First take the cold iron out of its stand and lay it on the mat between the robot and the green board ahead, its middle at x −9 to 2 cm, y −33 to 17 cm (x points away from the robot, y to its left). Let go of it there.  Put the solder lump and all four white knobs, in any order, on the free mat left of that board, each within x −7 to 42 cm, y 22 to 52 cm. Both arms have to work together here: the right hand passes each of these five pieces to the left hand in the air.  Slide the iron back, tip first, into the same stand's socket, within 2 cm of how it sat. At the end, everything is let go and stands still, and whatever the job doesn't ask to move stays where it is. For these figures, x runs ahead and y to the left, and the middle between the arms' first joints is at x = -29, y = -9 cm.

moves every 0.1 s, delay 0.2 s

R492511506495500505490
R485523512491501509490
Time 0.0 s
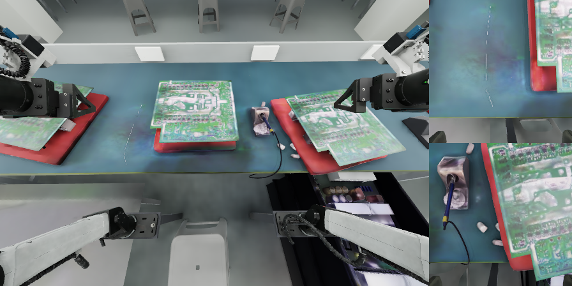C564 R586568310496589546600504501094 L411568307501588548600499499094

R483525513490501510495
R477529515488501513490
R474528516488502515490
R476524513490502514495
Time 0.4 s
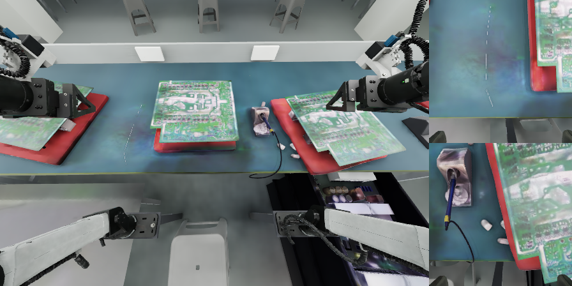C564 R584574313492592538600509500082 L411568307501588548600499499094

R474526514489502516489
R472527515489502517490
R474523513490501515495
R472526514489501516490
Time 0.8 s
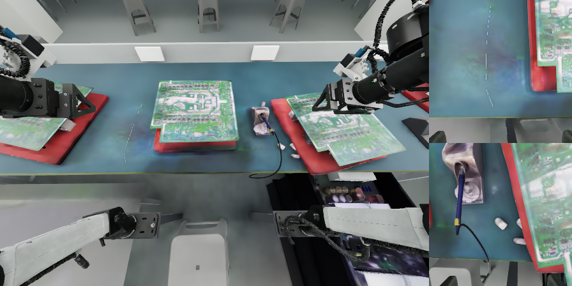C564 R579583318482595527598519496067 L411568307501588548600499499094

R471527515488502517490
R473522513490502515495
R472523514489502516489
R472519513490502516490
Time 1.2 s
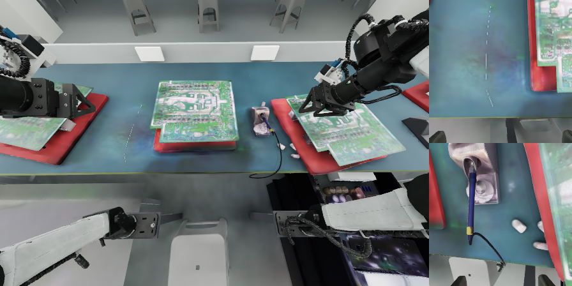C564 R573592323471594516595530492055 L411568307501588548600499499094

R473518513490501515495
R478509510493501512500
R480504510495501511490
R482500508496501510490
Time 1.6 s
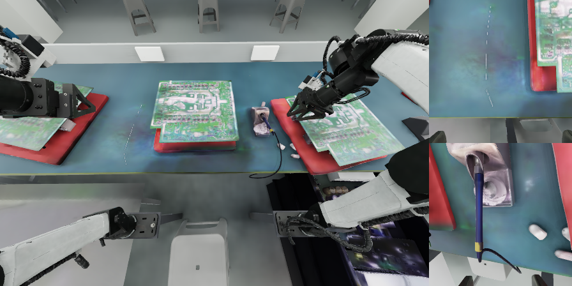C564 R568602327461592505591539486045 L411568307501588548600499499094

R482502508495501510495
R483504506495501510500
R484503505495501509500
R485501505496501508500
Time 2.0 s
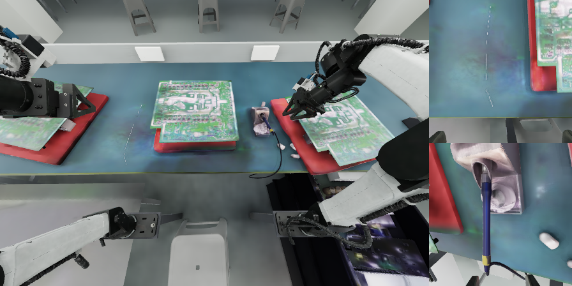C564 R565605330455590502588544483036 L411568307501588548600499499094

R485500505496501508500
R485500505496500508500
R485500504496500508500
R487498503497500506500
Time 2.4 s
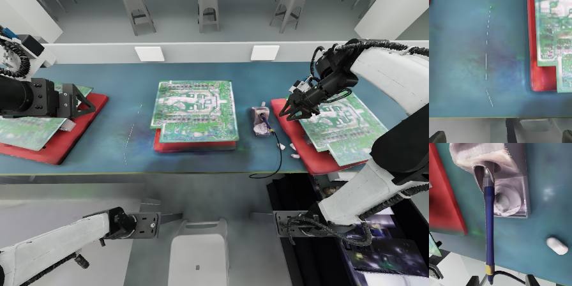C564 R564607331452588499586547481036 L411568307501588548600499499094

R488496501497500506500
R490494500498500505500
R491494500498501505500
R491494499498501505500
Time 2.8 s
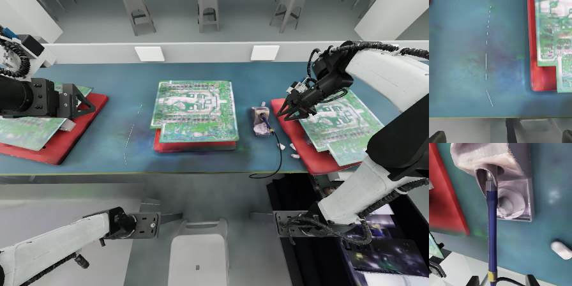C564 R563608332451587498586548481036 L411568307501588548600499499094

R491494499498501505500
R492495499498500504500
R494497498497500503500
R496499496497500501500
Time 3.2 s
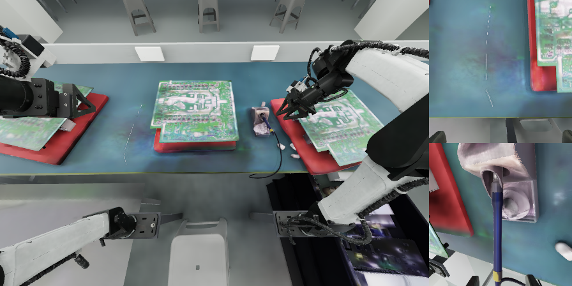C564 R561607333448586500584551481036 L411568307501588548600499499094

R499500495497500501500
R500500495
R501500497
R501500498
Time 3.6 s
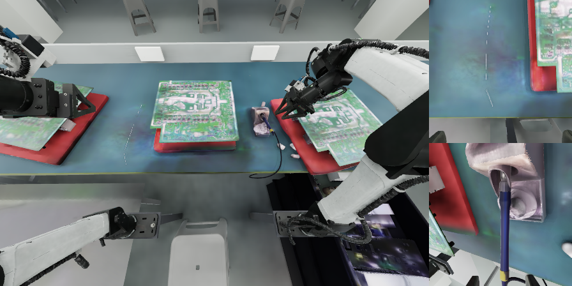C564 R560607333447585498583552480036 L411568307501588548600499499094

hold
hold
hold
R495511499
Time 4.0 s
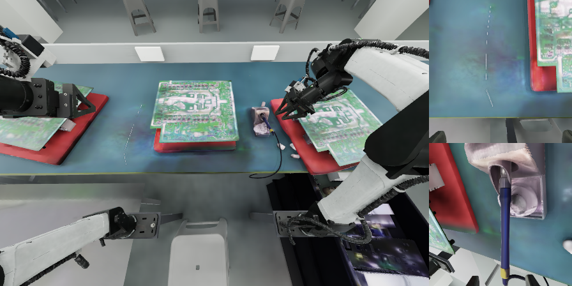C564 R560607332447585497583552479036 L411568307501588548600499499094

R490520498
R488525498
R487522501
R490516506505501499500
R492513506505502499500
R493510506505501499500
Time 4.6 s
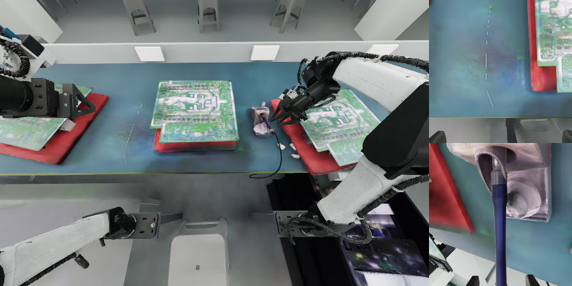C564 R557615329447584493583550478036 L411568307501588548600499499094

R495506506505501499500
R495505505505501499500
R495506504505501500500
R495507503505501500500
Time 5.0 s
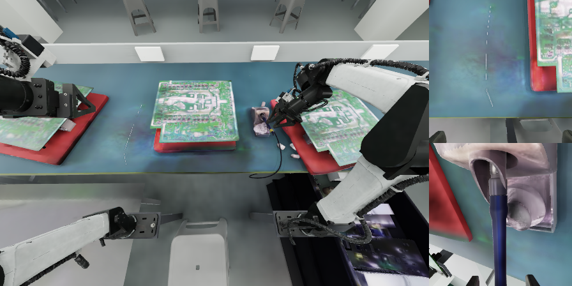C564 R555618330447585494583550477036 L411568307501588548600499499094

R495506503505500500500
R495502504505500500500
R496499505505500500500
R497498504505500500500
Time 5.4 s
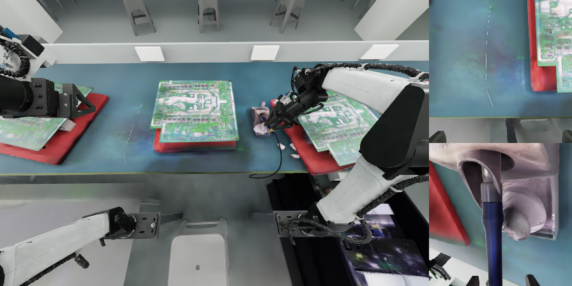C564 R554621329447585494583550477036 L411568307501588548600499499094

R498498503505500500500
R498498503504500500500
R498497503504500500500
R498496503504500500500
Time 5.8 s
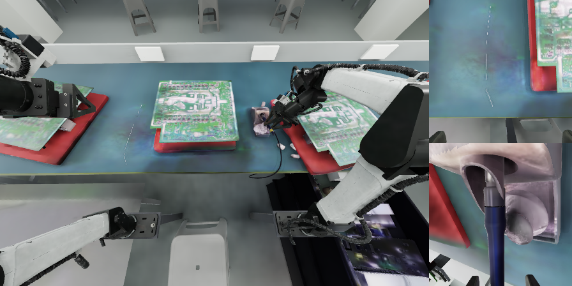C564 R554621330447585494583550477036 L411568307501588548600499499094

R499495502504500500500
R499495501
R500496501502500500464
R500498501501500500464
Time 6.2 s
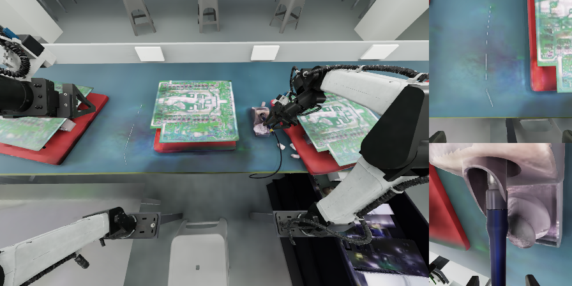C564 R553621330447585496583551479036 L411568307501588548600499499094

R500500500499500500486
R500500500499500500488
R500501500499500500488
R500501500499500500488
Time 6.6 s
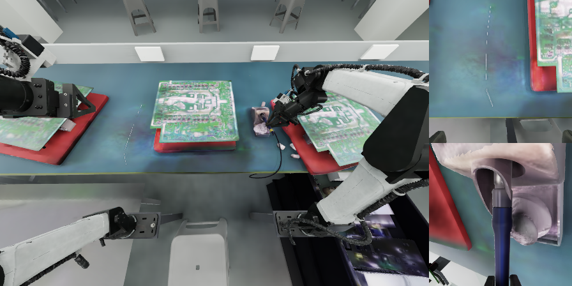C564 R553620330447585498583551479012 L411568307501588548600499499094

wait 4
R500498500498500500490
R500495499496500500490
R500493494496500500490
R500493489497500500490
R501490480
R501485470
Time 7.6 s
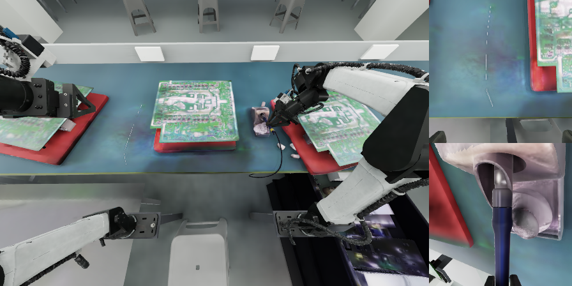C564 R553619330447585496583551478012 L411568307501588548600499499094

R501479458
R502476453
R502476452
R502479452
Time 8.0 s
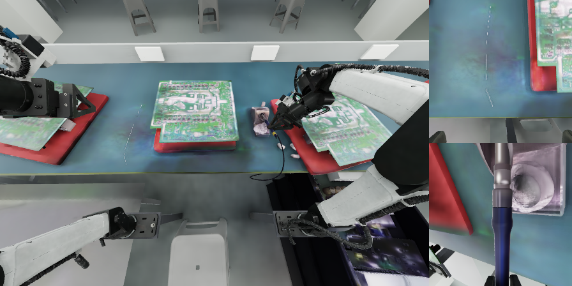C564 R553615323447585496583551478012 L411568307501588548600499499094

R501479456501493498490
R499478460505486497490
R492479464509479496490
R486482465510475494490
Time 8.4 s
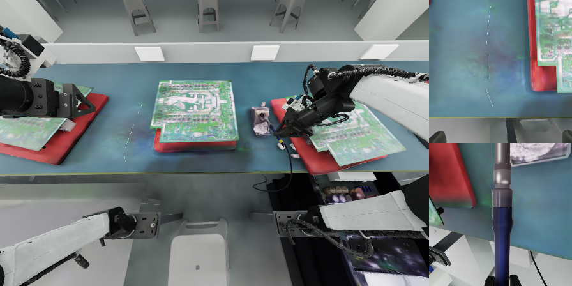C564 R553606310447585498584552483012 L411568307501588548600499499094

R479491470511474493490
R476498477512475492490
R475505484513476492490
R474509492514477492490
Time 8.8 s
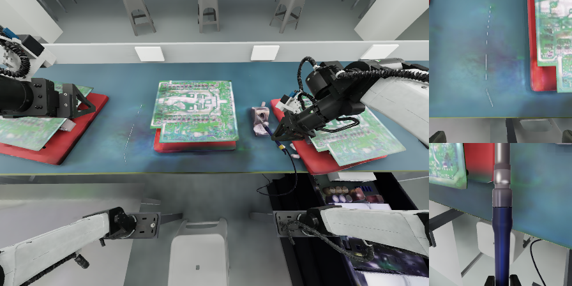C564 R544599301450586495586550511012 L411568307501588548600499499094

R473509500517477493490
R472509505519478493490
R471509507520478493490
R471509509520478494490
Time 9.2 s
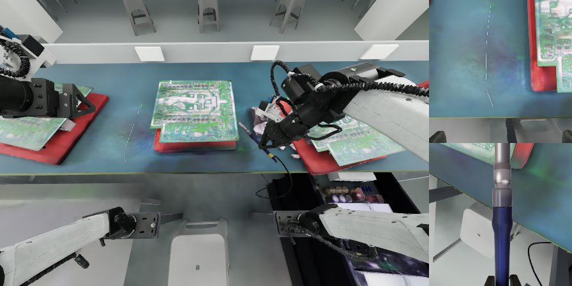C564 R534600295455589491583545534012 L411568307501588548600499499094

R470509511520478494490
R469510513520478494490
R467511515521477494490
R465509518522477495490
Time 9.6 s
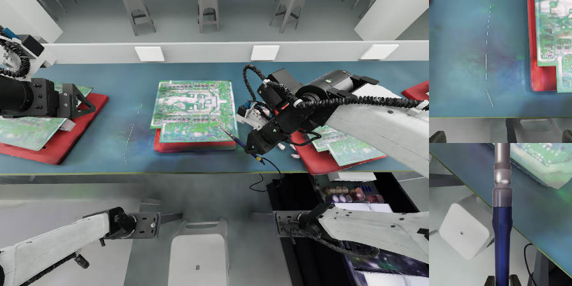C564 R523602292460591494573536559012 L411568307501588548600499499094

R463507521523477496490
R462506523524477497490
R461507523524477497490
R461508523524477497490
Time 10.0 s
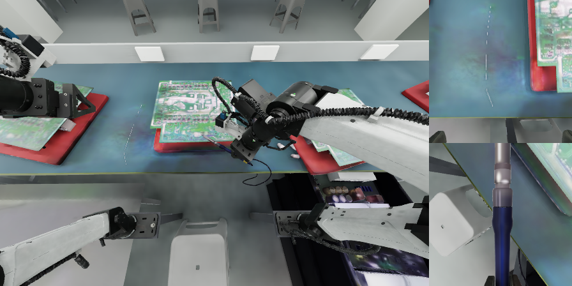C564 R512606290465594496557525579012 L411568307501588548600499499094

R460508523524477498490
R459508523524477498490
R459508524524476498490
R457507524524476499490
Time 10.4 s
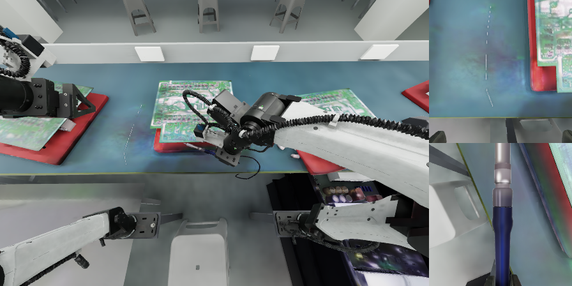C564 R501611290468595501533510594012 L411568307501588548600499499094

R454508524521481500490
R451508523518486500490
R452508523516491501490
R453511522514495502490
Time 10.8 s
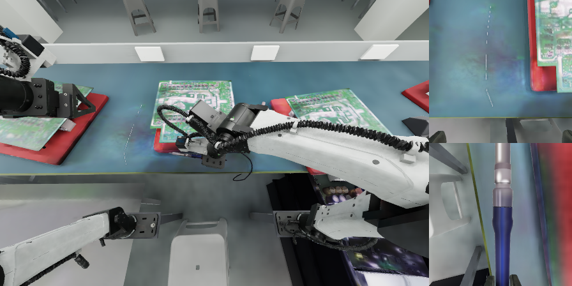C564 R489615290470595505512498599012 L411568307501588548600499499094

R455515521512498502490
R453518521510499502490
R463513520509501503490
R470518520509502503490
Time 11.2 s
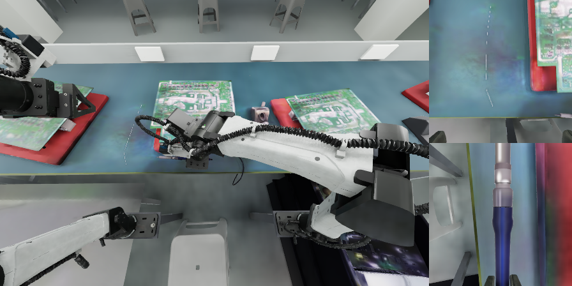C564 R476621291470595508505494600012 L411568307501588548600499499094

R477520520508503503490
R476523521508503503490
R477523520508503503490
R480514518508502504490
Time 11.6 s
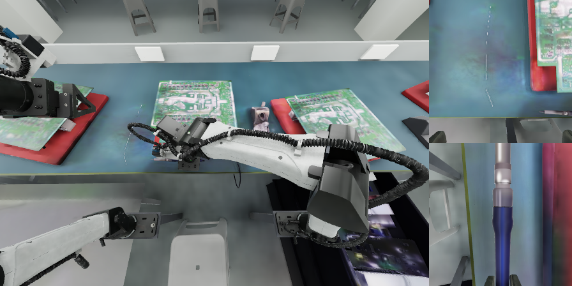C564 R471628292471595508504493600012 L411568307501588548600499499094

R482509518508502504490
R483508518508502504490
R484510518508503503490
R486512517508503503490
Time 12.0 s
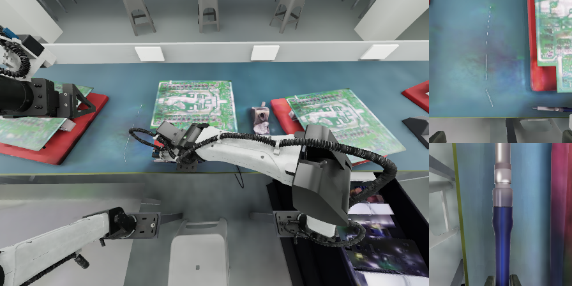C564 R469632293470595508504493600012 L411568307501588548600499499094

R486511516508502503490
R486509516508502503490
R488512516507502503490
R489513516507502502490
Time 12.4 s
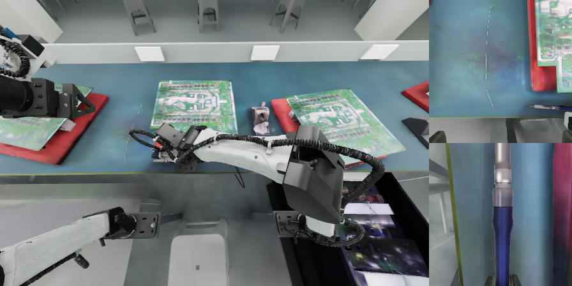C564 R467635293469595509505492600012 L411568307501588548600499499094

R491510515507502502490
R492508514506502502490
R493506514506502502490
R493506514506502501490
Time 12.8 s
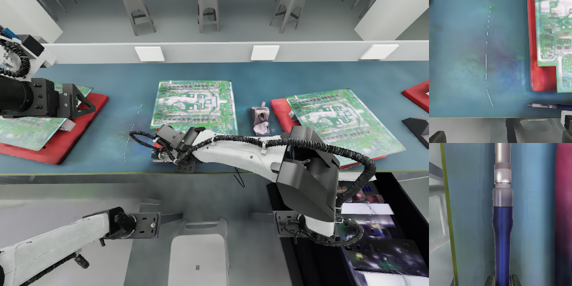C564 R466636294469595509505492600012 L411568307501588548600499499094

R493506514506502501490
R493506514506502501490
R494504512506502501490
R494500510505502502490
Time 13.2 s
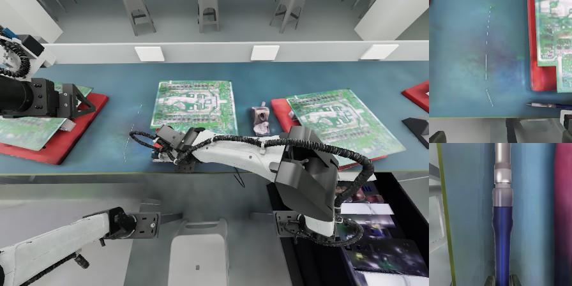C564 R466638294469595510505491599012 L411568307501588548600499499094

R495496507504501502490
R496496504
R498498502
hold
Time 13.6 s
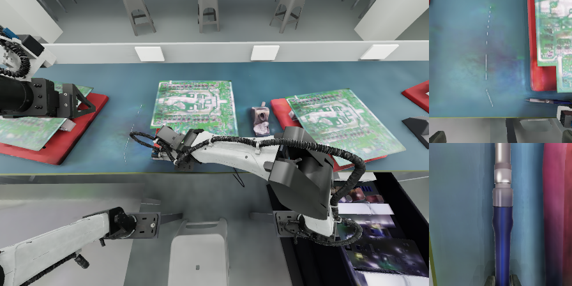C564 R465639297469594515506486599012 L411568307501588548600499499094

hold
hold
hold
hold
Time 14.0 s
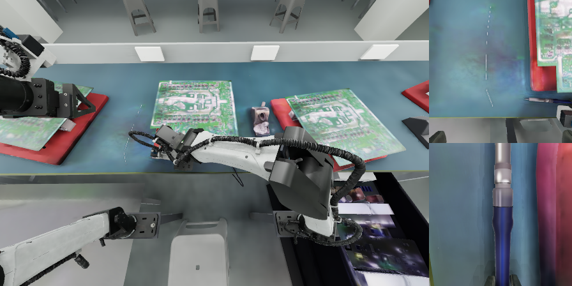C564 R464638297468593516507486599012 L411568307501588548600499499094

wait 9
R501500499499500500514
R501500499499500500513
R501500499499500500510
hold
hold
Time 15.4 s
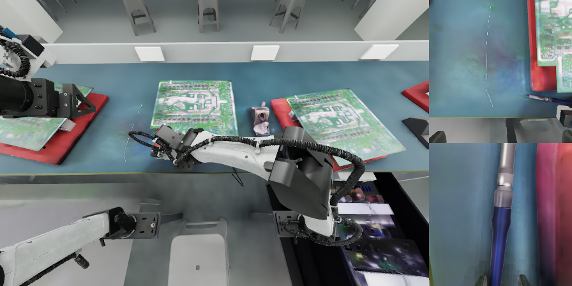C564 R464638297468593516507485599024 L411568307501588548600499499094

R502501499
R514481495
R525461492
R539457491500507504500
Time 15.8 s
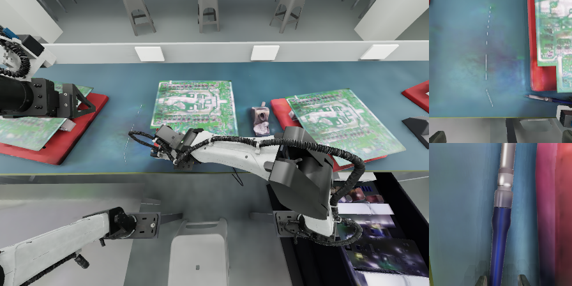C564 R464638297468593516507485599024 L411568307501588548600499499094

R548456492501513509500
R541467496501513510500
R536478504502516512505
R534485507503518514505
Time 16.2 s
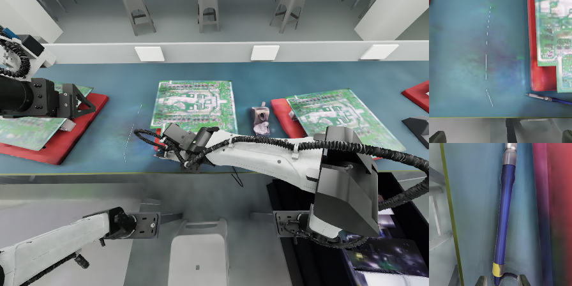C564 R477628293467593517514487598024 L411568307501588548600499499094

R532489505503516512500
R532483507504518515500
R531478510506519518500
R530481509505517515500
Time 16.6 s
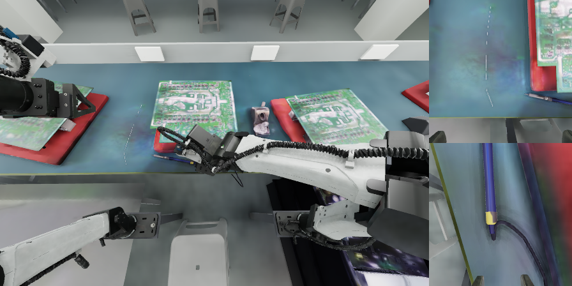C564 R486628292463591521527489596028 L411568307501588548600499499094

R533481510506518515500
R534482510506520516500
R533486508505518514500
R534484509505519514505
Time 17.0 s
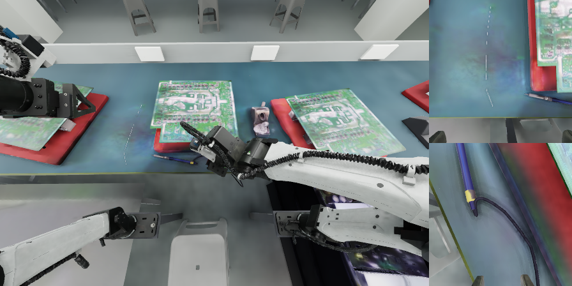C564 R498625292456585530545492589028 L411568307501588548600499499094

R535484510506519516505
R533487508506517513500
R536487507506518514500
R537485508506519515500
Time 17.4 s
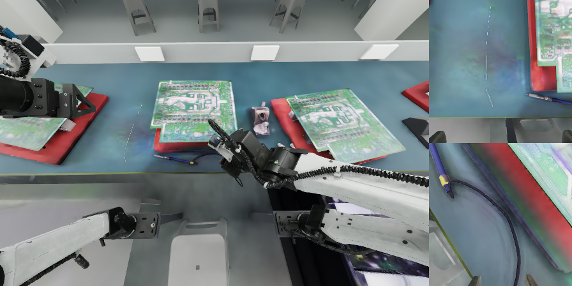C564 R507623293453580538558496581033 L411568307501588548600499499094

R535489507505518513500
R537488508505518513500
R538489508505519514500
R536492506504517512500
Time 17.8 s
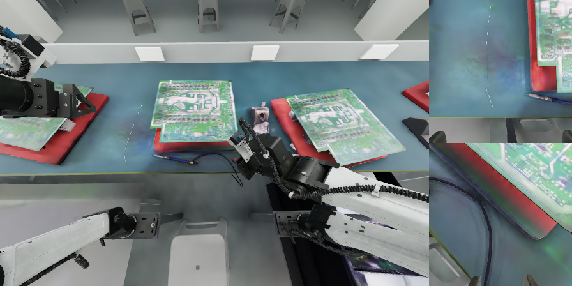C564 R518621294452574547571501570033 L411568307501588548600499499094

R536492509504517513505
R537495513504518513505
R532499511503515512500
R527500516504514513500
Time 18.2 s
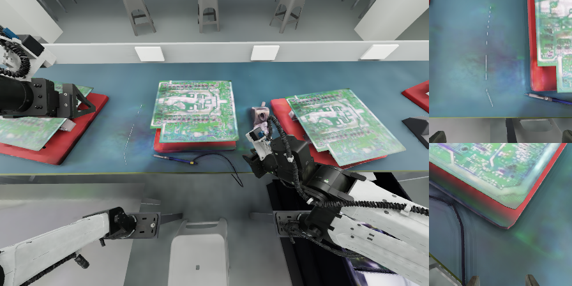C564 R530618297455567558583508556036 L411568307501588548600499499094

R524499523505514515500
R520498523505512514500
R518499526505512514500
R516499529506512515500
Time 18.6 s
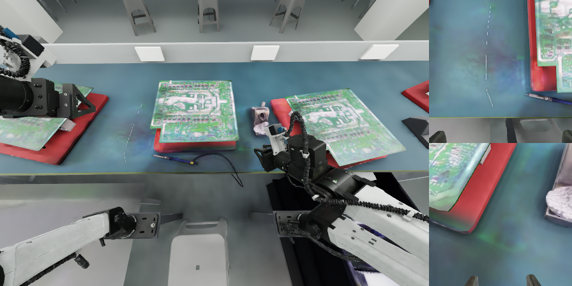C564 R543620304462563568592516536037 L411568307501588548600499499094

R514500526506511514500
R516498527507512514505
R514494527508511514505
R516494528508512514500
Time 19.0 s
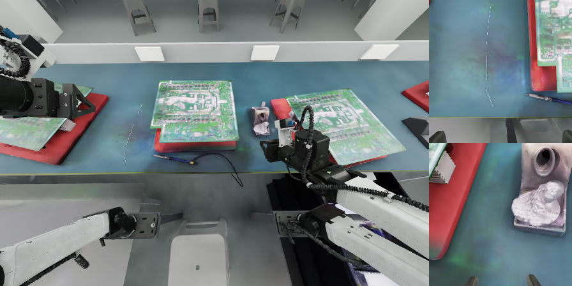C564 R548623311466560572594524524038 L411568307501588548600499499094

R509493519508508511500
R506491516508506510500
R506491514508505509500
R509494513506506508500
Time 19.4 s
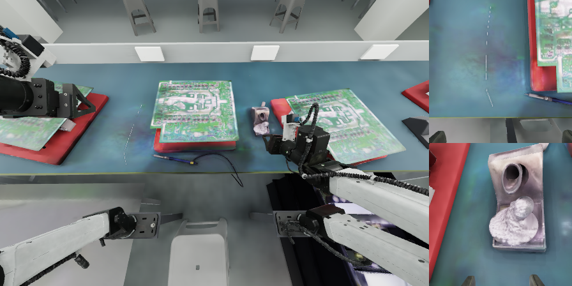C564 R552624319470555578594533512042 L411568307501588548600499499094

R508494511506505507500
R506492510506504506500
R505491510507504506500
R505491509506504505500
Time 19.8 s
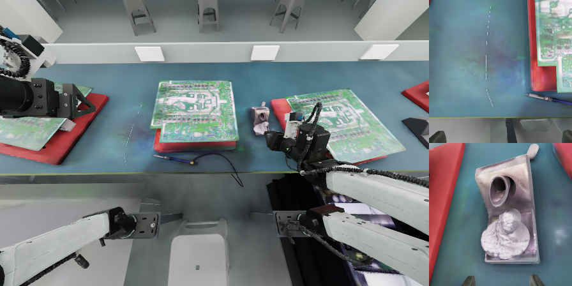C564 R555625322473554580593537507042 L411568307501588548600499499094

R505491510506504505500
R506490510506504505500
R505490509506503504500
R503487507507501503500
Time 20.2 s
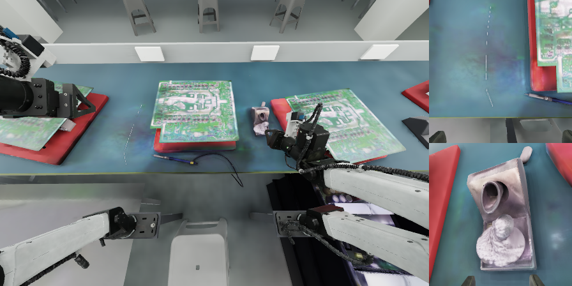C564 R556626324474553581592540503042 L411568307501588548600499499094

R501486506507500502500
R501487505507500502500
R501487505506500502500
R500488505506500502500
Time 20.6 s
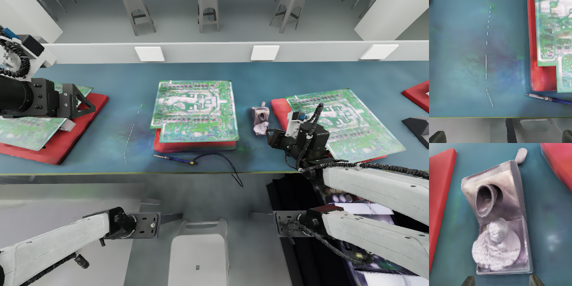C564 R557626325475552582591541502042 L411568307501588548600499499094

R500490503505500502500
R499492502504500501500
R500495500
R500498499
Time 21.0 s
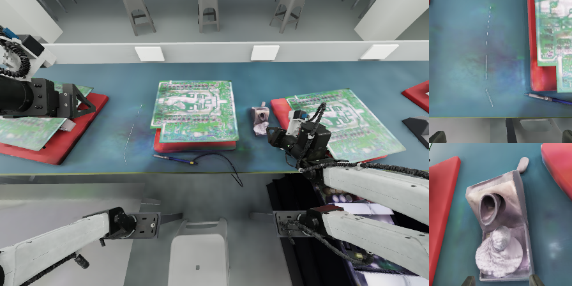C564 R557624326475549584591542503042 L411568307501588548600499499094

R500500498
R500500498
R500501497
R500502497
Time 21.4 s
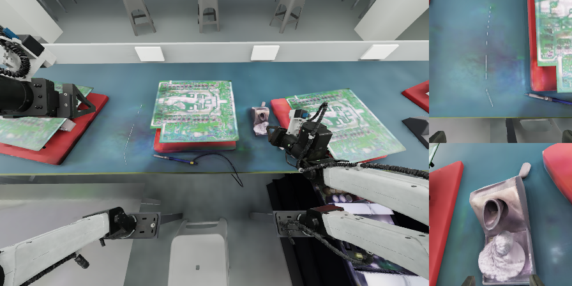C564 R557623327474547585590542504042 L411568307501588548600499499094

R501503497
R501503498
R501502499
R500502499
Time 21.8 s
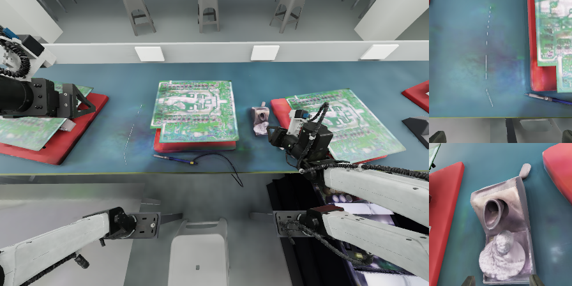C564 R557622326474547585590543504042 L411568307501588548600499499094

hold
R500502499
R501502500
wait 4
R498507509
R496511516
R495511520
R494502525503500501500
R493490529507500501500
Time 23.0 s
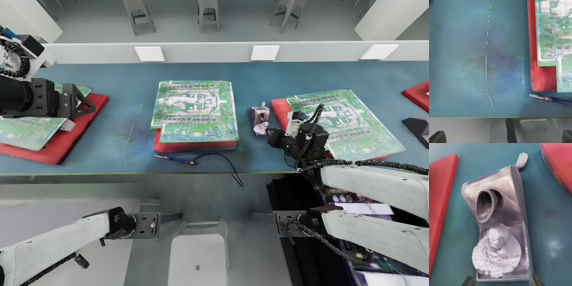C564 R557628326475551582591542502042 L411568307501588548600499499094

R493488528508499501500
R493490524507499501500
R494491519506499501500
R494492518505500501500
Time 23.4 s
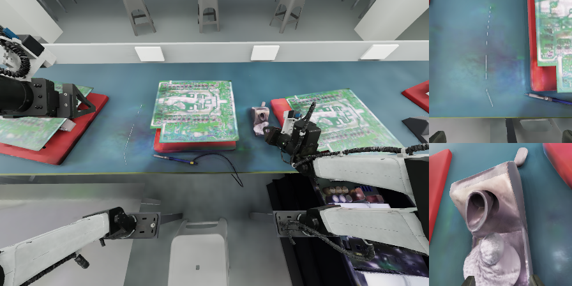C564 R556630331475551582591542502042 L411568307501588548600499499094

R494492519505500501500
R493494520504499501500
R494494519504500501500
R494494516504500501500
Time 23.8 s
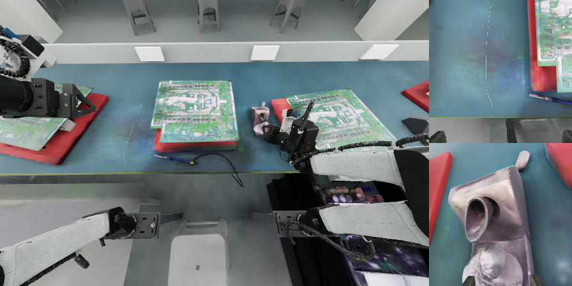C564 R556631333475551582591542502042 L411568307501588548600499499094

R494493513504500501500
R495492512504499501500
R495492512504500501500
R495492512504500501500
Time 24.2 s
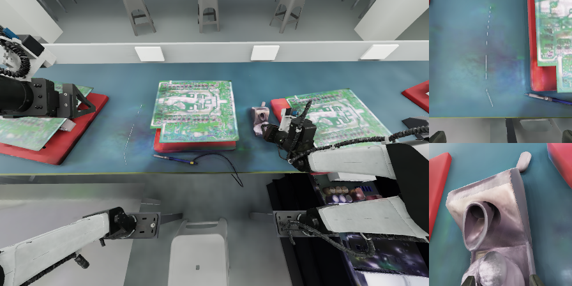C564 R556631334475550583591542502042 L411568307501588548600499499094

R496492512504500501500
R497493509503500500500
R498495505
R499498502501500500460
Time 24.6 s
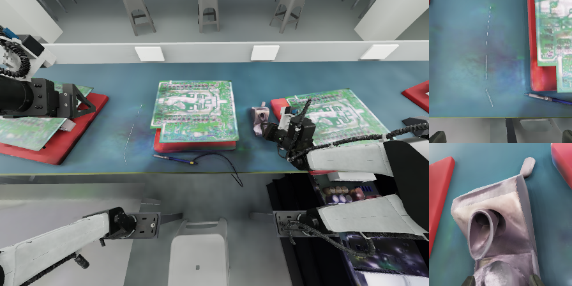C564 R555630336474548584590543503042 L411568307501588548600499499094

R500500501500500500460
R501501500500500500474
R500501500500499500474
R500501500500499500474
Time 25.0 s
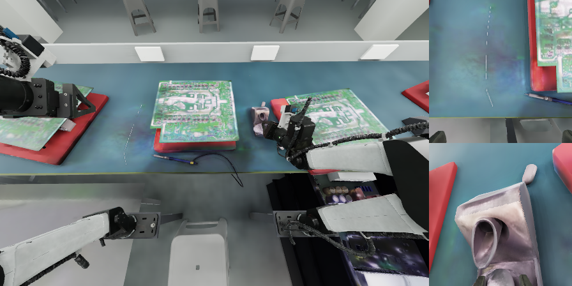C564 R555629337474547584590543503026 L411568307501588548600499499094

hold
hold
hold
hold
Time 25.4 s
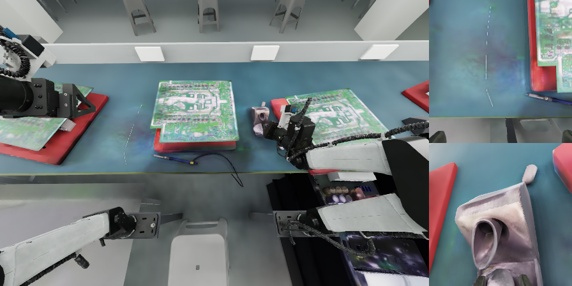C564 R554629338474547585590543503026 L411568307501588548600499499094

R500494497 L513505504503507497500
R500488495 L525511508506514494500
R501482492 L537514511510520492500
R502477489 L544509515515524491500
R501473488 L546504518518525490500
R500473486 L546502520519526489500
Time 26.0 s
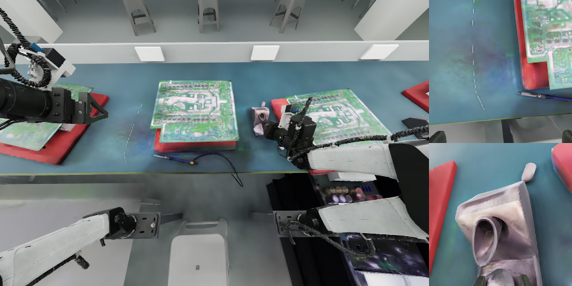C564 R555628336475548584590543503026 L417575307511588547599494489094

R495465485 L542500519518524490500
R490458484 L538498518517522491500
R486452484 L535496516516520492500
R489460491 L526492512514515494500
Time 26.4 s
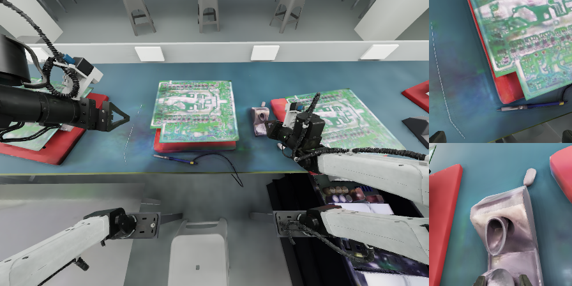C564 R555621333474549583590543503026 L428581311529581551594486468094

R487462495503500501490 L527493510514515494500
R482464494502498501490 L529494510514516493500
R474459492502495501490 L533498509514518492500
R481459495504497502490 L525495508512515494500
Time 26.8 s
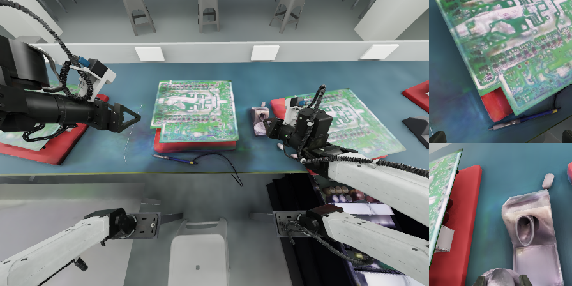C564 R548613328470551580591542508026 L435584315542574553587484454094

R478461498505496502490 L525494508512515494500
R473466498505496502490 L527495509513516493500
R463467496504493502490 L532500509512518492500
R472470499505496503490 L526499507510515493500
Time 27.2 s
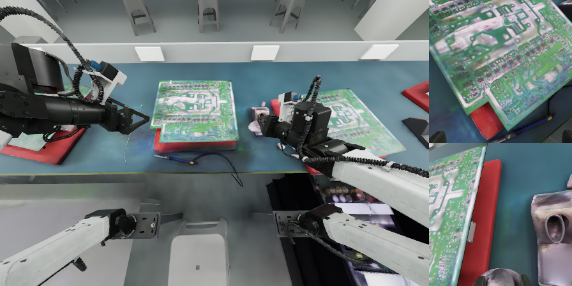C564 R539606326463552577590541516026 L441585317551568553580484443094

R473471502504496503490 L527499509510515493500
R471475502503496503490 L528500509511516493500
R462473501503494503490 L532504509511518492500
R472474502504496503490 L525502507509515493500
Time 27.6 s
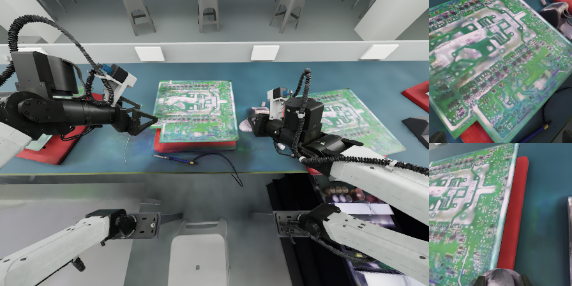C564 R530602325456551574588541524026 L447587318559562551573484434094

R472475505504496503490 L526500507510515493495
R469477508504496503490 L528499508511516492495
R458477509503493503490 L533503507512519492500
R468478507504495503490 L525502505510515493500
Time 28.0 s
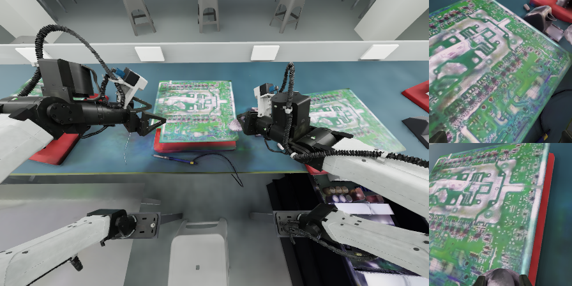C564 R518599325449551569585541532026 L454590321569556546563484424090

R469478510504495504490 L525500505510515493500
R466481512504493504490 L527499505511516492500
R457482514504490504490 L532502506512519491500
R465481509505492504490 L525502503509515493500
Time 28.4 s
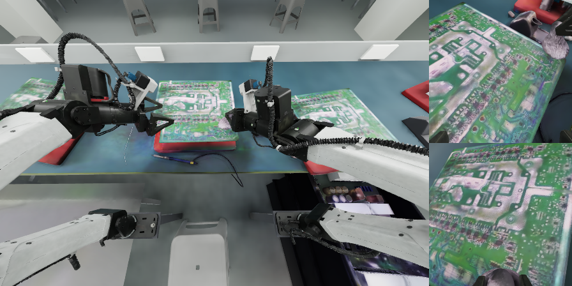C564 R510599327446552566583541536026 L459593323576551541554485417090

R463479508505490505490 L524501503510515493500
R463476509506490506490 L524499503510515492500
R459475512506489506490 L526501502510516492500
R462477509506490505490 L524502501508515493500
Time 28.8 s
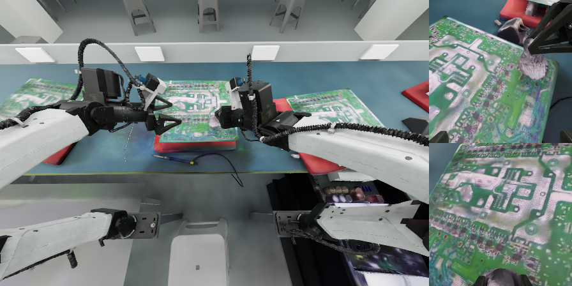C564 R499600331441554560581542542026 L466596326583544534542489410090

R471477505506492505490 L518499499508512494500
R481476502506494505490 L518497499508512494500
R488477500506496505490 L518497500508512494500
R490476501506497505490 L519499500507512494500
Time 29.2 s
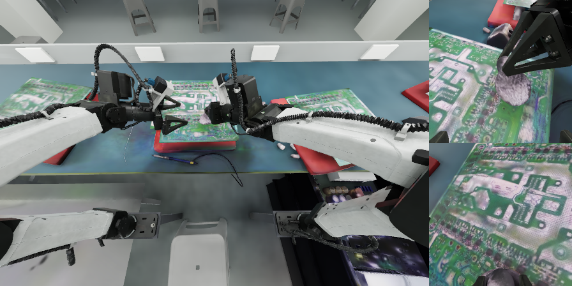C564 R492601333437553557578542547026 L471598327587540528534491407090

R491477501506497505490 L517498500507511494500
R491477501505497505490 L516495501507510494500
R491477501505497505490 L515493501508510494500
R492478501505498505490 L515494501507510494500
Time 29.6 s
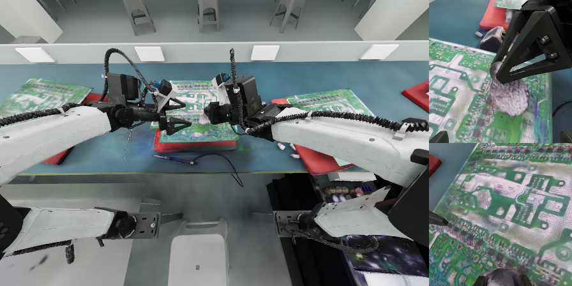C564 R491601333436553556577542548026 L474601328590537523528492404090

R493482501505498504490 L514493501507510495500
R496487500504499503490 L512491501506508495500
R498489500503500502490 L509488501506507496500
R500491501 L508487501506506496500
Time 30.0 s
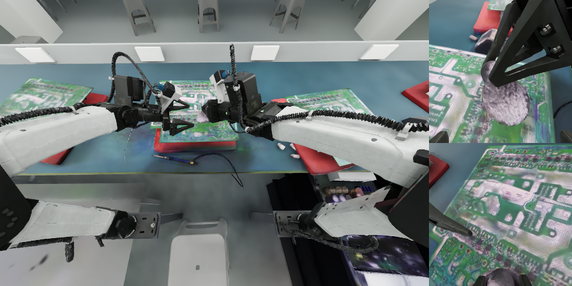C564 R489598333434550556575543551026 L477603328592534519523493403090

R501492500 L507488501506505496500
R501493500 L507489500505505496500
R501494500 L507490500504505497500
R501494500 L506492500503504497500
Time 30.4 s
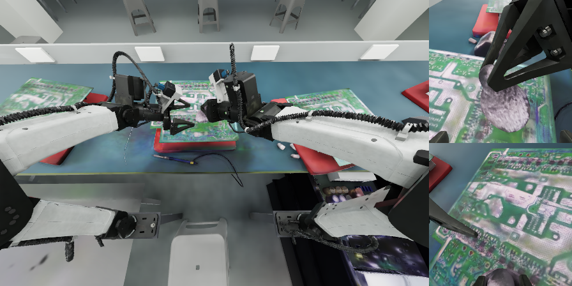C564 R489597333433549556574543551026 L477602328593533518521495402090

R502494500 L504494500502503498500
R502495500 L501498499
R501497500
R501500501
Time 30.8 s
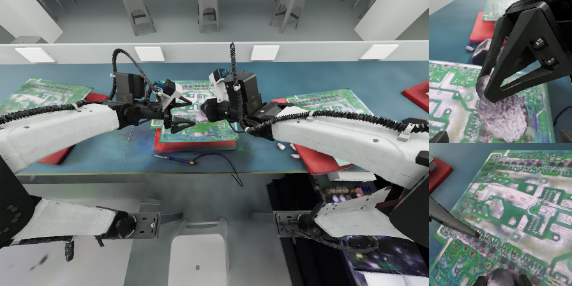C564 R489595333433548557574543552026 L479600328594530516517497402090

R501502501
R501502501
R501502501
R500502500
R500502500
R500502500
R500502500
R500502500
R500502500
R500502500
R500502500
hold
R501502500
hold
L507505501
L514507502
L514507502
L515506503
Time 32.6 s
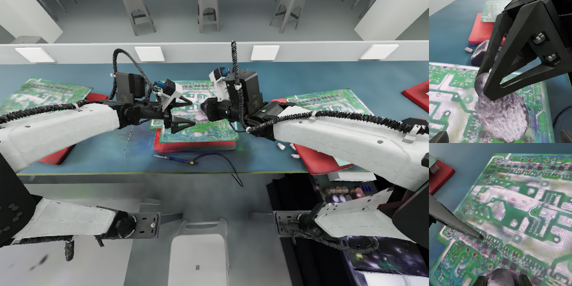C564 R489595333432547557574543552026 L480600328594530514516497401090

L512505505
L512505505
L511506505
L507505504
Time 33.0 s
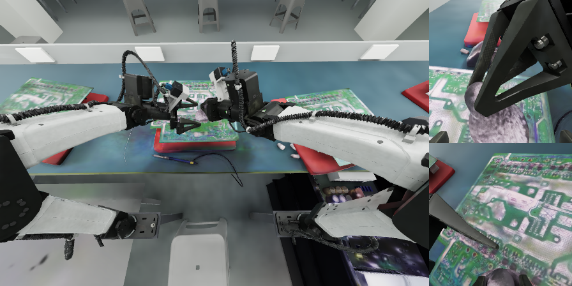C564 R489595333432547557574543552026 L485602329595530513515497401090

L507504504
L507504504
L509505503
L508505503
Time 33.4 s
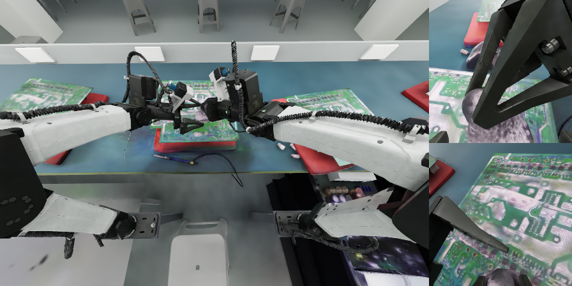C564 R489595333432547557574543552026 L487602329595530514515497401090

L506504503
L503502503
L502502503
L502502502
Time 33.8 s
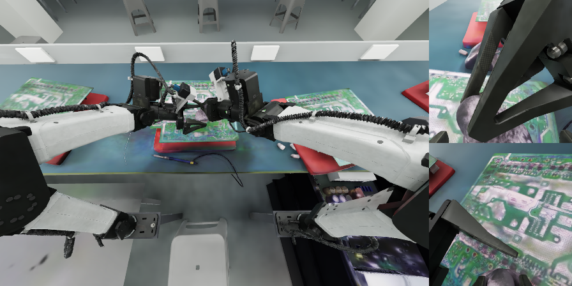C564 R489595333432547557574543552026 L488603329594530513515497401090

L502502502
L501502501
L500503500
L499504499
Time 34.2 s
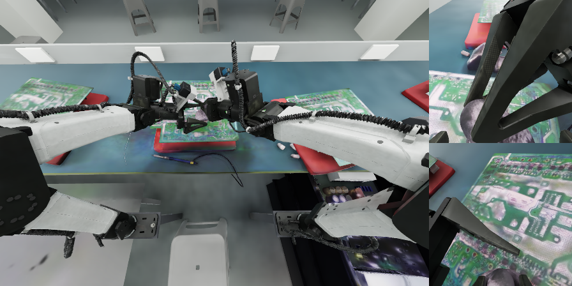C564 R489595333432547557574543552026 L489603330594529515516498401090

L499505498499500501460
L499504498499500501460
L500502498500500500460
L500502498500500500460
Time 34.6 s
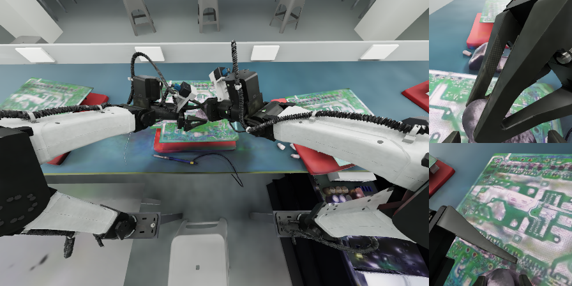C564 R489595333432547557574543552026 L489603330594530516517498401063

L500502498500500500460
L500501499500500501460
hold
hold
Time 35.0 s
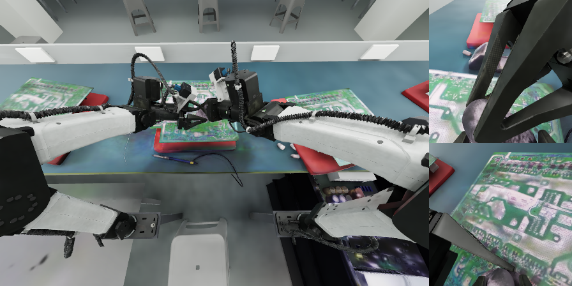C564 R489595333432547556574543552026 L489603330594529516517498402055

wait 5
R500500501500500500520
R500500501500500500520
R500500501500500500517
R500504499 L501493501502502497490
R501506498 L501489502504502496490
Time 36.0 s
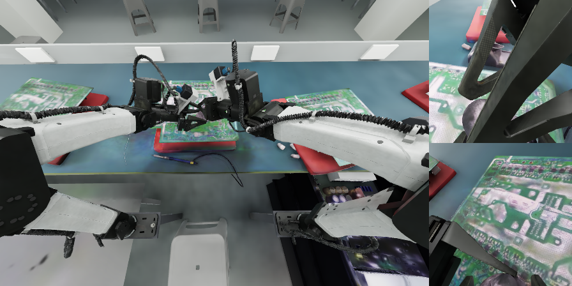C564 R488594333432546557573543553044 L488606330593533516519495402055

R501506498497500498500 L502489502504502496490
R514504491495498494500 L487486502504499497490
R526501484493496490500 L472484503503497497490
R535497477492494487500 L460482502503494498490
R530495479494494488500 L464480500503495499490
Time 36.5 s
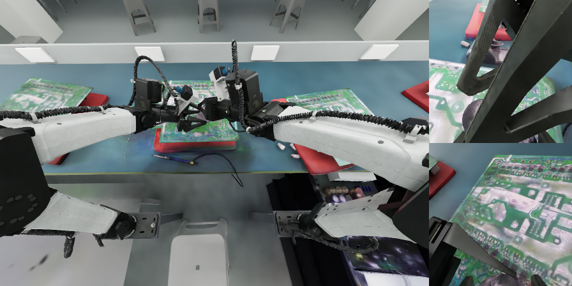C564 R491595332433549556575542551044 L487607330593533517520495402055

R530505480492492487500 L466480501503495499490
R532519481490490485500 L467484503502496499490
R540528481488489483500 L462489506500495500490
R533524481490490486500 L466489505500496500490
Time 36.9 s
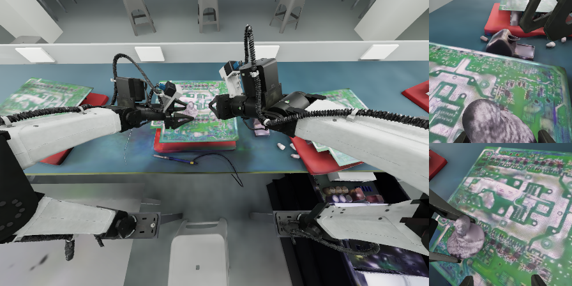C564 R501591329437557553577537551044 L474604333591533526528497404055

R531520479491489486500 L467487507500496500490
R532519478491488486500 L467484510502496499490
R537522477489488485500 L463482514502495499490
R532518481490490488500 L469484512502496499490
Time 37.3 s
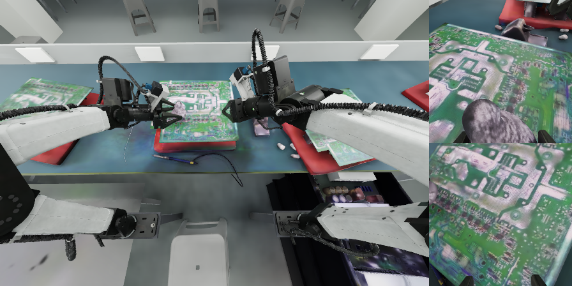C564 R511597328443568547580531552044 L463606335588536532536495407055

R531517479490489488500 L469488512501496499490
R532517477490488488500 L468492512499497499490
R538519477489488487500 L463494514498496499490
R531517479490489489500 L468494511498496499490
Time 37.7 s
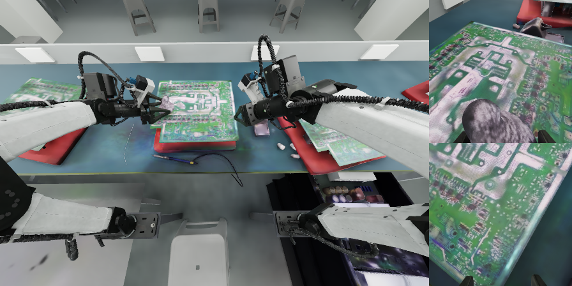C564 R522602326451578539581524554044 L452604340584536539543498410055

R530517477489488489495 L469494510498496499490
R531518477488488488495 L469494510498496499490
R537522477487488487500 L463494514498495499490
R531521478487490489500 L469494510498496498490
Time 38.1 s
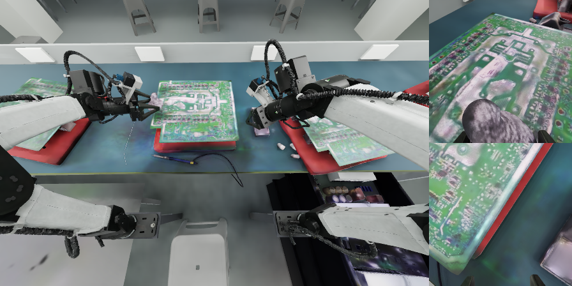C564 R533605324458585532580518557041 L440604345581538545549498413055

R533526477486490487500 L467494510498495498490
R535528477485490486500 L468494510498495498490
R542531477484490484500 L463494514498494498490
R536528479485491486500 L468494511498495498490
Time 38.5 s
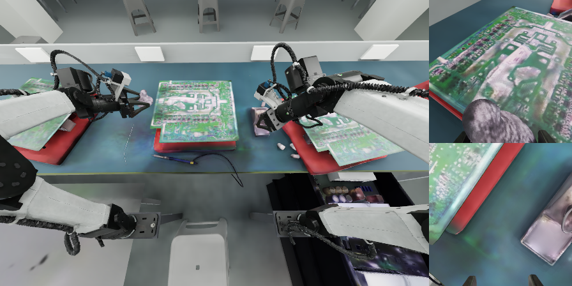C564 R544608322465590525577513562040 L428605350576540551556498417055

R536527477485491486500 L467495511498495498490
R538527477484490485500 L467496511497495499490
R543529476483491484500 L462497514497494499490
R535527476484492486500 L468498510498494499490
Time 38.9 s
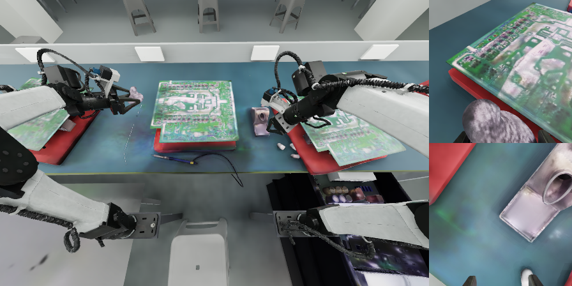C564 R554612320474595520576507565040 L418605354572541555561498421055

R531531475483491486500 L469506508497494499490
R528537475483490486500 L470514509497493499490
R530546473481491484500 L465519513497492500490
R526542472481493487500 L470515511498493500490
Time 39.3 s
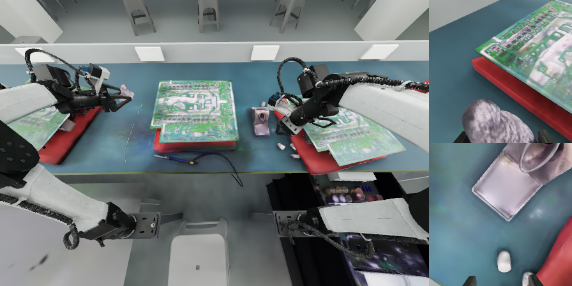C564 R563617320486598515573500568040 L408606358569542560566498425055

R517533473484494491500 L469516513500492501490
R510522478487496495500 L471517515501492502490
R506518479488497497500 L470521517501491502490
R505517478488497498500 L473520514500492501490
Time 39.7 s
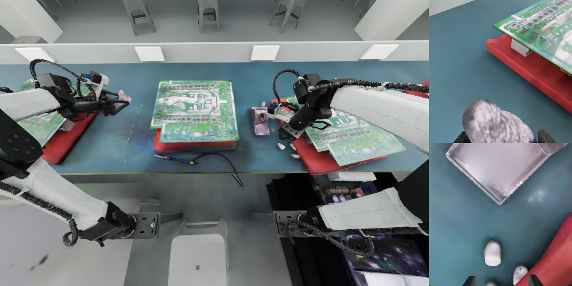C564 R569624318496600507570498571040 L400615359564544563571496430055

R504517478488497498500 L474518512500492500490
R504517478488498498500 L476514511501492500490
R504515480489498498500 L478511511501493500490
R503510484492499499500 L481511509500493500490
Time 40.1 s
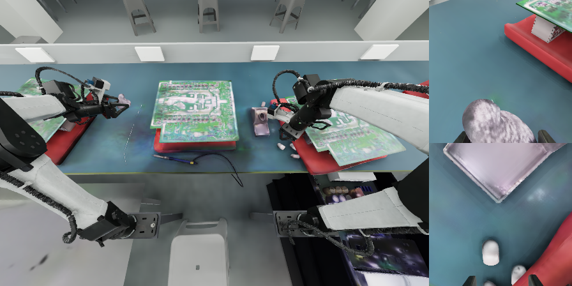C564 R570625317497600505569499572040 L393624363559546567576497435055

R502504488494499499500 L484510507499494499490
R501501492496500500500 L485508506500495499490
R500500495 L486507505500495499490
R500500497 L486506505500495499490
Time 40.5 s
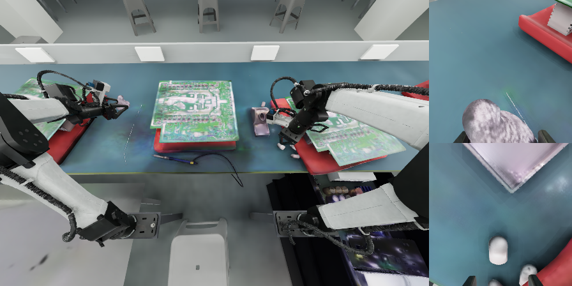C564 R570628314498600499568502573040 L390627364556546569578498438055

L487506505499495499490
L488507504499496499490
L489506504499496499490
L490503503499497499490
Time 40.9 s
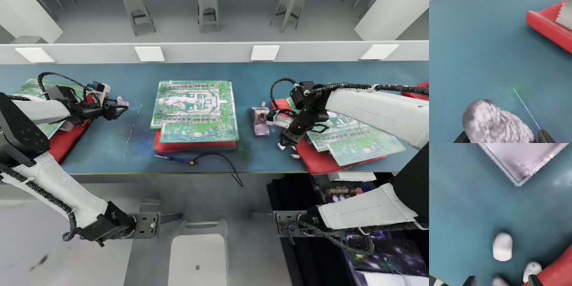C564 R571628313498600497568504573040 L388630365554547570580499439055

L490500503500497499490
L491498503500497499490
L491498503500497499490
L492498503500497499490
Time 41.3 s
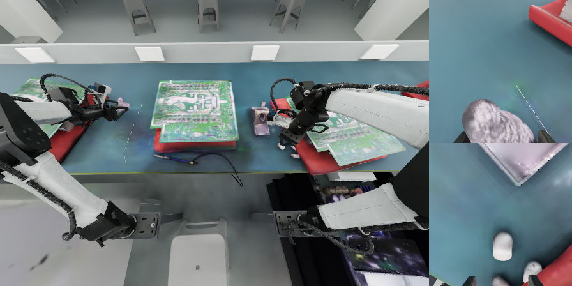C564 R571628313498600497568504573040 L388631365554547570580498440055

L493498503
L495497503
L497497503
L499496503
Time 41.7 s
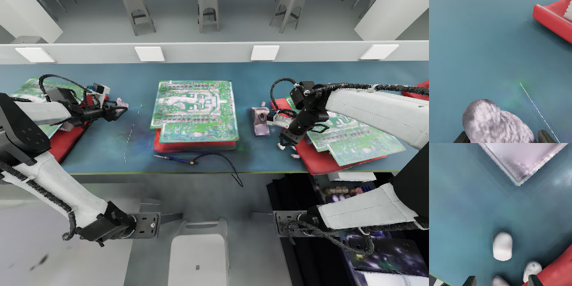C564 R571628313498600497568504573040 L386631365552547571581497442055

L500498502
hold
hold
hold
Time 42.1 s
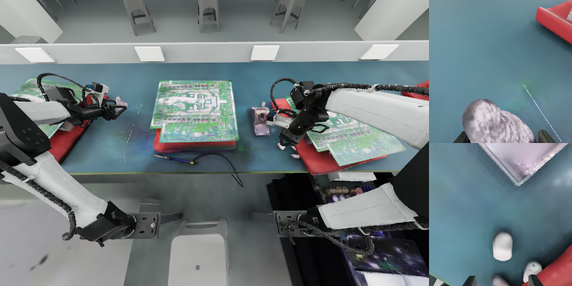C564 R571628313498600497568504573040 L385630366552547572582498442055

R501508500501502500484 L501511500
R503515498501503500484 L500520500
R504519498501504500491 L501525499
R503521500501503500500 L502524498
R501518505503502500500 L502519497
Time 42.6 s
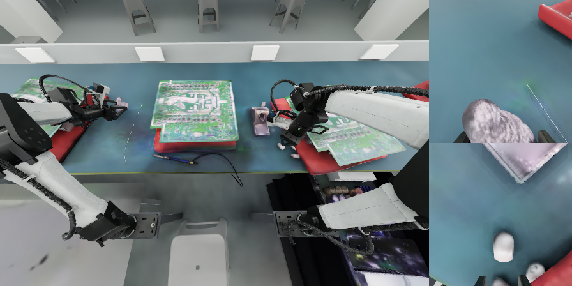C564 R572631311498600495569505572024 L385634367552546572582498442055

R499517506503502500500 L503515496
R499514506503502500500 L504515495
R499511505503502500500 L504514494
R499510504503501500500 L505513493
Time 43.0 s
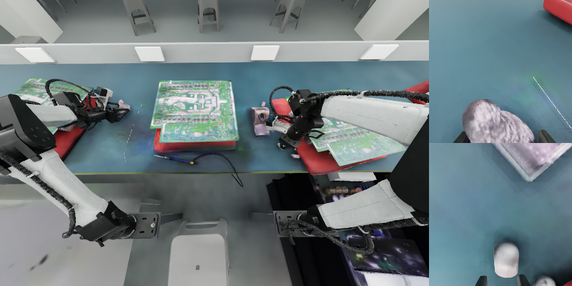C564 R572636311498600495570505571024 L384637368551546573582500442055

R499511504503501500500 L505512492498501498490
R499512503 L505511492498501498490
R499512503 L506510492497501498490
R499509503 L506510492497501498490
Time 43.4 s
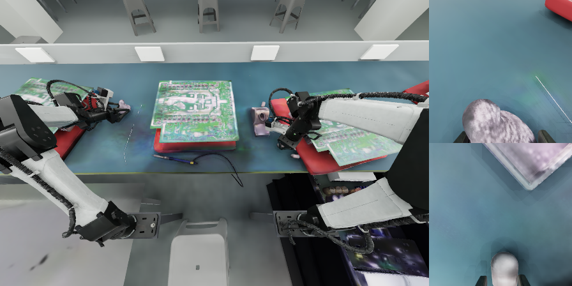C564 R572638312498600496570504571024 L384638368551546573582500442055

R499505504 L505508493
R499503503 L504506494
R499503502 L503503496
R499503502 L502502497
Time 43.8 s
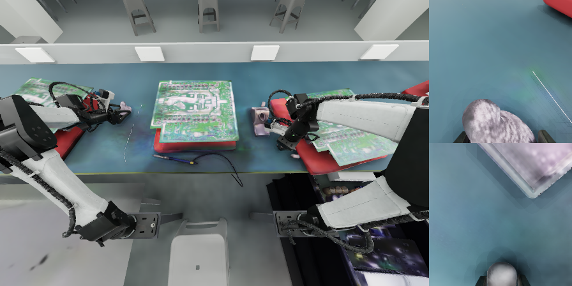C564 R572639312498600496570504571024 L385640367552546572582498442055

R499503502 L502502497
R499502502 L502502498
R499501502 L502502498
R499501501501501500476 L501502498499500500531
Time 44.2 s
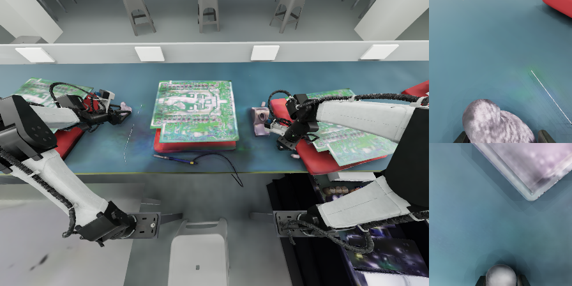C564 R572640312498600497570504571023 L385640367552546572582498442055

R499501501501500500476 L501502498499500500531
R500501499500500500481 L501502498499500500526
R500501499500500500481 L500501499
R500501499500500500481
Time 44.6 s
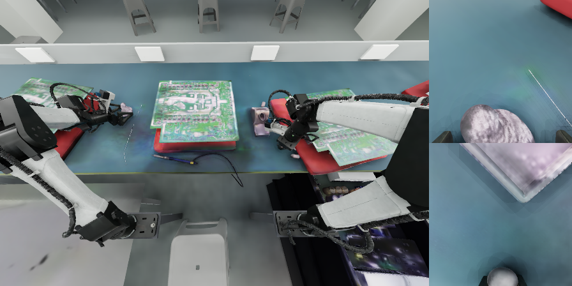C564 R572640313499600498571503571019 L386640366553546572581498442084

hold
R500501498
R500501498
R500501498
R500501498
R500501498
R500501498
R500501498
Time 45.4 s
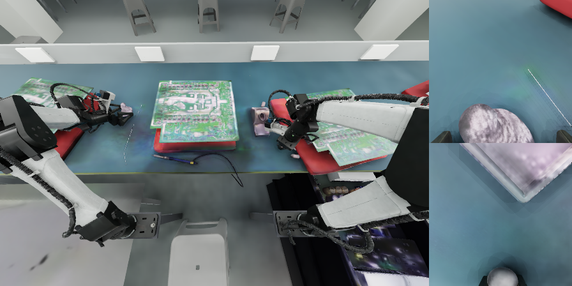C564 R572640313499600498571503571019 L386640366553546571581497442085

R500501498
R500501498
R494479499498500505490 L499477497503501500500
R487457499496500510490 L500455494506503500500
R469442504495499515490 L510437488509505500500
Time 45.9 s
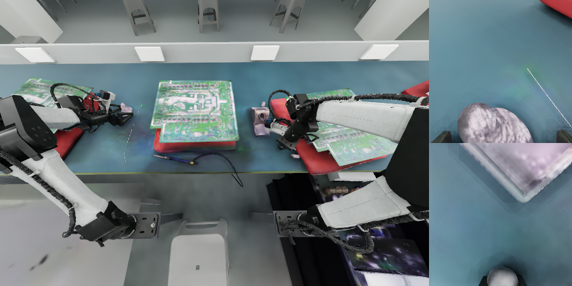C564 R572640313499600497571503571019 L386640366553546571581497442085

R454434507495499519490 L521422485512506500500
R442437501493500521490 L537423481513508500500
R434443493490499521490 L546432480513508499500
R439453490488499519490 L549450481510508498495
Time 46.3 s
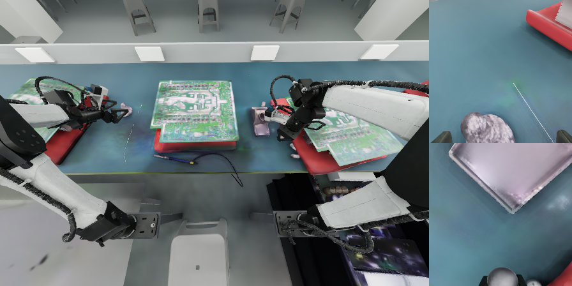C564 R563624319486599498570511571019 L388623361554542573580502440085

R446461490487500517490 L548461486510508498495
R453466490487501516490 L542465489510506499500
R465473489490501513490 L528471494509504499500
R463474491491500512490 L529472493510504499500
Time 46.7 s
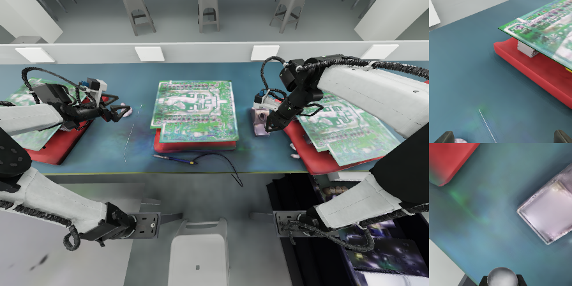C564 R549614320473596493566524571019 L402614355559538571576504435081

R459474493491500513490 L532474492511504499500
R451472497492499514490 L541477487511504499500
R460477495493500512490 L532476493511504500500
R460480494493500512490 L530474495512503501494
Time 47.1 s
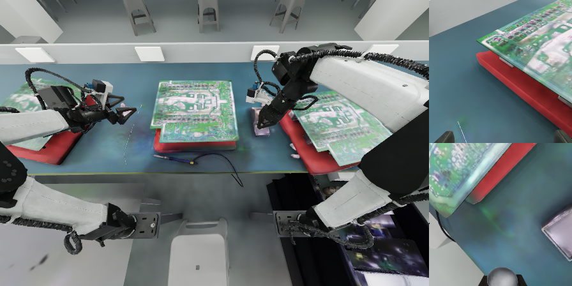C564 R537608321463592488563534569019 L413612349563535570573505432081

R457482495492500513490 L529475495513502501494
R449481499493500514490 L537478489512503500500
R458483498494499512490 L528478495511502501500
R459482497494500513490 L526477496512500501500
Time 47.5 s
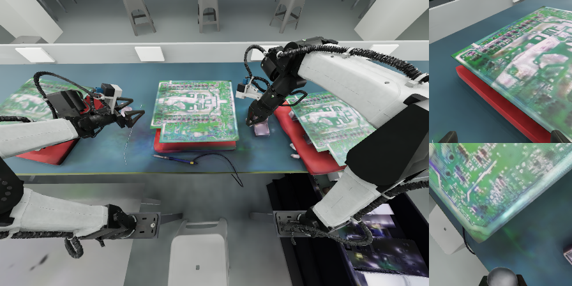C564 R526605322456588484560542568019 L424610344567530568569508428076

R457481499494500514490 L527478495512500501500
R449480501494500515490 L536480490512501501500
R457483500495499513490 L527478495511500501500
R456483500495499513490 L525477496512499500493
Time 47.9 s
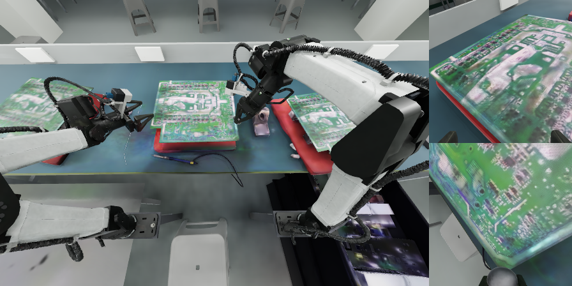C564 R517604323449584482557549566019 L433609340569528567567512426076

R455481502495499514490 L526477495512499500493
R448479505496499516490 L535479491512500500500
R457482501496499514490 L526478495512499500500
R457482500496499514490 L525476496512498499500
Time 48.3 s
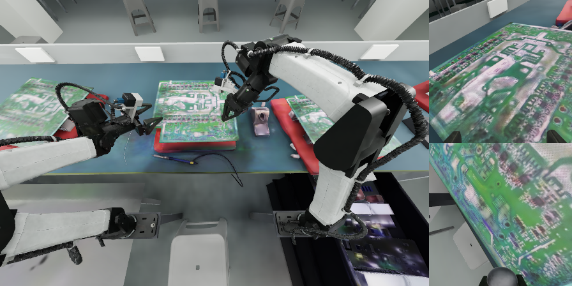C564 R505602325443579478553556564019 L443608336572525565564515424069

R454480502496499515490 L526476495512498499500
R447478506497499517490 L534477491513499498500
R456481502497498515490 L526477494512499498500
R471484498497498511490 L524476495512497498500
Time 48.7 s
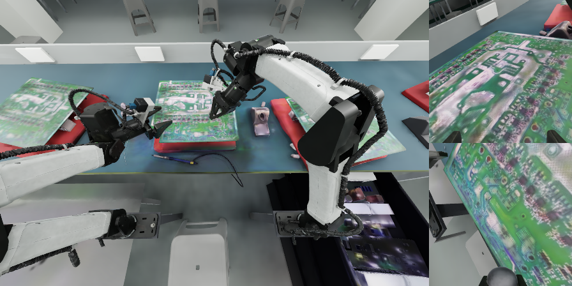C564 R494601326436573476549562561019 L454607332574523563560519423069

R484485498498499508490 L526474495513497498500
R489484499499499507490 L532474491513498497500
R490485499500498507490 L524475494512498497500
R490486498500498507490 L517476498511496496500
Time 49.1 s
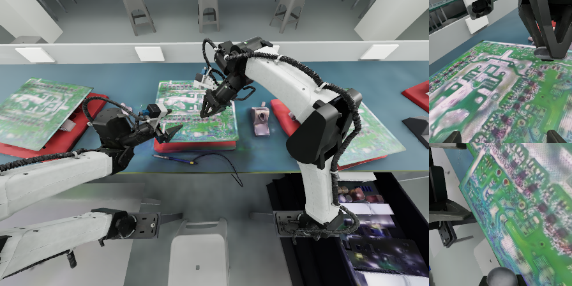C564 R488600326433569474546566559019 L464606327576520561557523421069

R491487497500498507490 L514475500511496496500
R493490497500498505490 L516475498511497496500
R494492499501498504490 L515476498511497495500
R495494499501498503490 L511476500510496495500
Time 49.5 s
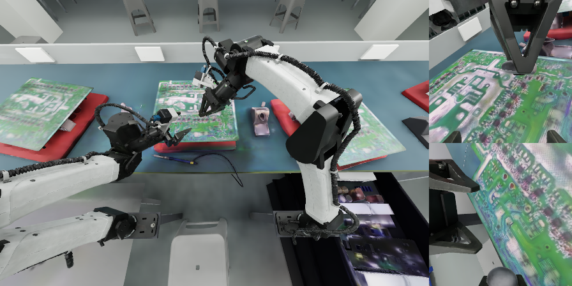C564 R487598326431567474543568559019 L472605324577519560555527421069

R498499498 L508476501509496495500
R500503498 L507477502509497495500
R501504499 L506477501508497495500
R501504500 L507478501508497495500
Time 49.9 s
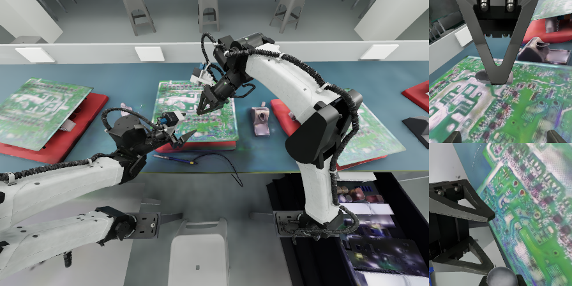C564 R485596326428564473540569560019 L477605322578517560554530422069

R501503500 L508479500508497495500
R501502499 L505479501508497495500
L502479503507497494500
R501498499 L499480504507497495500
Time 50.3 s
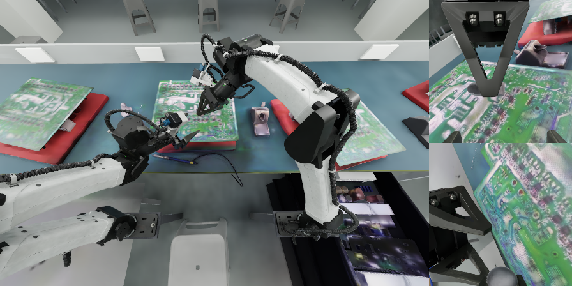C564 R485597326429565473540570560019 L479604321579516560553531421069

R501498499 L499480504507497495500
R501498499 L499481504506497495500
L499481504506497495500
L500483503506497495500
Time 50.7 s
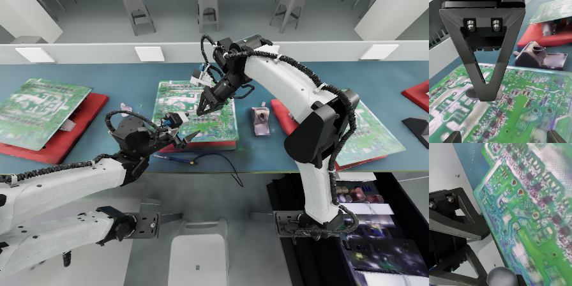C564 R485597326429565473540569560019 L479603321578515560554531422069

L500485502505498496500
L501489500504499497500
L500493500
L501496499
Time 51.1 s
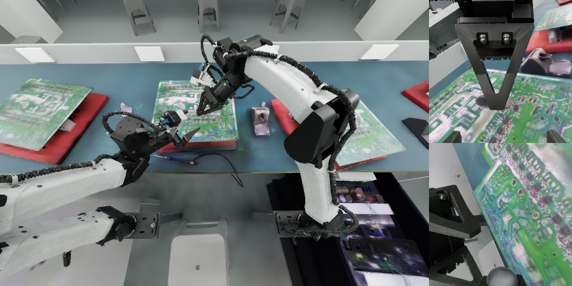C564 R485597326429565473540569560019 L479600322577510563557533425069

hold
hold
hold
hold
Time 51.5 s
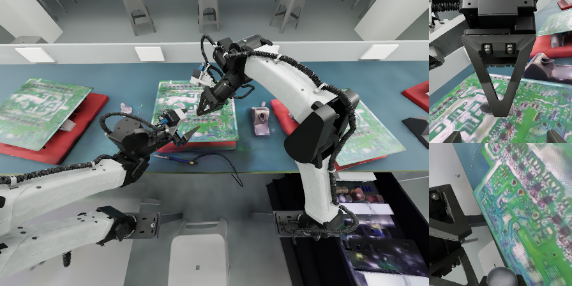C564 R485597326429565473540569560019 L479599322577508563558533425069

L500502500
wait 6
R501499500500501500507 L505503506
L509504511
L513504514
R501498500 L513500517
R500497501 L512493517
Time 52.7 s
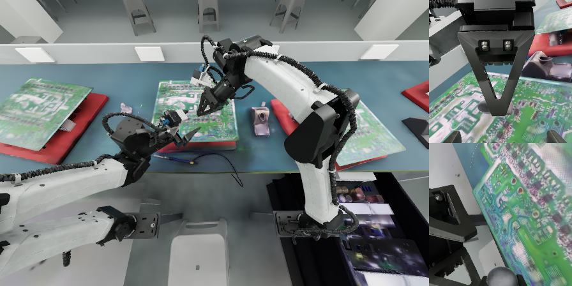C564 R485597326429565472540570560019 L480601322578510562557532424069

R500498501 L510490516503499498500
L510491515503499499500
L510492514503500499500
L511494514
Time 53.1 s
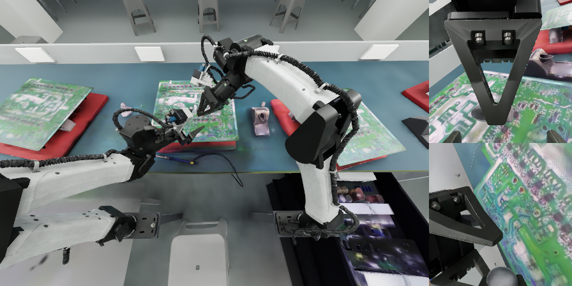C564 R485597326429565472540570560019 L483602325578511562556532424069

L509495513
L507494511
L505493509503499499500
L504493509503499499500
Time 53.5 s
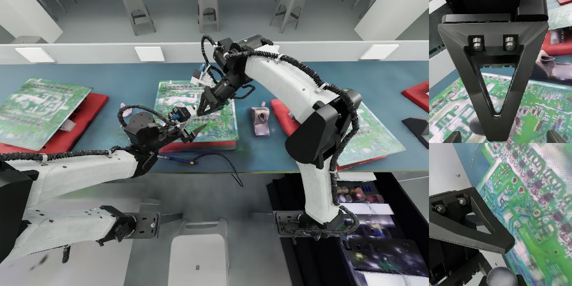C564 R485597326429565472540570559019 L485602327578511562556532424069

L504493508
L503494507
L502496504
L501498502
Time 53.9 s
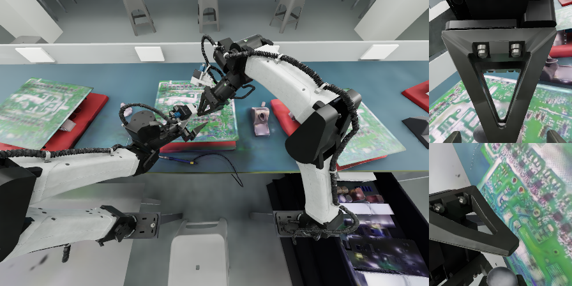C564 R485597326429565473541570559019 L486601328577510563557533424069

hold
L501500500500500500460
L501501500500500500460
L500501500500500500460
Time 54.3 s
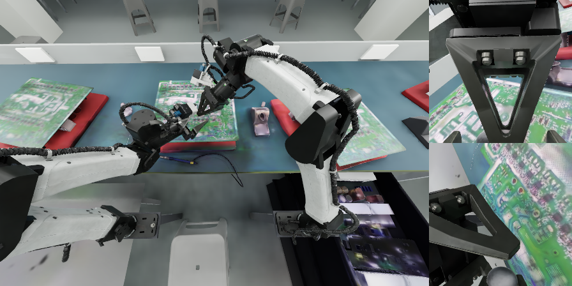C564 R485597326429565473540570559019 L486600329577509563557533425050

L501501499499501500467
L501501499499501500468
L501501499499501500468
hold
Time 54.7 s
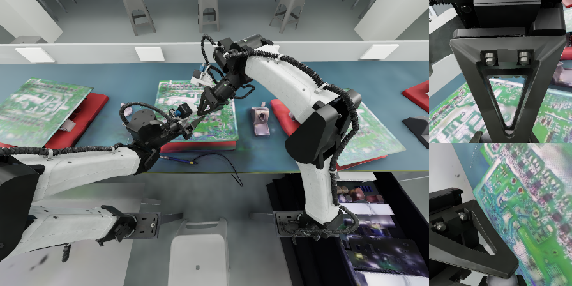C564 R485597326429565473541569559019 L486600330577509564558534426034

hold
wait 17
R500500500500500500520
R500500500500500500520
R500500500500500500511
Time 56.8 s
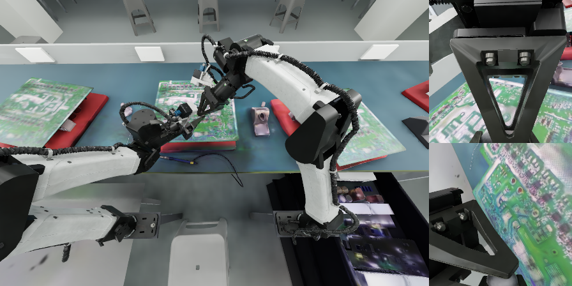C564 R485597326429565473541569559023 L486600329577509563557533425034

L497499502
L497499503501497500490
L497499503501497500490
R510495503500504497500 L483499498498496501490
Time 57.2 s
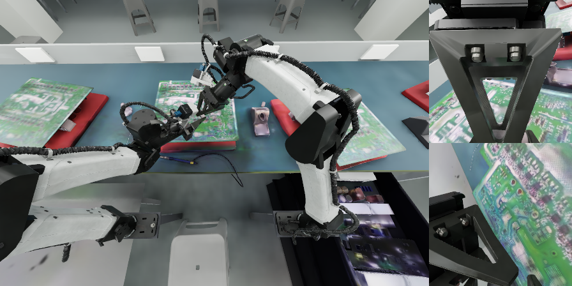C564 R485597326429565473541569560038 L487601329579509561556532423034

R520490508500509494500 L469499492495494502490
R528486511501513491500 L458499486493493503490
R535492515501515489500 L451503491491493503490
R540502518500517488500 L452512497489495504490
R541514519498517486500 L453522501486497505490
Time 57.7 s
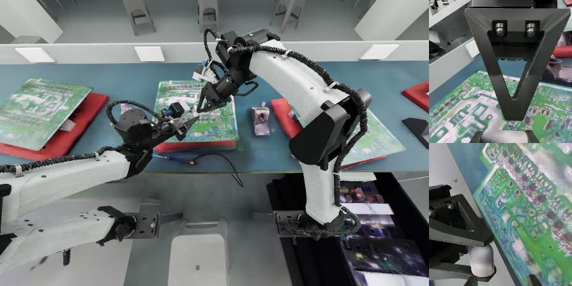C564 R489591329428567481547566559038 L477596327574510566561532427034

R530519515498513488500 L469523497488500504490
R528521518499513489500 L472517496490501504490
R529522518500513488500 L470510499492501504490
R534520521501515488500 L462506503492500504490
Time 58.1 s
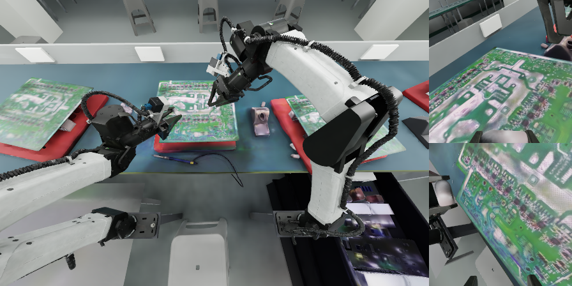C564 R497592332432572488558563551038 L464601329569520569565524428034

R528515519502513490500 L471500503496500503490
R530515520502513490500 L474500502496501503490
R530516520502514489500 L472503501495502503490
R534519522502516488500 L463502505494501504490
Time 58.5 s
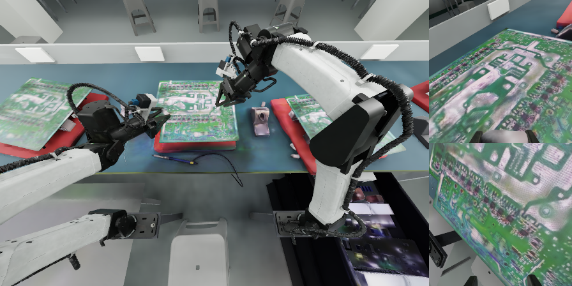C564 R504596336437578495569558544038 L453603332565528570568519429034

R530517518501513490500 L471502503495501503490
R531516519502513490500 L474509501493502503490
R532516520502514489500 L472514501490502503490
R536519521502516488500 L464514504489501503490
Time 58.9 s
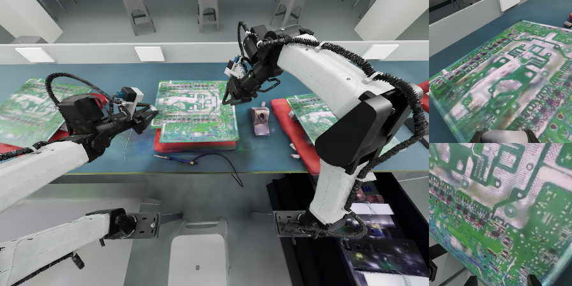C564 R511600341443582504578552535038 L441602335562533571570517431034

R530515518502513490500 L472510502492501503490
R531516518502514489500 L474511499492502502490
R533516520502514489500 L472513499491502502490
R537519521501516487500 L465512503490501502490
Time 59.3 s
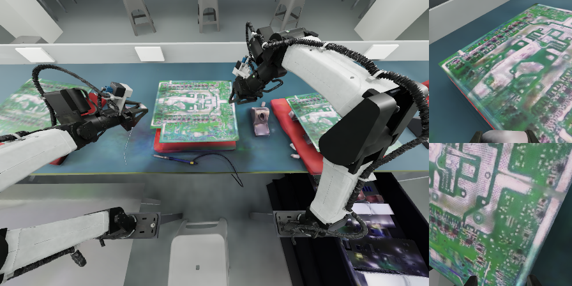C564 R517603345449586510584547527038 L431603338558539571572514433034

R532516517501513489500 L472510500492500501490
R533519518501514489500 L475511498492501501490
R534522519500515488500 L473513498491501500490
R539525521500517487500 L465513503490501501490
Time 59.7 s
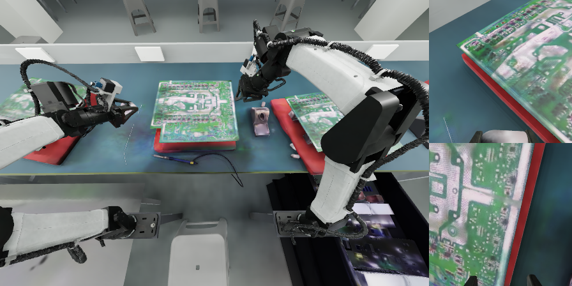C564 R523604350457589517590540518038 L420605341554546570575512435034

R533523517500514489500 L473512499492501500490
R534526518499514488500 L477518497491501500490
R536530518498515487500 L478524497490501500490
R540532521498517486500 L470528501489499500490
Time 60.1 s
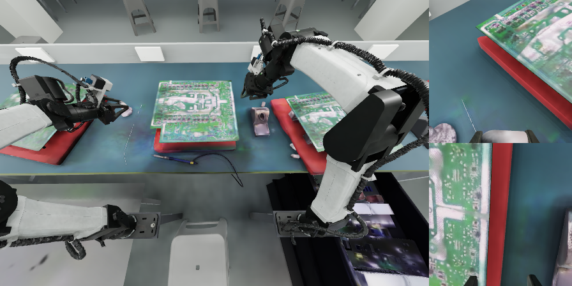C564 R531606355465591524594534507038 L408607344550553568577509437034

R534532519498514488500 L475523498491499500490
R534534520498515488500 L477527496491499501490
R535535522498515487500 L479532497491499502490
R539536524498517486500 L474539500489498502490
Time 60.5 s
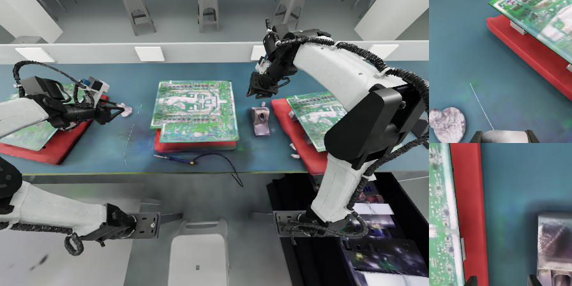C564 R537607358474592528596528497038 L401612346549557566578505438034

R534532521498514488500 L479533497491498501490
R536530522499515487500 L478533497491498502490
R536528521500515487500 L478531497491498502490
R536529522500515487500 L476532499491498502490
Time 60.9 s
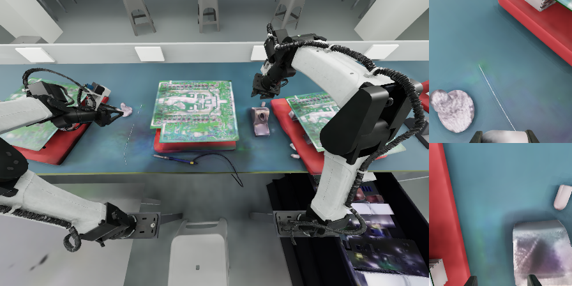C564 R544613363485594530597521485038 L393622348545564562580501440034

R535530520499514487500 L478533497491498501490
R531533518498514488500 L487524493492499500490
R527533515498513488500 L494515492495500500490
R524533512498512489500 L499509492496501499490
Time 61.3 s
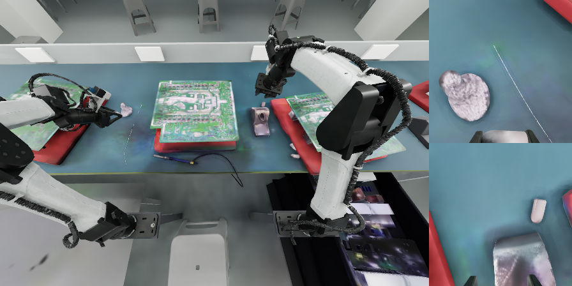C564 R550615367493594532596515476038 L387628350542568560582500443034

R523531510498511490500 L500507492497501499490
R522529510499510490500 L500507492497501499490
R521528510499509491500 L500507492497501499490
R520529510499508491500 L500507493497501499490
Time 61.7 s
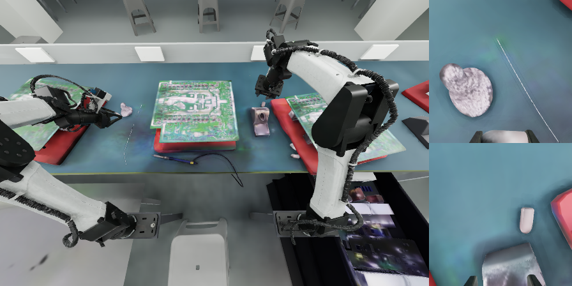C564 R552619370500595532594511469038 L386629350541569560582500443034

R520530509498508491500 L500506494
R520530508498508491500 L500505496
R519527506498507491500 L501503498
R517523506498506492500
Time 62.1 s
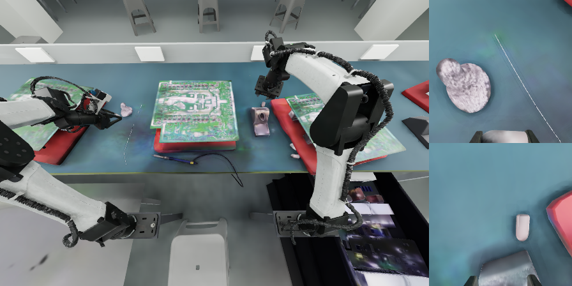C564 R554621371503594533593509465038 L386630348542570558582499442034

R516522505498505493500
R515522504497504493500
R515522504497504493500
R515522504497504493500
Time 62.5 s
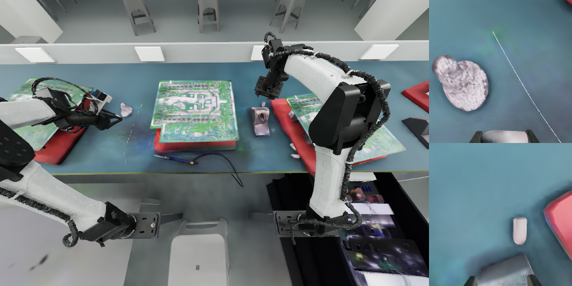C564 R554622372505594533592508463038 L386631348542570557582498442034

R514520502497503494500
R511513501498502495500
R507503501500501497500
R502498501
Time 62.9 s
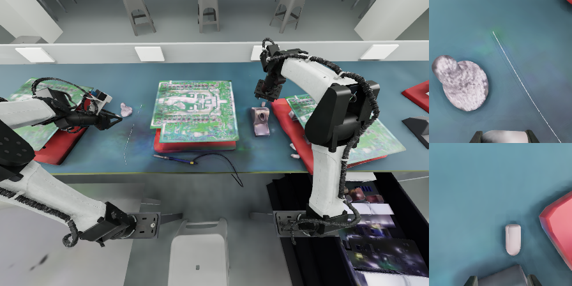C564 R558628372511595530592502460038 L386631348542570557582498442034

R499498501
R499499500
R498498500
R498499500
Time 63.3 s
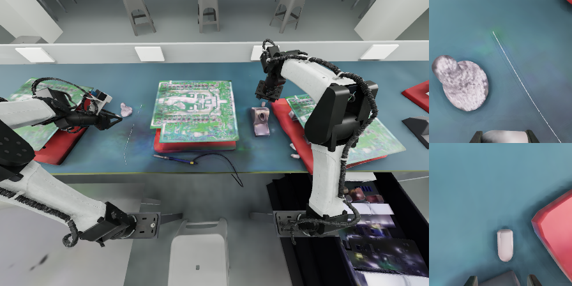C564 R559628373513594531591501459038 L386631348542570557582498442034

R498499500
R498499499
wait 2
R502507500500499501488 L500511500
R505513501500499501488 L500520500
R505518500499498501494 L500525500
R506521500 L500524500
R504521501 L501520499
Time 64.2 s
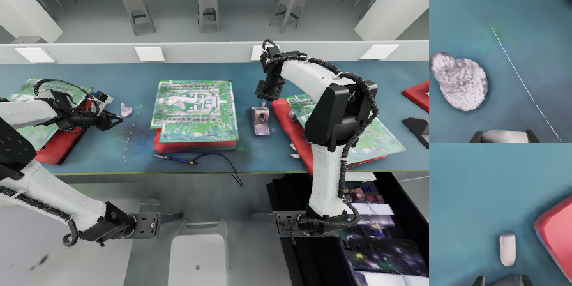C564 R559630374512594532591502459027 L386635348543571556582497442034

R502522501498498501500 L500515500
R501526499497497500500 L500513500
R501526497496497500500 L500510500
R502526496495498500500 L501509499
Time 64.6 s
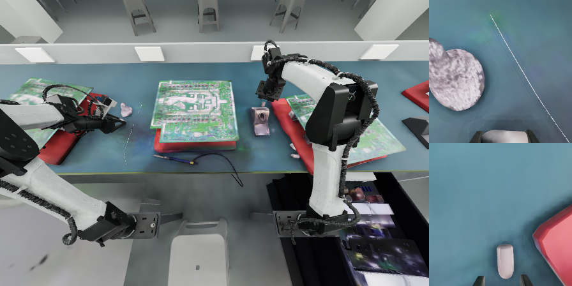C564 R560631376512593535591503459027 L386639348543571556582497442034

R502525496495498500500 L501507499
R502525497496498501500 L501506498
R503524497496498501500 L502506498
R502520496496498501500 L502507497
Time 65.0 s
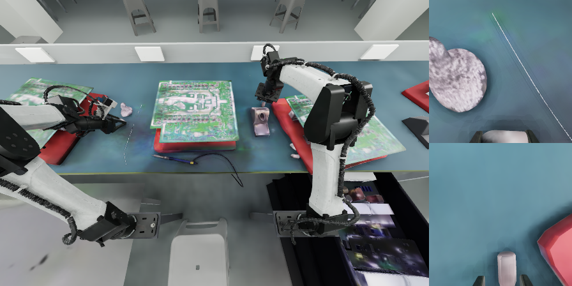C564 R560634376512593534591503459027 L386639348542570557582498442034

R501519495496498501500 L501505498
R500518494495498501500 L500502500
R500518493495498501500
R500518493495498501500
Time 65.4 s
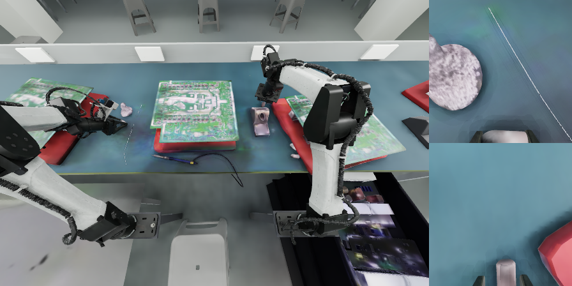C564 R561635377512593535591503459027 L386641347542570557582498442034

R500517493495498501500
R499515493496498501500
R499511495497498501500
R499505497498499501472 L501501499500500499519
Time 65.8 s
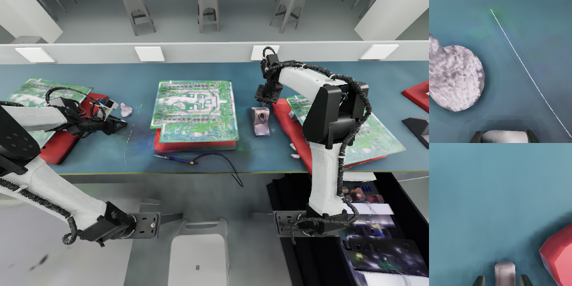C564 R561637376512594533591502460027 L386641348542570557582498442034

R499500501500499500472 L501500499500500499519
R500499500500500500485 L501500499500500499517
R500499500500500500485
R500499500500500500485
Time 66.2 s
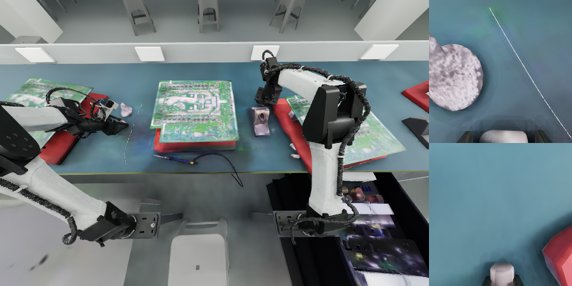C564 R561640375511594531592502461015 L386641347542570557582498442051

hold
hold
hold
hold
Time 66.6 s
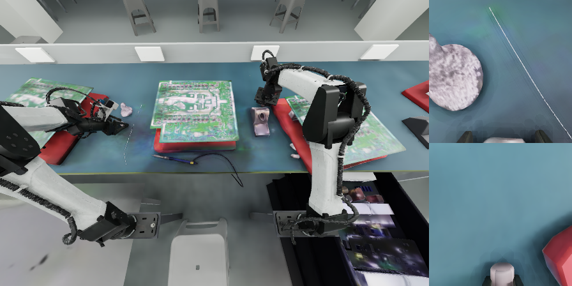C564 R561640375511594531592502461015 L386641347542570557582498442051

hold
R493478495500495506490 L501477498503503497500
R486457489500490513490 L503455495505506494500
R471443479500486518490 L517440491508509491500
R456428472501484521490 L531427491511510491500
R463435477503488516490 L530437494510509494500
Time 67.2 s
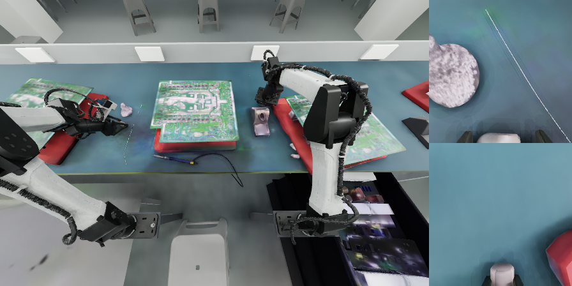C564 R560639374505596529593506465015 L387639346546568557581494441051

R462443478503488515490 L534449492509508495500
R461456474501488514490 L541465489506509494500
R457461469499487514490 L548471486505509493500
R465464474500490511490 L538471491505507495500
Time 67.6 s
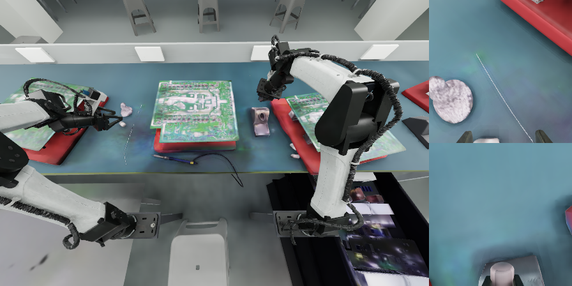C564 R551624369485594530594523475015 L394624344555559560576495436051

R464457476502490512490 L535466493507506495505
R463453475503490513490 L536464493507505495505
R460451471503489514490 L541463491508506494500
R466456474503490512490 L533466496507505495500
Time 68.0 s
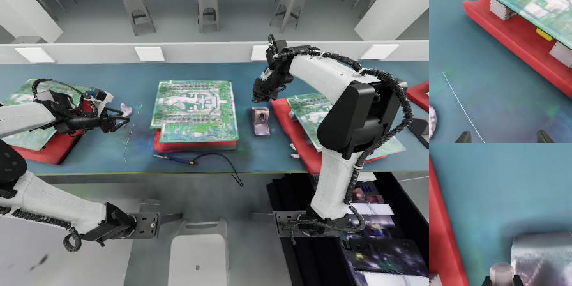C564 R542619364473593526593532483015 L405620340562554557571491431055

R463459473502490513490 L532467497508505495500
R461462471502489513490 L534469496509505495500
R457463467501488515490 L542468492509506494500
R463465472502490512490 L534469496509505496500
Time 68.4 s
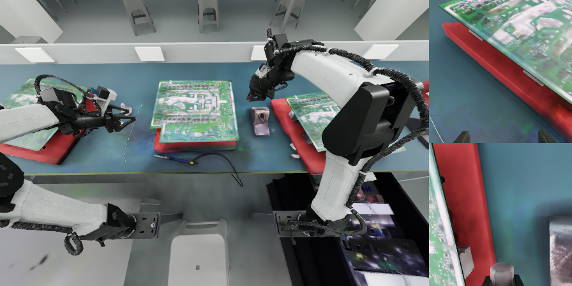C564 R533612359461589524590542490015 L415615338568548556567490427055

R462464473503490513490 L533469497510504496506
R460465472504490515490 L535473496509504495506
R455466469504489516490 L542475492509505494500
R461466477506491514490 L533474496509505496500
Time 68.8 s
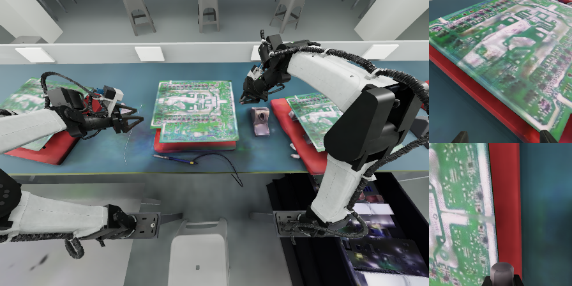C564 R524610352451585517586551496015 L426611335573542554563490423061

R459464479506491516490 L532473498510504495500
R458464478506492517490 L534474498511504495500
R454464474505491518490 L542476493511505494500
R461465478505492516490 L533475497511504496500
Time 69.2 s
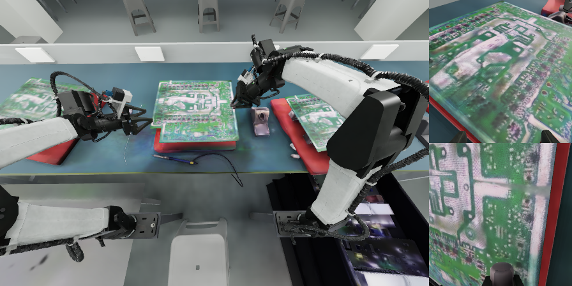C564 R514608345441580512581559504015 L437610333578536552559489420061

R460463479506492517490 L531472499512503495506
R460463478506492518490 L533471499513503495506
R455462473505491519490 L541473495512504494500
R461462477505492516490 L531473498512503496500
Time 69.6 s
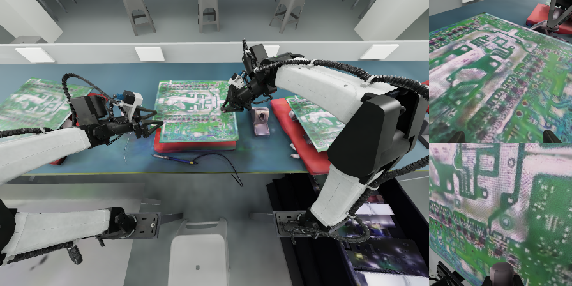C564 R504607339432573507573567509015 L448609330582529548553489416066

R461461477505492517490 L529472501512501496500
R460461476505492518490 L530472501513500495500
R458461473504491519490 L536473498513501495500
R463462476504492517490 L529474500512500495500
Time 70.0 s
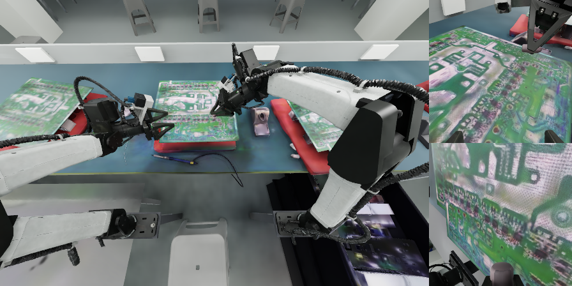C564 R494606333424565501565575514015 L460607327587523543547489412066

R475462484505494514490 L523473504512498496500
R486465490505497511490 L519476505511497496500
R492467493505498509490 L519480504510497496500
R494469492504498508490 L516483504509497496500
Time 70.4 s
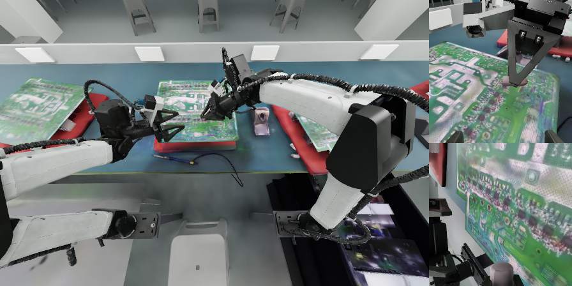C564 R487604329419559497558580517015 L468604324590517540542492410066

R495469492504498507490 L513486505507496497500
R495469492504498507490 L511487506506496497500
R495472493504499506490 L510487506506496498500
R496479494503499504490 L509488506506496498500
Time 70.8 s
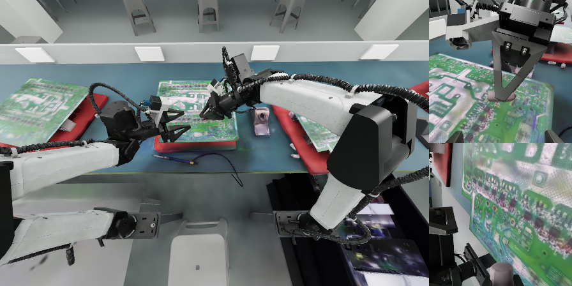C564 R486602329418557497556581518015 L474602323591513539540494408066

R497491496 L509488505506496498500
R498501499 L508489505506497498500
R500506500 L506490505505496498500
R500506501 L503490506505496498500
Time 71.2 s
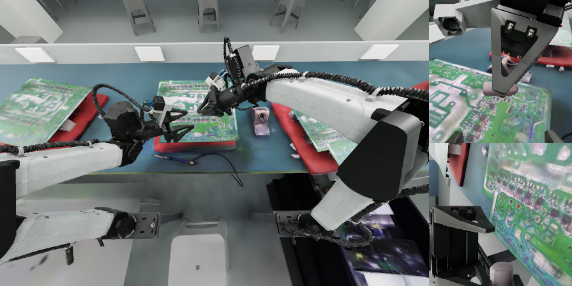C564 R485595327415553498551583522015 L477601323592511538538495408066

R500505501 L502490506505496499500
R500505501 L501490506504496499500
R500505501 L501490506504496499500
R500505501 L501490506504496499500
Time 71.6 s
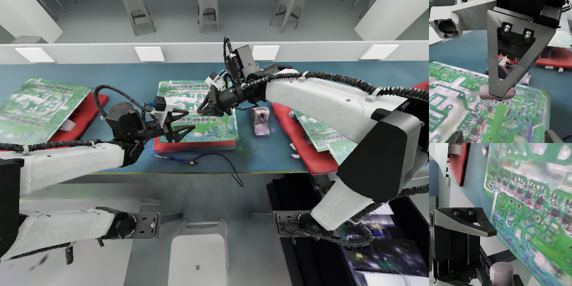C564 R485595327415553498551583522015 L478601323592510538538495408066

R500505501 L501491505504496499500
R500505501 L500492504503497499500
R500505501 L500493503503498499500
R500505501 L500495501
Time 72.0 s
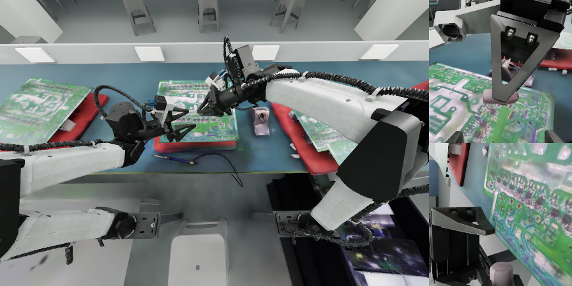C564 R485595327415553498551583522015 L478600324591509540541497409066

R500505501 L500496500
R500504501 L500498499
R500503501
hold
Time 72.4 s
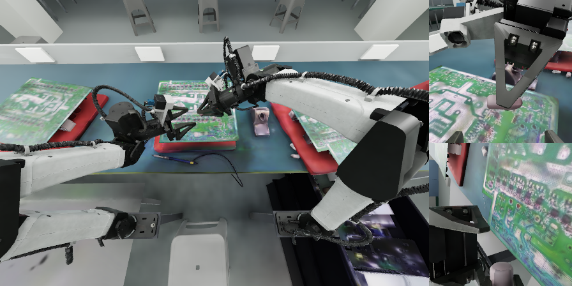C564 R485595327415553498551583521015 L478599325590508542542498409066

hold
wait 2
R501499500501500500508 L507500502
L513501504
L517501507
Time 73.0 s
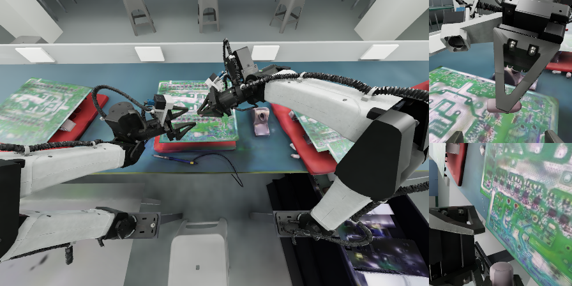C564 R485596327415553498552583521015 L478599324590508542542498409066

L515502510
L512502514
L510499515
L509498515
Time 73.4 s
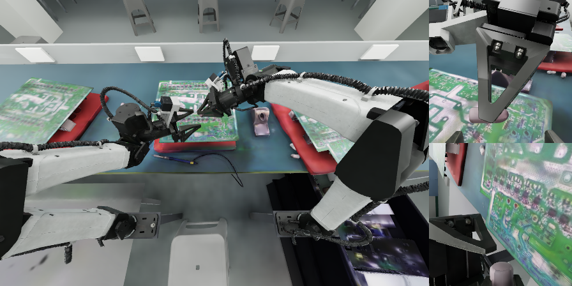C564 R485596327415553498552583521015 L483600323591508540540498408066

L509498515
L510499514
L508499513
L506499511
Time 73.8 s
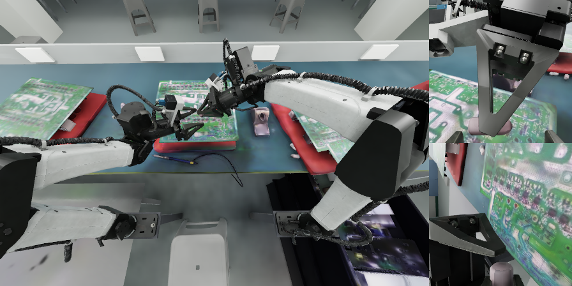C564 R485596327415553498552583521015 L485600325591508540540498409066

L503499511
L503499510
L503498509
L503498509
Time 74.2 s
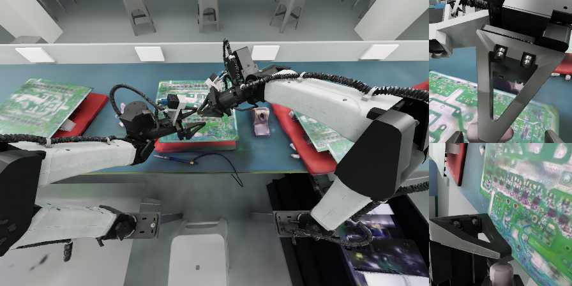C564 R485596327415553498552583521015 L486601325591508540541498409066

L502499507
L501500504
hold
L500500501500500500460
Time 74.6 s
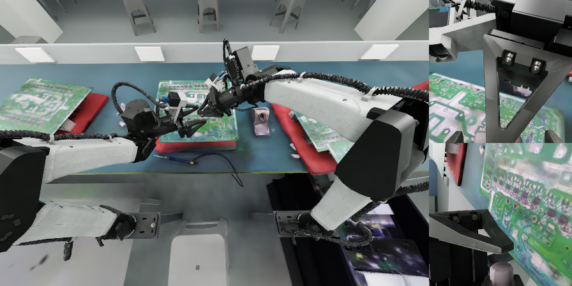C564 R485596327415553498552583521015 L487600328591508541541499409066

L500500501500500500460
R500498500 L500500500499500501460
R500498500 L500500499499501500467
R500498500 L500500499499501500468
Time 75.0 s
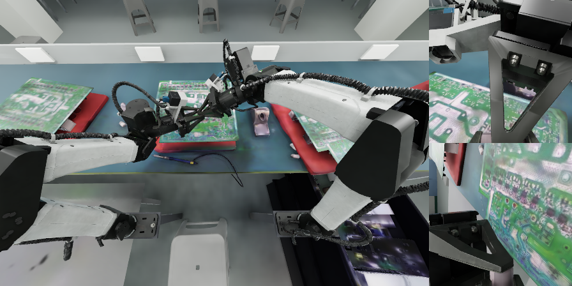C564 R485597327416554498552583521015 L487600328590508542542499409034

R500498500 L501500499499501500468
R500498500
R500498500
R500498500
R499498500
R499498500
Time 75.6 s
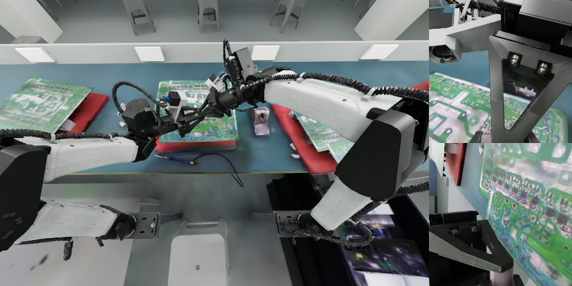C564 R485597327416553498552583521015 L487600328590508542542499409034

hold
hold
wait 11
R500499500499500500519
R500498500500500500519
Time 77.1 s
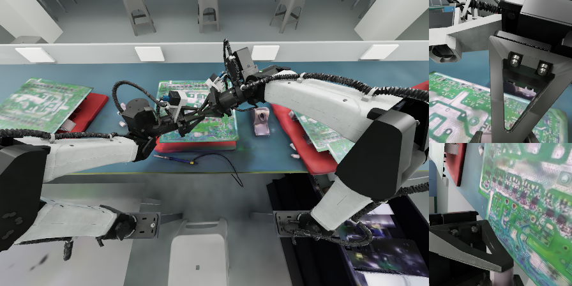C564 R485596327416554498552583521015 L487600328590508542542498409034

R499498500500500500511
L498501502
L498501503
L498501503
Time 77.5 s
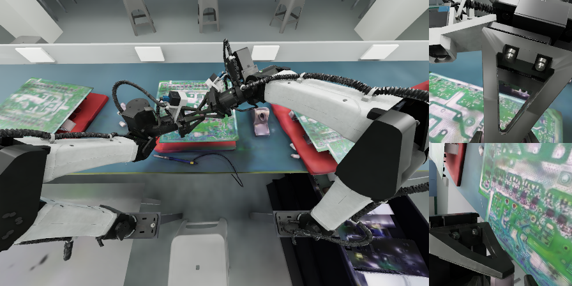C564 R485596327416554498552583521034 L487600327591508540540497408034

R510495500501496497500 L484500499500496503490
R520492499502493494500 L469501496498494505490
R529492498503490491500 L457500491496493507490
R528503496500491491500 L462502490497494507490
R532518492498490489500 L464512490495496508490
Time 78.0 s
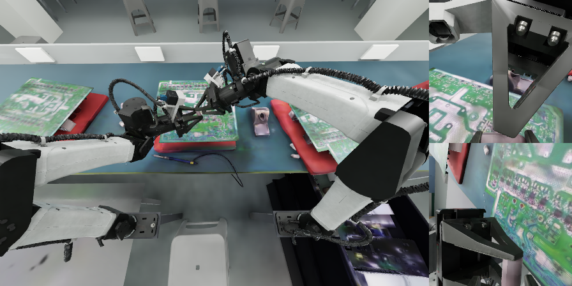C564 R486591327416554497552581528034 L483599328590510543543496410034

R534528488496488487500 L463522493492497508490
R536531487496487486500 L457525494490496509490
R530530490496489488500 L465520493493497507490
R532533489496489487500 L468516492494499507490
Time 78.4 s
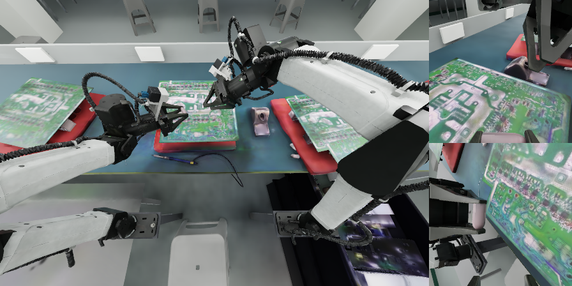C564 R495587326421561493554575539034 L468599329585518550552496415034

R533535488497489486500 L466513494495499507490
R537536489498488484500 L459511497494498508490
R533534492497491486500 L467504498497499506490
R533533492497490485500 L469503496497500506490
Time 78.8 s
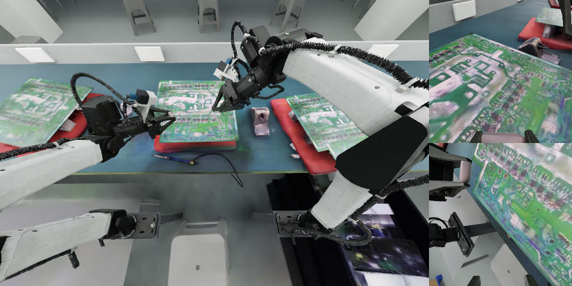C564 R501589324426566488555570546034 L458603328581526553556492418034

R535534490497489485500 L468506495497500507490
R539535489498488484500 L461506497496499507490
R534533490496490485500 L469506496497499506490
R535532488496490485500 L470511495495500505490
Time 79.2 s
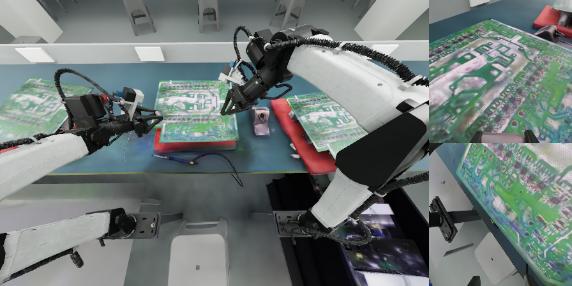C564 R509592322434573485556562556034 L443603331575534557562494422034

R537532486496489485500 L469516495492500505490
R541533485496488484500 L462516497492499505490
R537531486495490485500 L469513496493499504490
R538531482494490485500 L472517494493499504490
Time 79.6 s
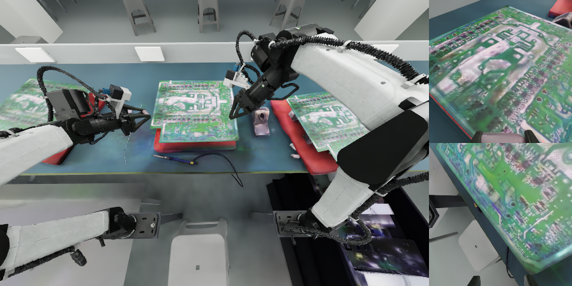C564 R515595321441579483555555563034 L433604332570540559566495425034

R539531480494489484500 L471522494492499504490
R544531478495488483500 L464525497492498505490
R539525480495490485500 L469522497493498505490
R539521478496489486500 L472524496493498506490
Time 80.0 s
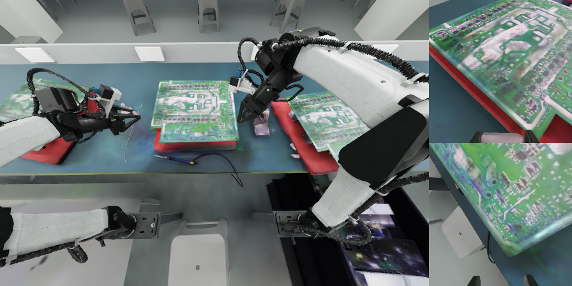C564 R522600320450585481554547570034 L422607333566546560569495428034

R541517477497488486500 L471526496493497506490
R545517475497487484500 L465530498492496506490
R539515478496490486500 L470527497493496505490
R539516477496489486500 L471527497493497505490
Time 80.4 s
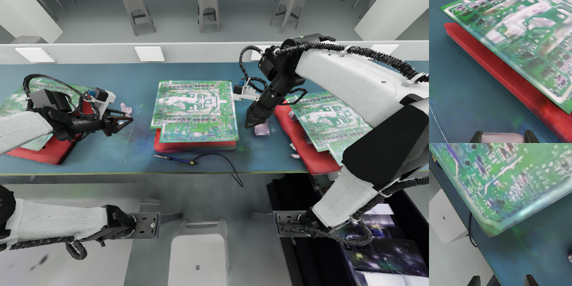C564 R530604318460590480551540576034 L412613334560553560573496431034

R541517476496489485500 L470527498493497506490
R545518475496488484500 L463530500492496506490
R539515479496490486500 L470527497493496505490
R539515480497489486500 L471527496493496505490
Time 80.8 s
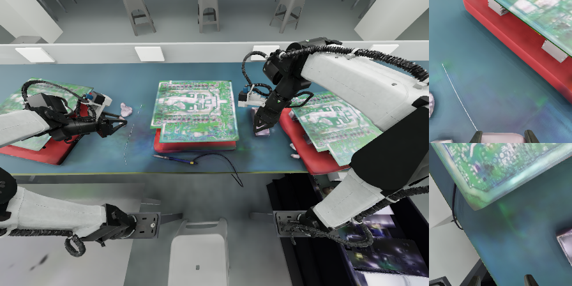C564 R539607315472594480546531583034 L400620336552560561577497436034

R541516480497488486500 L470528496492497505490
R544518479498487485500 L463530499492496506490
R538515482498489487500 L470527497492496505490
R543516482499487485500 L485520493494498502490
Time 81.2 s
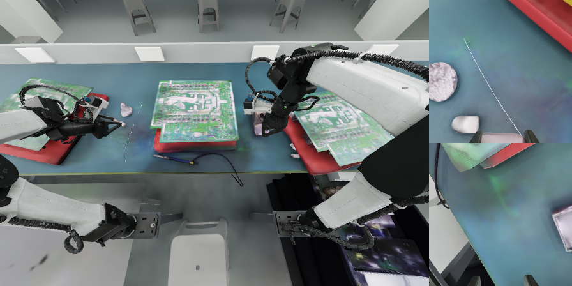C564 R546609313482596480542526587034 L391625337546565561580499440034

R548519481500485483500 L496512492496500501490
R545518481499487485500 L499509493497501500490
R548518481499486484500 L500509493497501499490
R550518482500484482500 L500509493497501499490
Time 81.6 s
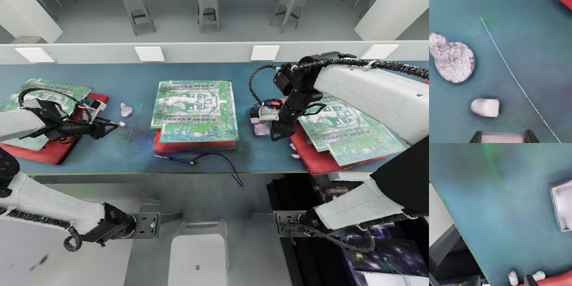C564 R555613310493598483534518592034 L386629337541569560582500443034

R545517481499486484500 L501509493497501499490
R545517482499485483500 L501508494497501498490
R543517484500486484500 L501507495497501498490
R543518482499486484500 L501504496
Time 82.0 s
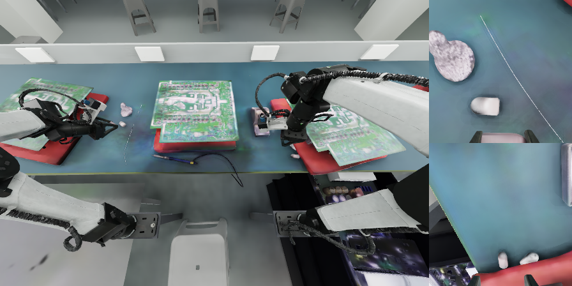C564 R565616307505599489524510597034 L385630337541569559582501442034

R535514485497489487500
R529515487497491487500 L500498501
R524518488496492488500 L500498501
R523520484495493488500
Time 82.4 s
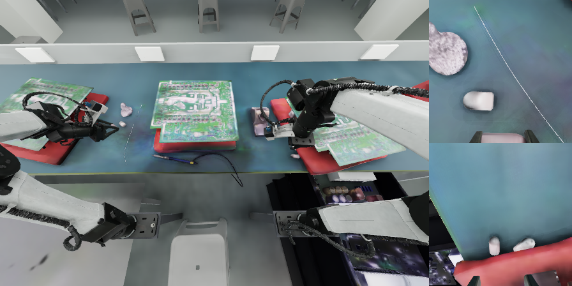C564 R573619306515599495514503599034 L386632335543570557581498442034

R522517485496493489500
R521514486496494490500
R520513486496495491500
R519514486495495491500
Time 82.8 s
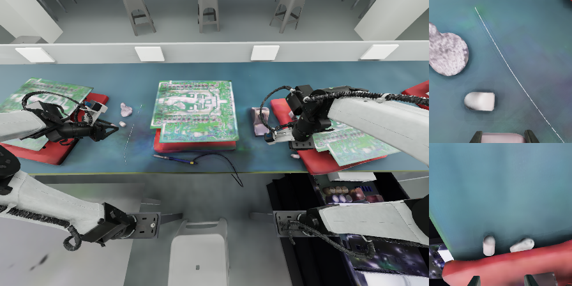C564 R576623305521598498508500600034 L386631335543570557581498442034

R520515484495496490500
R519513484495496491500
R517510485494498492500
R515507485494499493500
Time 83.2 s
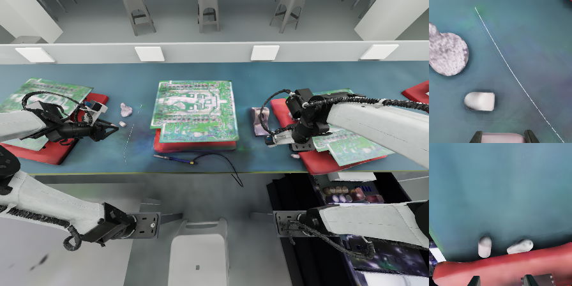C564 R578626305524597501503498600034 L386631335543570557581498442034

R515507485493499493500
R515507484493499493500
R514507483493500493500
R512506484493500495500
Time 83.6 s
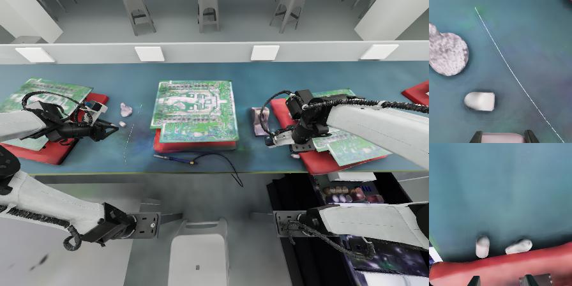C564 R578626305526597502502497600034 L386631335543570557581498442034

R508504488495500496500
R505502491496500498500
R502502492496500499500
R501501494497500500500
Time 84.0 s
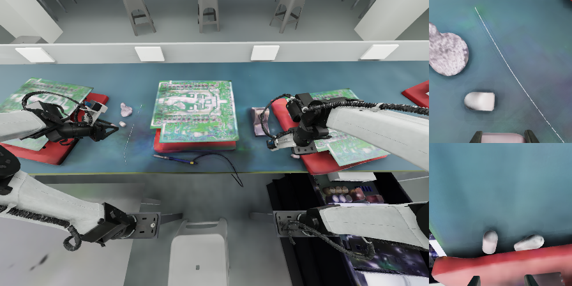C564 R581627303530596500502500600034 L386631335543570557581498442034

R500501496
R500501498
hold
hold
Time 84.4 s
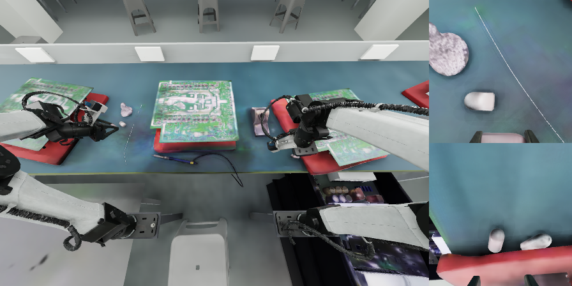C564 R581627302530595498501502600034 L386631335543570557581498442034

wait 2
R503506498501496498500 L500512501
R507510496503492497500 L500524501
R507509498504492497500 L501525500
R508505506509490496500 L502530498
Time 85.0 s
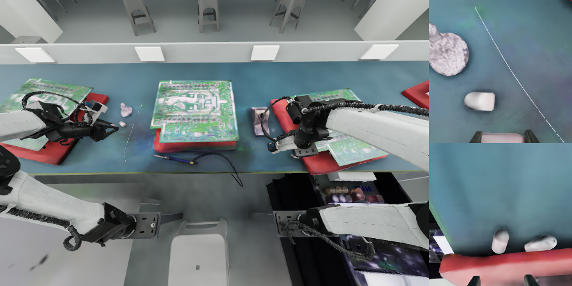C564 R582629300531595495500505600034 L385632335543570557581498442034

R509504512513488495500 L501527499
R507503512512490496500 L500520500
R505499514510493497500 L500515500
R504500520509497499500 L501510500
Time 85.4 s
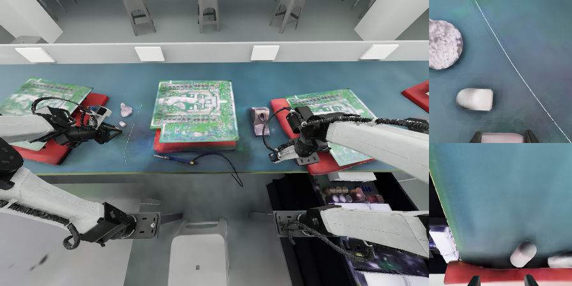C564 R585633294535594499489505599034 L386639335543570557581497442034

R505505518508498499500 L501509499
R505508515507499499500 L502510498
R504509513506499499500 L502510498
R503507514505499499500 L502508498
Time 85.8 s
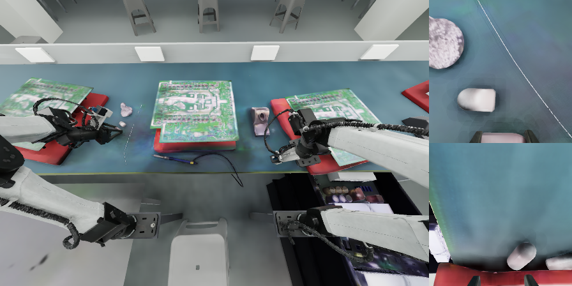C564 R587635296535593503487501599034 L385639336542570558581499442034

R503508513505500499500 L501505499
R503509512504500499500
R504510511504500499500
R504510509503500500500
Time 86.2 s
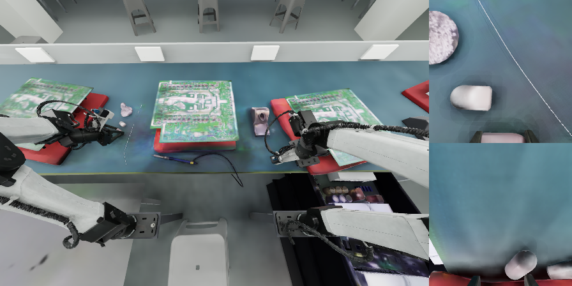C564 R587636298536593505486499599034 L386641335543570557581498442034

R503509507
R502507504
R500505504
R500504503
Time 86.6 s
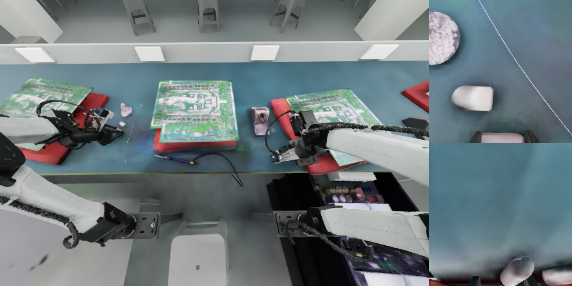C564 R588638299536593507487498599034 L386641335543570557581498442034

R500504503
R500504503
R500504503
R500502503
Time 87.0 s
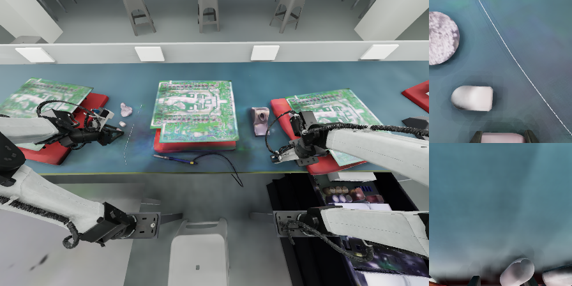C564 R588638299536593507486498599034 L386641335543570557581498442034

R500501502501500500465 L501500499500500500519
R500500502501500500465 L501500499500500500519
R500500501500500500485 L500500500500500500516
R500499501500500500485
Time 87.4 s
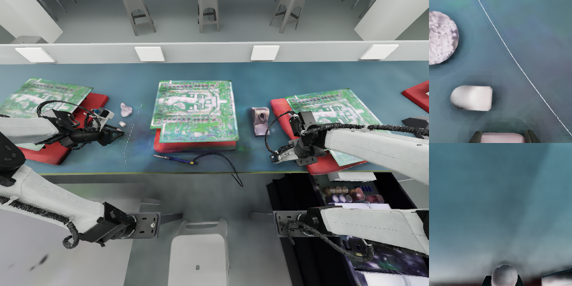C564 R589639300536593508486497599015 L386641335543570557581497442050

R499500501500500500485
R499500501
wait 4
R496499500 L500485499501503500500
R492498499 L501470497501507498500
R490497498 L501455496502511497500
R486496497 L510447496503513496500
R484496496 L524448493503515495500
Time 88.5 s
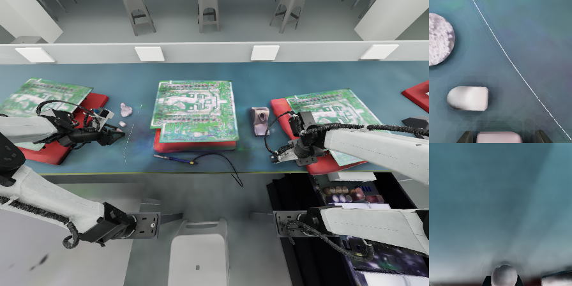C564 R588639300537593508486497599015 L386639335545570556579497439051

R484495496 L536450488502515493500
R479474498 L548446489503517493500
R474453500 L559441492505520493500
R464445506504500504490 L567439493506522492505
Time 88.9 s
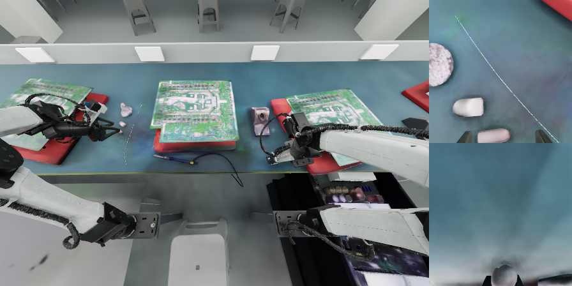C564 R585639299537592508485498599015 L389629334554568551572494431051

R460446506506498507490 L568439492506521492505
R463459499506495509490 L561446490505518492506
R468468498506494511490 L554452489504516492500
R470473500508493512490 L549456490503514493500
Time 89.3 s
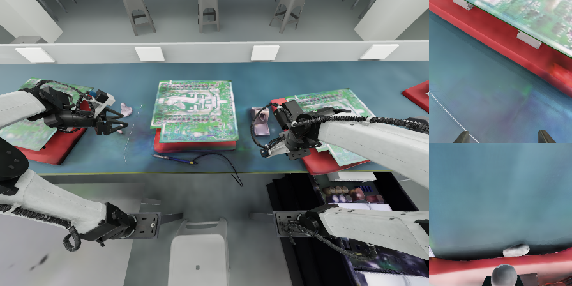C564 R574626303535593514480493598015 L407617334567563540555494417056

R469472504510492513490 L548461491503514493500
R466471508511490514490 L550463490504514493500
R465469511512489515490 L550464490505514493500
R463469513513488516490 L550466490505513493506
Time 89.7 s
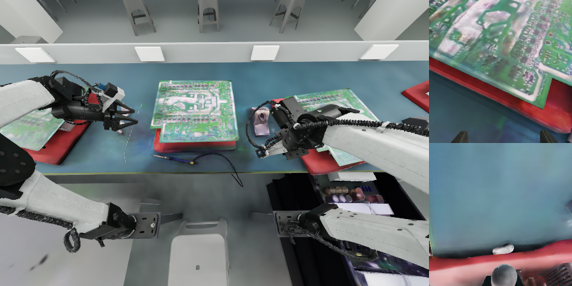C564 R566620303526594521472486595015 L424610333576558528540492409058

R461468515514487517490 L550468491505513493506
R460466517515486517490 L550469491505512493500
R468470515513489514490 L535473493504508494500
R467470516513489515490 L534472494504508494500
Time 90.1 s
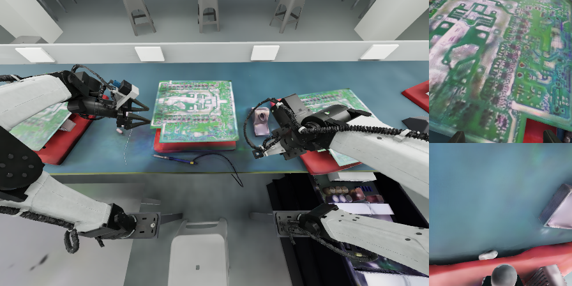C564 R560617303517595527465480592015 L437607332582554519527492404063

R464469516514489515490 L536473496505508494500
R459465517516487517490 L543472496505510494500
R465467516514489515490 L535473497505508495500
R464467517515489516490 L535473499505508494500
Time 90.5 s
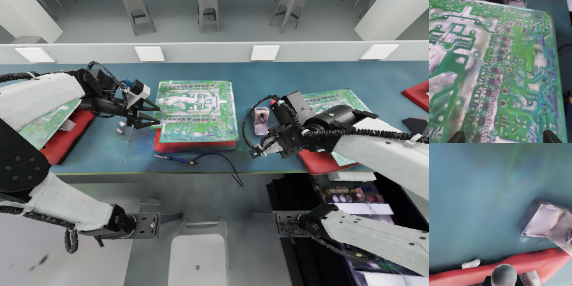C564 R554615305507594534459472587015 L448605330585551511517492402063

R461467517515488516490 L536475499505508493500
R456466518517486518490 L543475499505510493500
R464468515515489516490 L535479499503508494500
R463469515515489516490 L535481500502508494500
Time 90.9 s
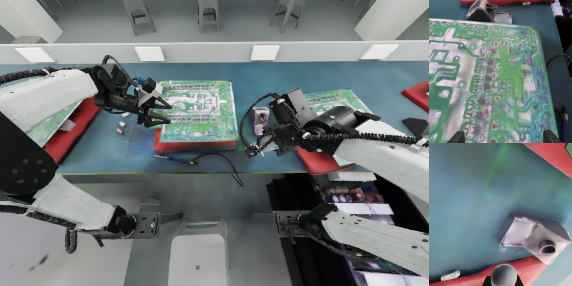C564 R547612308496592540454463581015 L459602329587548503507495400063

R461472514515488516490 L536484501501508493500
R455473514516486518490 L543485500501510493500
R464476511513489515490 L534486499501508494500
R459477511514487517490 L520486499501504495500
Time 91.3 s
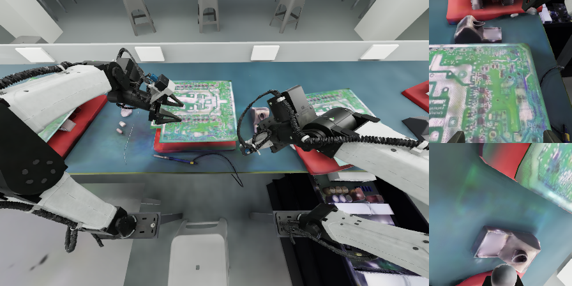C564 R539609312483586548451451572014 L472599329589545494495498400063

R452476514516484519490 L506487502500500496500
R457478511514485517490 L502488503500499496500
R453477513515484518490 L502488503500499497500
R447476515516482519490 L502489502500500497500
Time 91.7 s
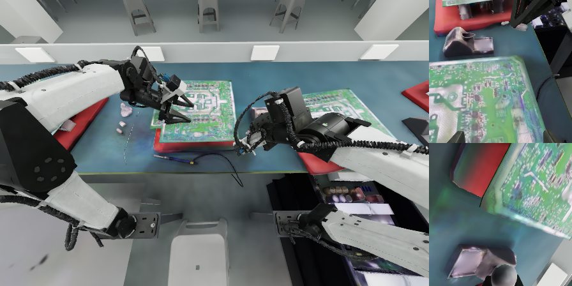C564 R531608314470580552450440563014 L478599328589544490490498401063

R454479511514485516490 L501490502
R452477512515483518490 L501492501
R448472513517482520490 L500497499
R455474511515485518490
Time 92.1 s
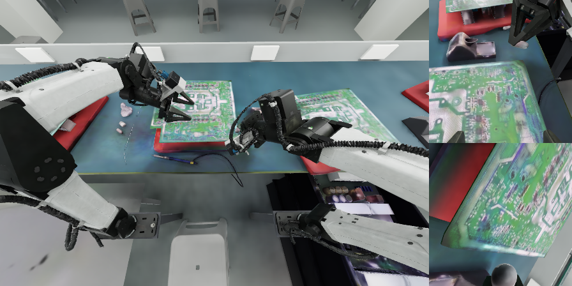C564 R522608318458573554450432553014 L478596329590542491490500401063

R452472510516483518490 L499501498
R448469510518481520490 L499501498
R455470508516484518490
R455470506516484518490
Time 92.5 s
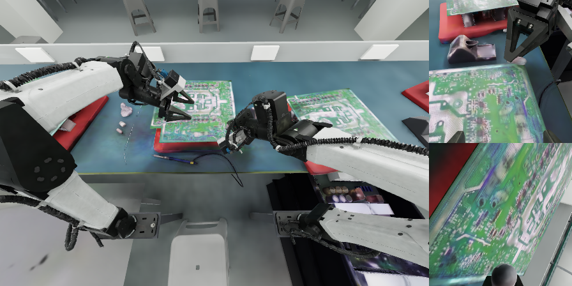C564 R512607321445563554452423541014 L478595329591541491490500401063

R457467505516484518490
R457467505516484518490
R466469503514487515490
R468464502514488515490
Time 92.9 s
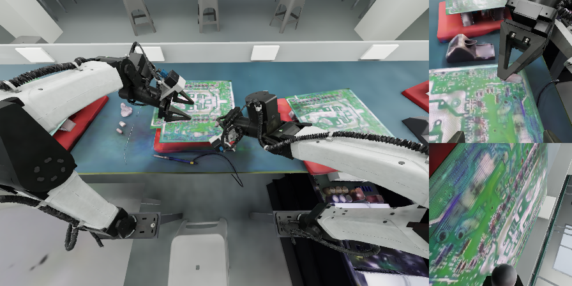C564 R502608325433553552456415530014 L478596328591541490490498401064

R470462502514488515490
R470464502513488514490
R472465502513489514490
R473461502513490513490
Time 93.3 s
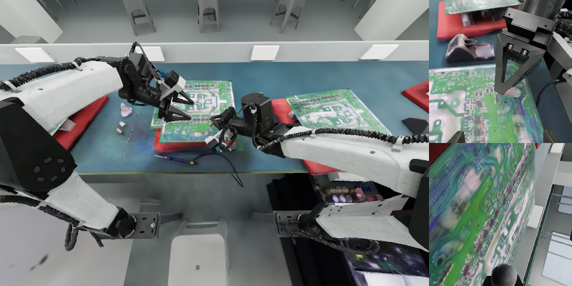C564 R497608326426547549459412523014 L478596328591541490490498401064

R473458502513490514490
R474458502513490513490
R475460502513491513490
R478462501512492512490
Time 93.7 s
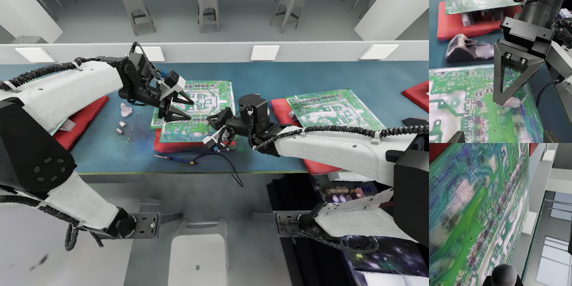C564 R494608327423542547462409519014 L478596328591541490490498401064

R480463500511492511490
R483462499510493510490
R484463499509494510490
R485464499509494509490
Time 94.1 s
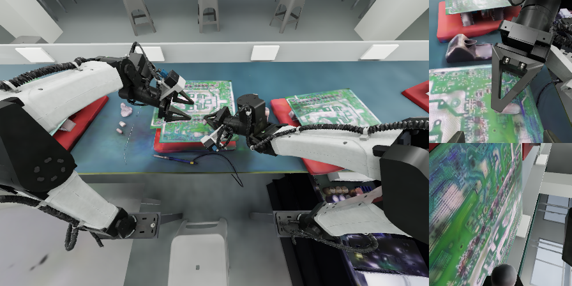C564 R491608328420539546464408515014 L478596328591541490490498401064

R486465499509494509490
R488468499508495508490
R492477499506497506490
R496487499504499503490
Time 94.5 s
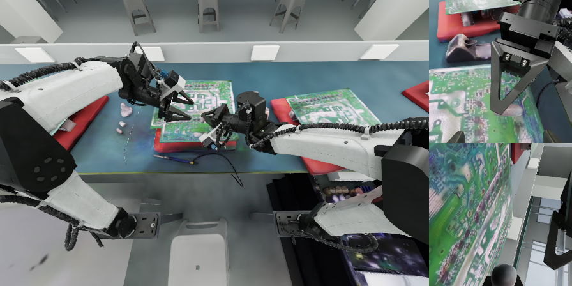C564 R488603328416533544468406510014 L478596328591541490490498401064

R499492499
R501495500
R501496501
R501497501
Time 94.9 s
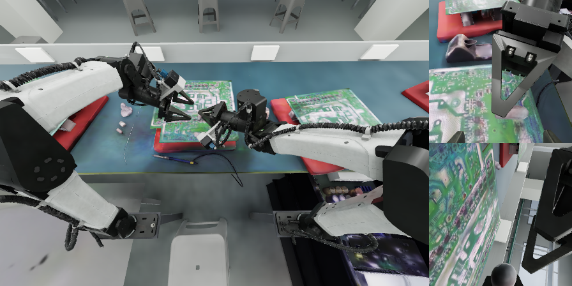C564 R487600328415529544471405506014 L478596328591541490490498401064

R502497501
R502497501
R501497501
R501497501
R502497501
R501498501
R501499501
hold
R501502501
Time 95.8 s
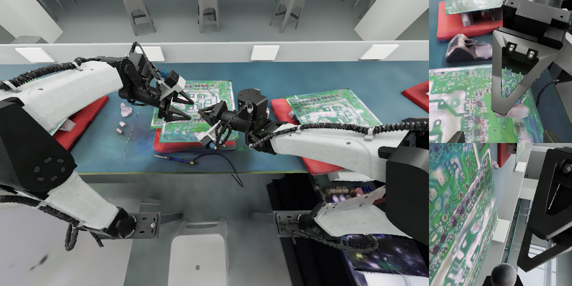C564 R487599328415528544471404506014 L478596328591541490490498401064

R501502500
R501502500
R501502500
R501502500
R501502500499500500507 L506503500
R501502500 L511506500
R501502500 L514507499
R501502500 L515509498
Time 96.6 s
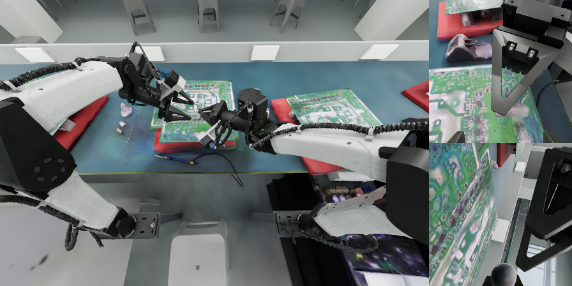C564 R487599328415528544471404505014 L478596328591541490490498400064

R501502500 L512510496
R501502500 L511508496
R501502500 L510508497
R501502500 L511508496
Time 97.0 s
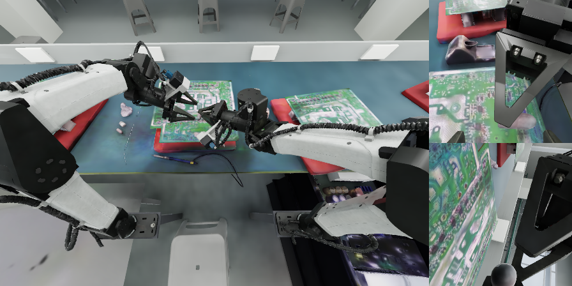C564 R487599328415528544471404505014 L481597329591541491491498400064

R501502500 L512508495
R501502500 L511507495
R501502500 L508506496
L506504496
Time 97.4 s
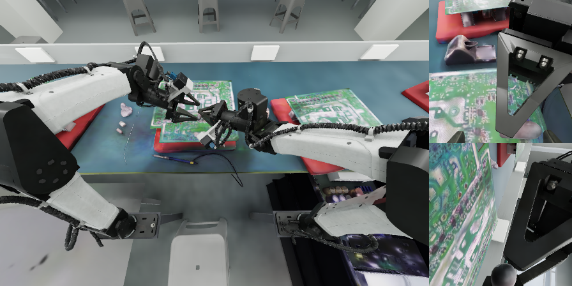C564 R487599328415528544471404505014 L484598329591541490491498400064

L504503496
L504503496
L504503495
L504503496
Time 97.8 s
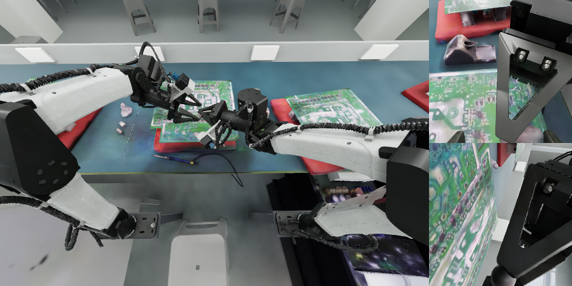C564 R487599328415528544471404505014 L484599329591541491491497400064

L503501496
L502498498
L500497498501499500460
L500496498501500500460
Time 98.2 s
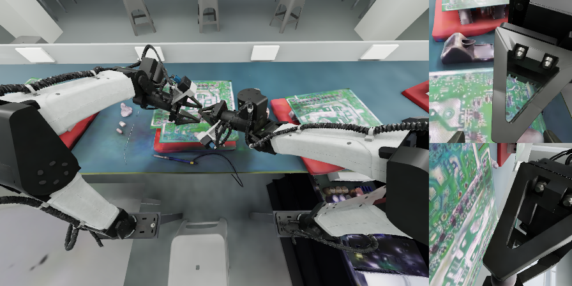C564 R487599328415528544471404506014 L485601328590541490491497401064

R498501497 L498495501502499500460
R497501496 L498494501502500499467
R497501496 L498494501502500499467
R497501496 L499494500502500499467
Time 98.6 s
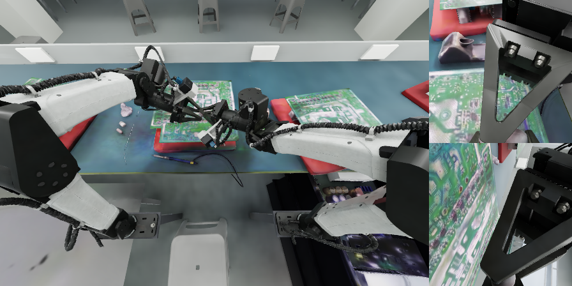C564 R488599329416528546471404506015 L486601328590542490491496401034

R497501496 L499495500
R497502496 L499495500
R498503497 L500497500
R498504497 L500498500
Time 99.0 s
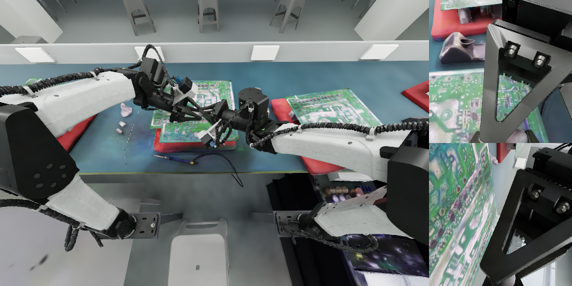C564 R488598329416528546472404506015 L486600328590542490491497400034

R498504497 L500498500
R498504497 L500498500
R498504497 L500498500
R499504497 L500498500
R499504497 L500498500
R499504498 L501498500
R499503498 L501498500
R499504498 L501498501
R499504498 L501498501
R499503498 L501498501
R499503498 L501498501
R499503498 L501498501
R499503498 L501498501
R499503498
R499503498
R500503498
R500503498
R499503498499499499520
R500503498499499499520
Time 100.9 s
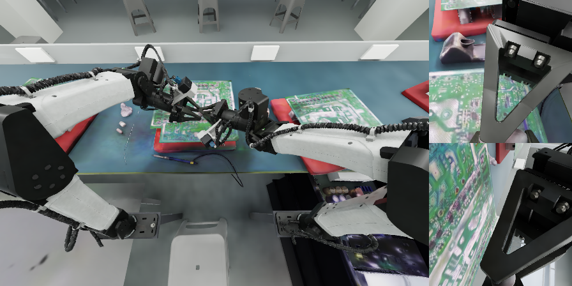C564 R488598329415527546472404505015 L486600327590542491491497400034

R501502502500501499512
R503499506 L499504500
R503499506 L499504500
R503499506 L499504500
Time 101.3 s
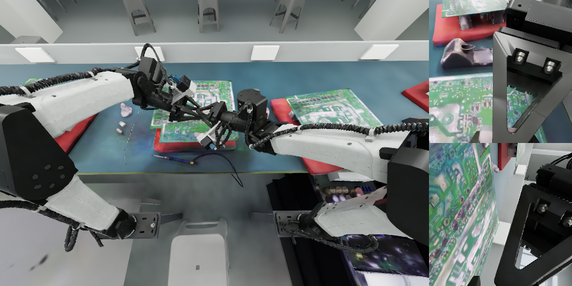C564 R487599327414529542471404507034 L486599327591539490490498400034

R513498502498506497500 L485501501499495504490
R523497498496509494500 L470498502499491505490
R533496493493512490500 L457495502498487506490
R532499496493512490500 L459496502497488506490
R535505501493514489500 L458506497494488507490
R537504506495516490500 L461521490490489508490
R543502506495518489500 L457530486488488509490
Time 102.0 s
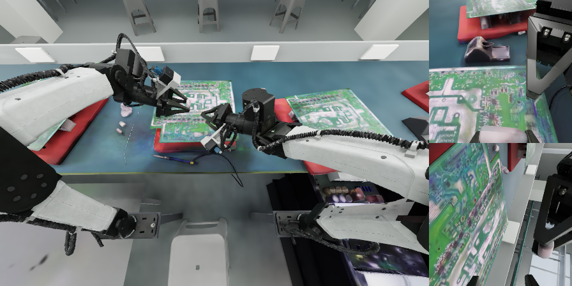C564 R492599321418539541464408515035 L473591332592539505503505400034

R537494509498516492500 L463528487488490509490
R538493511499517492505 L462525488490490509490
R541498511498517491505 L462525487490490508490
R545500510497518490500 L456527484489488508490
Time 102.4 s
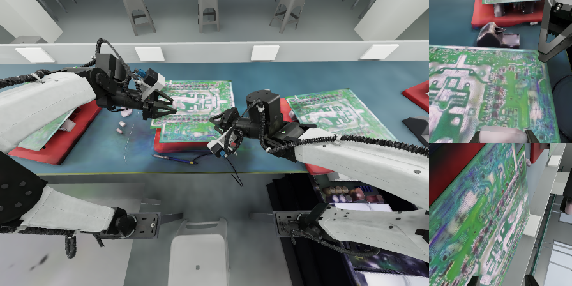C564 R499602318425550544457413525036 L463594331589543513513502401034

R539497511498516492500 L464525485489490507490
R539498510498516491500 L465525485489490507490
R540500509498517491500 L464526484488490507490
R544499509497518490500 L458528483488489507490
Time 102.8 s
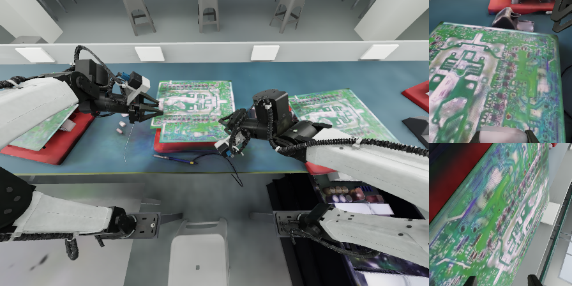C564 R508605318435560547451420534039 L451597331586546523525502403034

R538494510499516492500 L465525484488491506490
R539495509499516491500 L467526483488491506490
R540495509499516490500 L466527481488491506490
R543494509499518490500 L461528480487489506490
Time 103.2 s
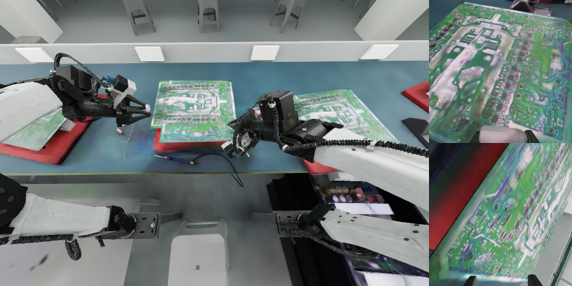C564 R517609316446570547447429546039 L437599331580550533537502407034

R537490510501516492500 L467525481488490505490
R537489511501516492505 L470528481488491504490
R539490511500516491505 L470531481488491504490
R543490511499517489500 L465535482487489504490
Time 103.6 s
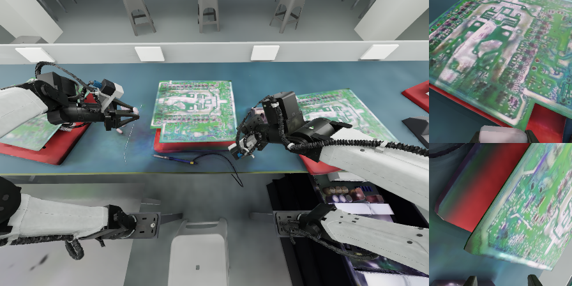C564 R525612314456577545445437555040 L426602330574553541547502412034

R536485512502515491500 L471532484488491504490
R536484512502514491500 L473536485488491504490
R538486511502515490500 L472540486489490503490
R542487510501516489500 L466546486489488503490
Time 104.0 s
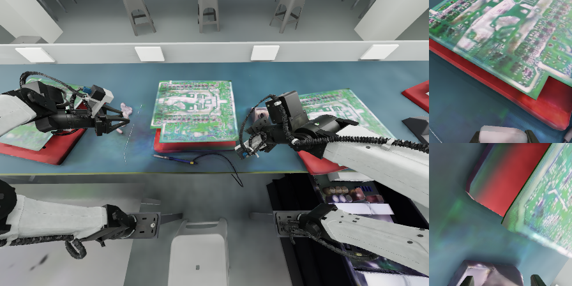C564 R533615313468585542445447564044 L415606328567557547557501418034

R536486511502514490500 L471541488489490503490
R537487510502514490500 L472542490489490503490
R539488510501515489500 L471545490488489502490
R543490509500516487500 L467551488487487502490
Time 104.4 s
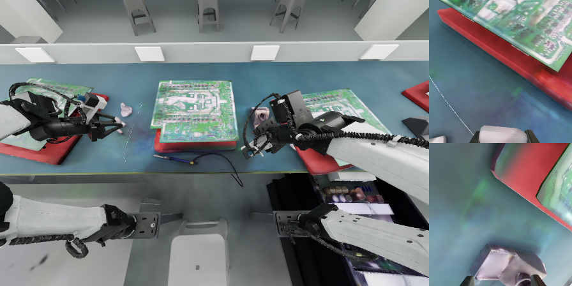C564 R541617312478590539446456572044 L405611327560560553565502424034

R537489510501514489500 L472546488487488500490
R538492509500513488506 L472546488488488500490
R540495508498514487506 L471545488488488500490
R544498507497515485500 L466550487487486500490
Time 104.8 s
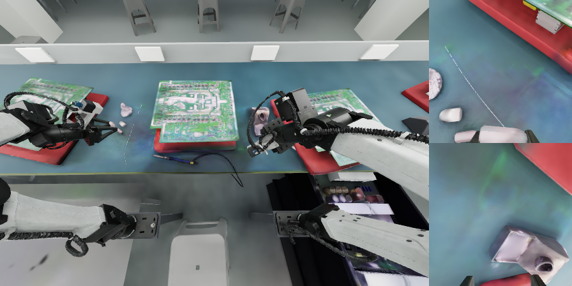C564 R549617311489593536450463578045 L396618326552563558572504431034

R538496508499513487500 L474545487487488500490
R543497506498514486500 L488537487488492498490
R549498504496516484500 L499529488489495497490
R546497505496515484500 L503527488490496496490
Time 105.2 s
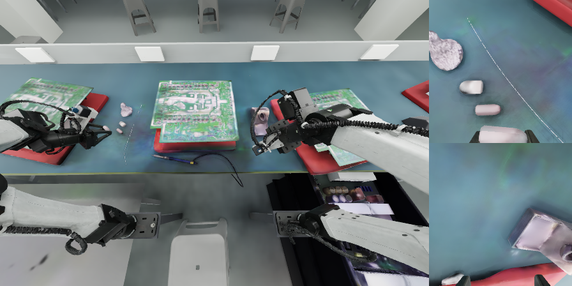C564 R557620310499595531454473585049 L385624326543566562579506439034

R547499504495515483500 L504527487489496496490
R547499503496514483500 L505527486489497495490
R547499503496514483500 L505526486489497495490
R538495503498511485500 L505523488490498496490
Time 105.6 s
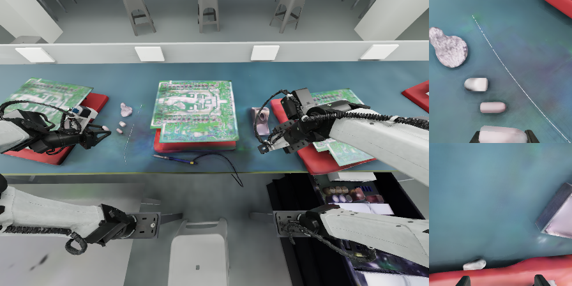C564 R568623309514597521463486592049 L385625326541566563580506441034

R532496504498509486505 L504515491493498497490
R528497505499508487505 L502507495496499498490
R527499506499509488500 L501502497
R526499506499508488500 L502501498
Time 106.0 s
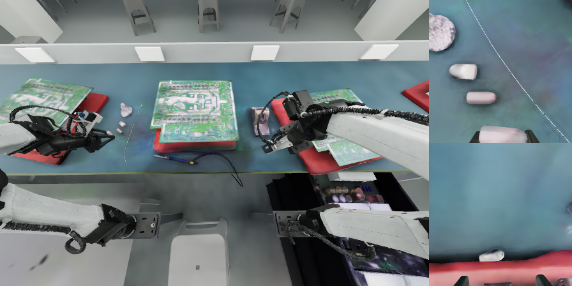C564 R574626309522596514468494595054 L385631323542570558581500442034

R524497506500508489500 L502500498
R524496507500507489500 L501500499
R523495507501507489500 L501500499
R523495507501507489500
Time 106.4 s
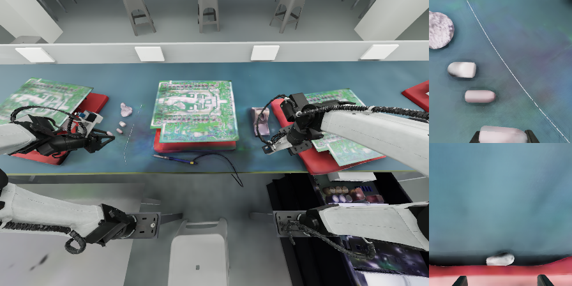C564 R576629308527596509472499596054 L385631323542570558582499442034

R522494508501506489500
R520492508502505490500
R518490508503505491500 L500498501
R517488508503504492500 L500498501
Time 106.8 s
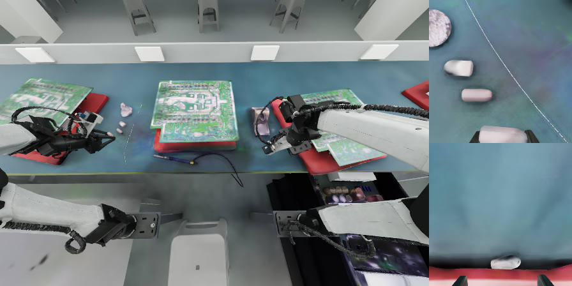C564 R578631308530595506475502597054 L386631323543570557582498442034

R517488508503504492500 L499498501
R516488508503503492500 L500498501
R515491506502503493500 L500498501
R511495501500502495500 L500498501
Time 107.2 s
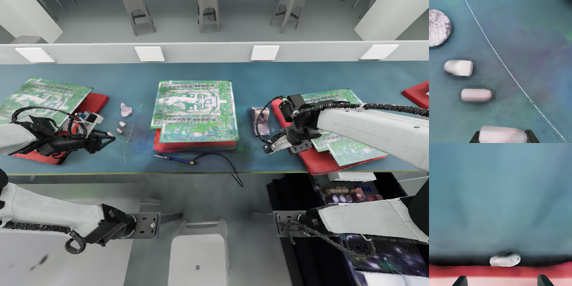C564 R579629309532594507477500597054 L386631323543570557582498442034

R507498499499501496500 L500498501
R503499499 L500498501
L500498501
L500498501
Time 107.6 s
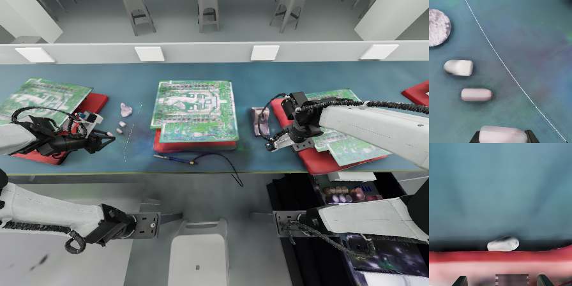C564 R582628310537593507479501598054 L386631323543570557582498442034

L500498501
L500498501
L500498501
L500498501
L500499501
L500499501
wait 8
R503508501499499501500 L499510501
R506515502 L499518501
R506519503498498501500 L500525501
R506521503498497501500 L501528499
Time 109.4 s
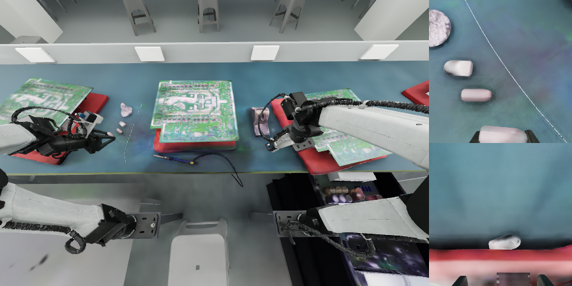C564 R583629310538592506479502598054 L385632323542570558582498442034

R505522501498496501500 L502527497
R504521499498496501500 L501522498
R504519498498496501500 L501519499
R502515498498497501500 L502517498
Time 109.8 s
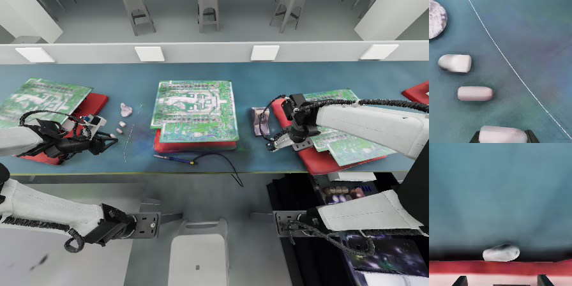C564 R585633311538592505479504598054 L385637323543570558582498442034

R502514498498497501500 L503515497
R502515497498497502500 L503513496
R503516497498497502500 L503512496
R503515496498497501500 L504512496
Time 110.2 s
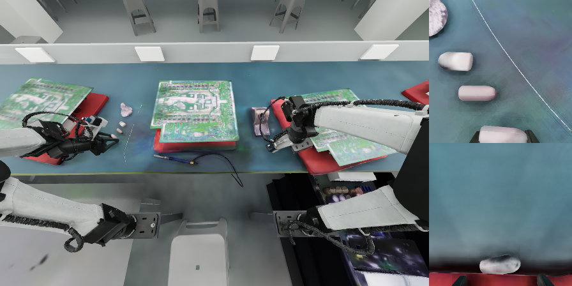C564 R586635312538592504478504597054 L385638324542569558582499442034

R501513496498497501500 L504512496
R500510495498497501500 L503510496
R499509495498497501500 L501505498
R499508495498497502500
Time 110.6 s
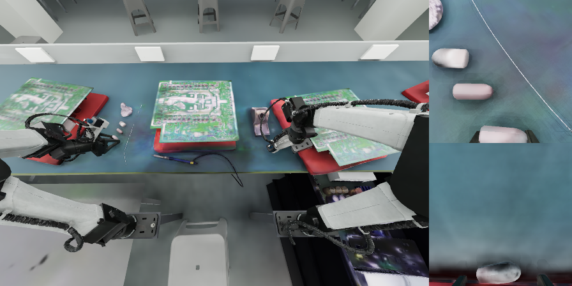C564 R587637313538592504478505597054 L386640323543570558582498442034

R499508494498498502500
R500507495
R500505497
R499502500
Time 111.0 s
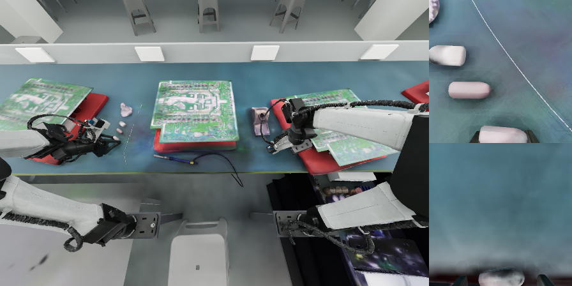C564 R587638312538592503476506597054 L386641323543570558582498442034

R499501500500499500460 L500501499500500500519
R500501500500500500460 L500501499500500500519
R500500499500500500465 L500500500500500501516
R500500499500500500466
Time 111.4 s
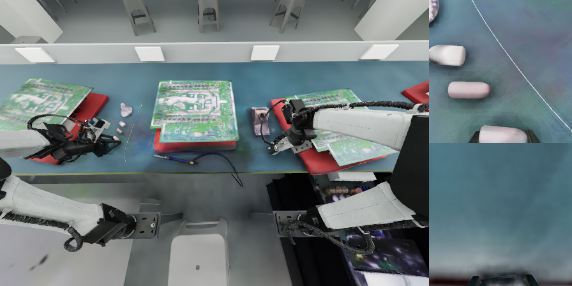C564 R587639312537593504475506597034 L386641323543570557582497442051

R500500499500500500466
R500500499500500500466
hold
hold
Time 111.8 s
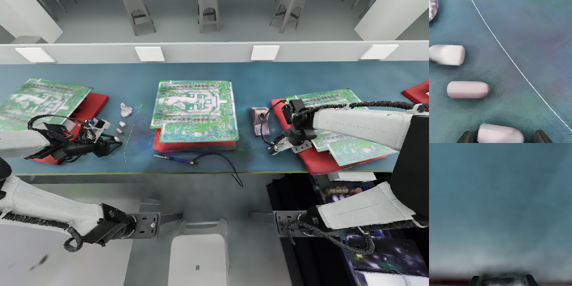C564 R587639312537593504475506597034 L386641323543570558582498442051

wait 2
R497500498 L500485498
R493499498 L501470497
R491498497 L502455496
R492498497 L501458498
R489498496 L510459500
R488497496 L521463499
R486497495 L530461498
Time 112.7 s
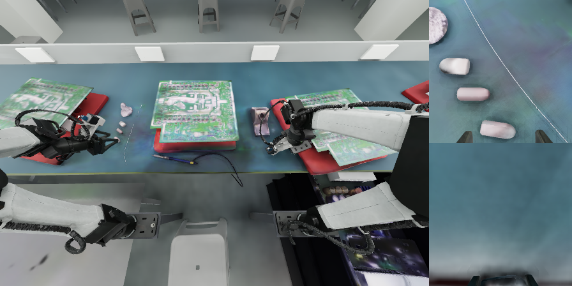C564 R586639312538593504475506597034 L386632322542569559582500442051

R489497495 L525469497497499498500
R490496494 L529476495496498497500
R490496493 L533482494495497497500
R488495493 L541479495495497497500
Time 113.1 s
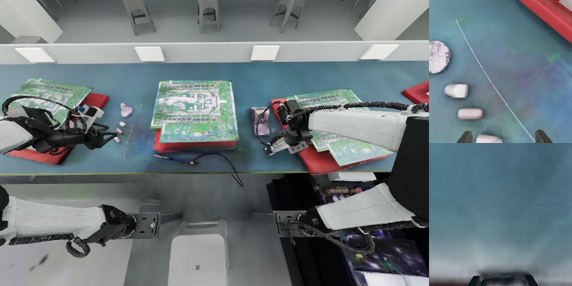C564 R583639312537593505474505596034 L393621324541568560580504441051

R490495493 L531480497497497498500
R487481494 L527479498497496499500
R484468495 L529482497496495498500
R480455498 L536480497496496499500
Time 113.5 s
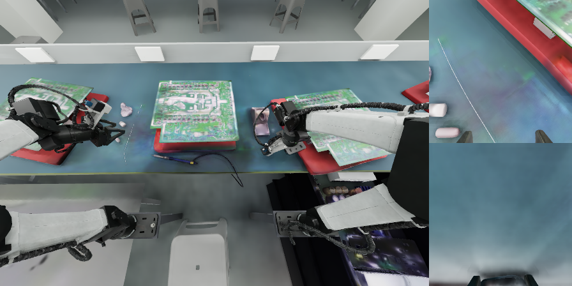C564 R581639310538593505474506596034 L405615324543568559580501440051

R484457502502502500490 L529482497497497499500
R479457503503502504490 L527483498498499495500
R474460500503500508490 L530485497497501491500
R472463501503499509490 L530486498498503490500
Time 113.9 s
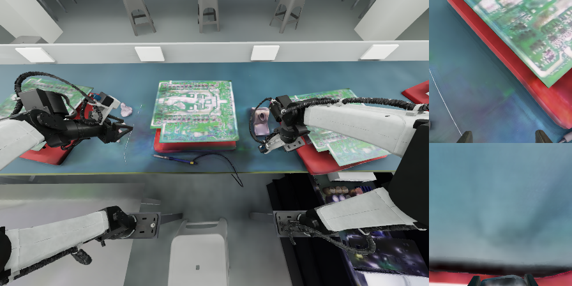C564 R575631311537593504473507596034 L416610324545568558579500439051

R469463503505498514490 L539483498500507486500
R468464503506497517490 L543480499501509483500
R471468503505497516490 L539481499502509484500
R468466505506495518490 L542482500503510483500
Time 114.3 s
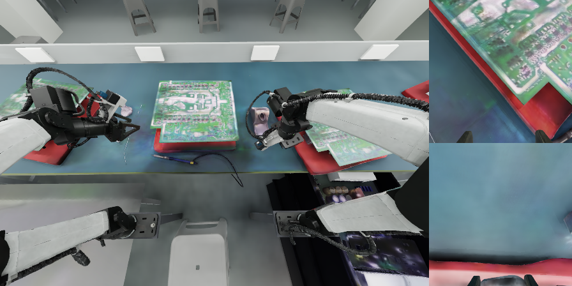C564 R568625312528596506470503595034 L424609324553566554576492435051

R464465506506493520490 L544483502503511482500
R468467506506493518490 L539485503503510484500
R465465506507492519490 L540485504504511482500
R463464507508491521490 L542487504503511481500
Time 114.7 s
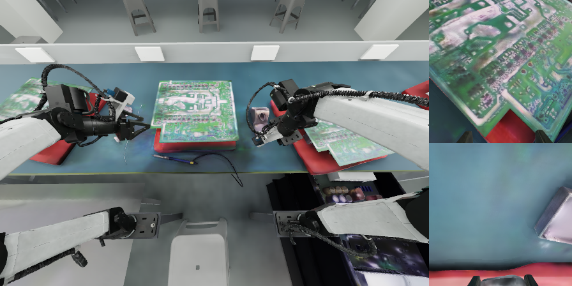C564 R560620313510599510467494594034 L438606323569555547565481426051

R466465507508492519490 L538488504503510483500
R463463509509492521490 L540486505503511482500
R459461512510491522490 L542484506504511481500
R462463512510492520490 L537485505504510483500
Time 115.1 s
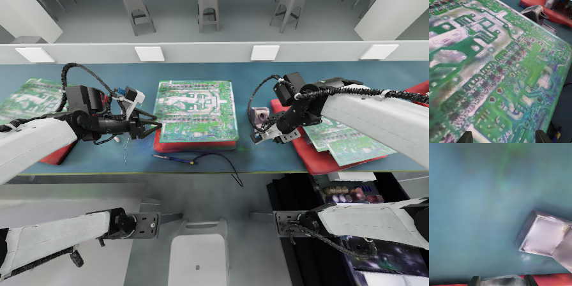C564 R553616313494599512463487592034 L449604323581543540554473420051

R458463513512492522490 L539484504504511483500
R455463514513492524490 L541481506505512482500
R459464514512492522490 L536483505505511484500
R457466514512492523490 L538483504505512483500
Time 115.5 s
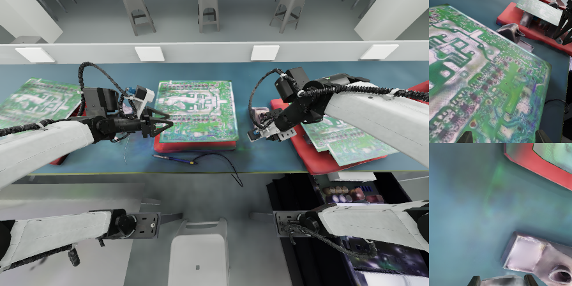C564 R545613314477596513461478590034 L462603324590529531540466415051

R454468513512491524490 L540480505505512481500
R457470512512492522490 L536481505506511483500
R453472511511491524490 L523482503505507488500
R450474510511491526490 L509480503506503493500
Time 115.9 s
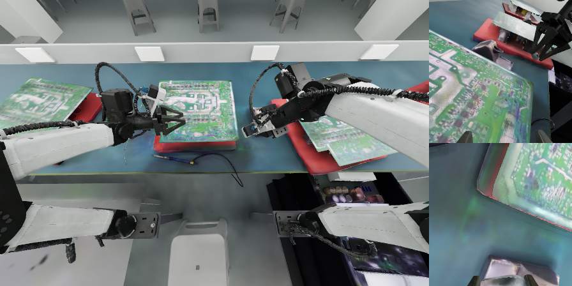C564 R537610316462591516461468586034 L472603325596517521526462411051

R445473511511490529490 L503482503506501496500
R442472512511490531490 L502488502505501497500
R440471514511490532490 L502490501504501498500
R440472514510490533490 L502492501503501499500
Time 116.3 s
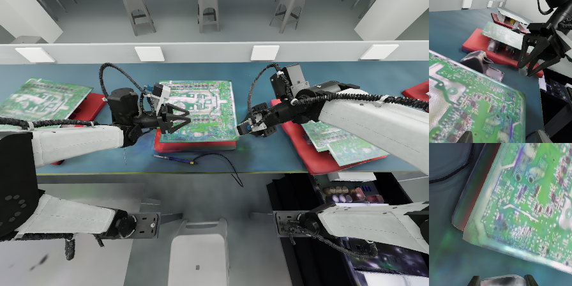C564 R526608318443580518461454580034 L476601325598509518520462410051

R440474514509490533490 L501495501
R441472513509490533490 L501496501
R443469513510490532490 L501496501
R449467511510491529490 L501496501
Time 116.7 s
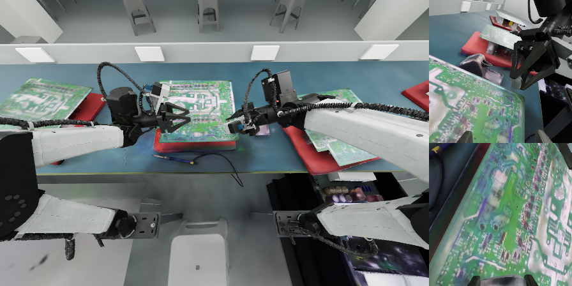C564 R511607321423562517469441574034 L476600325598508518519463409051

R456467509509491526490 L501496501
R469469506507493520490 L501496501
R474471505507494517490 L501496501
R477474503506495515490 L501497501
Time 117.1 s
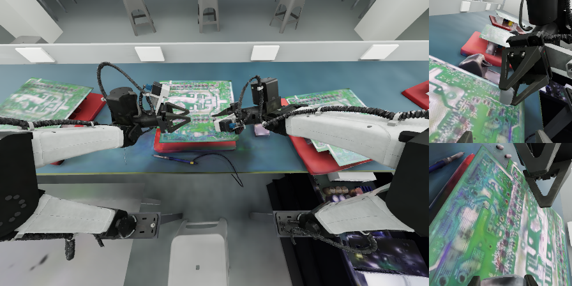C564 R497606324410541514479430569034 L476600325598508517519463409051

R477478501505495514490 L500497502
R478482500504495513490 L500498501
R481482500504495512490
R482482500504495511490
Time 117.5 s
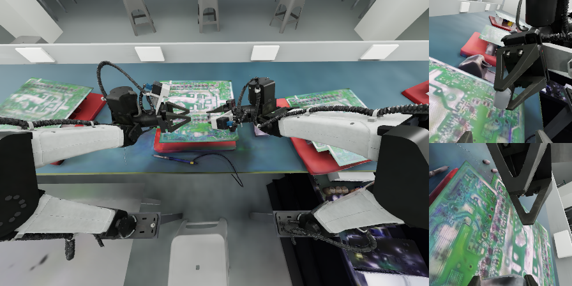C564 R493603326406533513484427566034 L476599326598508517519464409051

R482482500504495511490
R482482499503495510490
R485482499503496509490
R488481499503497507490
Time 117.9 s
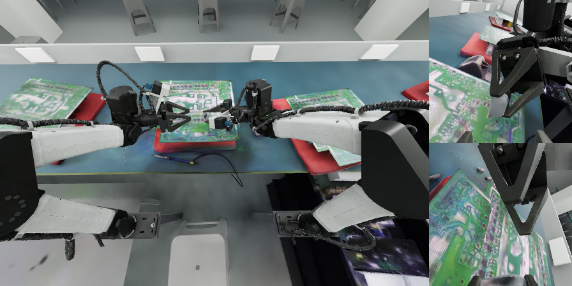C564 R490603326404526511487425565034 L476599326598508517519464409051

R491481499503497506490
R491483499503497506490
R492484499503497505490
R492484499503498505490
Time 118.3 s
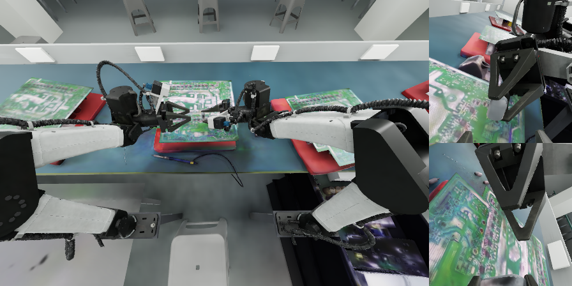C564 R489603326403524511488424564034 L476599326598508517519464409051

R493487499502498504490
R494489500502499503490
R497491502
R498493503
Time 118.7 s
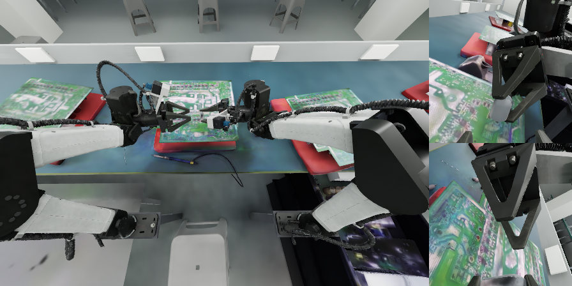C564 R487600325403521509490423563034 L476599326598508517519464409051

R499495503
R500499502
hold
hold
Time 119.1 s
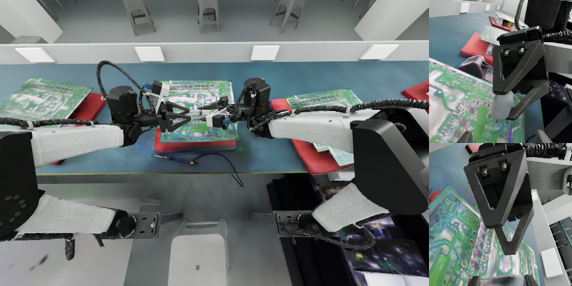C564 R487599326402519509491422562034 L476599326598508517519464409051

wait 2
R500501500500500500507 L508501502
L514502503
L518502505
L516502508
L512502512501497499500
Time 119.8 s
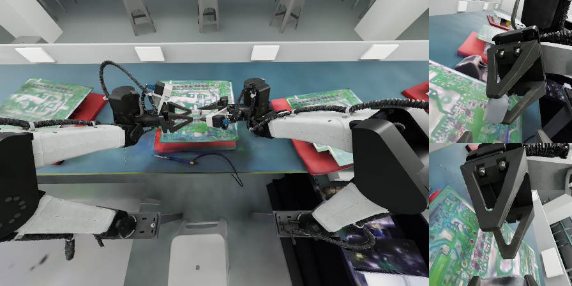C564 R487599326402519509490422562034 L479599324598508515517464408051

L510504513501496499500
L510506512500497500500
L510505512
L510504512
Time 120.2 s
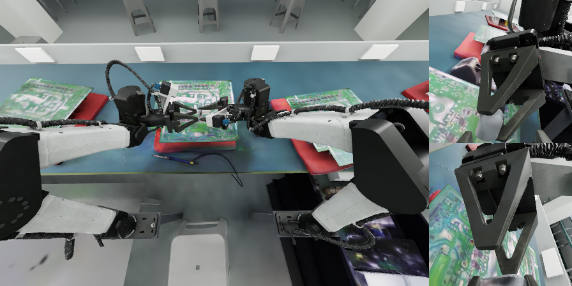C564 R487599326402519509490422562034 L483598325599508515517464408051

L508506511
L505507510
L503507510
L502506510
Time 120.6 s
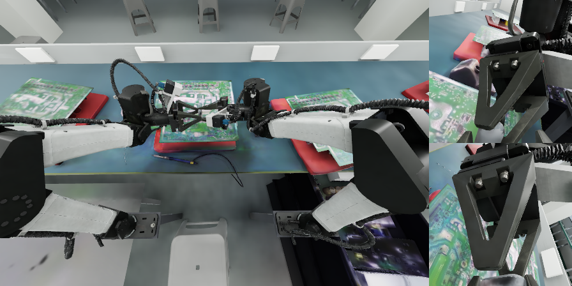C564 R487599326402519509491422562034 L486598325599508515517464408051

L502505509
L502505509
L502505509
L501504507
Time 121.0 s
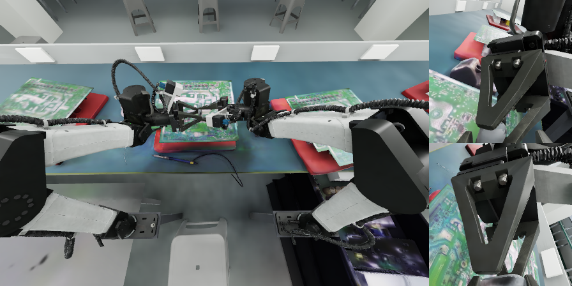C564 R487599326402519509491422562034 L486599326598508516518464408051

L501502504
L500499502501499499460
L500499501501500499460
L500500500500500500469
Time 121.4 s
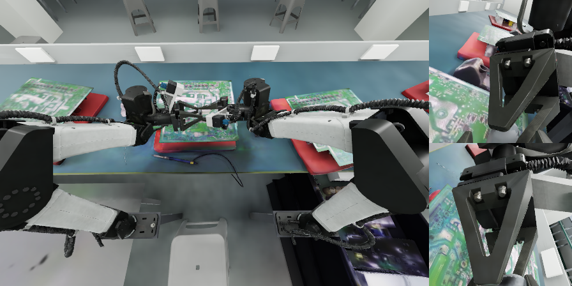C564 R487599326402519509491422562034 L486600327598508517519464409042

L500500499500500500477
L500500499499500500477
L500500499499500500477
hold
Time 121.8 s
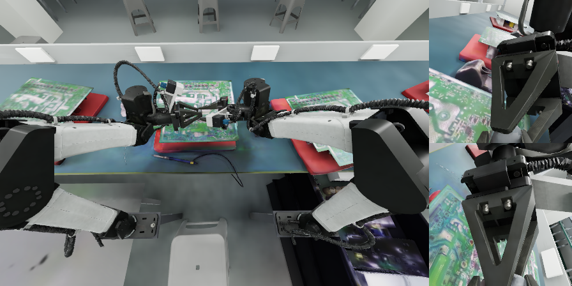C564 R487599326402519509491422562034 L486600328598508518520465409025

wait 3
R501501500500500499520
R501500500501500499520
R500500500500500500511 L500500499500501500480
L500500499501501500480
L500500499501501500480
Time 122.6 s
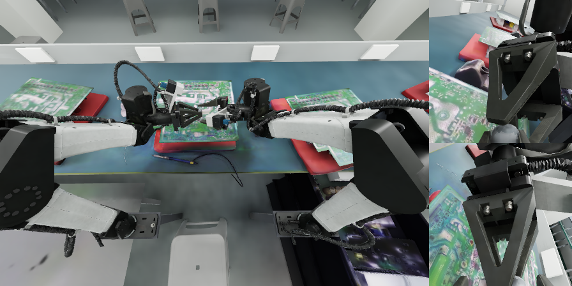C564 R487599326402519509491422562053 L486600328598508518520463409022

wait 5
R510497493496504495500 L485500497499499504490
R519493486492509490500 L470500494498498507490
R520492485492509490500 L470499493498498507490
R507485478492511488500 L469497493497497511490
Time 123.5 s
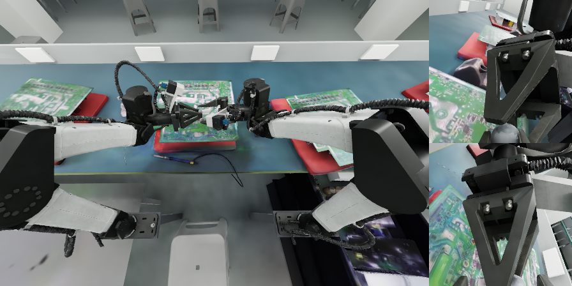C564 R487600325403521509489424564053 L485601327598509517520463409021

R492490473490513486500 L473502491494497516490
R488498474489512486500 L478504491493497515490
R486496475488514486494 L474508490491495518490
R487490481488518485494 L470514489489494520490
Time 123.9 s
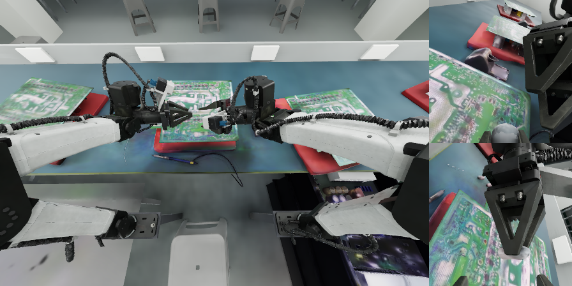C564 R487596317406532513486431571053 L477598327596519520526464410021

R490484487491517488500 L474513491490494518490
R487479483492517488500 L472512489490494520490
R488480482491519487500 L470511486489494521490
R491482485492517489500 L473508488491495518490
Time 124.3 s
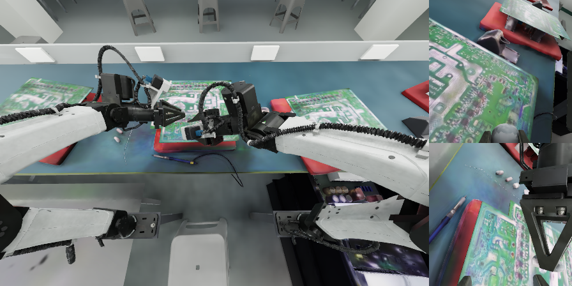C564 R479596307415549517483443580047 L470600326590537523537463415021

R489489481491517488500 L470507486491494520490
R490500482489519485500 L468509485490494522490
R493503487491517487500 L472506486491495518490
R496521491489517486494 L470505486491495519490
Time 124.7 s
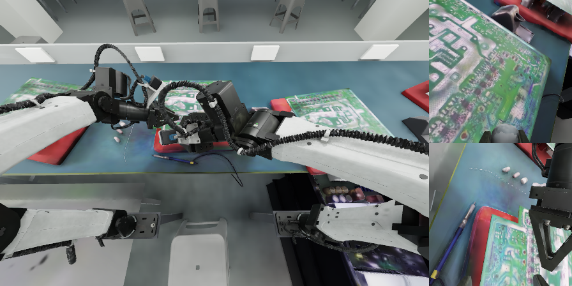C564 R472591298423560522487451586047 L462602325581554524548465419021

R504538498488519483494 L468507484490494521490
R505534502490517485500 L472505485491495518490
R504534502491516486500 L470505485491495519490
R505533502491517487500 L467506484490494520490
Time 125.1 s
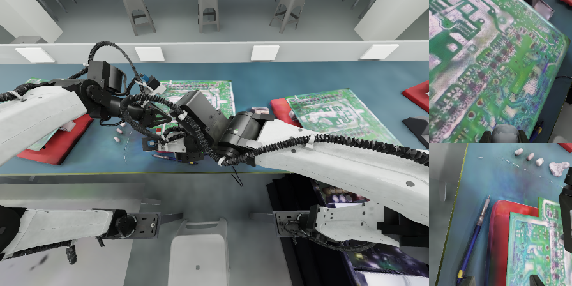C564 R468597294433571522490462592042 L456602324571566524556468423021

R504525504493515489500 L470505486491495518490
R504530503492515488495 L468506485490494519490
R505534503491515487495 L466508484488494521490
R504527503493513489500 L469508485489494518490
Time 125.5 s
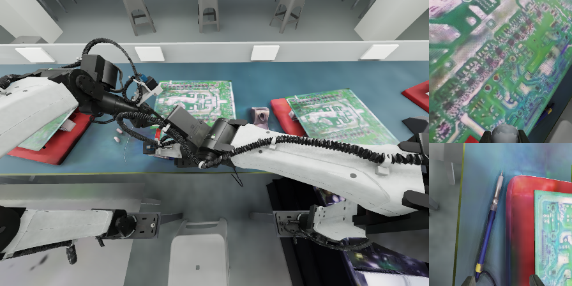C564 R468610293448583521498474596040 L449603323556579524565476428021

R505532501492514487500 L467510484488494519490
R505535500491515485500 L465513483486493521490
R504528501493513488500 L469512484487494519490
R507518500495509491500 L466511484486493521490
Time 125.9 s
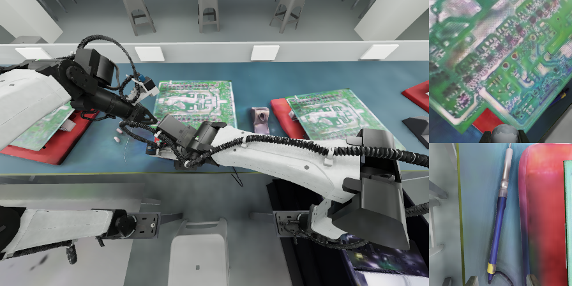C564 R467620293460590518507483598037 L442603322541588522572483432021

R510506500498506494500 L462511482485492523490
R506497502501504497500 L456512481485491524490
R504496503502503498500 L452514479484491525490
R504496503502503498500 L449517478487492518490
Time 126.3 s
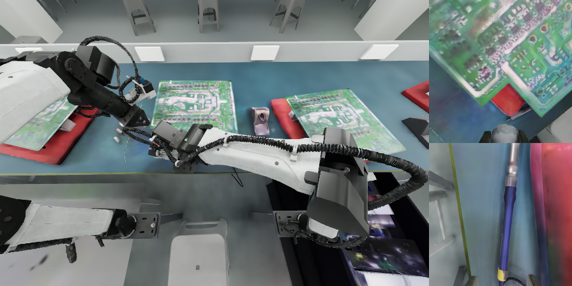C564 R468626292467593515511488599037 L434604321523596518577493437021

R504496503502503498500 L446520479489494513490
R503496503502502498500 L445522478491496508490
R501496502 L461521478491499506490
R501498501 L466523480493502504490
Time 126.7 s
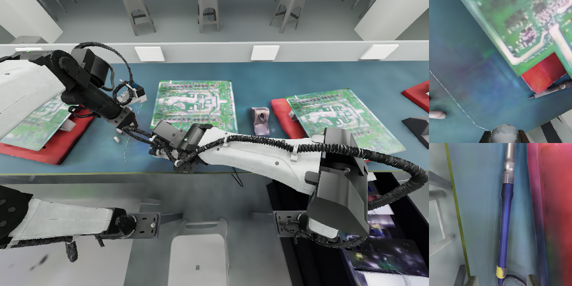C564 R469626293469593517513487598037 L419608319510599513583499444021

R500499500 L466525483495503503490
R501501499 L461530482495503503490
R500500499 L468524484496502502490
L470524486496503502490
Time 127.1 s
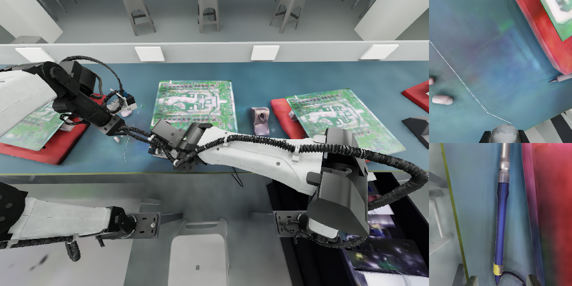C564 R469625293470594518514486598037 L409613315508599510583499445021

L469527486496503501490
L466531484495503501490
L472528484494502500490
L478524486495503500490
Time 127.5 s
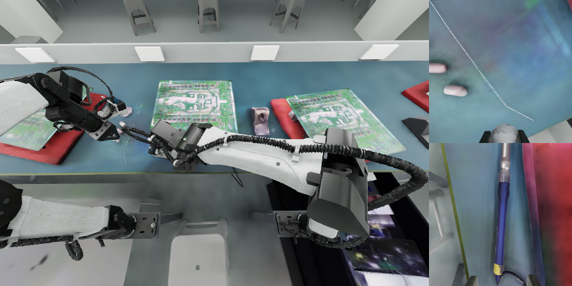C564 R469625293470594518514486598037 L400618315507599512583501444021

L482522487495503500490
L484522485495502499490
L485521483494501499490
L489519484494502499490
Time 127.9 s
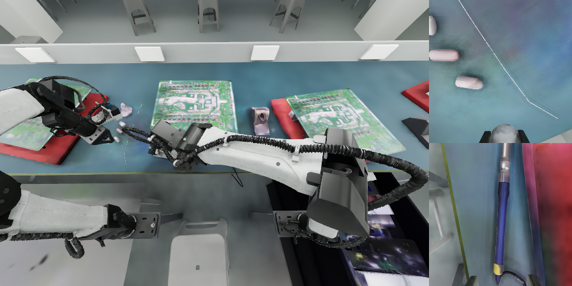C564 R469625293470594518514486598037 L391623314506599512583502444021

L492517485494502498490
L494516484494501498490
L494516483494501498490
L495515484494501498490
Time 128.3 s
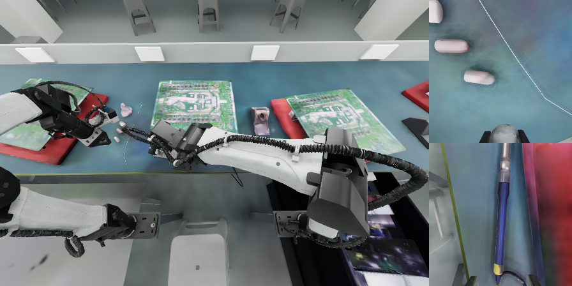C564 R469625293470594518514486598037 L387625314505599512582503443021

L496516484493501498490
L498515484493500497490
L501513484493500497490
L502511484494500497490
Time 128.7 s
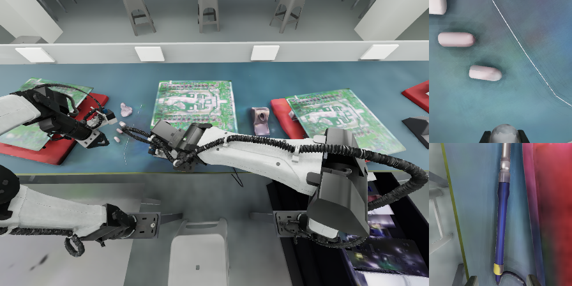C564 R469625293470594518514486598037 L385627313505599512582503443021

L503510485494500498490
L503510485494500498490
L503510484494500497490
L503508486494500498490
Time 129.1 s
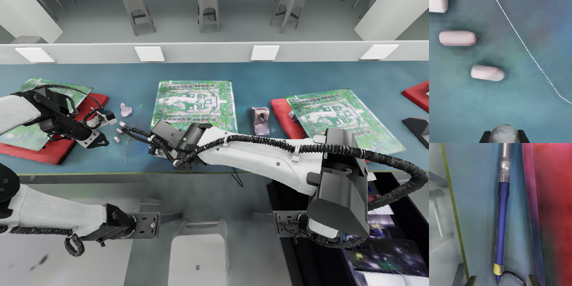C564 R469625293470594518514486598037 L384628313505599513582503443021

L502506489495500498490
L503504492496500499490
L503502493497500499490
L502501494
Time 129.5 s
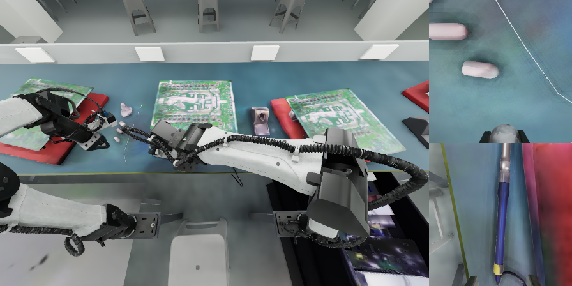C564 R469625293470594518514486598037 L384630311506599510582501443021

L501500496
L500499497
hold
hold
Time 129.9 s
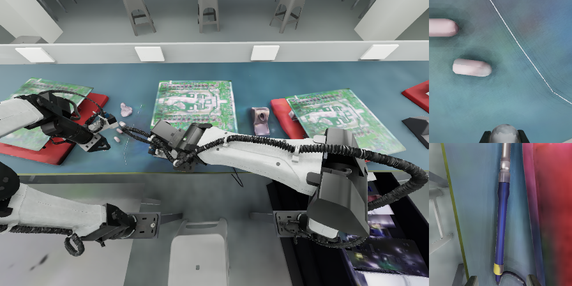C564 R469625293470594518514486598037 L385630310507599508582499443021

hold
hold
R495512503500501500494 L499510501
R492521505500503500494 L500519501
R490527506500503500500 L499523503
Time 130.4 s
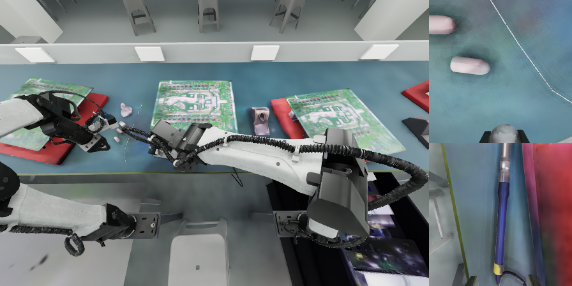C564 R469625293470594518514486598035 L385630309507599507582498443021

R489531507500504500500 L496521508
R490528508500504500500 L494516512504500502490
R490522508501504501500 L493512512505500503490
R491518508501503501500 L494511512504500502490
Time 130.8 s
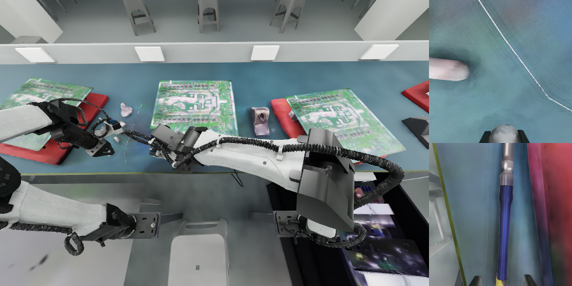C564 R467632294471594517516487598032 L386637307509600504582495443021

R492514507502502501500 L495508510504500502490
R492513507502502501495 L495506510504500502490
R492513507502502501495 L495503509504500502490
R492514508502503501500 L495502509504500502490
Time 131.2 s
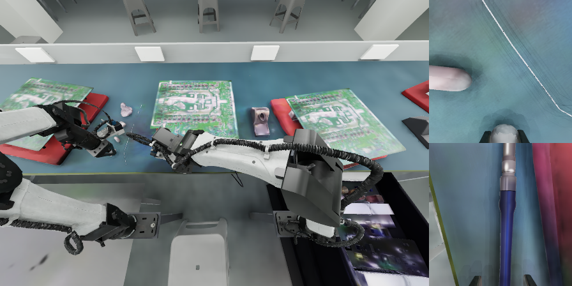C564 R466635294471594517517487598029 L386639307509600504582495443021

R493515508502503500500 L495502509503500502490
R493513508502503500500 L496502509503500502490
R494510507 L497501507
R493506507502502501500 L498501505
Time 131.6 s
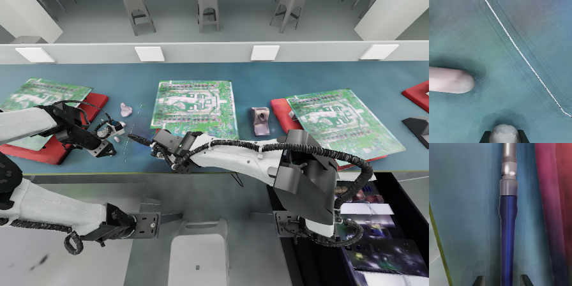C564 R465638294471594517519488597027 L385639308508600506582497443021

R494504507503501501500 L499500504
R494504507503501501500 L500500502
R494504507
R495504507
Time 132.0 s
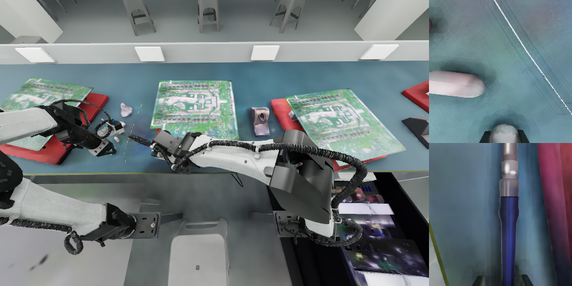C564 R465639294471594517519488597027 L385640309507600507582499443021

R496504506
R498503504
R499502502501500500472 L500499500500500500519
R500502501500500500472 L500500500500500500519
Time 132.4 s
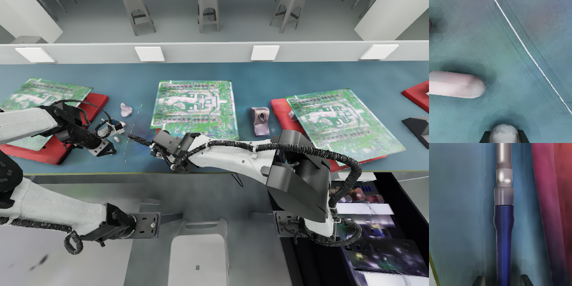C564 R464639296471594519520486597027 L385640309507600507582499443021

R500501500500500500488 L500499500500500500516
R500501500500500500488 L500499500
R501501500500500500488
hold
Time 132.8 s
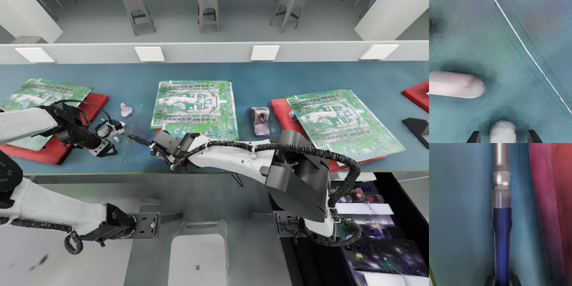C564 R463639296471593520520486597012 L385640309507600507582499443038

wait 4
R503479496 L499481500
R506457491 L499462500
R511435491 L499445500
R514414492 L501434497
R511420495 L504449493500500499528
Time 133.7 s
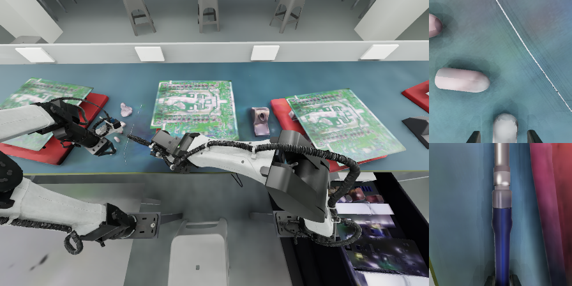C564 R464638295472594519520486597012 L384636310507600507582498443038

R524421496500501503490 L506451488498500499528
R539429496 L506450486497500498514
R549445495495507500490 L505443488498500498529
R551455497492512501490 L504440490499500499529
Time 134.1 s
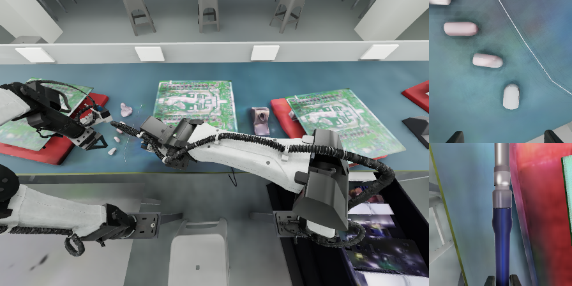C564 R465621295470593520520485597012 L383621312506599509582500443065

R546469496491513502490 L505450487498500499515
R549481493487516502490 L507467485
R552486489485518503490 L507482484497500498500
R556483488483521504490 L506489486
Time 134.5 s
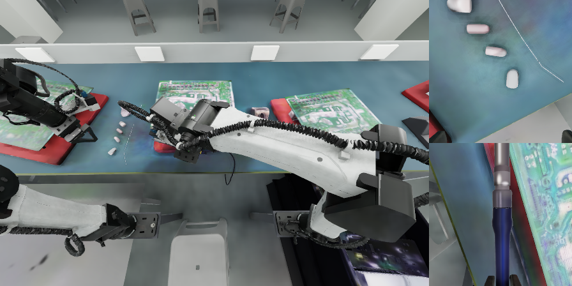C564 R477610297472594521532489594012 L383605313506599509582501443093

R556478489483522506490 L504489490
R554476489484523507490 L502489493
R554479487483523507490 L502489494
R553482484482522506490 L501490495
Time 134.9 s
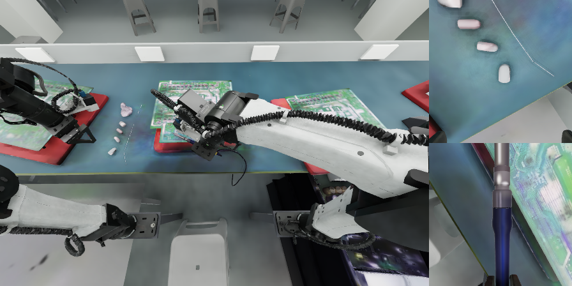C564 R492608299474595515553501585012 L384605310507600506582497443093

R553484483482522506490 L501491498
R552484482482522506490 L500495500
R552485481481522506490
R551484482481522507490
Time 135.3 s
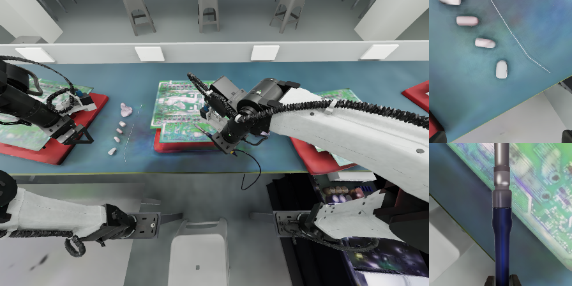C564 R507606300473596510572513568012 L384602309507600507582499443093

R551485482481522507490
R550486483481521507490
R547487485481521507490
R544488488481520508490
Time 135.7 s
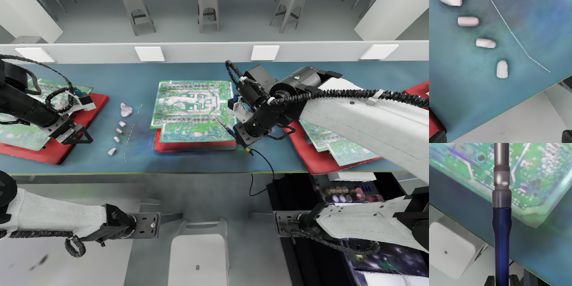C564 R520604303471595506584523549012 L384602309507600507582499443093

R542488490481520508490
R540487493481520508490
R537486496481520509490
R531488500482519509490
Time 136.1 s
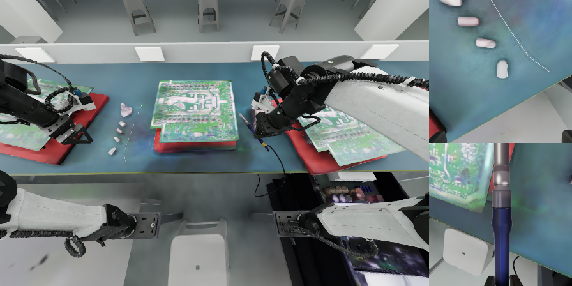C564 R538603308467594501593532520012 L384602309507600507582499443093

R525490500483517509490
R517491495484514508490
R510493493487510508490
R505495492489508508490
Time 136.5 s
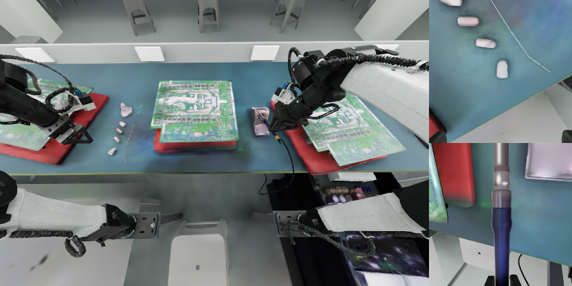C564 R548603314464593498593536500012 L384602309507600507582499443093

R503496491490506508490
R502495492491506507490
R500493493492505507490
R499492493493504507490
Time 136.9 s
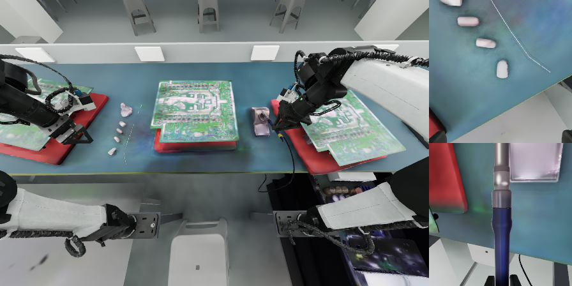C564 R552606317463593496592537491012 L384602309507600507582499443093

R499492493494504507490
R499492492494504507490
R499492493494504506490
R498491492494504506490
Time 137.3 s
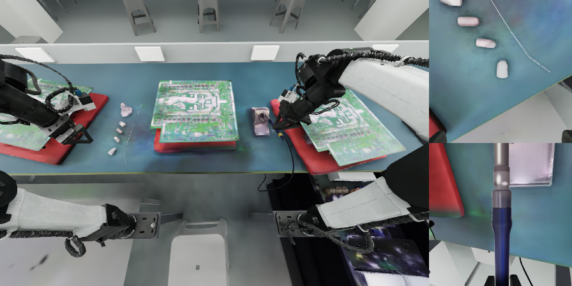C564 R554608318462592494592537487012 L384602309507600507582499443093

R496489492495503506490
R496488490496503506490
R495487490496502506490
R495487490496502506490
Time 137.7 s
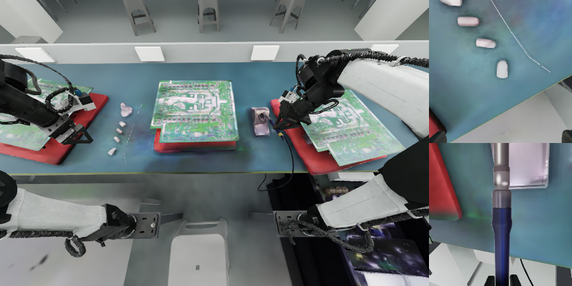C564 R554609319462592494592537485012 L384602309507600507582499443093

R495487490496502506490
R496488489496502506490
R497491489496501504490
R498493491497500503490
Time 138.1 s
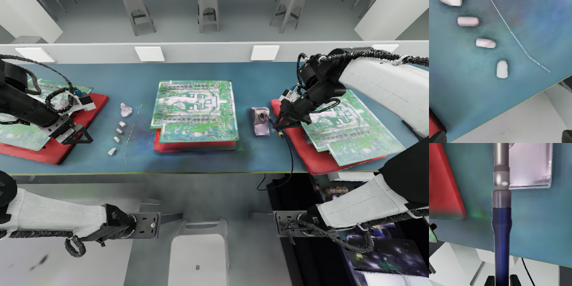C564 R554607319459591494590539484012 L384602309507600507582499443093

R499494494
R499496497
R500497499
R501498500
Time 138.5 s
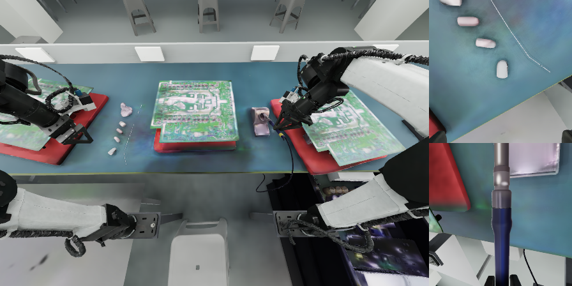C564 R553606317456589490589542481012 L384602309507600507582498443093

R501498500
R501498500
R501498500
hold
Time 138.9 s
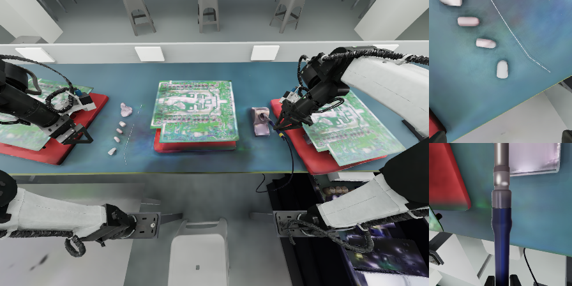C564 R553606317456589490589542481012 L384602309507600507582499443093

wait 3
R500506501499500499490
R500510502498501499490
R500514503497501498490
R500518504496502498490
R500518504496502498490
R500518504496502498490
R500518503496502498490
R500518503496502498490
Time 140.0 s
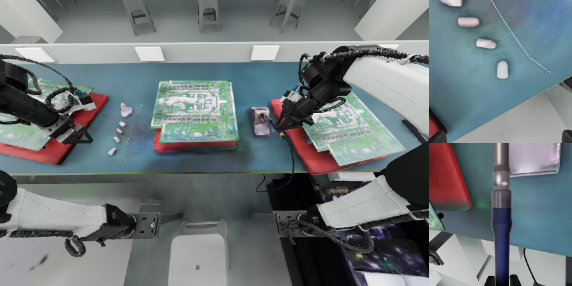C564 R553605317456589491589542481012 L384602309507600507582499443093

R501519506496502498490
R500521508496502498490
R501521510496501498490
R501518511497501498490
R501515512
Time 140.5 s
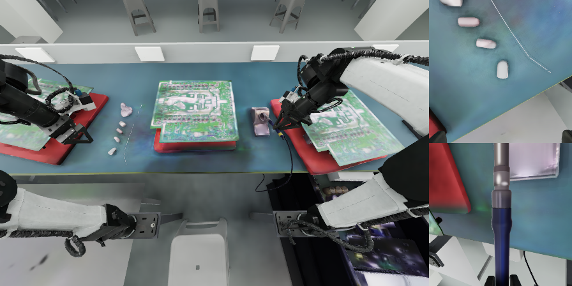C564 R553607318456589491589542480012 L384602309507600507582499443093

R500512514
R501509514
R501509515
R501509514
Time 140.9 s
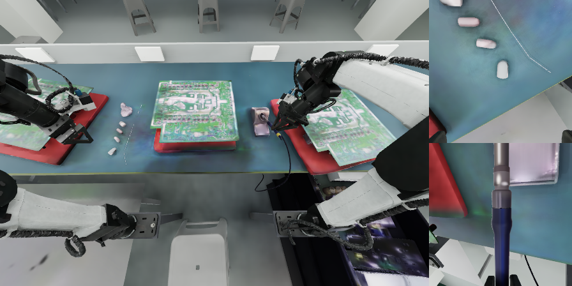C564 R553610319456589488589541479012 L384602309507600507582499443093

R500509513
R501508511
R501507509
R501507508
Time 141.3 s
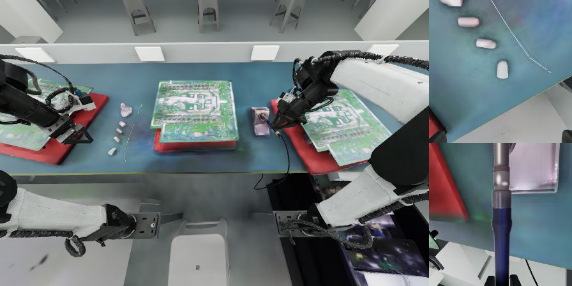C564 R553611321456589488589541479012 L384602309507600507582499443093

R501507508
R501507507
R501506506
R501504504
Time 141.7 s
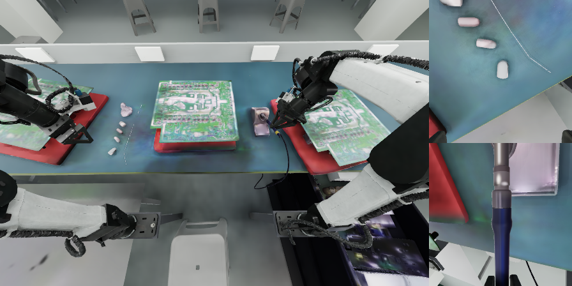C564 R553612323456589488589541479012 L384602309507600507582499443093

R501501502
hold
hold
hold
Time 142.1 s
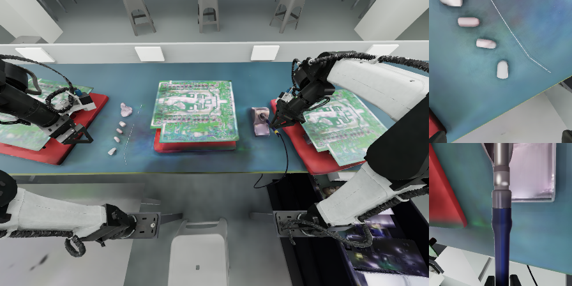C564 R553613323457589489589540478012 L384602309507600507582499443093

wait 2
R500501503
R499503506
R499504508
R499504508
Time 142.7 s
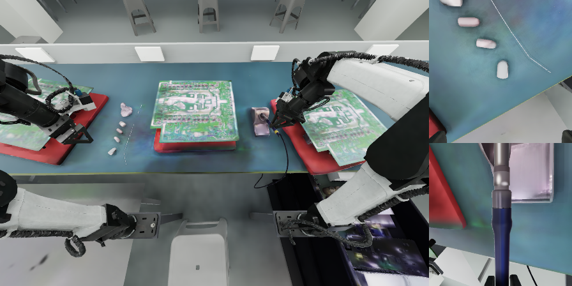C564 R554613324457590489589540478012 L384602309507600507582499443093

R499504507501500501490
R499504507
R499504508
R499505509
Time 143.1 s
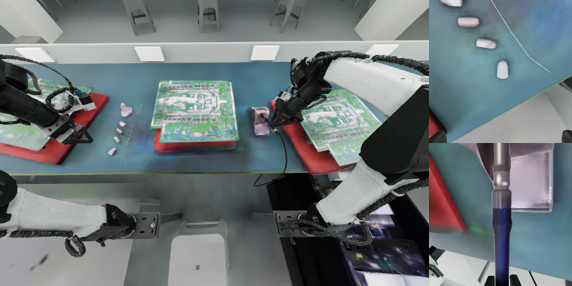C564 R554615326457590489589540478012 L384602309507600507582499443093

R499505509
R499504509
R499504508
R499504508501499501490
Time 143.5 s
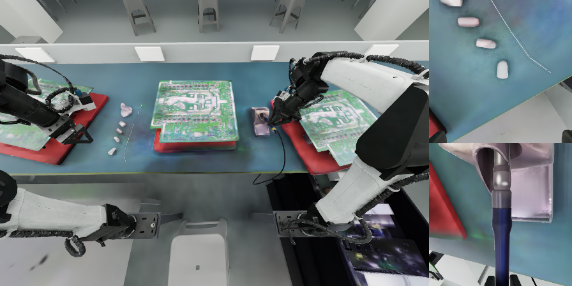C564 R553616329457590489589540478012 L384602309507600507582499443093

R499504508
R499503508
R500502505
R500501503
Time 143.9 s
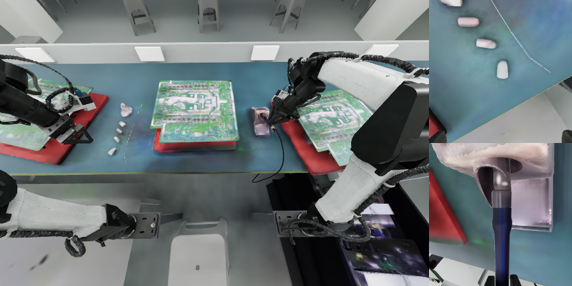C564 R553617331457590489589540478012 L384602309507600507582499443094

hold
hold
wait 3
R499500501501500501524
R499500501501499501524
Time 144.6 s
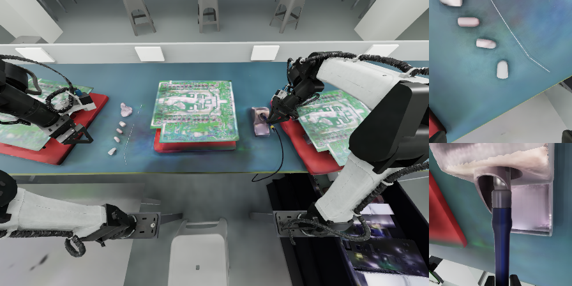C564 R553618332457590489589540478012 L384602309507600507582499443094

R499500500501499500518
hold
hold
hold
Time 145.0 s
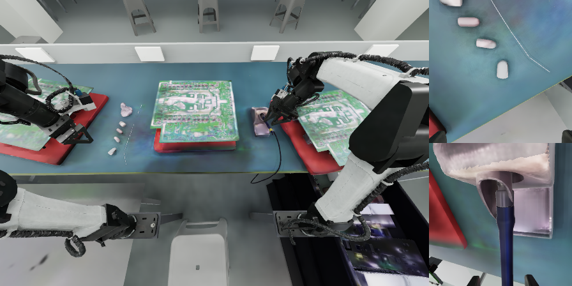C564 R553618333457590490589540479034 L384602309507600507582499443094

R504490499502501500500
R508481500505503499500
R512467501509504498509
R517454501512505497509
R522440502516507496540
R525433501518508495540
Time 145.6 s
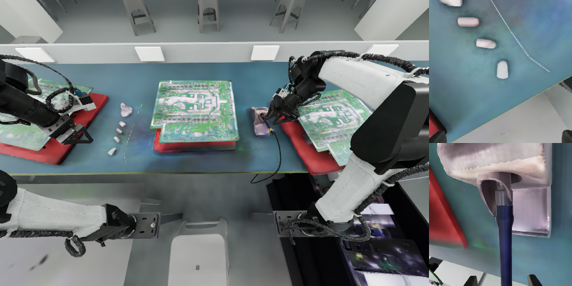C564 R554616333457590493589541479041 L384602309507600507582499443094

R519450497512507496532
R512470494505505496513
R506488492500503497505
R505496492498503497500
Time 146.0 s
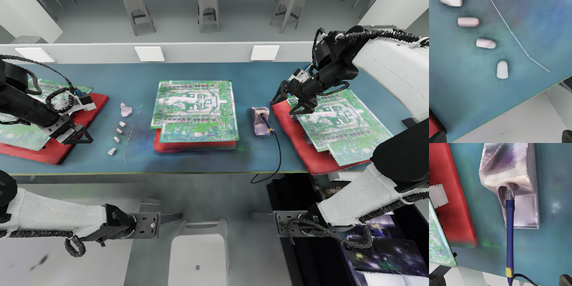C564 R560598336459590513589543483093 L384602309507600507582499443094

R504496493498503498500
R504496493498503498500
R503495494499502498500
R503495496
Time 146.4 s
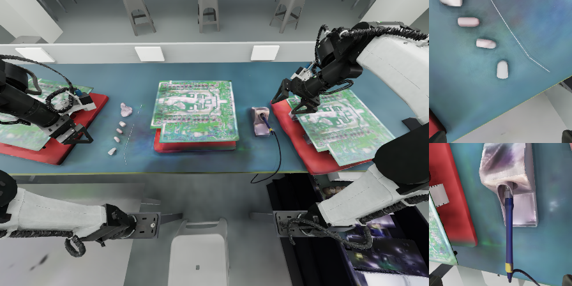C564 R560599335460591512589542481093 L384602309507600507582499443094

R502495497
R501495499
R500497500
R500499500
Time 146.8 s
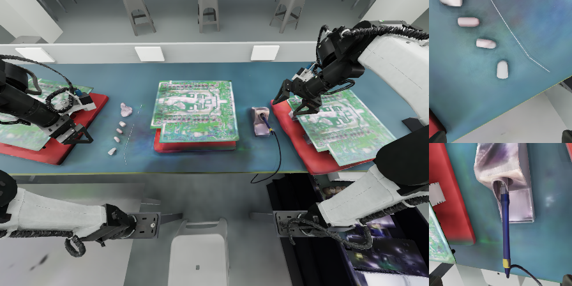C564 R561598334461591511589540480093 L384602309507600507582499443094

hold
hold
hold
hold
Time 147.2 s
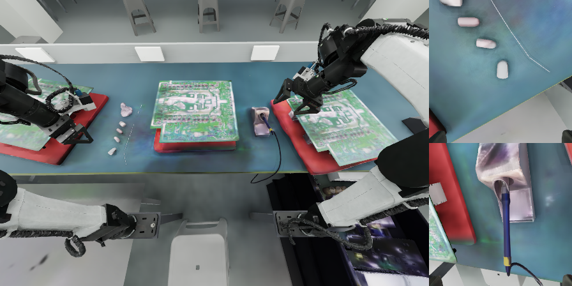C564 R561597334461591512589540480093 L384602309507600507582499443094

hold
hold
hold
hold
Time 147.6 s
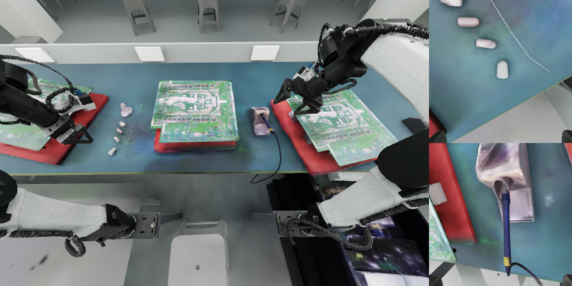C564 R561597334461591512589540480093 L384602309507600507582499443094

hold
hold
hold
hold
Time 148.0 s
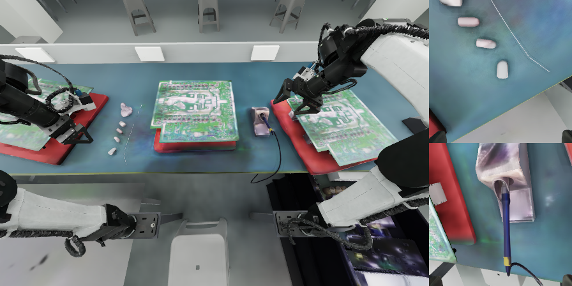C564 R561597334461591512589540480093 L384602309507600507582499443094

done
